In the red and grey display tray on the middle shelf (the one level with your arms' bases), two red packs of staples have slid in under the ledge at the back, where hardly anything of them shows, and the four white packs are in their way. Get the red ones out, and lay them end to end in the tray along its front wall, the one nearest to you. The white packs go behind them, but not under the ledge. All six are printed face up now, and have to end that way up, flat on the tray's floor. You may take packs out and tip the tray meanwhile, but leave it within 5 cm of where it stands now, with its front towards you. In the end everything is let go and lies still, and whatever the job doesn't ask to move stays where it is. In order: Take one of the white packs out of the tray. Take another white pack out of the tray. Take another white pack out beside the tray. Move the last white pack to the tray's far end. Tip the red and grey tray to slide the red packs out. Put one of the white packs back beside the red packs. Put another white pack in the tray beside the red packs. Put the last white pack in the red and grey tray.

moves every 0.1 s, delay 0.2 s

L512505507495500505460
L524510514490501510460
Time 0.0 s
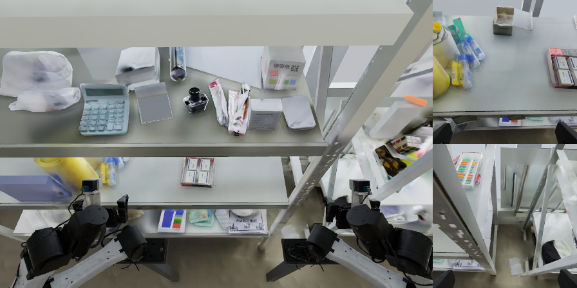C556 R594681321498552585600498503095 L418680321502553585600498499095

L534517520486501513471
L537521523486501512491
L530517518491500507500
L528518517492500505500
L531520517491502505500
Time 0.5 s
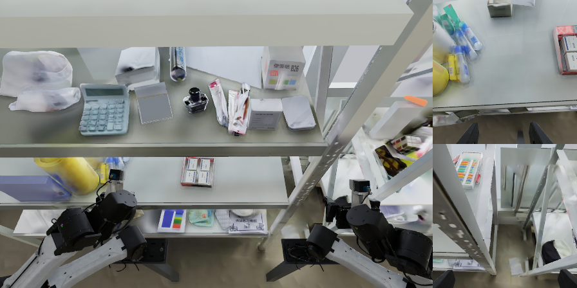C556 R594681321498552585600498503095 L427687327490568573599516498047

L527521516492500505500
L526525516491499504500
L526527516492498503500
L525529516492498503500
L525533515492498502500
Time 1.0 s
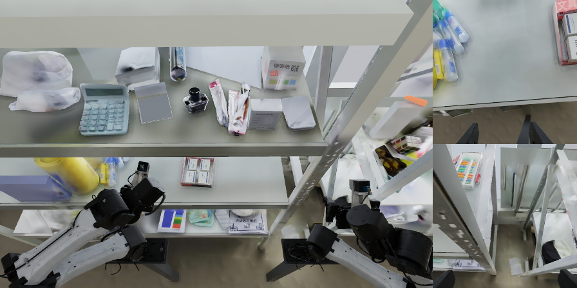C556 R594681321498552585600498503095 L438696333484576563596526492047

L525533515493498500500
L523532515494497499500
L524532516495497497500
L525533516495497496500
L524530515496497495500
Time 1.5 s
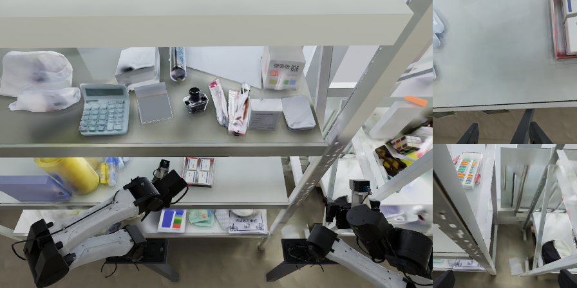C556 R594681321498552585600498503095 L446711339477583550594533489047

L527529517498497492500
L529529519500497490500
L529528520501497488500
L531521523504497486500
L531513524506497484500
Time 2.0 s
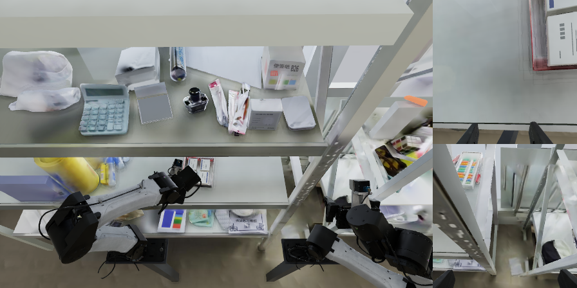C556 R594681321498552585600498503095 L456724345481587545596527489047

L530507523507498484500
L524504520506498486500
L519501516505498489500
L515499513505498491500
L512498511505498492500
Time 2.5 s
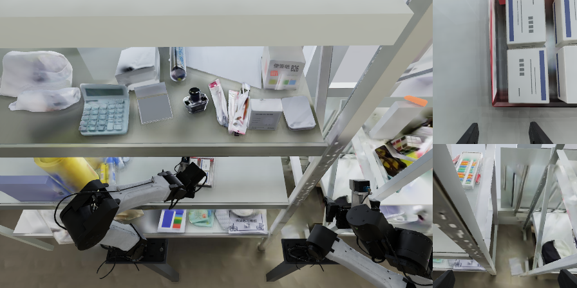C556 R594681321498552585600498503095 L466728353494586550599512491047

L510497510504498493500
L508498509503499494500
L506498508503499494500
L506498508503499495500
L506498507503499495500
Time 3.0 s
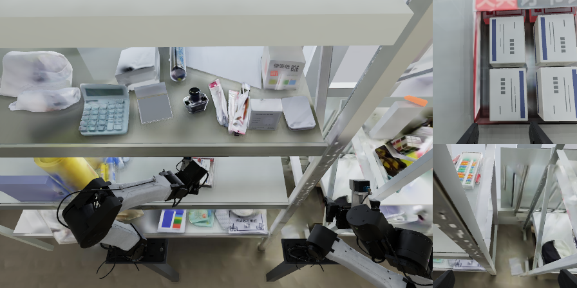C556 R594681321498552585600498503095 L470726356501584555600505492047

L503500504502499497500
L501501502
L499502501
L498502500
L498502500
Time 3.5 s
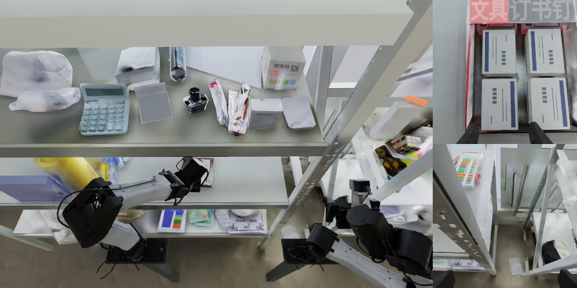C556 R594681321498552585600498503095 L472725358504582557600501492047

L498502500
L498502500
L498502500
hold
hold
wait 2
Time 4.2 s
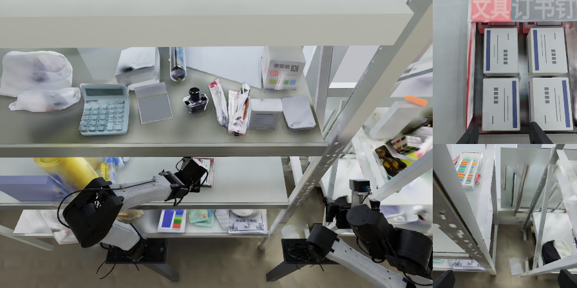C556 R594681321498552585600498503095 L472726358503582557600501493047

L499500502
L498501505500501500500
L498504507
L499507508
L502510508
L504510508500503500500
L505510509501503500500
L505509509501503500500
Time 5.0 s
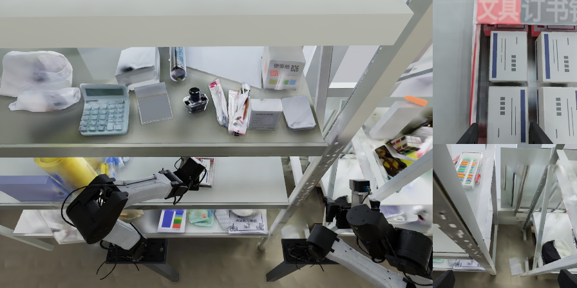C556 R594681321498552585600498503095 L470730361502583556600501495047

L504508508501503500500
L503507507501503500500
L501504504501503500500
L500503501
L501501500501503500460
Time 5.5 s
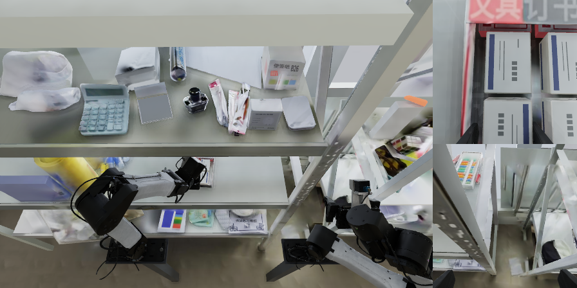C556 R594681321498552585600498503095 L470733363503583556600500495047

L501500500501503500460
L501499500501502501469
L501499500500502501468
L501499500500502501468
L502487500
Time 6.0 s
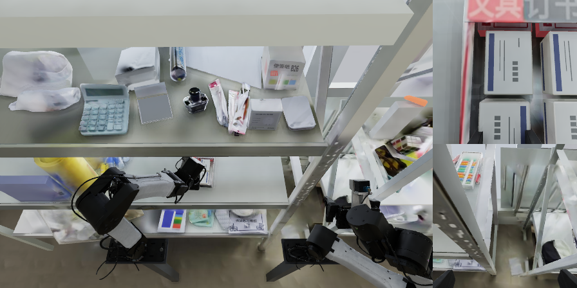C556 R594681321498552585600498503095 L470734363504582556600500494033

L504476499
L504468498
L505462500
L503472500
L501484498
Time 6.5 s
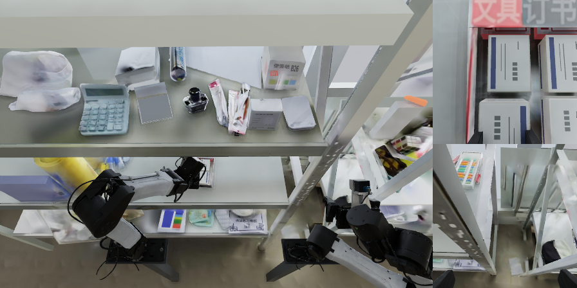C556 R594681321498552585600498503095 L471728363504583556600500493033

L500492497
L502492499
L503491500
L504490502
L504491502
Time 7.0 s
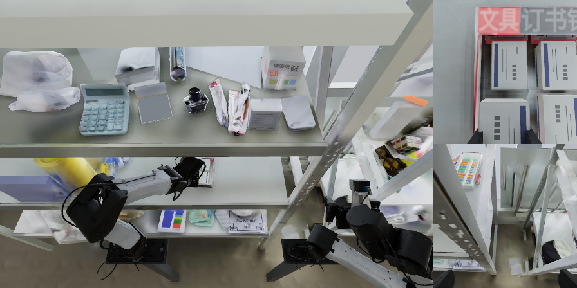C556 R594681321498552585600498503095 L470726362502584555600502493033

L503494502
L501498501
hold
hold
hold
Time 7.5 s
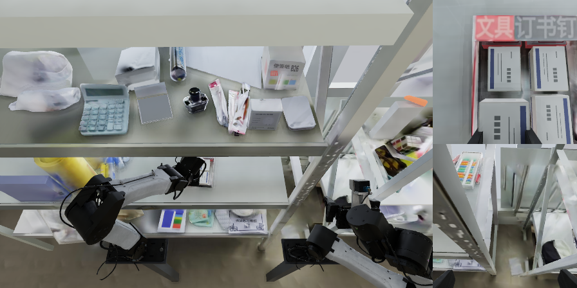C556 R594681321498552585600498503095 L471724363504583556600501492033

L485501497501495500490
L470501493501490500490
L457503489500487500490
L449506486499483501490
L447509485498481502490
L455510485498483502490
L454510484498482502490
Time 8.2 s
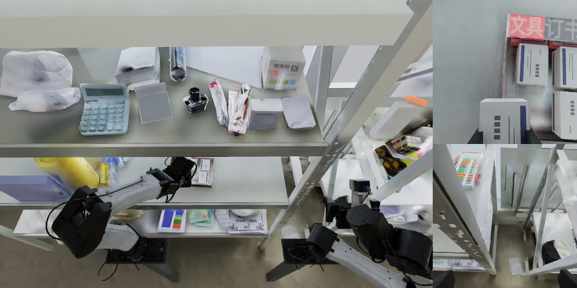C556 R594681321498552585600498503095 L459722360498581558600499505033

L452510483498481502490
L457509484498483502490
L455509483497483502490
L454510483497482502490
L459510484497484502490
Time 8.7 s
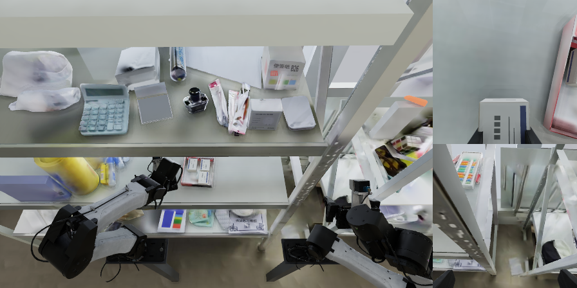C556 R594681321498552585600498503095 L445722356487581557597498524033

L459510482497483502490
L457510482496482502490
L462510483496484502490
L461512485496483502490
L464514487496484502490
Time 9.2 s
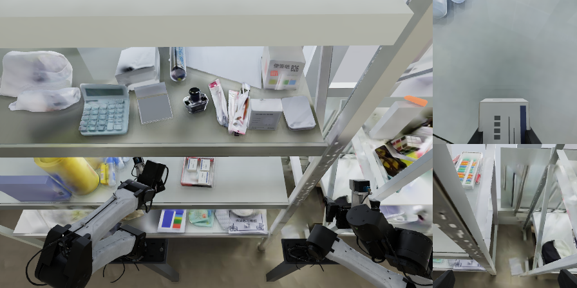C556 R594681321498552585600498503095 L429722352475581553589498545033

L468514489497486501490
L477517495497489501490
L485519501498493501490
L489520506499494500490
L492517505500495500490
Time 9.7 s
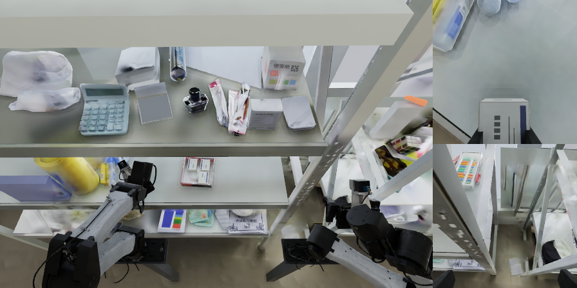C556 R594681321498552585600498503095 L419725350466582546581500559033

L494514501501496500490
L496513497
L495515493499497500490
L495515491499497501490
L495514492499496500490
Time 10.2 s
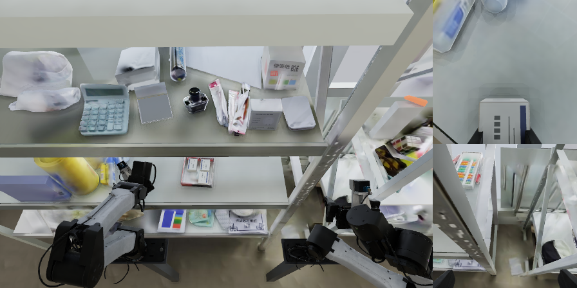C556 R594681321498552585600498503095 L418729351465582545579500561033

L494515491499496500490
L495512492499496500490
L495511494499496501490
L495509495499497501490
L496508495499497501490
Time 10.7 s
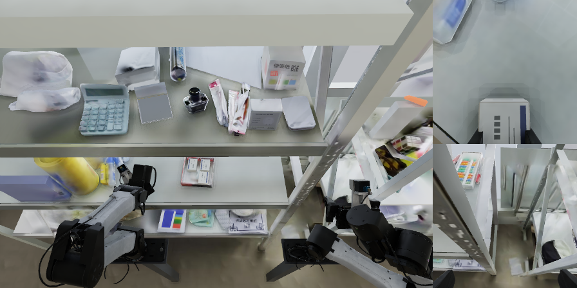C556 R594681321498552585600498503095 L418732349465582545578500562033

L496508495
L496508495
L496507495
L497503497
hold
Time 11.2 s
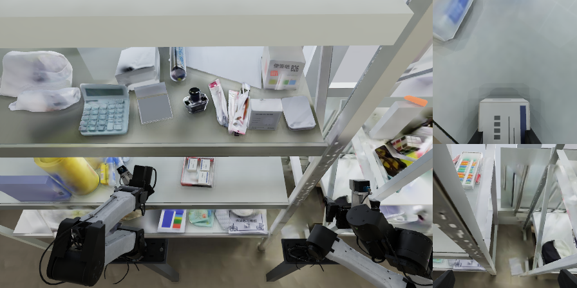C556 R594681321498552585600498503095 L417733348463582543577501563033

hold
hold
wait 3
L500500500500500500518
L501500500500500500518
L501500500500500500516
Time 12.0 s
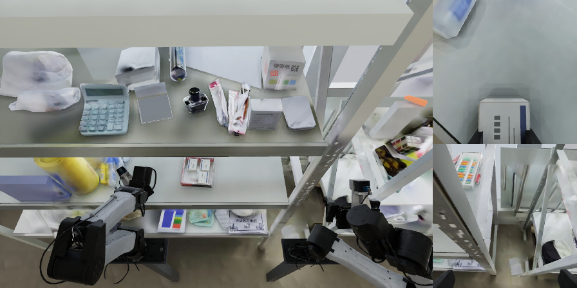C556 R594681321498552585600498503095 L417734348463582543577501564034

hold
hold
hold
L500492493
L499483485
L510480489500505500500
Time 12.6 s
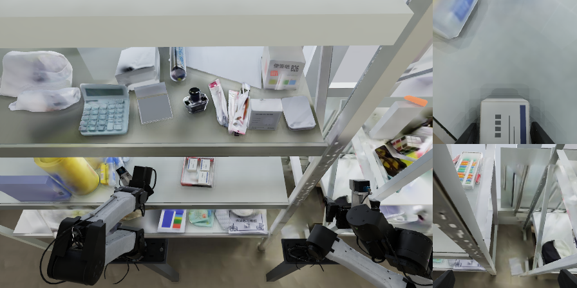C556 R594681321498552585600498503095 L416733348462582543576501565049

L523482494498509500500
L535489502496513501500
L539492507496513501500
L529495505497509501500
L530495506499509500500
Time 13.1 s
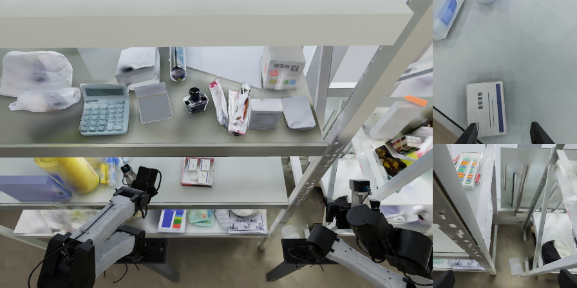C556 R594681321498552585600498503095 L426727348469581549585500553049

L534493508500509500500
L532494508500509500500
L534494509500509500500
L536494510501510500500
L535494510501509500500
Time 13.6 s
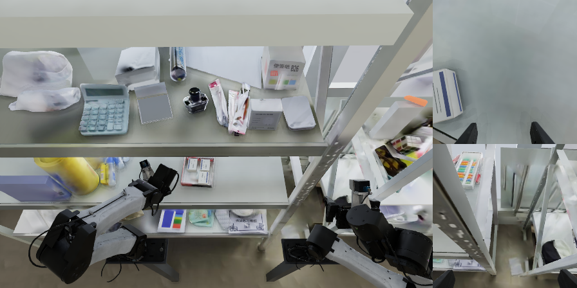C556 R594681321498552585600498503095 L439727350476582551591501541049

L539493511501510499500
L540492512502510499500
L537493510502510499500
L539494509502511499500
L541495508501512499500
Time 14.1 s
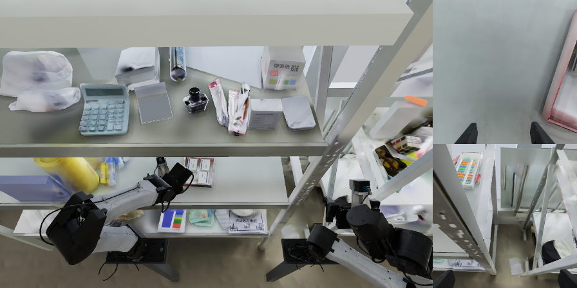C556 R594681321498552585600498503095 L454726353483582554596502527049

L537496507501511500500
L540496507501512499500
L540496506501512500500
L538497505500512500500
L535497505500512500500
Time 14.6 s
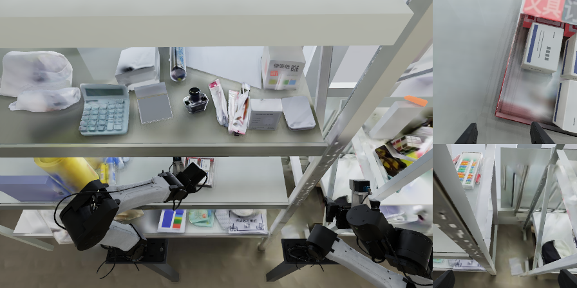C556 R594681321498552585600498503095 L467725355491582557599501514049

L529497504500510500500
L527498502499510500500
L525499501499509500500
L522499501499508499500
L520499500498507499500
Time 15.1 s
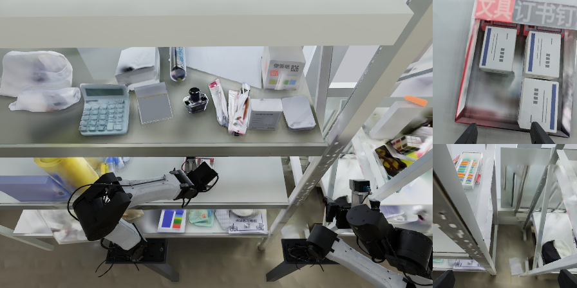C556 R594681321498552585600498503095 L476725357496581558600502505049

L519499500498507499500
L518499499498507499500
L517501499498508500500
L517502498498510500500
L516502499498510500500
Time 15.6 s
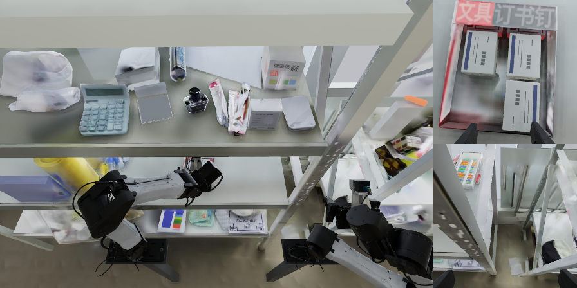C556 R594681321498552585600498503095 L480725357498581558600502500049

L514500499498508499500
L512500499498506499500
L510501498498505499500
L510501499499504499500
L509501499499504499500
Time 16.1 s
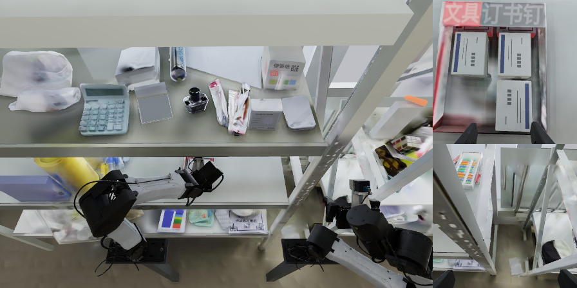C556 R594681321498552585600498503095 L482725357501581558600502496049

L508500499499504499500
L506499499
L504499500
hold
hold
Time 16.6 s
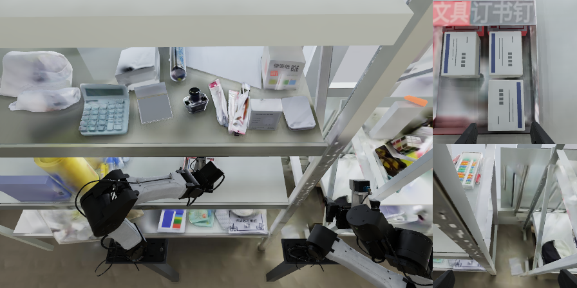C556 R594681321498552585600498503095 L484725357504582557600501492049

hold
hold
L500504506
L501508512
L501512514
L500513513
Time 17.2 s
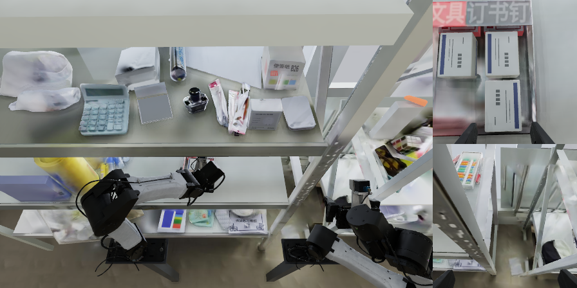C556 R594681321498552585600498503095 L485726358504582557600501490049

L499512511
L497513509
L495513507
L493514505
L491512502
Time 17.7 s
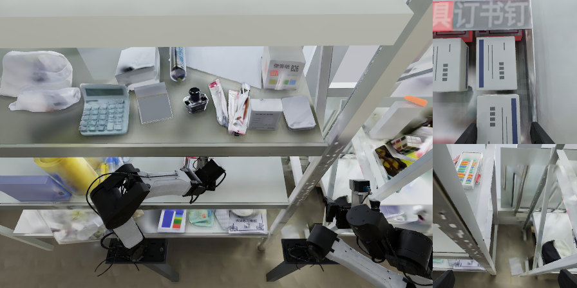C556 R594681321498552585600498503095 L486731362505582557600500490049

L490510499
L490507499499498501460
L491506498499498501460
L492505499499498501469
L492505499499498501468
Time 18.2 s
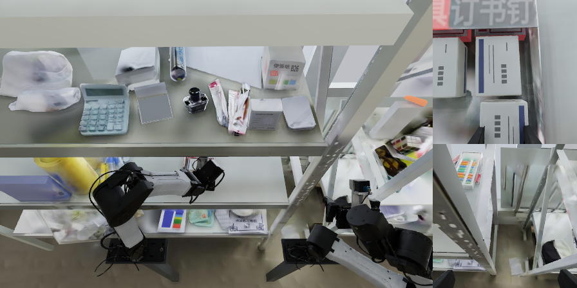C556 R594681321498552585600498503095 L486733362506582558599500490033

L492505499499498501468
L495493498
L499481497
L499474496
L499467496
L499471498
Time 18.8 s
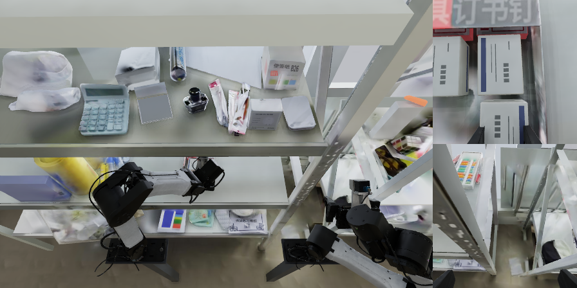C556 R594681321498552585600498503095 L485731362504583556600502490033

L498481498
L498489498
L499491498
L500490499
L501490500
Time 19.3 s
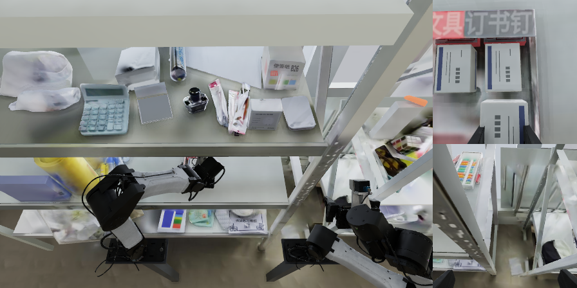C556 R594681321498552585600498503095 L484727362503583556600502491033

L502490501
L502491502
L501494502
L499498501
hold
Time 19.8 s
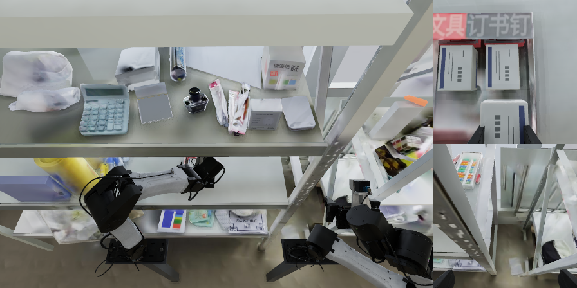C556 R594681321498552585600498503095 L485724362504583556600500492033

hold
hold
L485500499500496501490
L470500499500491500490
L457501497500487501490
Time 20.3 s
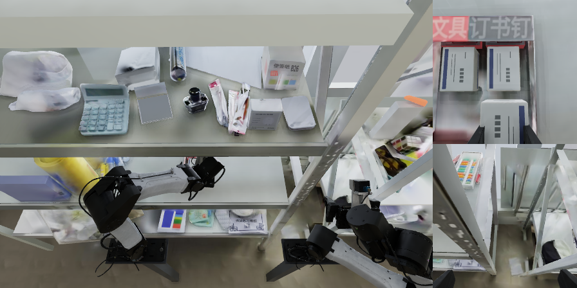C556 R594681321498552585600498503095 L485724362504582557600501492033

L447505495499484502490
L445508494498482502490
L453508494498484502490
L453508494498484502490
L452507493498483502490
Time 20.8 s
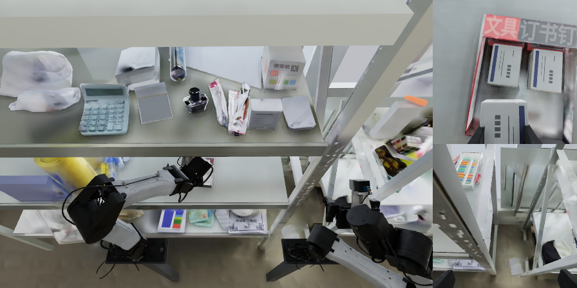C556 R594681321498552585600498503095 L469722361495581558599499510033

L456508493498485502490
L455508492497484502490
L453508492497484502490
L458508492497486503490
L456508491497485503490
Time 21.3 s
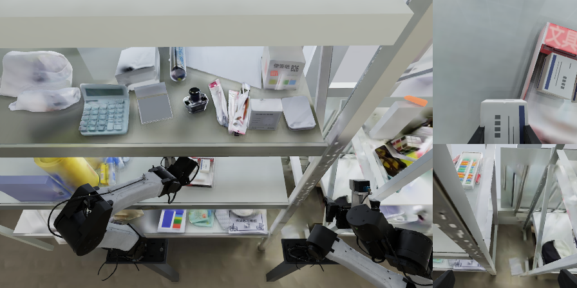C556 R594681321498552585600498503095 L454721360484581556595498530033

L455508491497484502490
L459509491497485502490
L460510492496484502490
L463512494496485502490
L466513494496487502490
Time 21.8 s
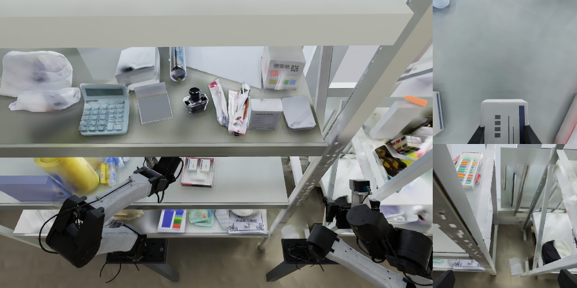C556 R594681321498552585600498503095 L439721359473581552588498548033

L475519497496490502490
L484523500497493502490
L488524503497494501490
L490522503498495501490
L492518500499496501490
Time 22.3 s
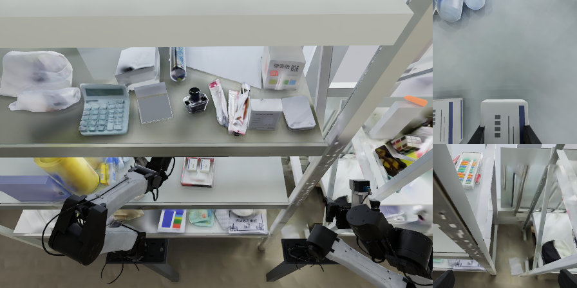C556 R594681321498552585600498503095 L431725360465582546580500560033

L494517496499497501490
L493517493498497501490
L493517492498497501490
L494517491498497501490
L493517491498497501490
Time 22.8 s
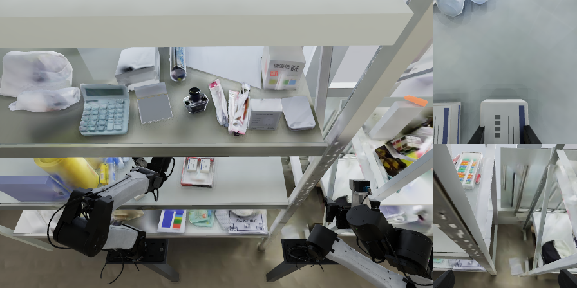C556 R594681321498552585600498503095 L430728360464581546578499562033

L494515493498498501490
L495512494498498501490
L496510495498499501490
L496510495497499501490
L495510495497499502490
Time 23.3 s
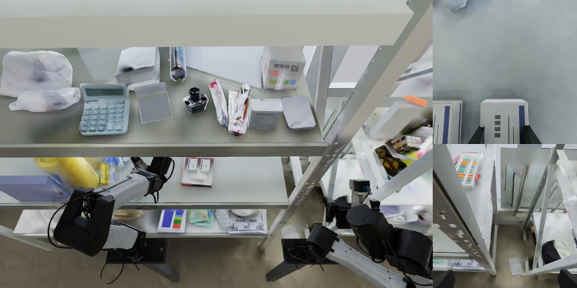C556 R594681321498552585600498503095 L429729359464581546577499563033

L495511494497499502490
L496509495497499501490
L497505497
L498501500
hold
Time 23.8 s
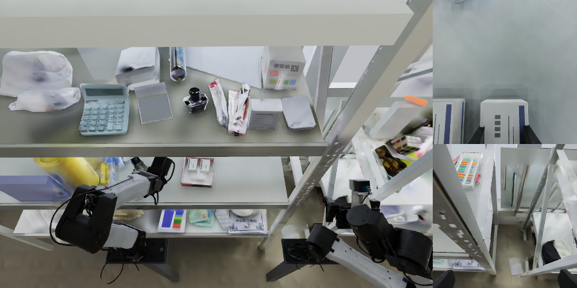C556 R594681321498552585600498503095 L428732358463582544577501564033

hold
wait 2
L501501500500500500518
L501501500500500500518
L501500500500500500516
hold
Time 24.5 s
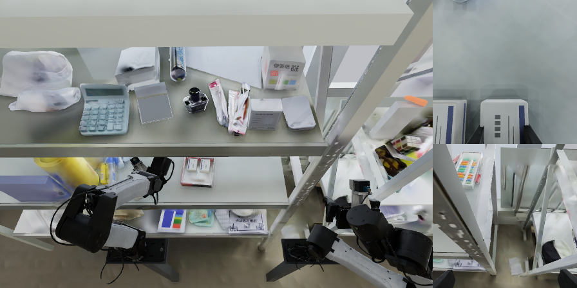C556 R594681321498552585600498503095 L428732358462582543577501564049

hold
hold
L499490494
L498479489
L510476496501507501500
L523477507502513501500
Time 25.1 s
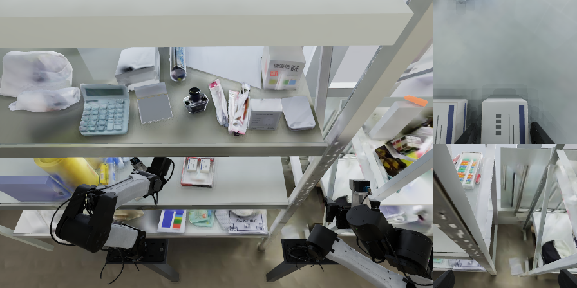C556 R594681321498552585600498503095 L427731357462582543576501565049

L535485516502518502500
L539490519502520503500
L534493518502517503500
L536492519504519502500
L540490521505520501500
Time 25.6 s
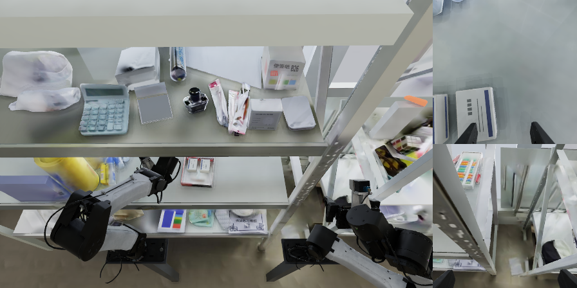C556 R594681321498552585600498503095 L439726360470581551587501550049

L535490518505518501500
L539491519505519500496
L543491518506521500500
L537492515505518500500
L541491516505520499500
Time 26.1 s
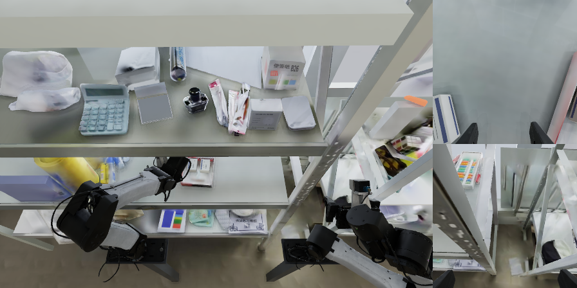C556 R594681321498552585600498503095 L450725365479578560595502531046

L541491516505521499500
L537492514504519499500
L536493513504517498500
L533493512504514498500
L532494511503512498500
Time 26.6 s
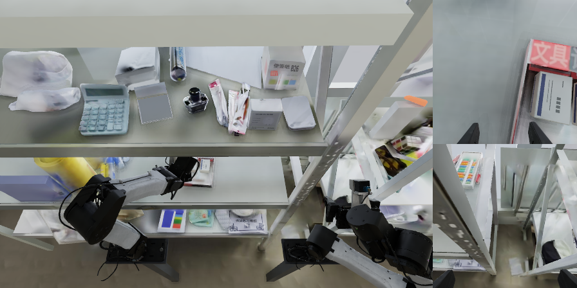C556 R594681321498552585600498503095 L461725369490575565599503512046

L530494510503511498500
L526493509503510497500
L523494508503509497500
L520494507502507497500
L518497505502508498500
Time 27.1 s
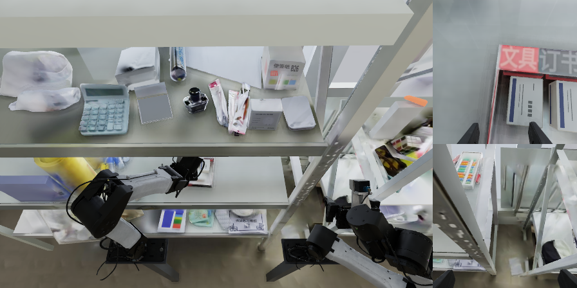C556 R594681321498552585600498503095 L467725371496574567600503503046

L516499504502509498500
L514502502502510498500
L512504500502509498500
L509504498501507498500
L508503499501506499500
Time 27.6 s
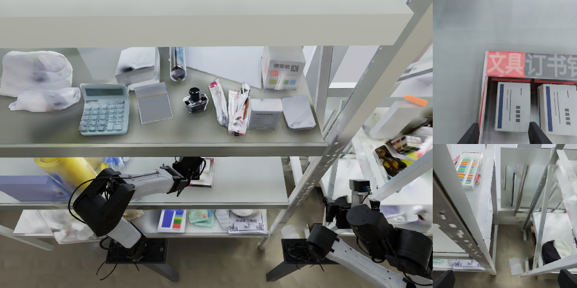C556 R594681321498552585600498503095 L470725372500573569600502497046

L509500500501505498500
L508500500500505498500
L507501499500504499500
L507501499500504499500
L506501499500503499500
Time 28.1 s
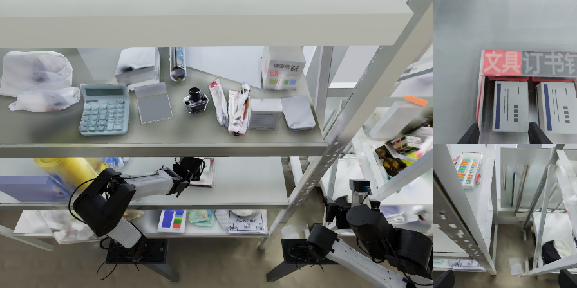C556 R594681321498552585600498503095 L470725372502572569600502495046

L504501499
L503501500
hold
hold
hold
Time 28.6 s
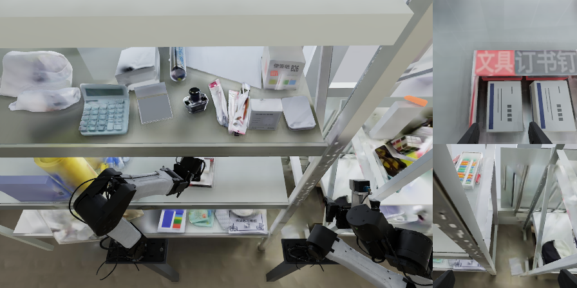C556 R594681321498552585600498503095 L472726372505572569600501492046

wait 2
L500501508
L501502515
L502504518
L504501521
L504499520502500498500
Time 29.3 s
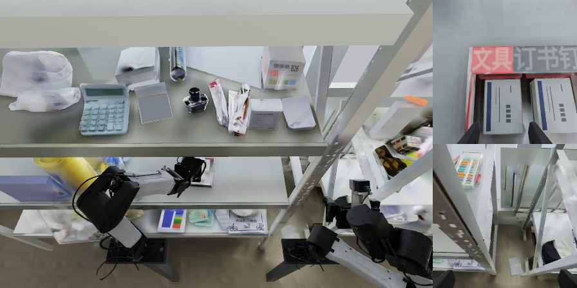C556 R594681321498552585600498503095 L472729373504574567600503491046

L504500519502500498500
L503500517502500498500
L502500516502500498500
L499501511503500498500
L497501507503499498500
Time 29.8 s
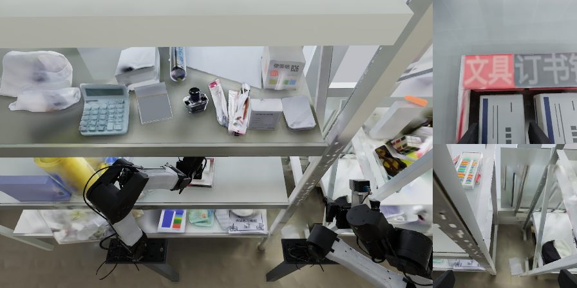C556 R594681321498552585600498503095 L473732377504574567600502491046

L497500504502499498460
L496501502501499499460
L496500502500499499469
L496501502500499500469
L496501502500499500468
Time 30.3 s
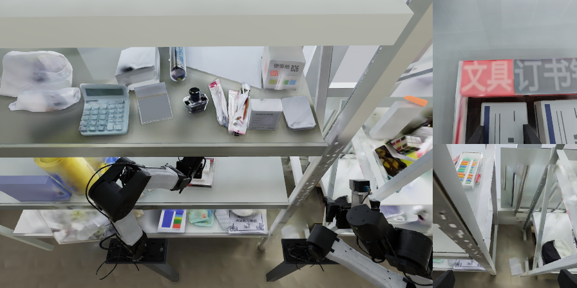C556 R594681321498552585600498503095 L473732378506573569600501490033

L498490499
L500479497
L500470496
L501462498
L502467501502498499490
L501478501
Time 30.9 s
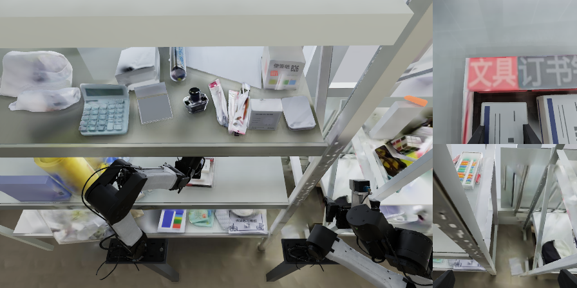C556 R594681321498552585600498503095 L472728377505574568600502490033

L500489499
L500491499
L501489501
L502488502502498498490
L502488503503498498490
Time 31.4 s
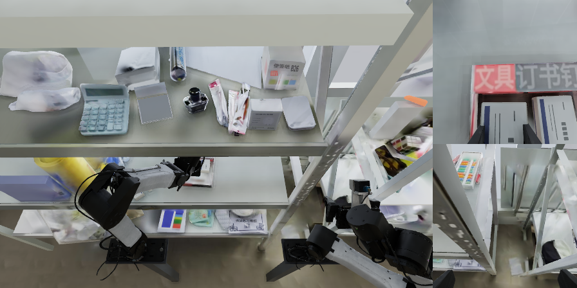C556 R594681321498552585600498503095 L472726377505574567600502490033

L501488504503499498490
L501492503
L500497502
hold
hold
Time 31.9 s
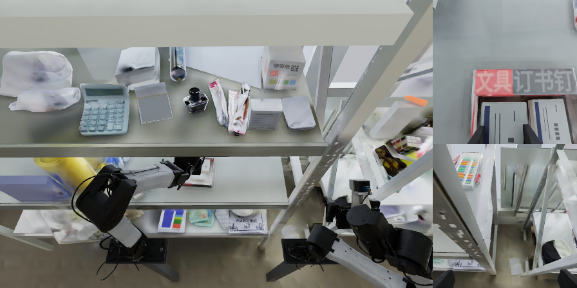C556 R594681321498552585600498503095 L472722378505572569600501492033

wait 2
L484502496500493500490
L470502493500486500490
L466503490500485501490
L458505487499480501490
L454508484498477501490
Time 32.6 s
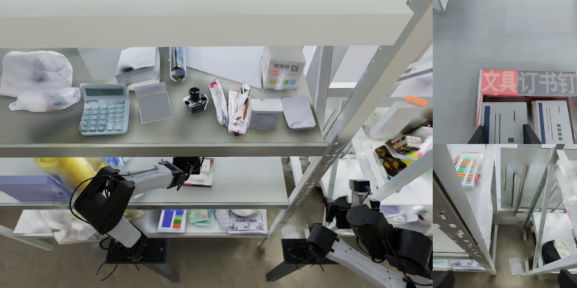C556 R594681321498552585600498503095 L469721377501571570600500499033

L450508482498473501490
L449507480498471502490
L450505481498471502490
L451505480497470502490
L453508481497470502490
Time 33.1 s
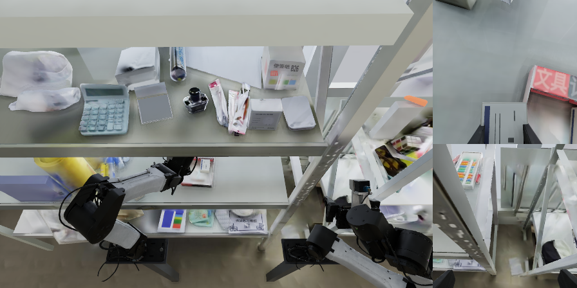C556 R594681321498552585600498503095 L454720373481571568596499528033

L456511482497470502490
L467515489498476502490
L477520495498483503490
L484523497498488503490
L487521498498492503490
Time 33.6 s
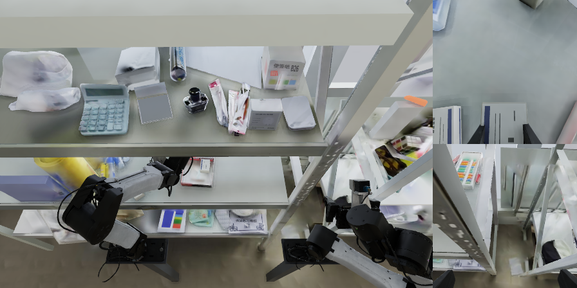C556 R594681321498552585600498503095 L442723369462572558583499556033

L490516499500493502490
L492515498500495502490
L493516496499496503490
L493517494499496503490
L493518492498496503490
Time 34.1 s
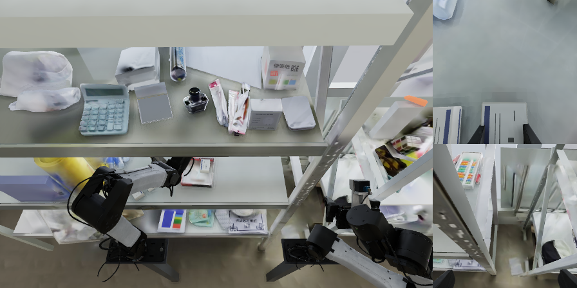C556 R594681321498552585600498503095 L441727370459572556579498561033

L492517491498497504490
L491514492497497504490
L492512492497498504490
L492510492497499504490
L492510492497499504490
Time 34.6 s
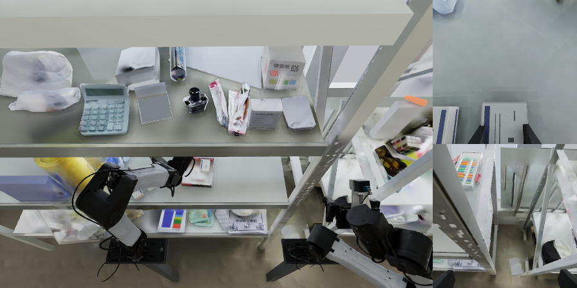C556 R594681321498552585600498503095 L440729370457572555577497564033

L493510492497499504490
L493509493497499504490
L495506495498500503490
L498502497
hold
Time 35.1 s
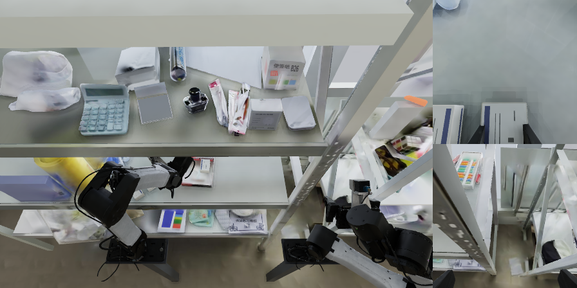C556 R594681321498552585600498503095 L439732368454572553576501565033

hold
hold
L501500500500500500518
L500500500500500500518
L500500500500500500516
hold
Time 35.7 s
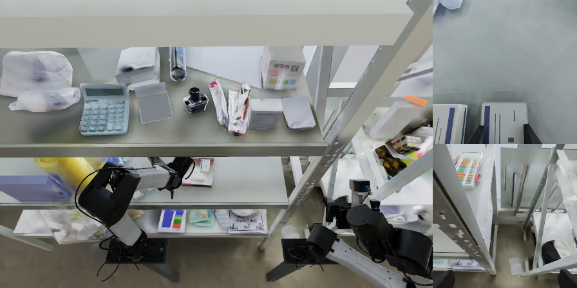C556 R594681321498552585600498503095 L439732368454571553576502565049

hold
hold
L500490496
L499479491
L514477495500507499500
L529478502501514499500
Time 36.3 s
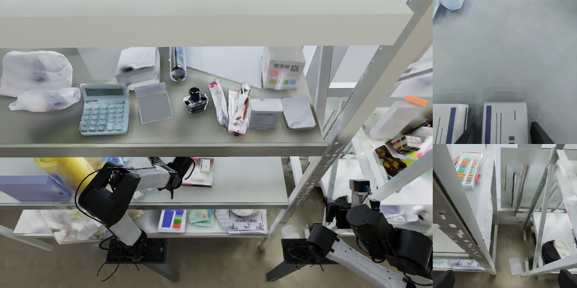C556 R594681321498552585600498503095 L438731367453572552576503564049

L541486507501519500500
L545491509500521500500
L537494509500517499500
L540495510501518499500
L545496509501520499500
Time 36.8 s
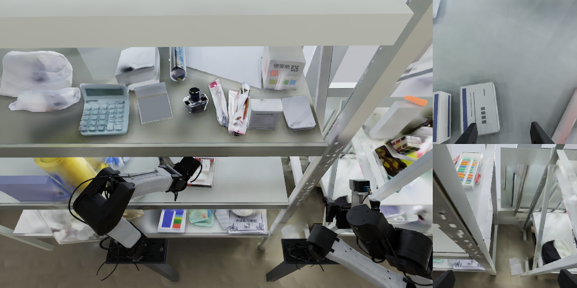C556 R594681321498552585600498503095 L451726368464570562588502548049

L538497507500517498500
L542495508500518497500
L545494508501520497500
L552494507501524497500
L552495505501525497500
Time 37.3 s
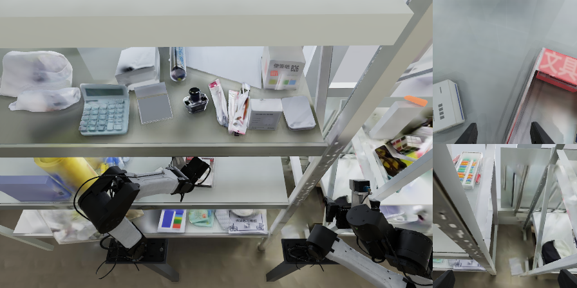C556 R594681321498552585600498503095 L463725369476569568595504530049

L541494506501520497500
L536495506501516497500
L533495506500513497500
L533496505500512497500
L530496504500510496500
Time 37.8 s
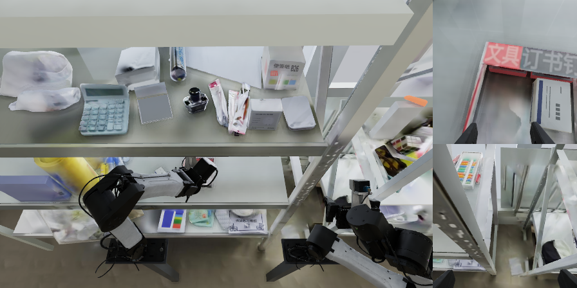C556 R594681321498552585600498503095 L475725370490569572600504509049

L526497503500509496500
L523497503500507496500
L522496504501507496500
L520498503501508496500
L518500501501510496500
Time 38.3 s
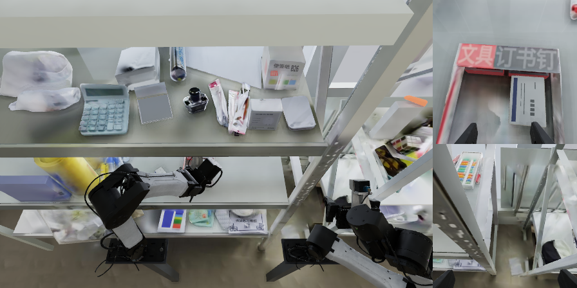C556 R594681321498552585600498503095 L480726370495569572600505502049

L515501501500509496500
L512502499500508497500
L510501500499506497500
L509500500499505497500
L508500500499504497500
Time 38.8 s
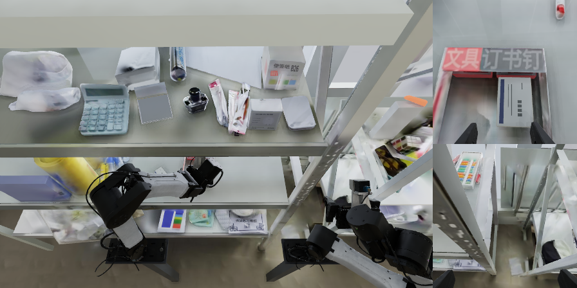C556 R594681321498552585600498503095 L483726370500568573600504496049

L508500500499503497500
L506500500500502498500
L504500500
L502500500
hold
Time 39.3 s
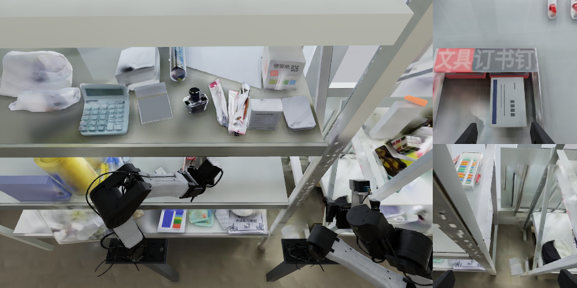C556 R594681321498552585600498503095 L485726370504568573600501493049

hold
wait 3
L501504507
L502506514
L503508518
L505504520
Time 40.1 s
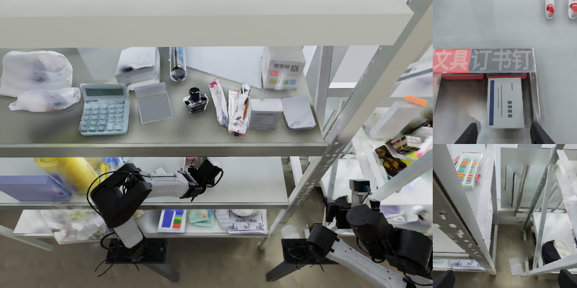C556 R594681321498552585600498503095 L485728370504569572600503492049

L507499521502500497500
L507498520502500496500
L506498517502500496500
L505499516502500497500
L502499511502500497500
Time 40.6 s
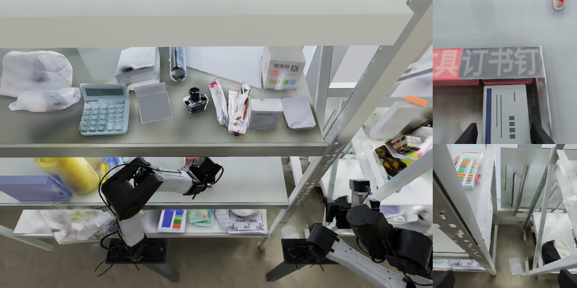C556 R594681321498552585600498503095 L485733374504570571600503492049

L499500507502500497500
L499498505502499497460
L498499504501499498460
L499498504501499499469
L498498504501499499468
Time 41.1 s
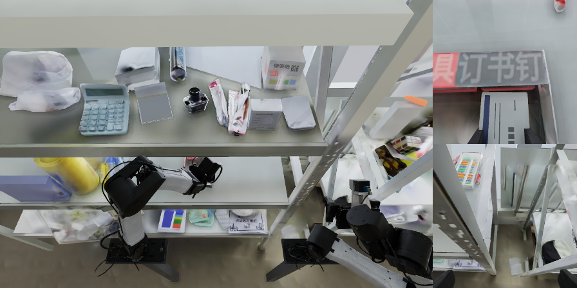C556 R594681321498552585600498503095 L485734376505569572600502491033

L498498504501499499468
L501486502
L503475499
L503467498
L503459499
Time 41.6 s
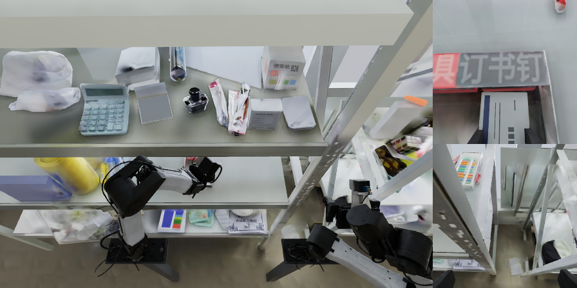C556 R594681321498552585600498503095 L485733376505570571600502491033

L503465501
L502476500
L501487499
L501489499
L503487501
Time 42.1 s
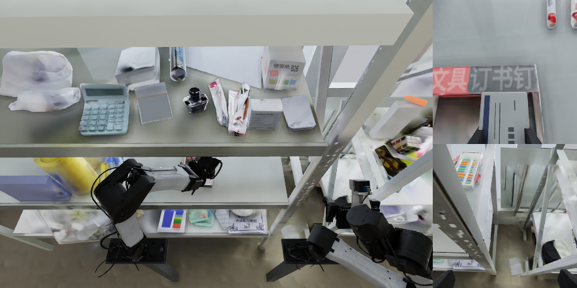C556 R594681321498552585600498503095 L485726376505570571600502491033

L503487501
L503486502502499498490
L502488503502499498490
L501493503
L499498501
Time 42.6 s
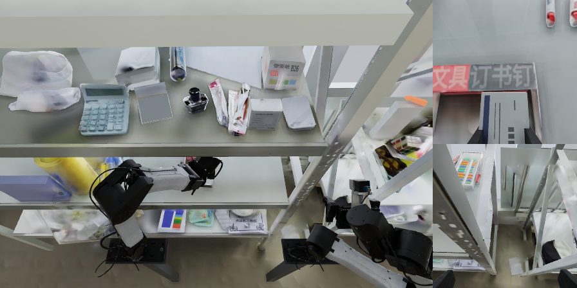C556 R594681321498552585600498503095 L486724376505570572600501492033

L498501500
hold
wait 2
L486502492500495500490
L473502485500490500490
L461504477500486501490
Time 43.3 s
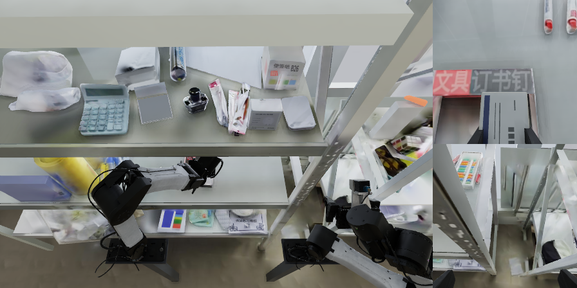C556 R594681321498552585600498503095 L485723376505569572600501493033

L467505480499487501490
L466506479499486501490
L463508477499484502490
L458508473499482502490
L456507471499481502490
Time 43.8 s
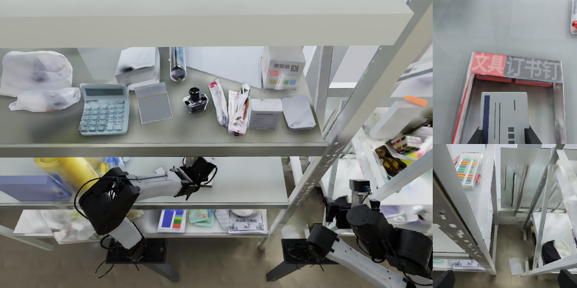C556 R594681321498552585600498503095 L474722369494568573600499509033

L454507470498480502490
L455507471498480503490
L454507469498479504490
L452507467498478504490
L454507468498480505490
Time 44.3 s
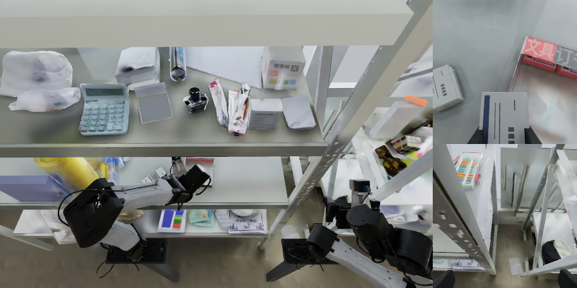C556 R594681321498552585600498503095 L461721359479568570595497531033

L454508468497478505490
L456509470497478505490
L462510474497481506490
L472516481498485506490
L481520487498490506490
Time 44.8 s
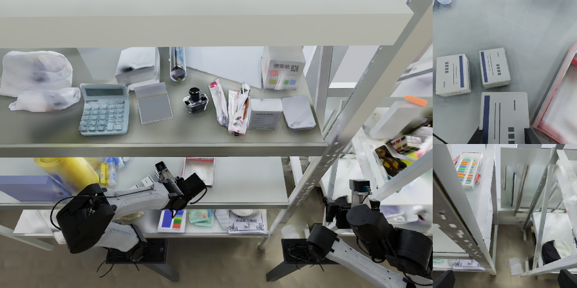C556 R594681321498552585600498503095 L450722351464569563584495554033

L485524491497492507490
L488522493497494506490
L490516495498496505490
L491514495499497505490
L491514494498497505490
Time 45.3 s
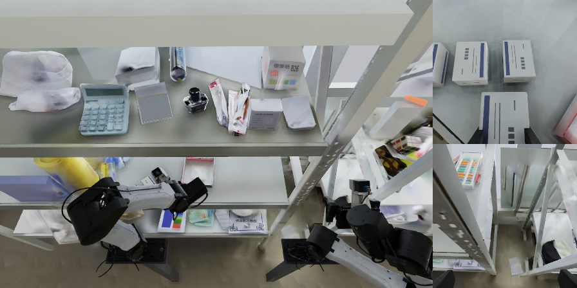C556 R594681321498552585600498503095 L448727349457569558579497562033

L491516493498498506490
L491516493498498506490
L491515493498498506490
L490512494498498506490
L489509494498499506490
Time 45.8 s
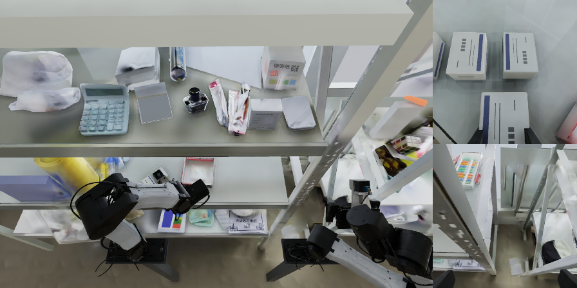C556 R594681321498552585600498503095 L449731349456569558577496564033

L489506494497500506490
L488506494497500506490
L488506494497500507490
L488506494497500507490
L489505494497500506490
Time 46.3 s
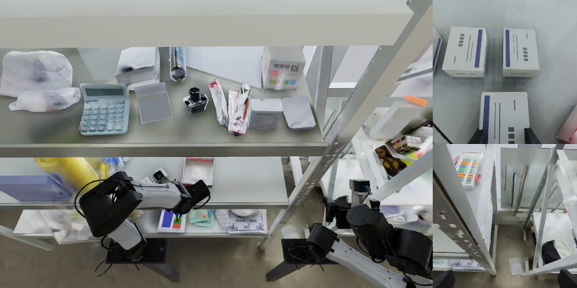C556 R594681321498552585600498503095 L449732349456569558576495565033

L491503495498500505490
L494501497498500503490
L496500498
L498500499
hold
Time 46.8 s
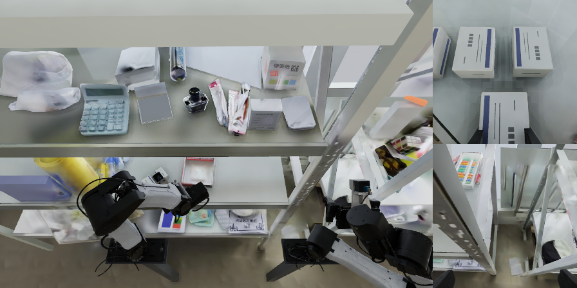C556 R594681321498552585600498503095 L446733347453568556576500565033

hold
hold
hold
L501500500500500500518
L501500500500500500518
L501500501500500500516
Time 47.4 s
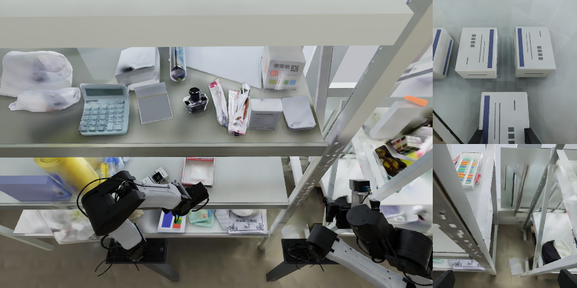C556 R594681321498552585600498503095 L446733347452568556576501565034

hold
hold
hold
L498487497
L495475493
L502471501500505499500
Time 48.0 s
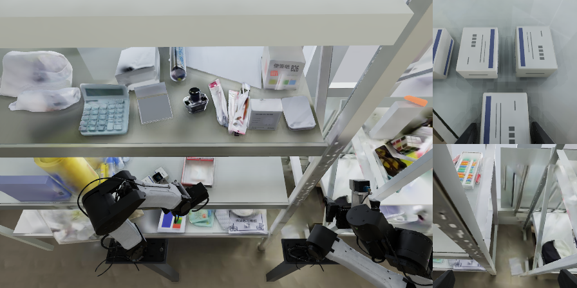C556 R594681321498552585600498503095 L446733347451568555576502565049

L511474510499510498500
L521485521497516500500
L529493528496521500500
L526496524497517498500
L528497524497520496500
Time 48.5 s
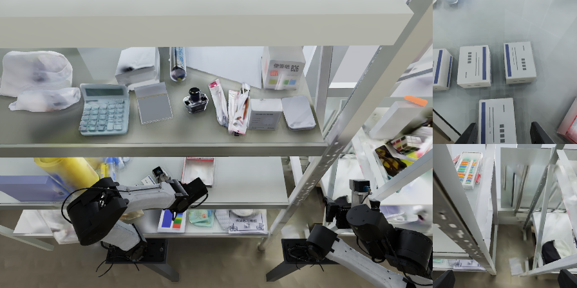C556 R594681321498552585600498503095 L448725350457568560583504555049

L530497525496523495500
L530497527496526494473
L532495527496528493473
L532494525496530493486
L532495524496531493500
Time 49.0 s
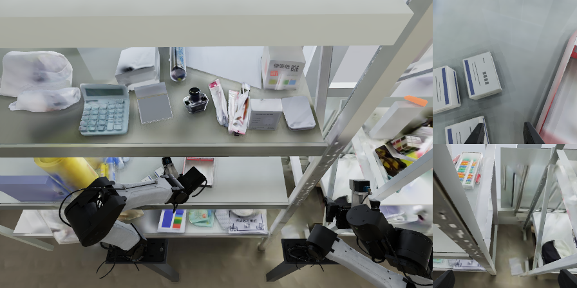C556 R594681321498552585600498503095 L454725358471572563594508534023

L532495525498528493500
L532494525499523493500
L532493524501519492500
L531492523501515492500
L528491521502512492500
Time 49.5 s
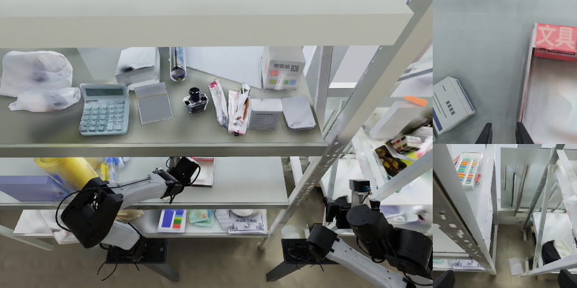C556 R594681321498552585600498503095 L459726365488577562599508508023

L521491518503510492500
L514493516503508492500
L509494515503508492500
L508495514503508493500
L508496512503508493500
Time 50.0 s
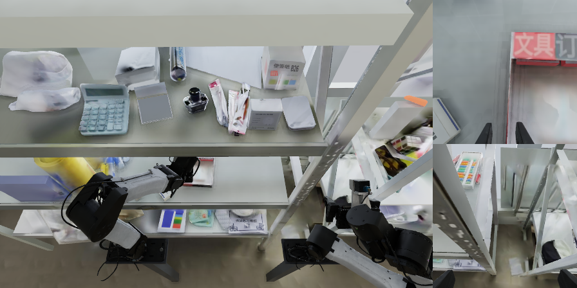C556 R594681321498552585600498503095 L462726369495579561600507500023

L509497509503507493500
L510497507503506493500
L511496506503505493500
L512495506503504493500
L511495506503503493500
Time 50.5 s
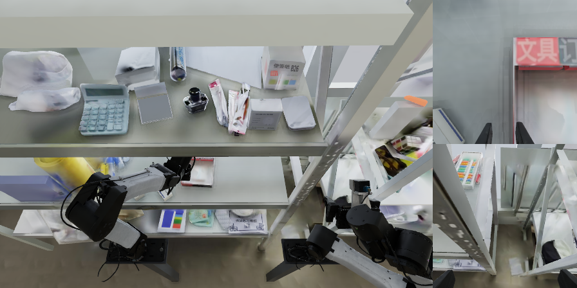C556 R594681321498552585600498503095 L461726371498579561600506495023

L510495506503502494500
L508495506503502495500
L506495505503501496500
L504497503502501497500
L502498502
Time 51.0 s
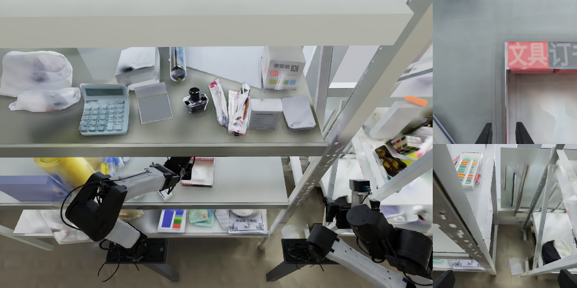C556 R594681321498552585600498503095 L463725372503578563600502493023

L501498501
L500498500
hold
hold
hold
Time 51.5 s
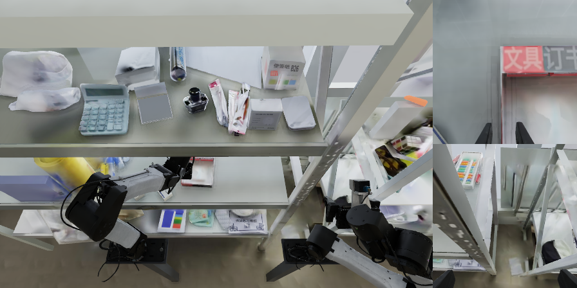C556 R594681321498552585600498503095 L463725372504577563600500493023

hold
L500501506
L500504512
L501507515
L503510517
L506509517
L507507517
L506506516
L505506514
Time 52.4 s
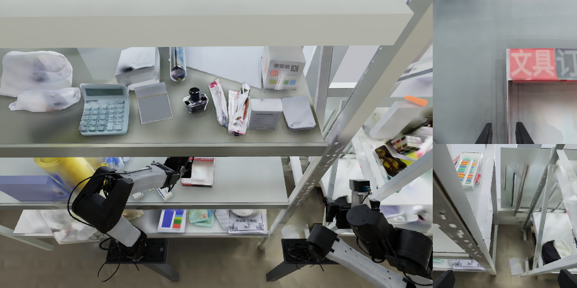C556 R594681321498552585600498503095 L462729376503578562600502493023

L503507508
L501508503
L501507501501500499477
L499509499500500500477
L500507500499500500493
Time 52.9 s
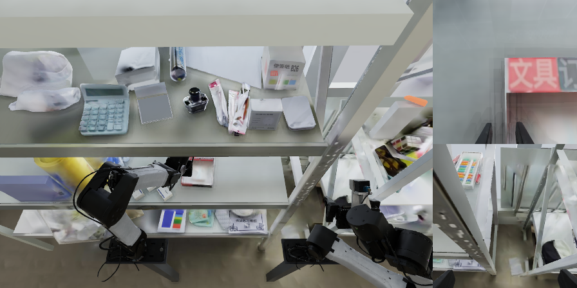C556 R594681321498552585600498503095 L463731378504577564600500493008

L500507500
L500507500
L500507500
L502493506507500500499
L503480512515500500499
L503471510522499500499
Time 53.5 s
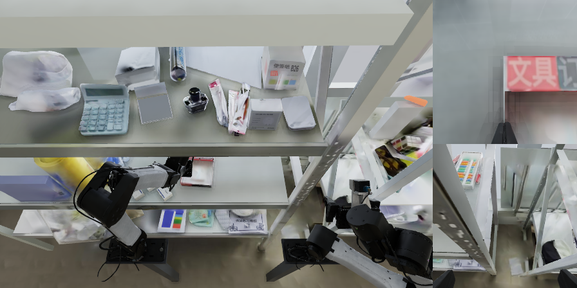C556 R594681321498552585600498503095 L463731378505576565600500493002

L501462510527498500499
L502455507531498500499
L502450507533498500499
L501449503534497499499
L501448500535496498499
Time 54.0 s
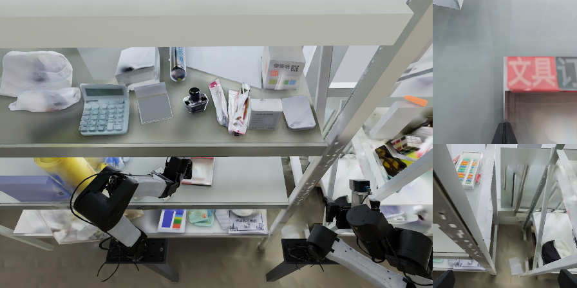C556 R594681321498552585600498503095 L463726378505559581600503491002

L499460497528496497499
L497471495520496497499
L498479497514496496499
L500485498510497496499
L501488497508499496499
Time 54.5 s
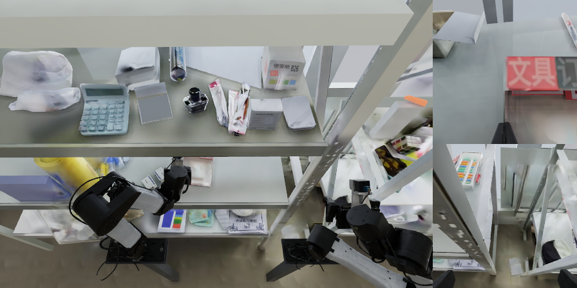C556 R594681321498552585600498503095 L462720374504538592600507493002

L501491494506501496499
L500504491497503498499
L501516489488505499499
L501524488480506500499
L500530486475507502499
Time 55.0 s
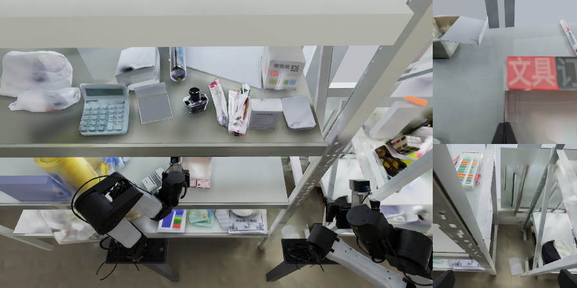C556 R594681321498552585600498503095 L462720371506537593600504492002

L499531487471508504499
L500532485469508505499
L499532486469509506499
L499531486470509506499
L498527489474507506499
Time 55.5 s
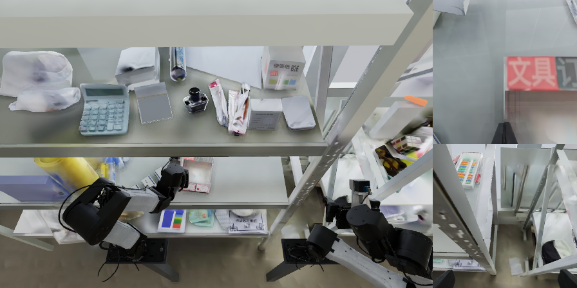C556 R594681321498552585600498503095 L462727371512559580599500485002

L499523493479506506499
L500517495485504505499
L499512497489503504499
L499508499492502503499
L499506500494501503499
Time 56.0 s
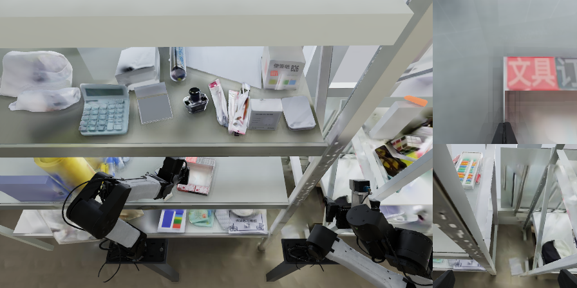C556 R594681321498552585600498503095 L462731372514573567598499480002

L500505501494501503499
L500504501494501502499
L500504500495501502499
L499504497495501502517
L499504496495501502517
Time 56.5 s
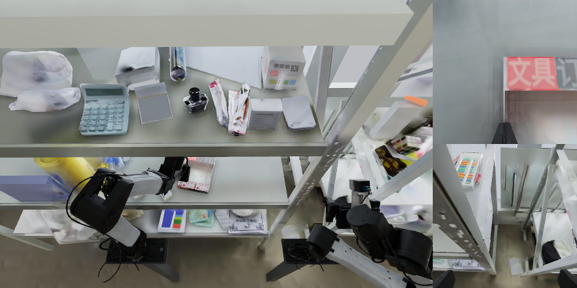C556 R594681321498552585600498503095 L462731375513574566598500480002

L499503496496501501513
hold
L501498500
L502497501
L502497502
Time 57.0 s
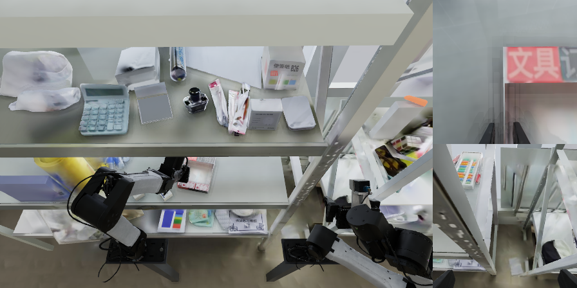C556 R594681321498552585600498503095 L462733373513577562598500479018

L501497501
hold
hold
hold
hold
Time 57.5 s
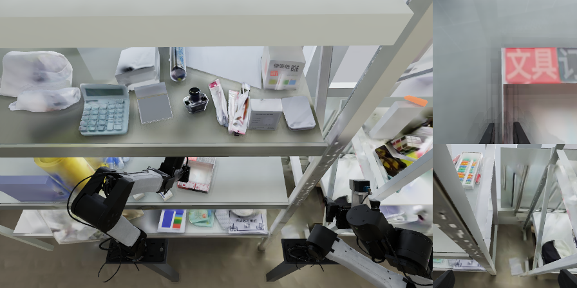C556 R594681321498552585600498503095 L462732373513577562598500479018

L498491495
L495484488
L492483479499506501500
L490489470497513502500
L486503460493520505500
L484511454491524506500
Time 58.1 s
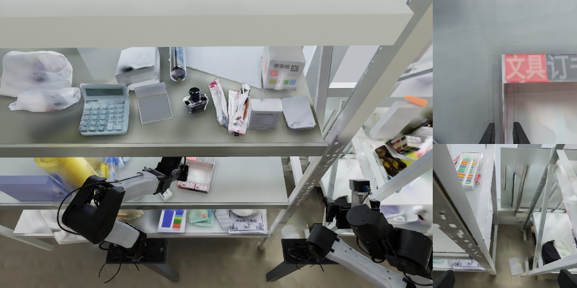C556 R594681321498552585600498503095 L461725371517575564597499475018

L484511451491527506540
L485510450492529505540
L486508451492530505531
L487509451491531504511
L489510451491528504506
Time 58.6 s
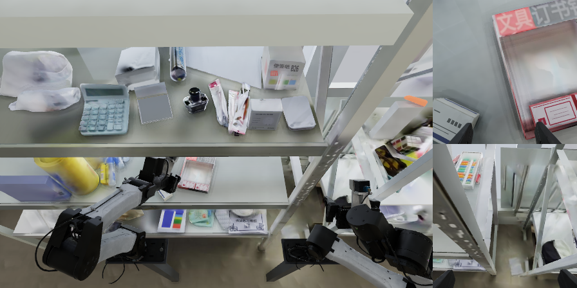C556 R594681321498552585600498503095 L453724357528579554587503451063

L492511452491525503500
L495511455492521502500
L498510464492516500500
L496509476493512500500
L495507485494509499500
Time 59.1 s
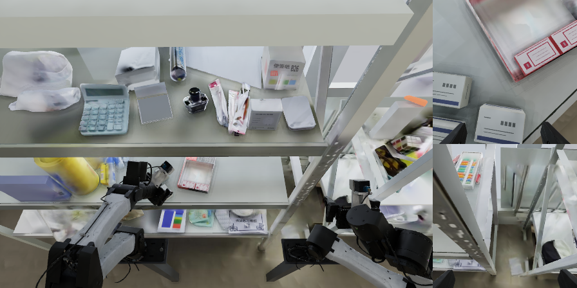C556 R594681321498552585600498503095 L447723345536583543573504431068

L495505492495507499500
L497501497497507498500
L499497500498507498500
L498496502499506498500
L498496501499505498500
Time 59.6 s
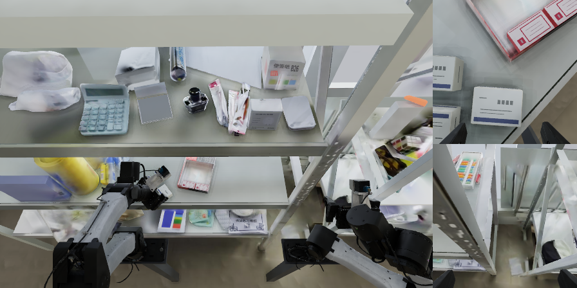C556 R594681321498552585600498503095 L444725342537585536568501427068

L499498500498505497500
L502498499498504497500
L504499497498503497500
L505499497499503497500
L505499497499502497500
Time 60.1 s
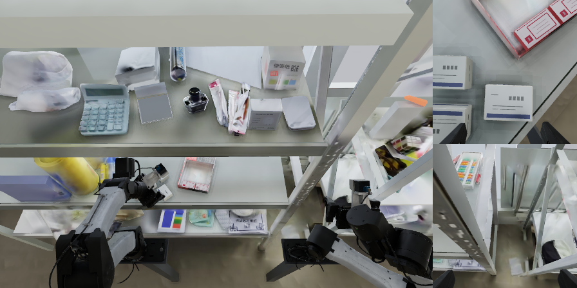C556 R594681321498552585600498503095 L441724344538586535566501425068

L505499497499502497500
L505499497498501497500
L504499497498501498500
L503500498
hold
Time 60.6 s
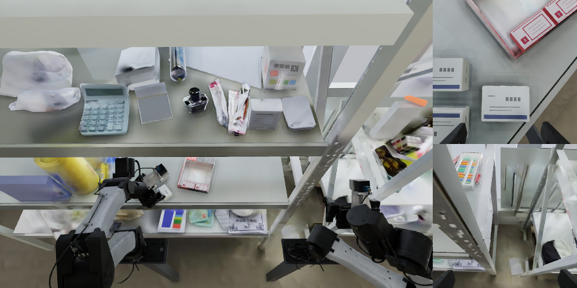C556 R594681321498552585600498503095 L442724343540585534565500424068

hold
hold
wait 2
L503507504500501500500
L506514507501502500500
L507516509
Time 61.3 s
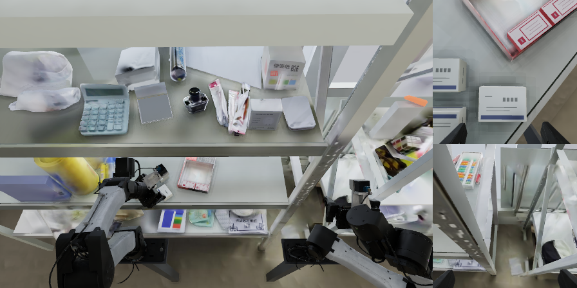C556 R594681321498552585600498503095 L443725343541585532565498424068

L506516510
L505515508
L504515507
L504515505
L503514503
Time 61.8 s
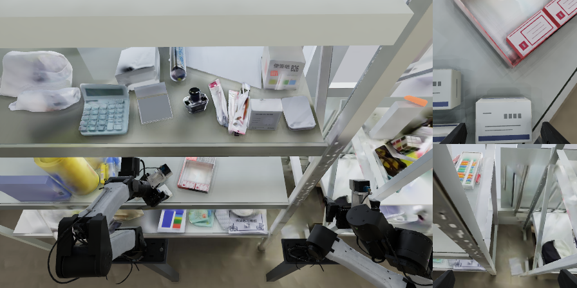C556 R594681321498552585600498503095 L445729346542585531562498422068

L501511500
L499508497
L498507497500498501460
L498505497500499502460
L498504498501499502460
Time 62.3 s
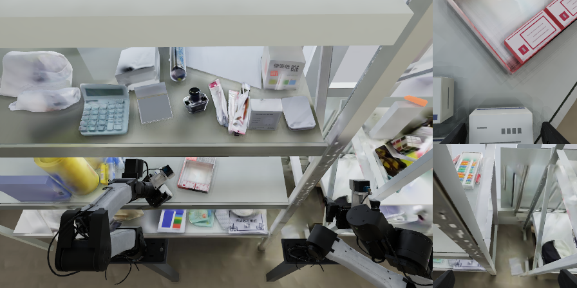C556 R594681321498552585600498503095 L447732346543585531562497422050

L498504498501499502460
L498504498501499502460
L497504498501499502460
L496491499
L495478500
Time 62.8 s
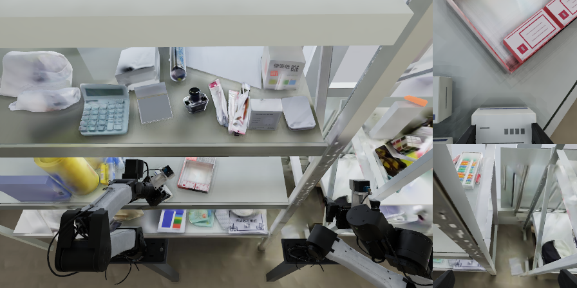C556 R594681321498552585600498503095 L447732346543584532562498422048

L496470499
L497465501
L498477498
L498490494497500501490
L498497494496500500490
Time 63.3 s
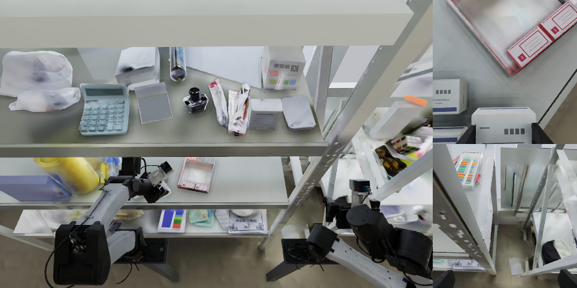C556 R594681321498552585600498503095 L447723347542584535562501422048

L498497497
L498496500
L498495502
L499495503
L500497503
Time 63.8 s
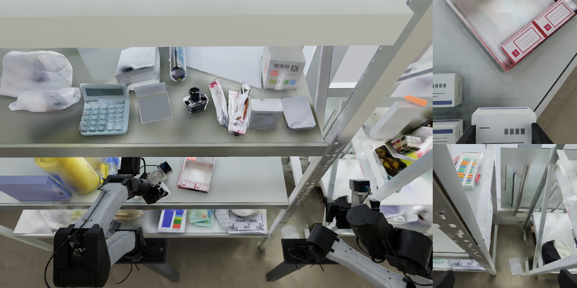C556 R594681321498552585600498503095 L446723345542585531563498422048

L500499501
L500500500
hold
hold
hold
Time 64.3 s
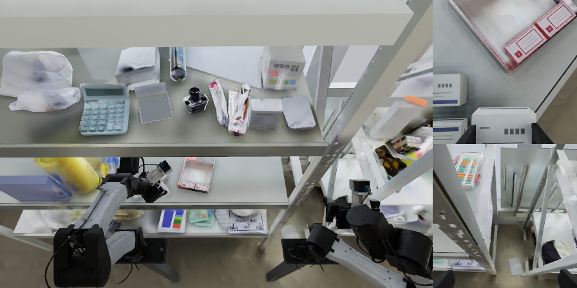C556 R594681321498552585600498503095 L446722345542585532563499422048

L510498513500493500490
L519495525500487500490
L519494529501485500490
L521493532503478500490
L524492532503472501490
L531493531503469501490
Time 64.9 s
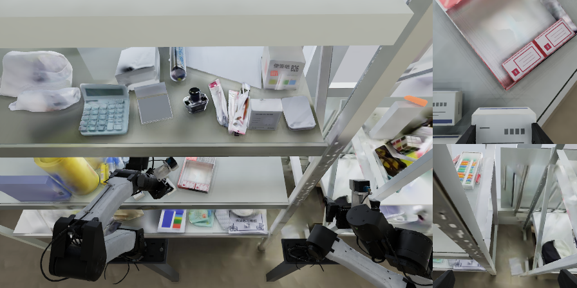C556 R594681321498552585600498503095 L452721350539586533568497427048

L533491531504466501490
L530492531505462500490
L530492529505461500490
L527493528506465499490
L523494526506470499490
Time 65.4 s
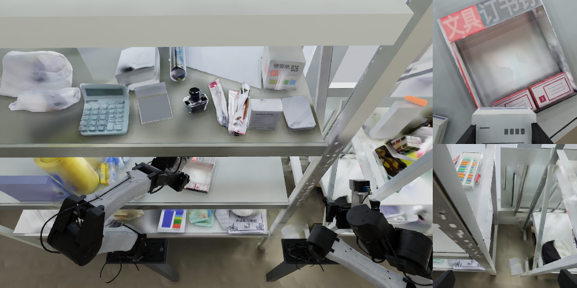C556 R594681321498552585600498503095 L469721357526588540585498448048

L518495523506474499490
L511495518506480500490
L509497512506485500490
L507498508506488500490
L507500505505490501490
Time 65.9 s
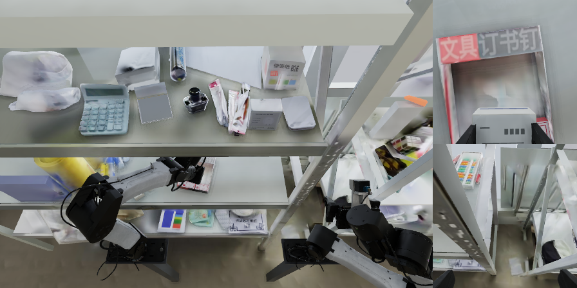C556 R594681321498552585600498503095 L478720362516587546595499469048

L508499506505491501490
L507498506505492500490
L506498506505492501490
L506499505505493501490
L505500505505493501490
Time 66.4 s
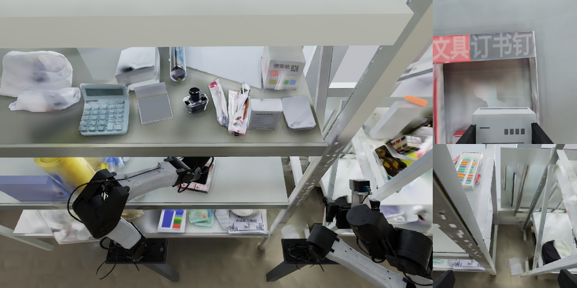C556 R594681321498552585600498503095 L482721362514587547597499474048

L502499505504494501490
L499498506505495501490
L498497506505495501490
L498497506505496502490
L498497506505496502490
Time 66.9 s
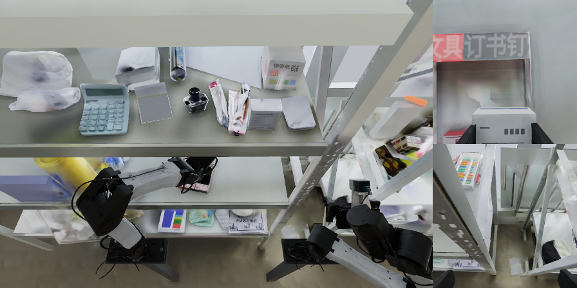C556 R594681321498552585600498503095 L484722362513587548597498476048

L499498505504497501490
L499498504503498500490
L500499503
hold
hold
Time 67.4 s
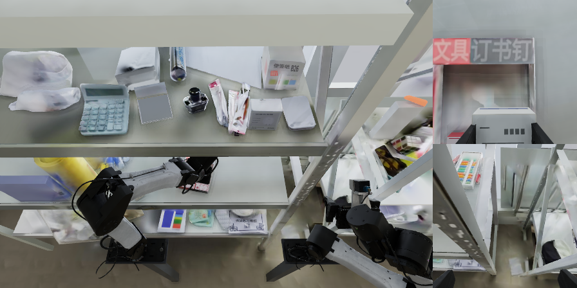C556 R594681321498552585600498503095 L483721363510585551598501480048

hold
L500502499
L499502498
L499502498
L499502498
L499502498
L499502498
L499502498
L499502498
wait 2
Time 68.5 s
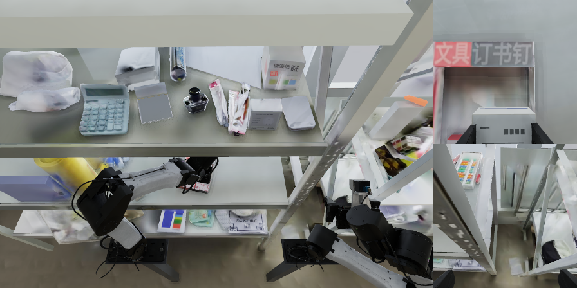C556 R594681321498552585600498503095 L483721364510585552598501480048

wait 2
L502504499
L504508498
L504513498
L503516499
L502516501
L502510502
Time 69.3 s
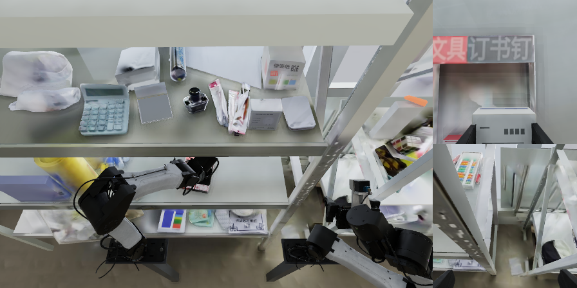C556 R594681321498552585600498503095 L483725362510585551598501479048

L503507502
L503507502
L502509501
L502508501
L502507501
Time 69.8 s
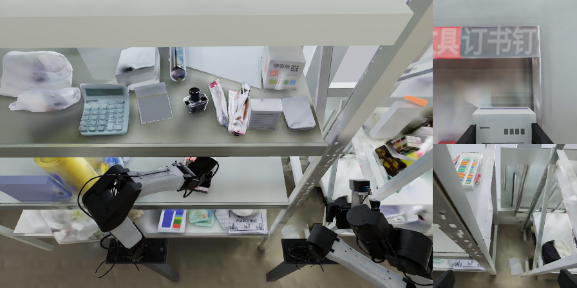C556 R594681321498552585600498503095 L483729362510585551598501479048

L503506501
L502505501
L501504500
L501502501
L501501501
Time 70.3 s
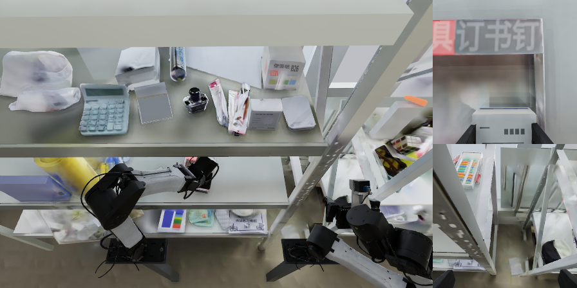C556 R594681321498552585600498503095 L483731362510585551598501479048

L501501501
hold
hold
hold
hold
hold
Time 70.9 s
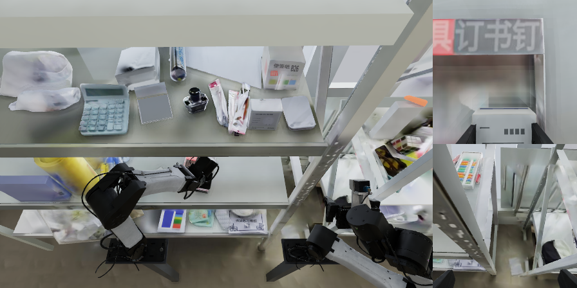C556 R594681321498552585600498503095 L483731362510585551598500479048

hold
L500500500500500501514
L500500501500500501508
L500500501500500501506
hold
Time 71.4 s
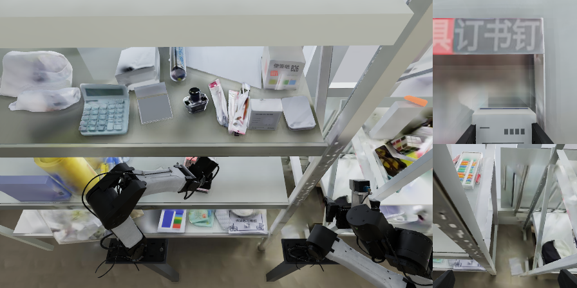C556 R594681321498552585600498503095 L484731362510585551598500479058

hold
L500498501
L500498501
L500494500
L499490499
L499485497
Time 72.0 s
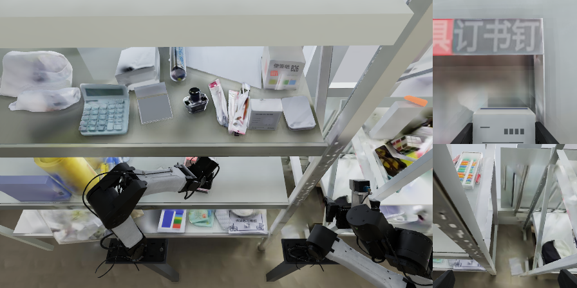C556 R594681321498552585600498503095 L484731363510585551598501479055

L498481496
L487480498502508498500
L475481501504515497500
L463487500504522497520
L458494499504526497520
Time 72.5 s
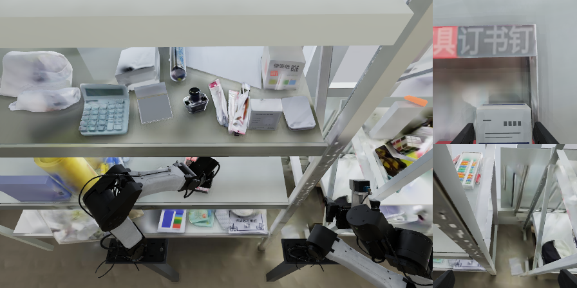C556 R594681321498552585600498503095 L482726362513585552597501475055

L477496497503523497511
L481496495504526496500
L480495495505528495500
L480496494505524495500
L477495492506525495500
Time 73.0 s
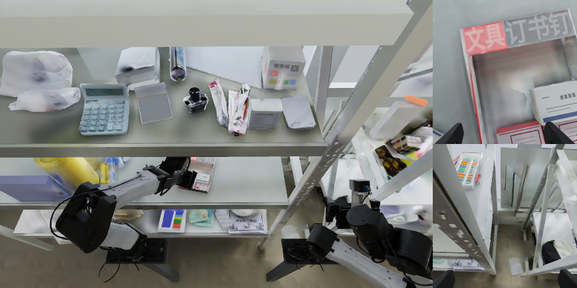C556 R594681321498552585600498503095 L465725362524584549590500456074

L479496490506529495500
L482497489505526495500
L479498488504526495500
L482498486504526495500
L485498486503523495500
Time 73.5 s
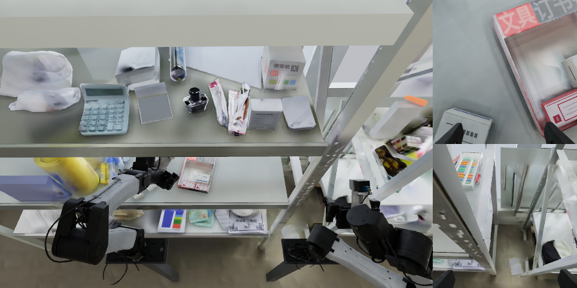C556 R594681321498552585600498503095 L450725362535581547580500440074

L489499492503519495500
L495498497502517495500
L495497501503514495500
L495496502503511495500
L497496500503509495500
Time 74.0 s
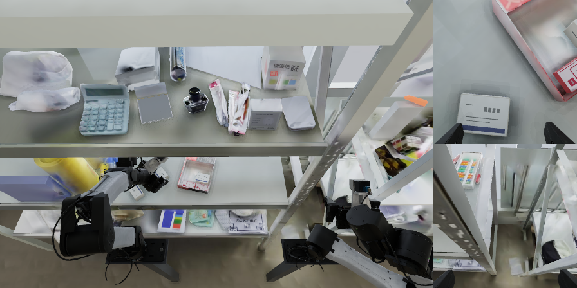C556 R594681321498552585600498503095 L440726361542580542571499429074

L499496499502508495500
L500495499502507494500
L500495500502506494500
L500495500502506494500
L500496499502505495500
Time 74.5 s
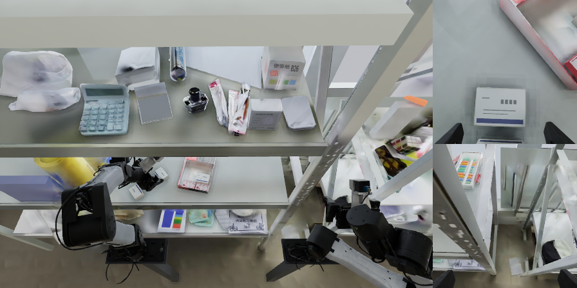C556 R594681321498552585600498503095 L436727362545580540567500426074

L503495498502505495500
L506495497502504494500
L507494497501504494500
L507495498501503494500
L506495498501503494500
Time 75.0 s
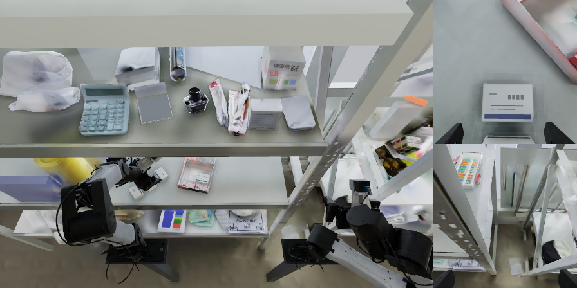C556 R594681321498552585600498503095 L435727363545580540565501424074

L506495497501503494500
L506495497501502495500
L505497498501502497500
L504498499
L502499499
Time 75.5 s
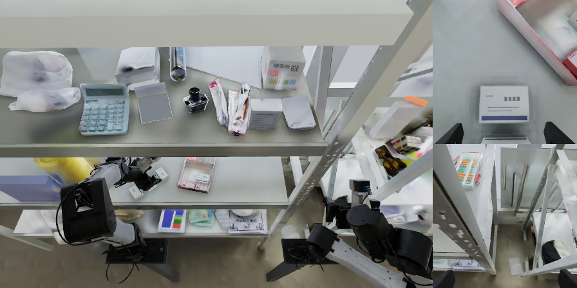C556 R594681321498552585600498503095 L436726362549577540564499423074

hold
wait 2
L502505502
L505510505
L506514508
L507518508
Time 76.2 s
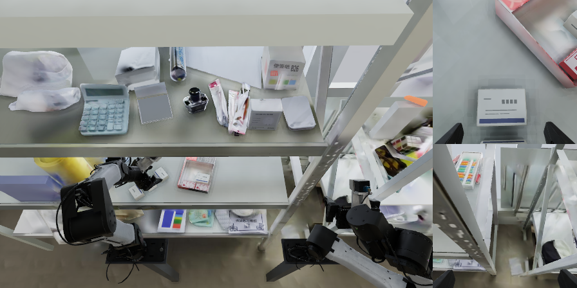C556 R594681321498552585600498503095 L437726363550576540563499423074

L506518508498497500500
L505516508499497501500
L504515507499497501500
L503515505499497502500
L501513502499497502500
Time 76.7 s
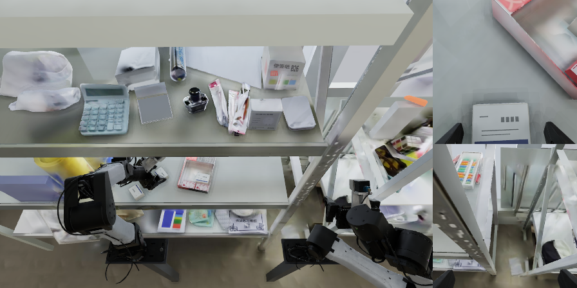C556 R594681321498552585600498503095 L440730365552576539562498422074

L500510499499497502500
L498508499499497502460
L497507500499497502460
L497506500499497502460
L497507500499497503460
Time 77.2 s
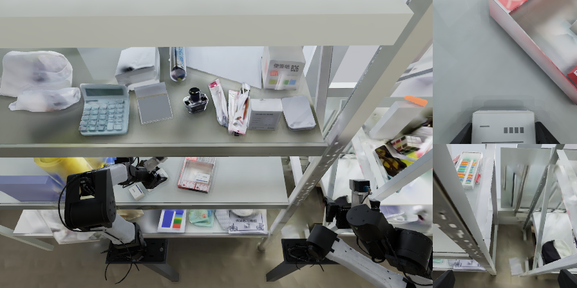C556 R594681321498552585600498503095 L441732365552575539562497422048

L497506500499497503460
L497506499499498503460
L495493499498498502490
L493480500498499502490
L494471499
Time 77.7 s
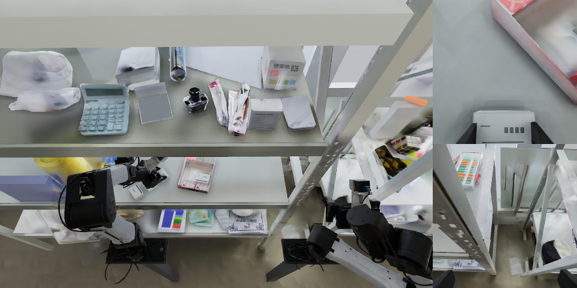C556 R594681321498552585600498503095 L441732366552575541563498423048

L496463501
L499470501
L499481499
L500490498
L499492500
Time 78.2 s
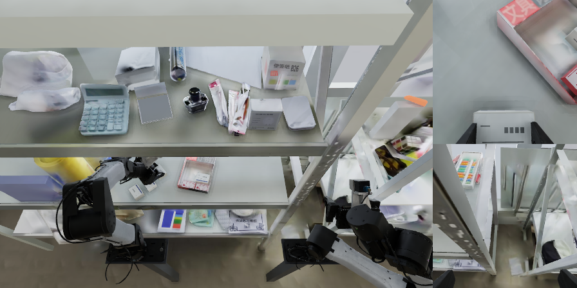C556 R594681321498552585600498503095 L440724365549577539564498423048

L499490503
L499490504503501500490
L499490505504501500490
L500491505504501500490
L500494503
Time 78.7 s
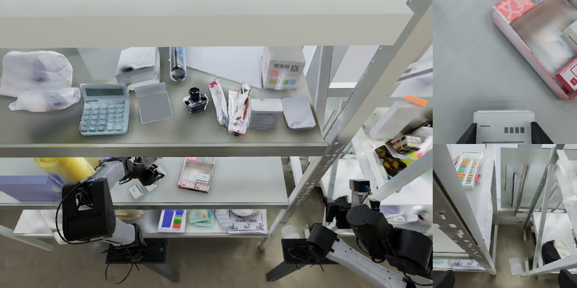C556 R594681321498552585600498503095 L440723365549578538564497423048

L501498501
hold
hold
L513497509500493499490
L525495517500486499490
L524496518500485499490
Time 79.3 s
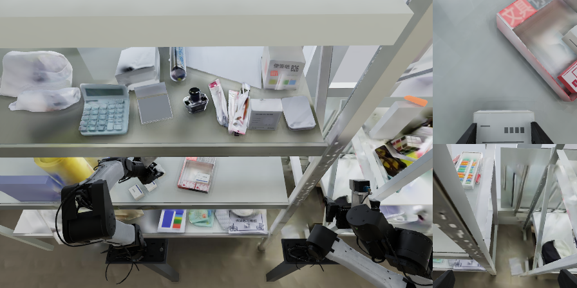C556 R594681321498552585600498503095 L440722366549577540565498424048

L526497517500480500490
L526500516499474500490
L520501513500477501490
L524500513501475500490
L523499514501472501490
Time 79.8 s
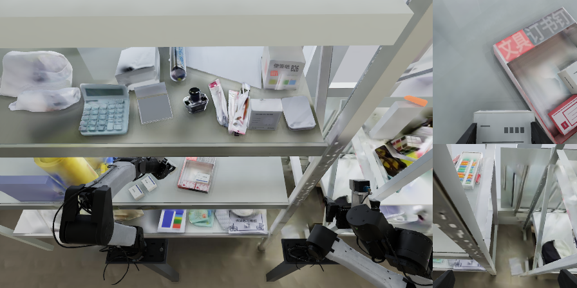C556 R594681321498552585600498503095 L456720370544577545574498432048

L520499513501474501490
L524499511502474500490
L525499514503470500490
L520498516503473501490
L525499514504475500490
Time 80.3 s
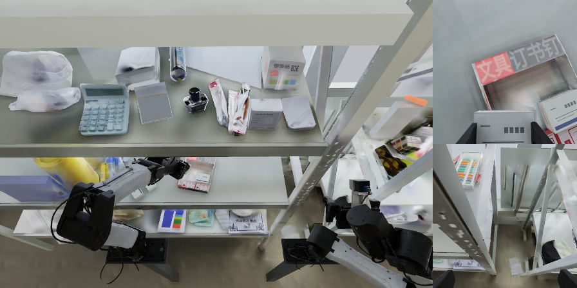C556 R594681321498552585600498503095 L467720371531579552587498451048

L520499515504476500490
L518501513504478501490
L518503508504482501490
L512504505504485501490
L508506503503487501490
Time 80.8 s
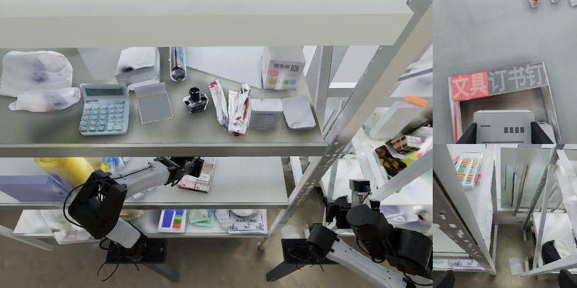C556 R594681321498552585600498503095 L480719372522579558594498466048

L506505503503489502490
L505504504503490502490
L504503504503492502490
L503505503503492502490
L503506502503493503490
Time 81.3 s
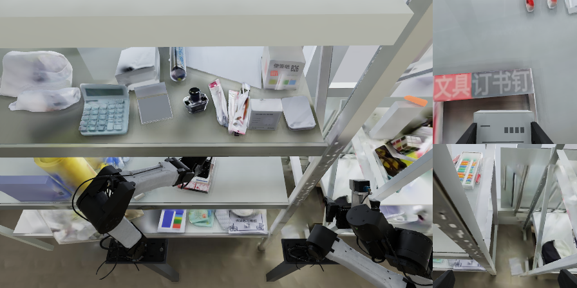C556 R594681321498552585600498503095 L485720372519578559596497473048

L504506502502493503490
L502504503503494503490
L499503505503494502490
L497504504503494503490
L496504504503495503490
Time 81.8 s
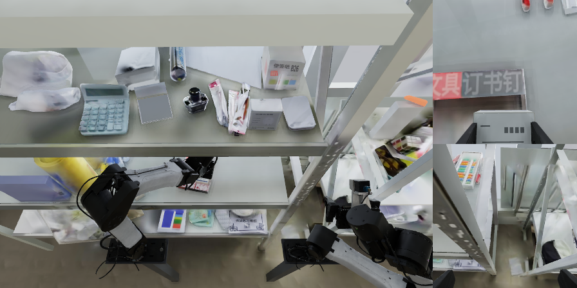C556 R594681321498552585600498503095 L487721371518578560597498475048

L497504504503495503490
L497504504502496503490
L497503504502496502490
L498500504502497501490
L500498503
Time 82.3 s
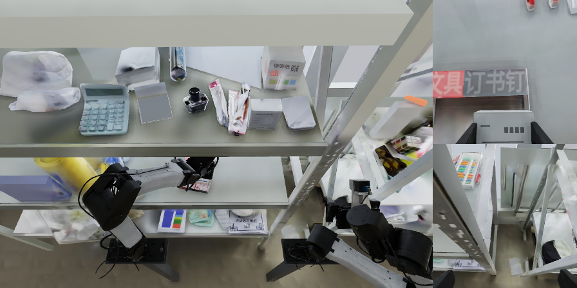C556 R594681321498552585600498503095 L486722371514578561597500478048

L501498502
L502499502
hold
hold
hold
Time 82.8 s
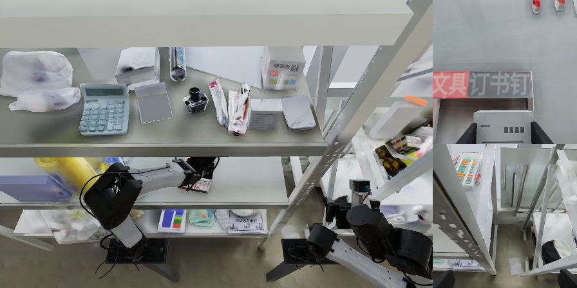C556 R594681321498552585600498503095 L486722372512577562598501480048

hold
hold
L499503500
L497506501
L497512501
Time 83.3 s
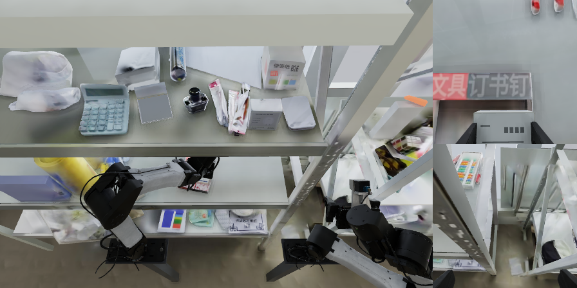C556 R594681321498552585600498503095 L486722372513577562598501480048

L497518499
L496518496
L495519495
L496516496
L497516496
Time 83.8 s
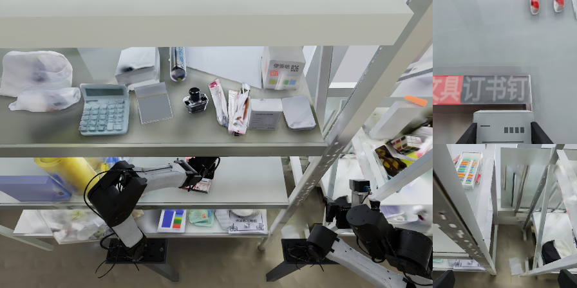C556 R594681321498552585600498503095 L487725373513576563598500480048

L496515495
L496515495
L496515496
L496516497
L496514496
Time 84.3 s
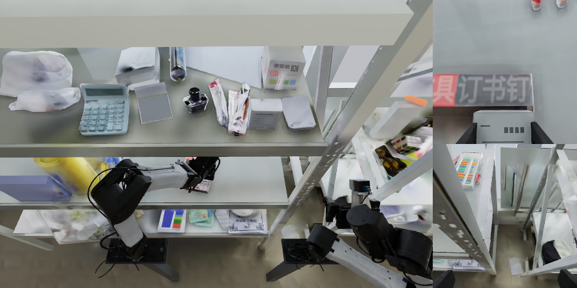C556 R594681321498552585600498503095 L487727374514576564598499480048

L495511495
L495509495
L495509494
L494509494
L494509494
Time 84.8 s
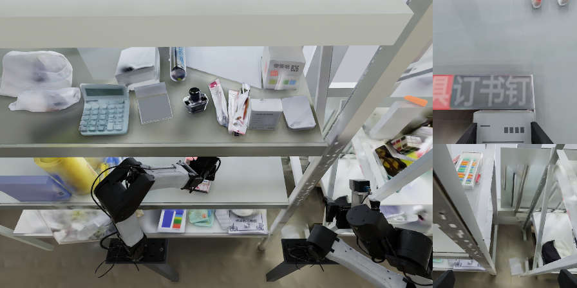C556 R594681321498552585600498503095 L488729374514576564598499480048

L494508494498501502490
L494508494497501503490
L494508494497501503490
L494508494497501503490
L494508494497501503490
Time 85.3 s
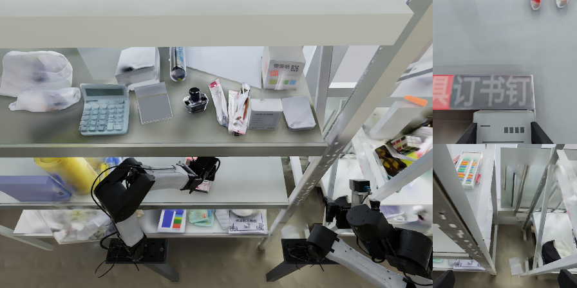C556 R594681321498552585600498503095 L488729374515575565598498480048

L493498493496501503490
L492488493496501503490
L490489493496501503490
L493486498
L498489503
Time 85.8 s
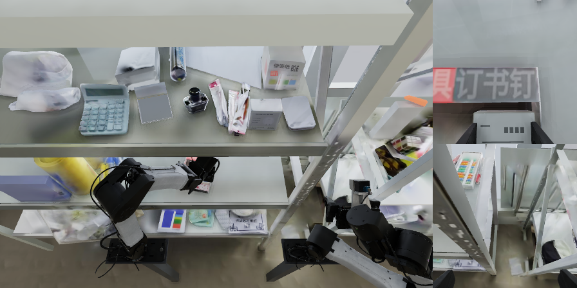C556 R594681321498552585600498503095 L485730372512578561598501479048

L500494503
L502496503
L504498503502500498490
L505499504503500498490
L506499504503500498490
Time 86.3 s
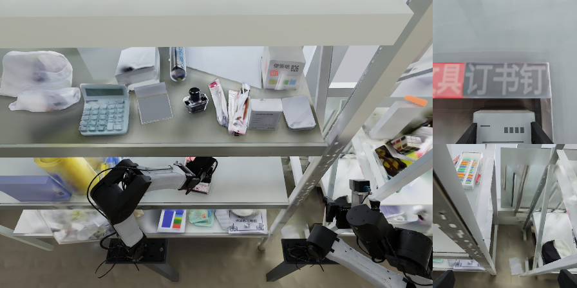C556 R594681321498552585600498503095 L484730371512579560598502479048

L508500504503500498490
L509499505
L507499505
L505499504
L504499503
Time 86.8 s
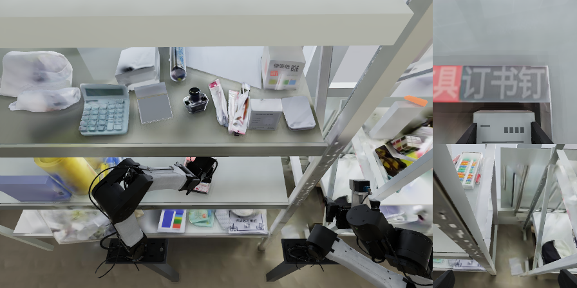C556 R594681321498552585600498503095 L485731372513578562598501479048

L504499502
L504499502
L503499501
L503499501
L502499500
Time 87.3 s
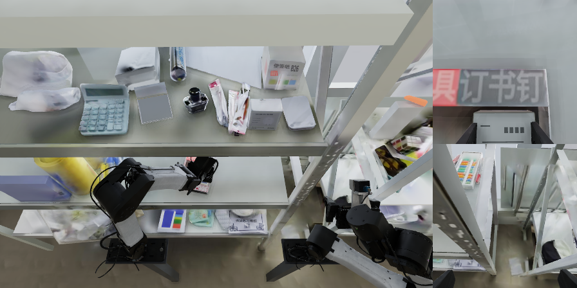C556 R594681321498552585600498503095 L485731373513577563598501479048

L502499500
hold
hold
hold
hold
L500498500499500500514
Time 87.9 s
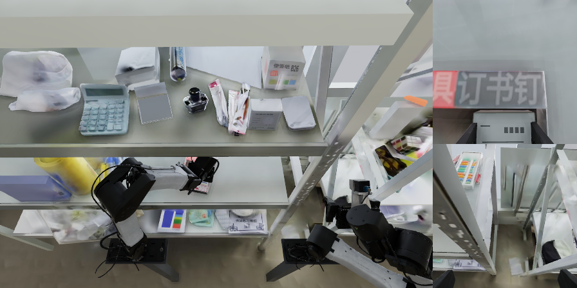C556 R594681321498552585600498503095 L486731373512577563598501480048

L500496500499500500508
L500492499500500499506
L500488498
L501481499
L501474499
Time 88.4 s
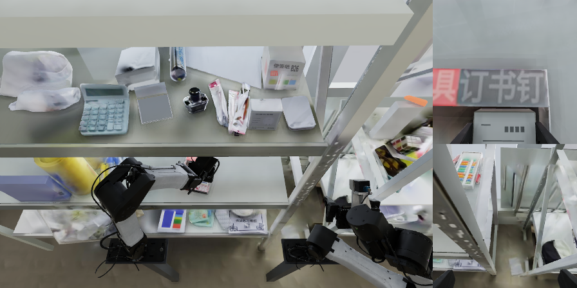C556 R594681321498552585600498503095 L485731372511578561598502480055

L489473496501506497500
L476477491501511498500
L475485489500512499500
L467495487499513501520
L468499485498516501520
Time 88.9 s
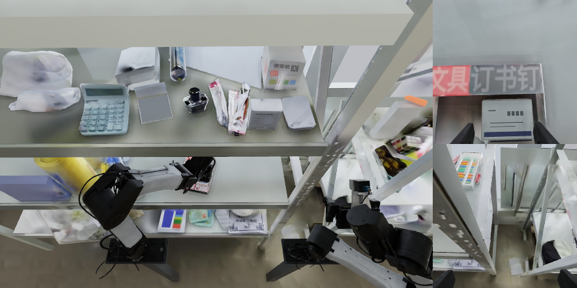C556 R594681321498552585600498503095 L480725369515579560597501475055

L467499484499516501511
L468496483500517500500
L469496482500519500500
L468499480500519500500
L467499479499520501500
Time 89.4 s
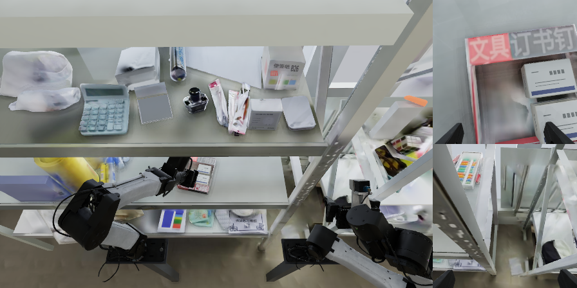C556 R594681321498552585600498503095 L466726363522581554592500462074

L468499477499522501500
L472499478499521501500
L471499477499522500500
L471499476498524500500
L475498479499522500500
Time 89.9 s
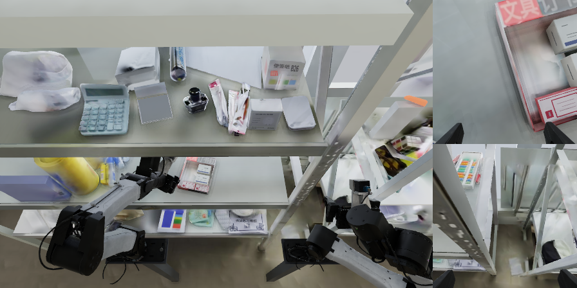C556 R594681321498552585600498503095 L450725357528583548586501448074

L476497479499524500500
L477492483501524499500
L480491488503521498500
L485494494503518498500
L491496498503516497500
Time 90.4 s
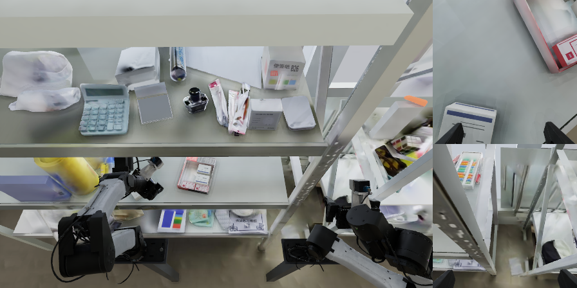C556 R594681321498552585600498503095 L434725351533586538577499436074

L491495504503513497500
L491493506504510497500
L494493506504508497500
L496494505504507497500
L497494504504506497500
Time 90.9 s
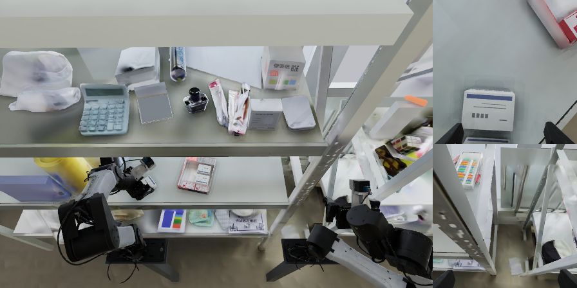C556 R594681321498552585600498503095 L428726352538587533568497427074

L496494504504505497500
L496494504503504497500
L497494504503504497500
L500494503503503497500
L502494502503503497500
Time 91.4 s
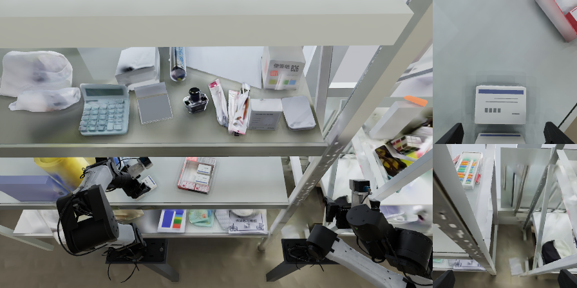C556 R594681321498552585600498503095 L425726353539587531566498425074

L503494501503502496500
L503494501503502496500
L503495501503501496500
L503495502503501496500
L503495502503501497500
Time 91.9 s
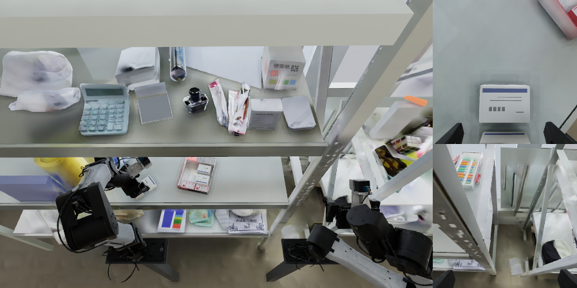C556 R594681321498552585600498503095 L425726353539586531565498424074

L502496501502501498500
L501497501
L500498500
hold
hold
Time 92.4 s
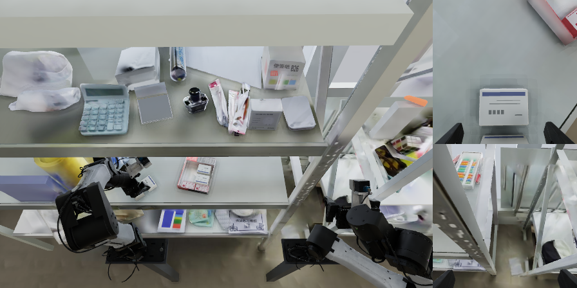C556 R594681321498552585600498503095 L426725354542585533564498423074

hold
L502506502
L505514504501501501500
L507518505
L507521505
L507521504
L507520504
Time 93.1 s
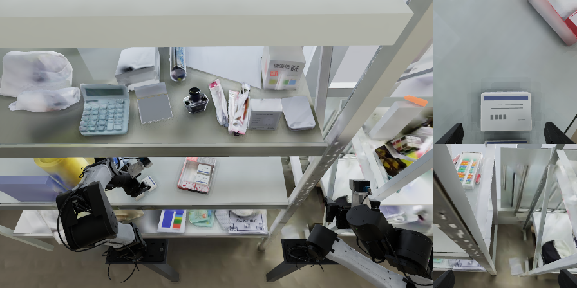C556 R594681321498552585600498503095 L427727355542584533563499422074

L507518502
L506518501
L504514498498498501500
L504512495498498501500
L503510495497498501460
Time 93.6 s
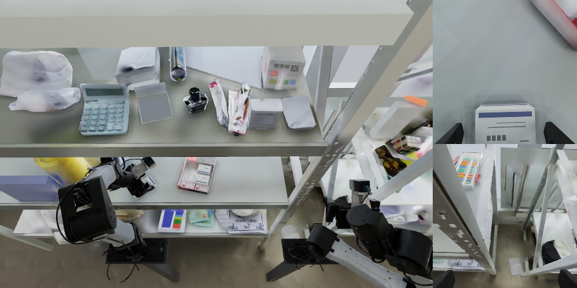C556 R594681321498552585600498503095 L429731356543584534563500422074

L502508496498498501460
L501507497498498501460
L500507497498499501460
L500507497498499502460
L500506497498499502460
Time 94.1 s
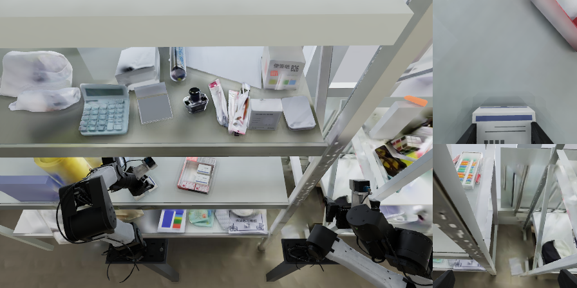C556 R594681321498552585600498503095 L429732356543584534563499422048

L498494498
L496481497
L496472497
L496465499
L498475499
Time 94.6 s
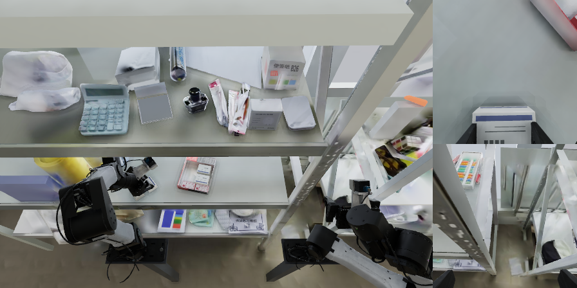C556 R594681321498552585600498503095 L429729355542585533563498423048

L499487496
L499495495
L498496497
L498495500
L498495501
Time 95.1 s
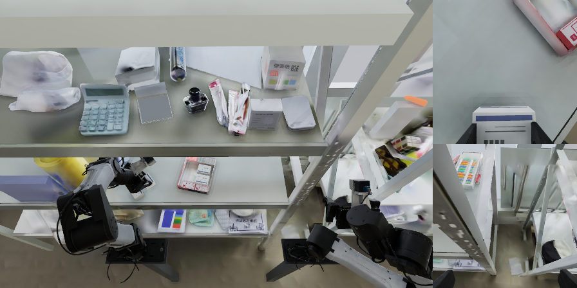C556 R594681321498552585600498503095 L429724355542585532564497423048

L497495502
L498496502
L498497501
L499498501
hold
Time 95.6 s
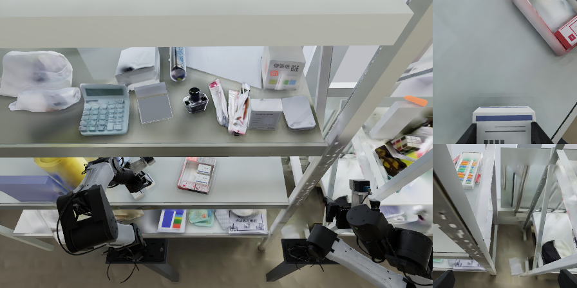C556 R594681321498552585600498503095 L429723355542585532563497423048

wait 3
L511499509501492500490
L521497518501485500490
L533496521501478499490
L537499519499473498490
L536501517498468498490
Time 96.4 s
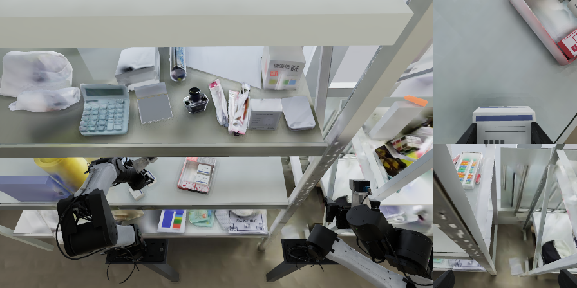C556 R594681321498552585600498503095 L435720359538585536568501426048

L535500517499465498490
L534499517500464498490
L533499516501463498490
L530499517502466499490
L527499518503470499490
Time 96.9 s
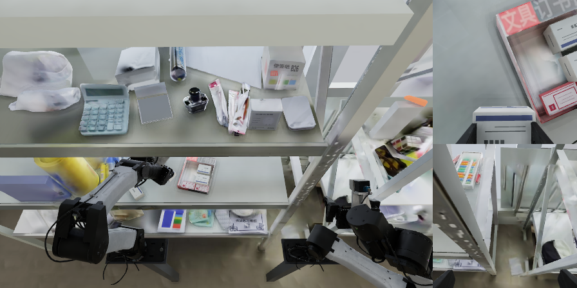C556 R594681321498552585600498503095 L453719362527586543585499448048

L523498520504474499490
L512497518504480499490
L509499512504485499490
L509501507504488499490
L512503504503491499490
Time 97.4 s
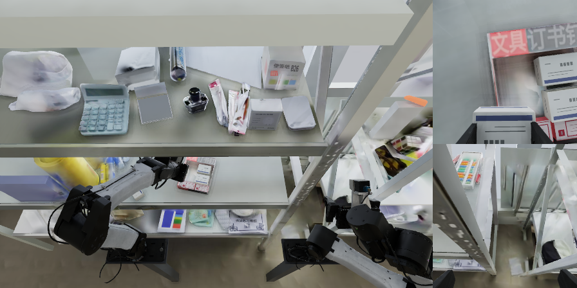C556 R594681321498552585600498503095 L462719365516587547595500468048

L513504503503493499490
L511504504503493499490
L510502505504494499490
L510502505504494499490
L510502505503494500490
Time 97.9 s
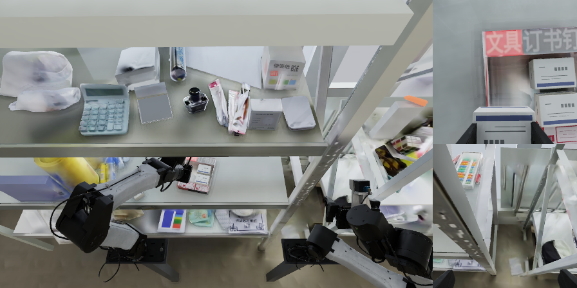C556 R594681321498552585600498503095 L466720363514587548596500473048

L509503505503495500490
L506502507503495500490
L503501507503496500490
L502501507503496500490
L503501507503497500490
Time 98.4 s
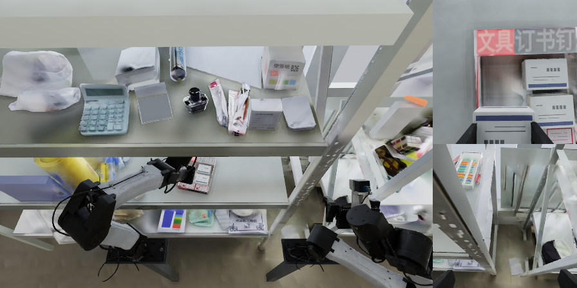C556 R594681321498552585600498503095 L469721363513587548597500475048

L503501507503497500490
L503500506503498500490
L502498505503498499490
L502498504
L501499502
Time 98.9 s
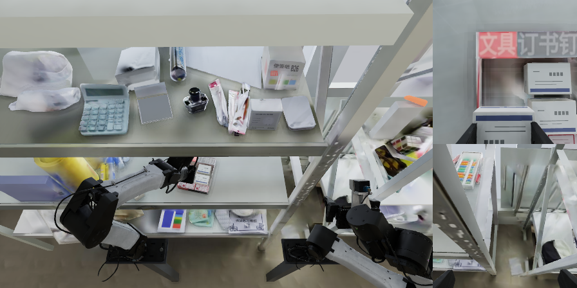C556 R594681321498552585600498503095 L469721364511586550597501478048

hold
hold
L500501498
L500501498
L499501499
L499502499
hold
L499501499
L499501499
hold
L499501499
L499501499
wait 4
L499507499
L499512499
L499519499
L499521499
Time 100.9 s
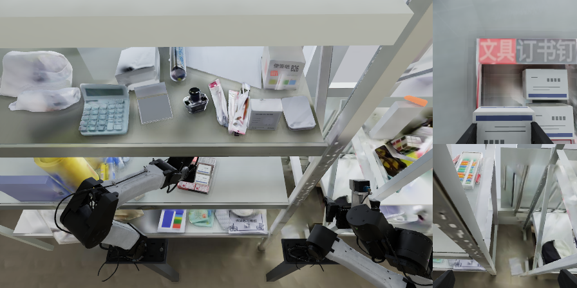C556 R594681321498552585600498503095 L469722365511585552598500478048

L500516500
L501511501
L502509502
L502510501
L501508500
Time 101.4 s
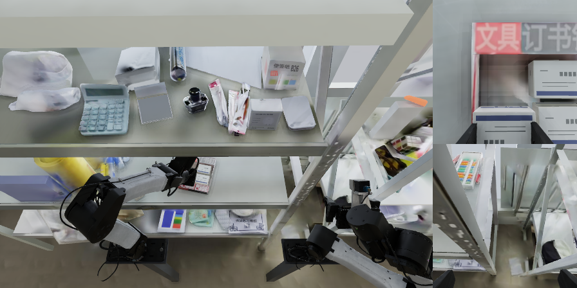C556 R594681321498552585600498503095 L469728364511585551598501478048

L500509498
L500510497
L501507499
L502504500
hold
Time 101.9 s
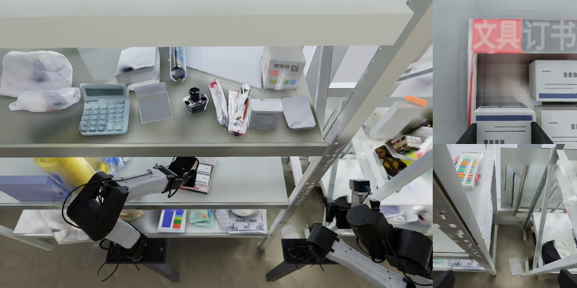C556 R594681321498552585600498503095 L469730364511585551598500478048

hold
hold
hold
L501500501500501500514
L501500501500501500508
L500500500500500500506
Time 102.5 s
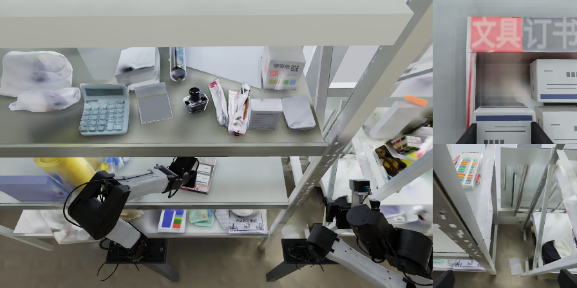C556 R594681321498552585600498503095 L469731364511585551598501478048

hold
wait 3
L500495499
L499491498
L499485498
L499479498
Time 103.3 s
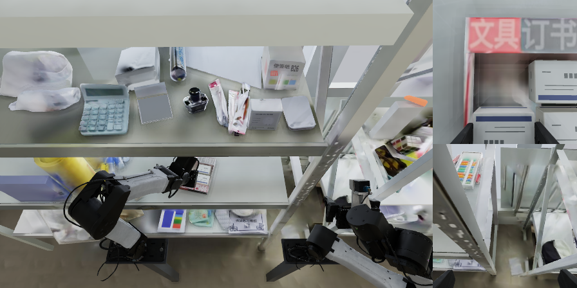C556 R594681321498552585600498503095 L469731364511585551598500478055

L487479492502506499500
L473484486502512498500
L475492484501512499500
L472501480500514500520
L474505477499518501520
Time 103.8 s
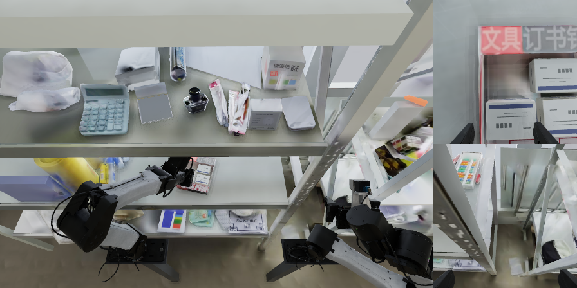C556 R594681321498552585600498503095 L462724362515583554597499475055

L475505476499518500511
L473502476501518499500
L475502473501521498500
L477505472500520499500
L477503472500522499500
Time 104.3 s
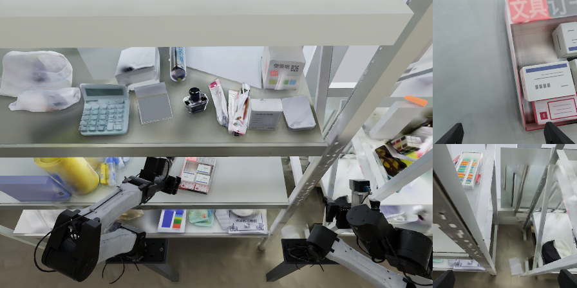C556 R594681321498552585600498503095 L450725355522582552592500462074

L477501471500525498500
L483501475499522498500
L484499474500524497500
L485496476500527496500
L484493481501523495500
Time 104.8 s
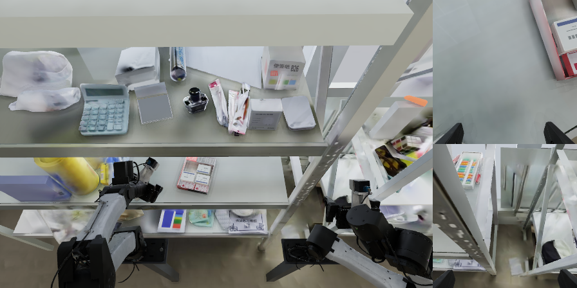C556 R594681321498552585600498503095 L436726348529582549585501447074

L483489485503524495500
L486489485505525495500
L486490486505521495500
L490493490505518495500
L496494494504515495500
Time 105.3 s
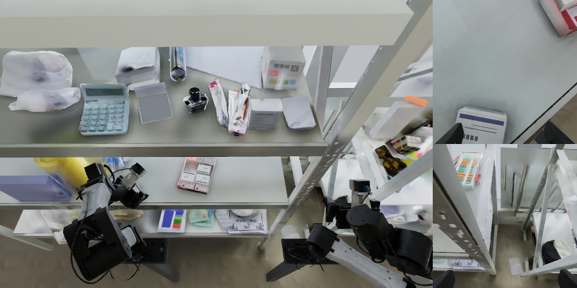C556 R594681321498552585600498503095 L421725344538583542575499434074

L497495497503512494500
L497495498503508494500
L499495499503506494500
L501494499503505494500
L502494499502504494500
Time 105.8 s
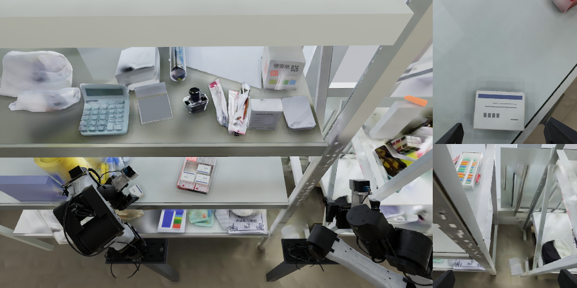C556 R594681321498552585600498503095 L415726343542582539567501426074

L502493499502503494500
L502494499501503493500
L503494499501502493500
L506494499501502493500
L509493498501501493500
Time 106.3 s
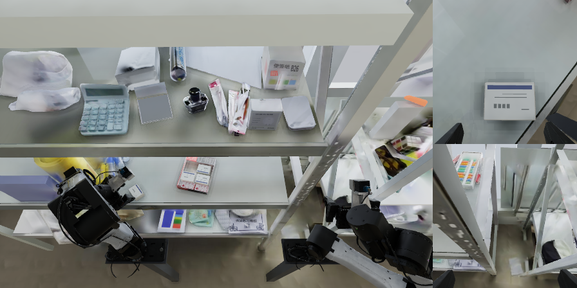C556 R594681321498552585600498503095 L411727344544582538564501423074

L510492498501501493500
L510492497501500493500
L510492498501500493500
L510492498500500493500
L509493498500500494500
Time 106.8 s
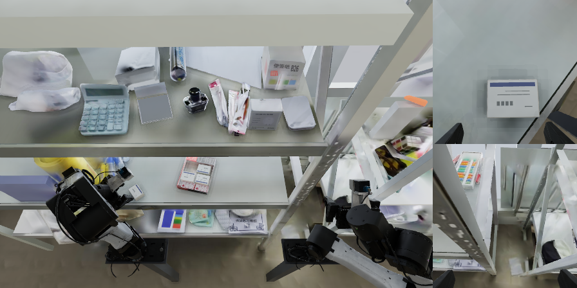C556 R594681321498552585600498503095 L411727344544581538563502423074

L506495499500500496500
L504498498
L502499499
hold
hold
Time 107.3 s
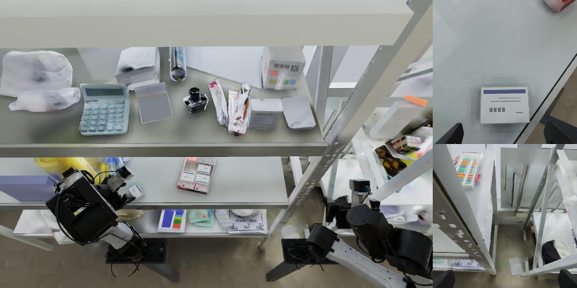C556 R594681321498552585600498503095 L413725343549578538563498423074

hold
L503507503
L507513507
L508517509
L508518509
L506517509
L506516508
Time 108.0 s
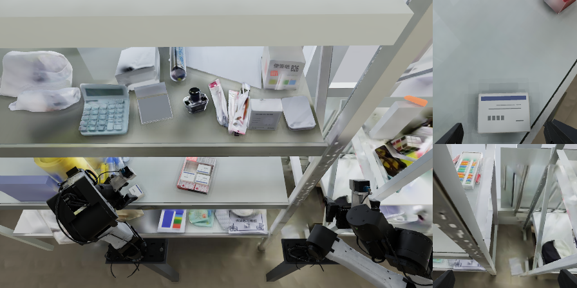C556 R594681321498552585600498503095 L415728345549579538562499422074

L507514506
L507513505
L506509502
L505506500
L504504499500498499460
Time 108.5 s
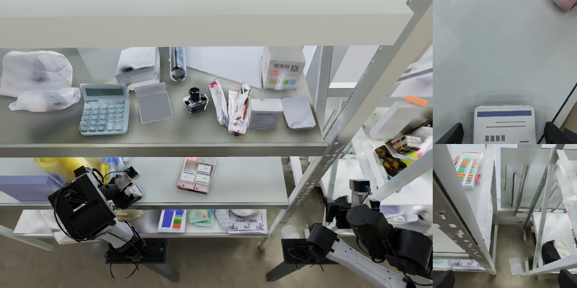C556 R594681321498552585600498503095 L417731346548579538563499422074

L503503500500499500460
L502503501501499500460
L502503500500499500460
L502503500500499500460
L502503500500499500460
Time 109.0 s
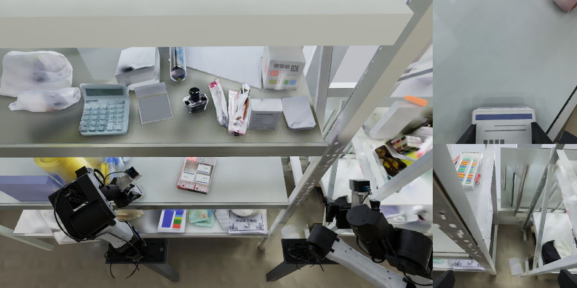C556 R594681321498552585600498503095 L418732346549579538563499423048

L499490500
L497478499
L496469498
L496464499
L498475498
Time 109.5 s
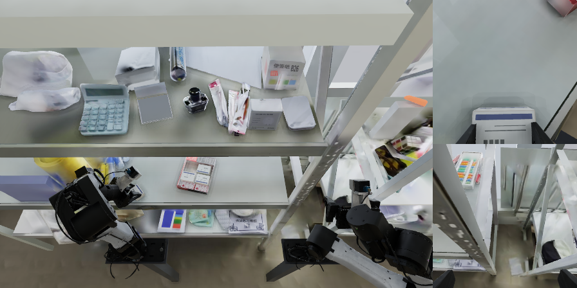C556 R594681321498552585600498503095 L418728347548578539564499423048

L500486495
L500494495
L499495497
L497495499
L497495500
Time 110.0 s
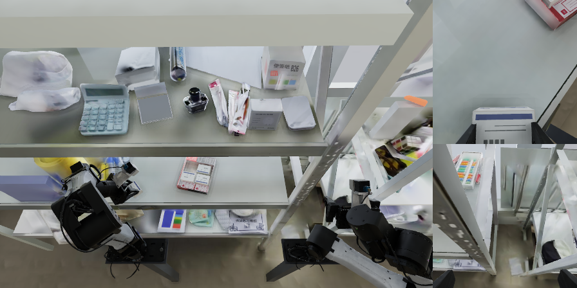C556 R594681321498552585600498503095 L418723346549578538564498423048

L496496501
L497497501
L498498501
hold
hold
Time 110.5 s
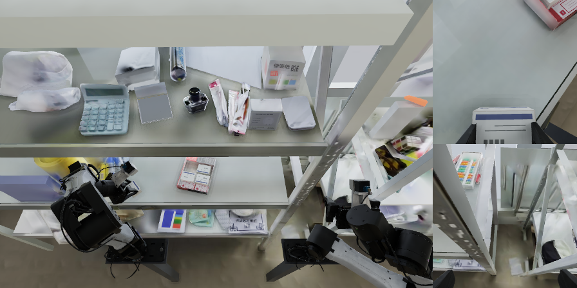C556 R594681321498552585600498503095 L418722346549578539564498423048

hold
L509500512500496501490
L518499524500491501490
L522500530500488501490
L525502530499484500490
L524503530498480499490
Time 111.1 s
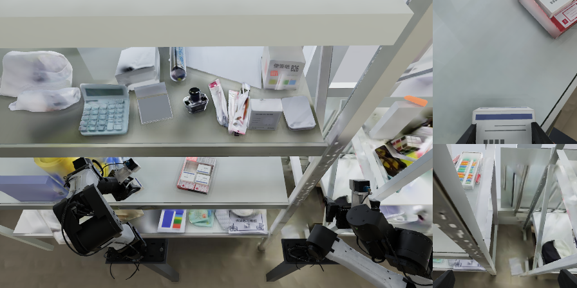C556 R594681321498552585600498503095 L423720351548578540564500424048

L522502528499480500490
L523499529500478500490
L524499530501476501490
L523499528501478501490
L523498529502476501490
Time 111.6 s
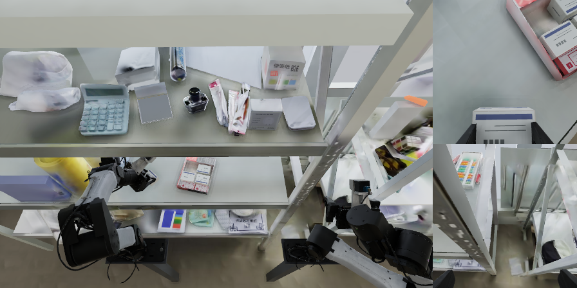C556 R594681321498552585600498503095 L436720359542580544575497434048

L523497531503475501490
L522497530503477501490
L524497530504476500490
L526496532505474500490
L526492532507477500490
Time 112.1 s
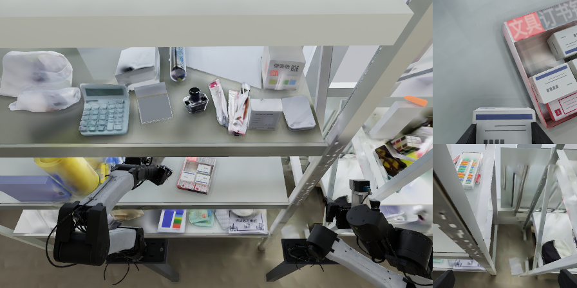C556 R594681321498552585600498503095 L449721364532582547585497448048

L527491534508477500490
L523491534508478499490
L522493532507479499490
L515493527507483499490
L511495520508486499490
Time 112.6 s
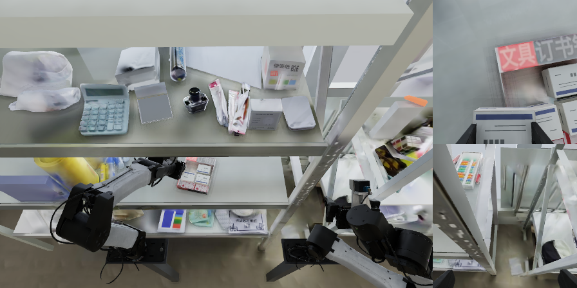C556 R594681321498552585600498503095 L462721370522583551593498463048

L510497514508488499490
L512499511507490499490
L511500510506491499490
L509500511506492499490
L509498512507492499490
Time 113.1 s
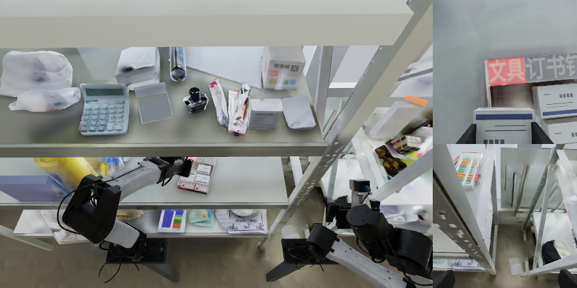C556 R594681321498552585600498503095 L467722371517583553596499470048

L510497512508493499490
L510496512508493499490
L508496512507494499490
L506495513507494499490
L504495514507495499490
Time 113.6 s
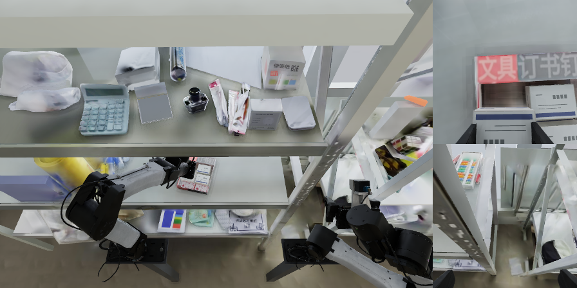C556 R594681321498552585600498503095 L470723370515583554596500473048

L503494514507495499490
L503494514507496499490
L503495513507496499490
L503495513507496499490
L504495512506496499490
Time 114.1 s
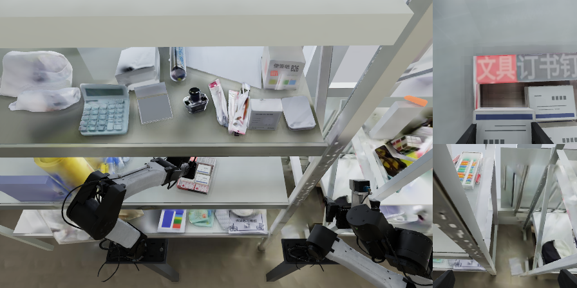C556 R594681321498552585600498503095 L470723371514583555597500475048

L503495509505497499490
L502496506503498499490
L501497503
hold
hold
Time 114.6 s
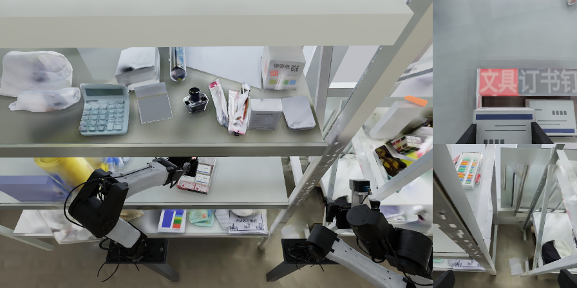C556 R594681321498552585600498503095 L471722374513579560598501478048

hold
hold
L500501498
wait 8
L498506500
L497511502
L497515502
L498518502
L499518500
L499516499
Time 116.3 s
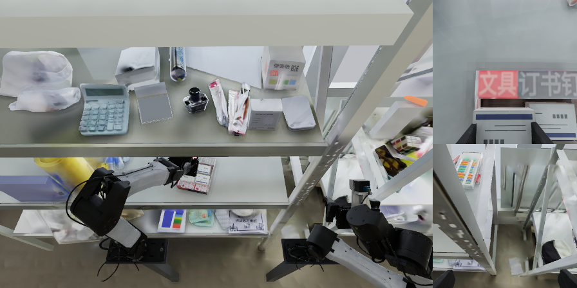C556 R594681321498552585600498503095 L471724374513580559598501478048

L503512498
L507509496
L506506497
L503505498
L498504500
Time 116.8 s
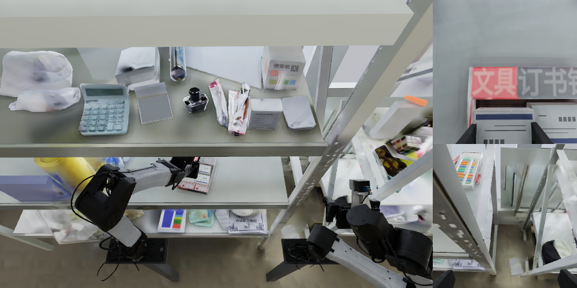C556 R594681321498552585600498503095 L473727374513580559597501477048

L494504502
L491503502
L488503503
L490503502
L493502502
L500501501
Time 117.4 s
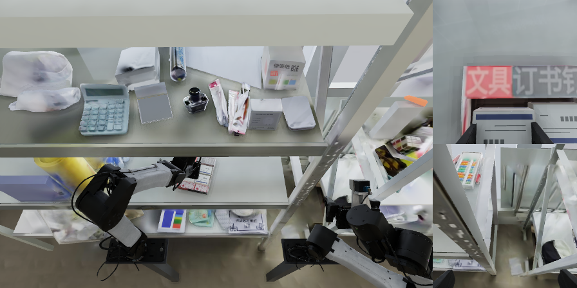C556 R594681321498552585600498503095 L472728374513580559598500478048

hold
hold
L498500501
L498500501
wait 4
L499502499
L499502499
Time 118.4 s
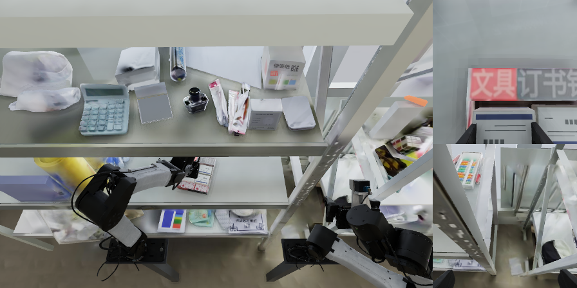C556 R594681321498552585600498503095 L472727374513579559598500478048

hold
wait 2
L499504499
L499507499
L499509499
L499510500
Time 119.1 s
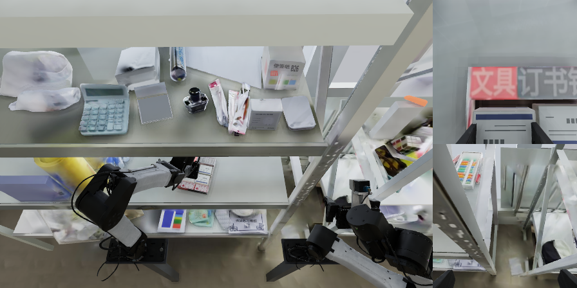C556 R594681321498552585600498503095 L471728374513579559597501478048

L499510500
L499508500
L501504502
L502501503
L502500503
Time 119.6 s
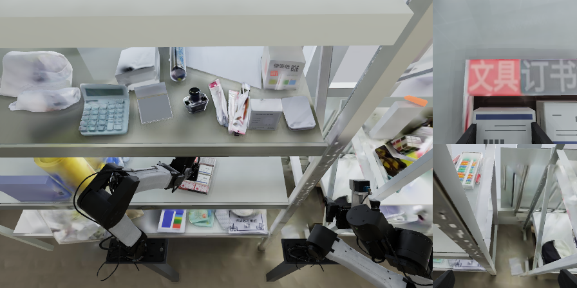C556 R594681321498552585600498503095 L471731373513579559597501477048

L501500503
L502499503
L502499503
L502499503
L502499503
L501499502
L501499501
hold
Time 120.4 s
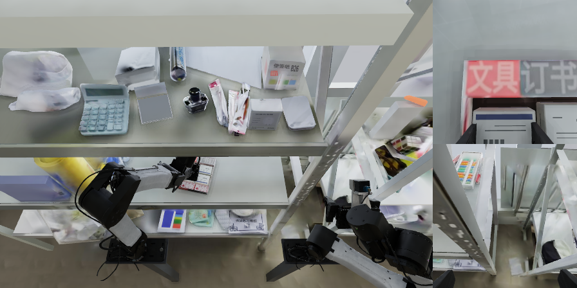C556 R594681321498552585600498503095 L471731374513580559597501477048

hold
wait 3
L499500500500500500514
L499500500500500500508
L500500500500500500506
hold
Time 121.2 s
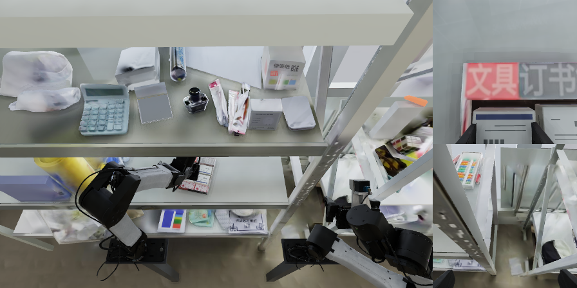C556 R594681321498552585600498503095 L472731374514579559597500477057

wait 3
L499496499
L499491498
L499486497
L499479497
L499468488
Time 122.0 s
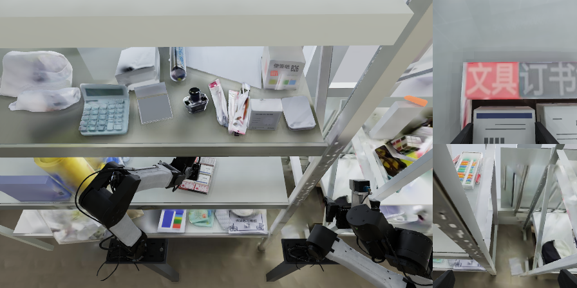C556 R594681321498552585600498503095 L471731374513580559597501477055

L499461479
L500466467500500500540
L501476462499499501540
L499488463498498502521
L494496467497497503500
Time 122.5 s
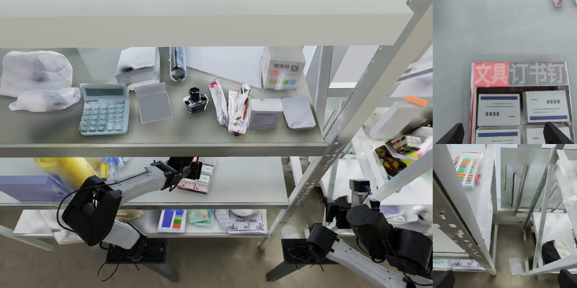C556 R594681321498552585600498503095 L474717367517578561597498475094

L490501474498496504500
L490502477498496504500
L491502480499497503500
L491501483499497503500
L491500485500497502500
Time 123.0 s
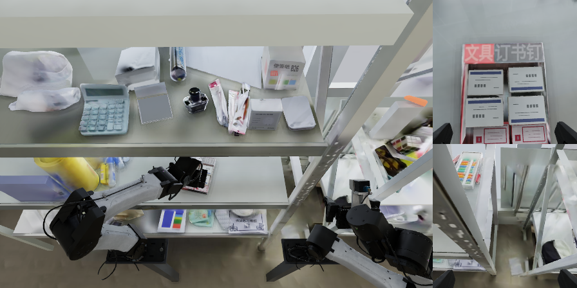C556 R594681321498552585600498503095 L475715359516579559597499475094

L492501486500497502500
L493501486500498502500
L493501486500498503500
L492501488500498503500
L492502491500498503500
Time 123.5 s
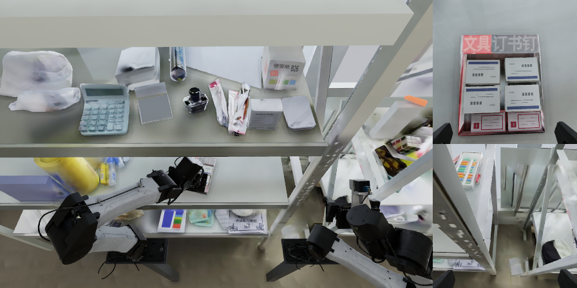C556 R594681321498552585600498503095 L475713355516579559597499476094

L492502494500497502500
L492502496501498502500
L493502496
L493502496
L495501497
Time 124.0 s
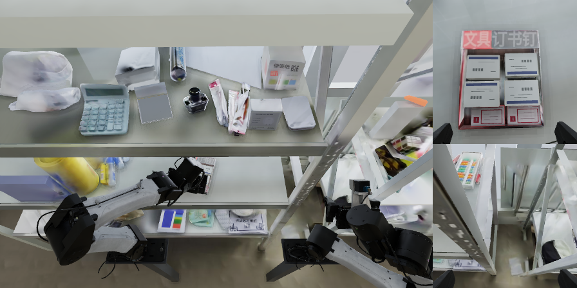C556 R594681321498552585600498503095 L475714353515579559597500476094

L496501498
L498501499
hold
hold
hold
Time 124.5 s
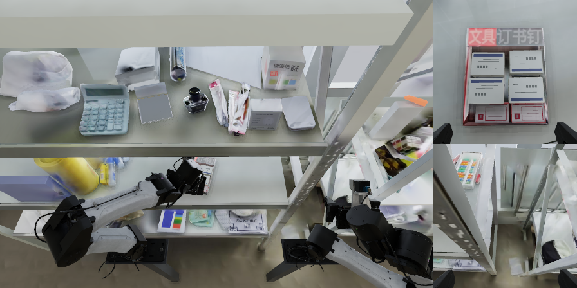C556 R594681321498552585600498503095 L473714352513579560597501477094

hold
hold
hold
hold
hold
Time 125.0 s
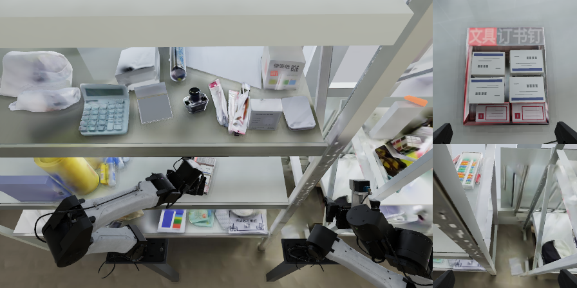C556 R594681321498552585600498503095 L473714352513579560597501477094

hold
hold
hold
hold
hold
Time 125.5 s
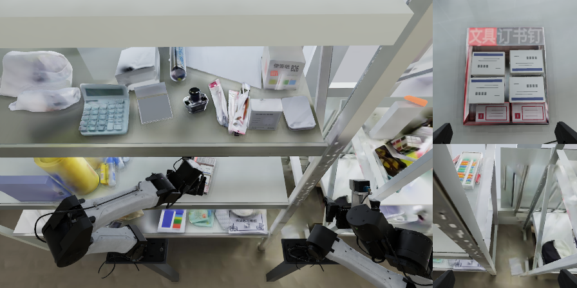C556 R594681321498552585600498503095 L473714352513579560597501477094

hold
hold
hold
hold
hold
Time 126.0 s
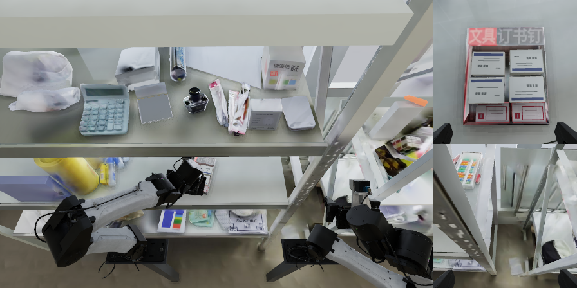C556 R594681321498552585600498503095 L473714352513579560597501477094

done
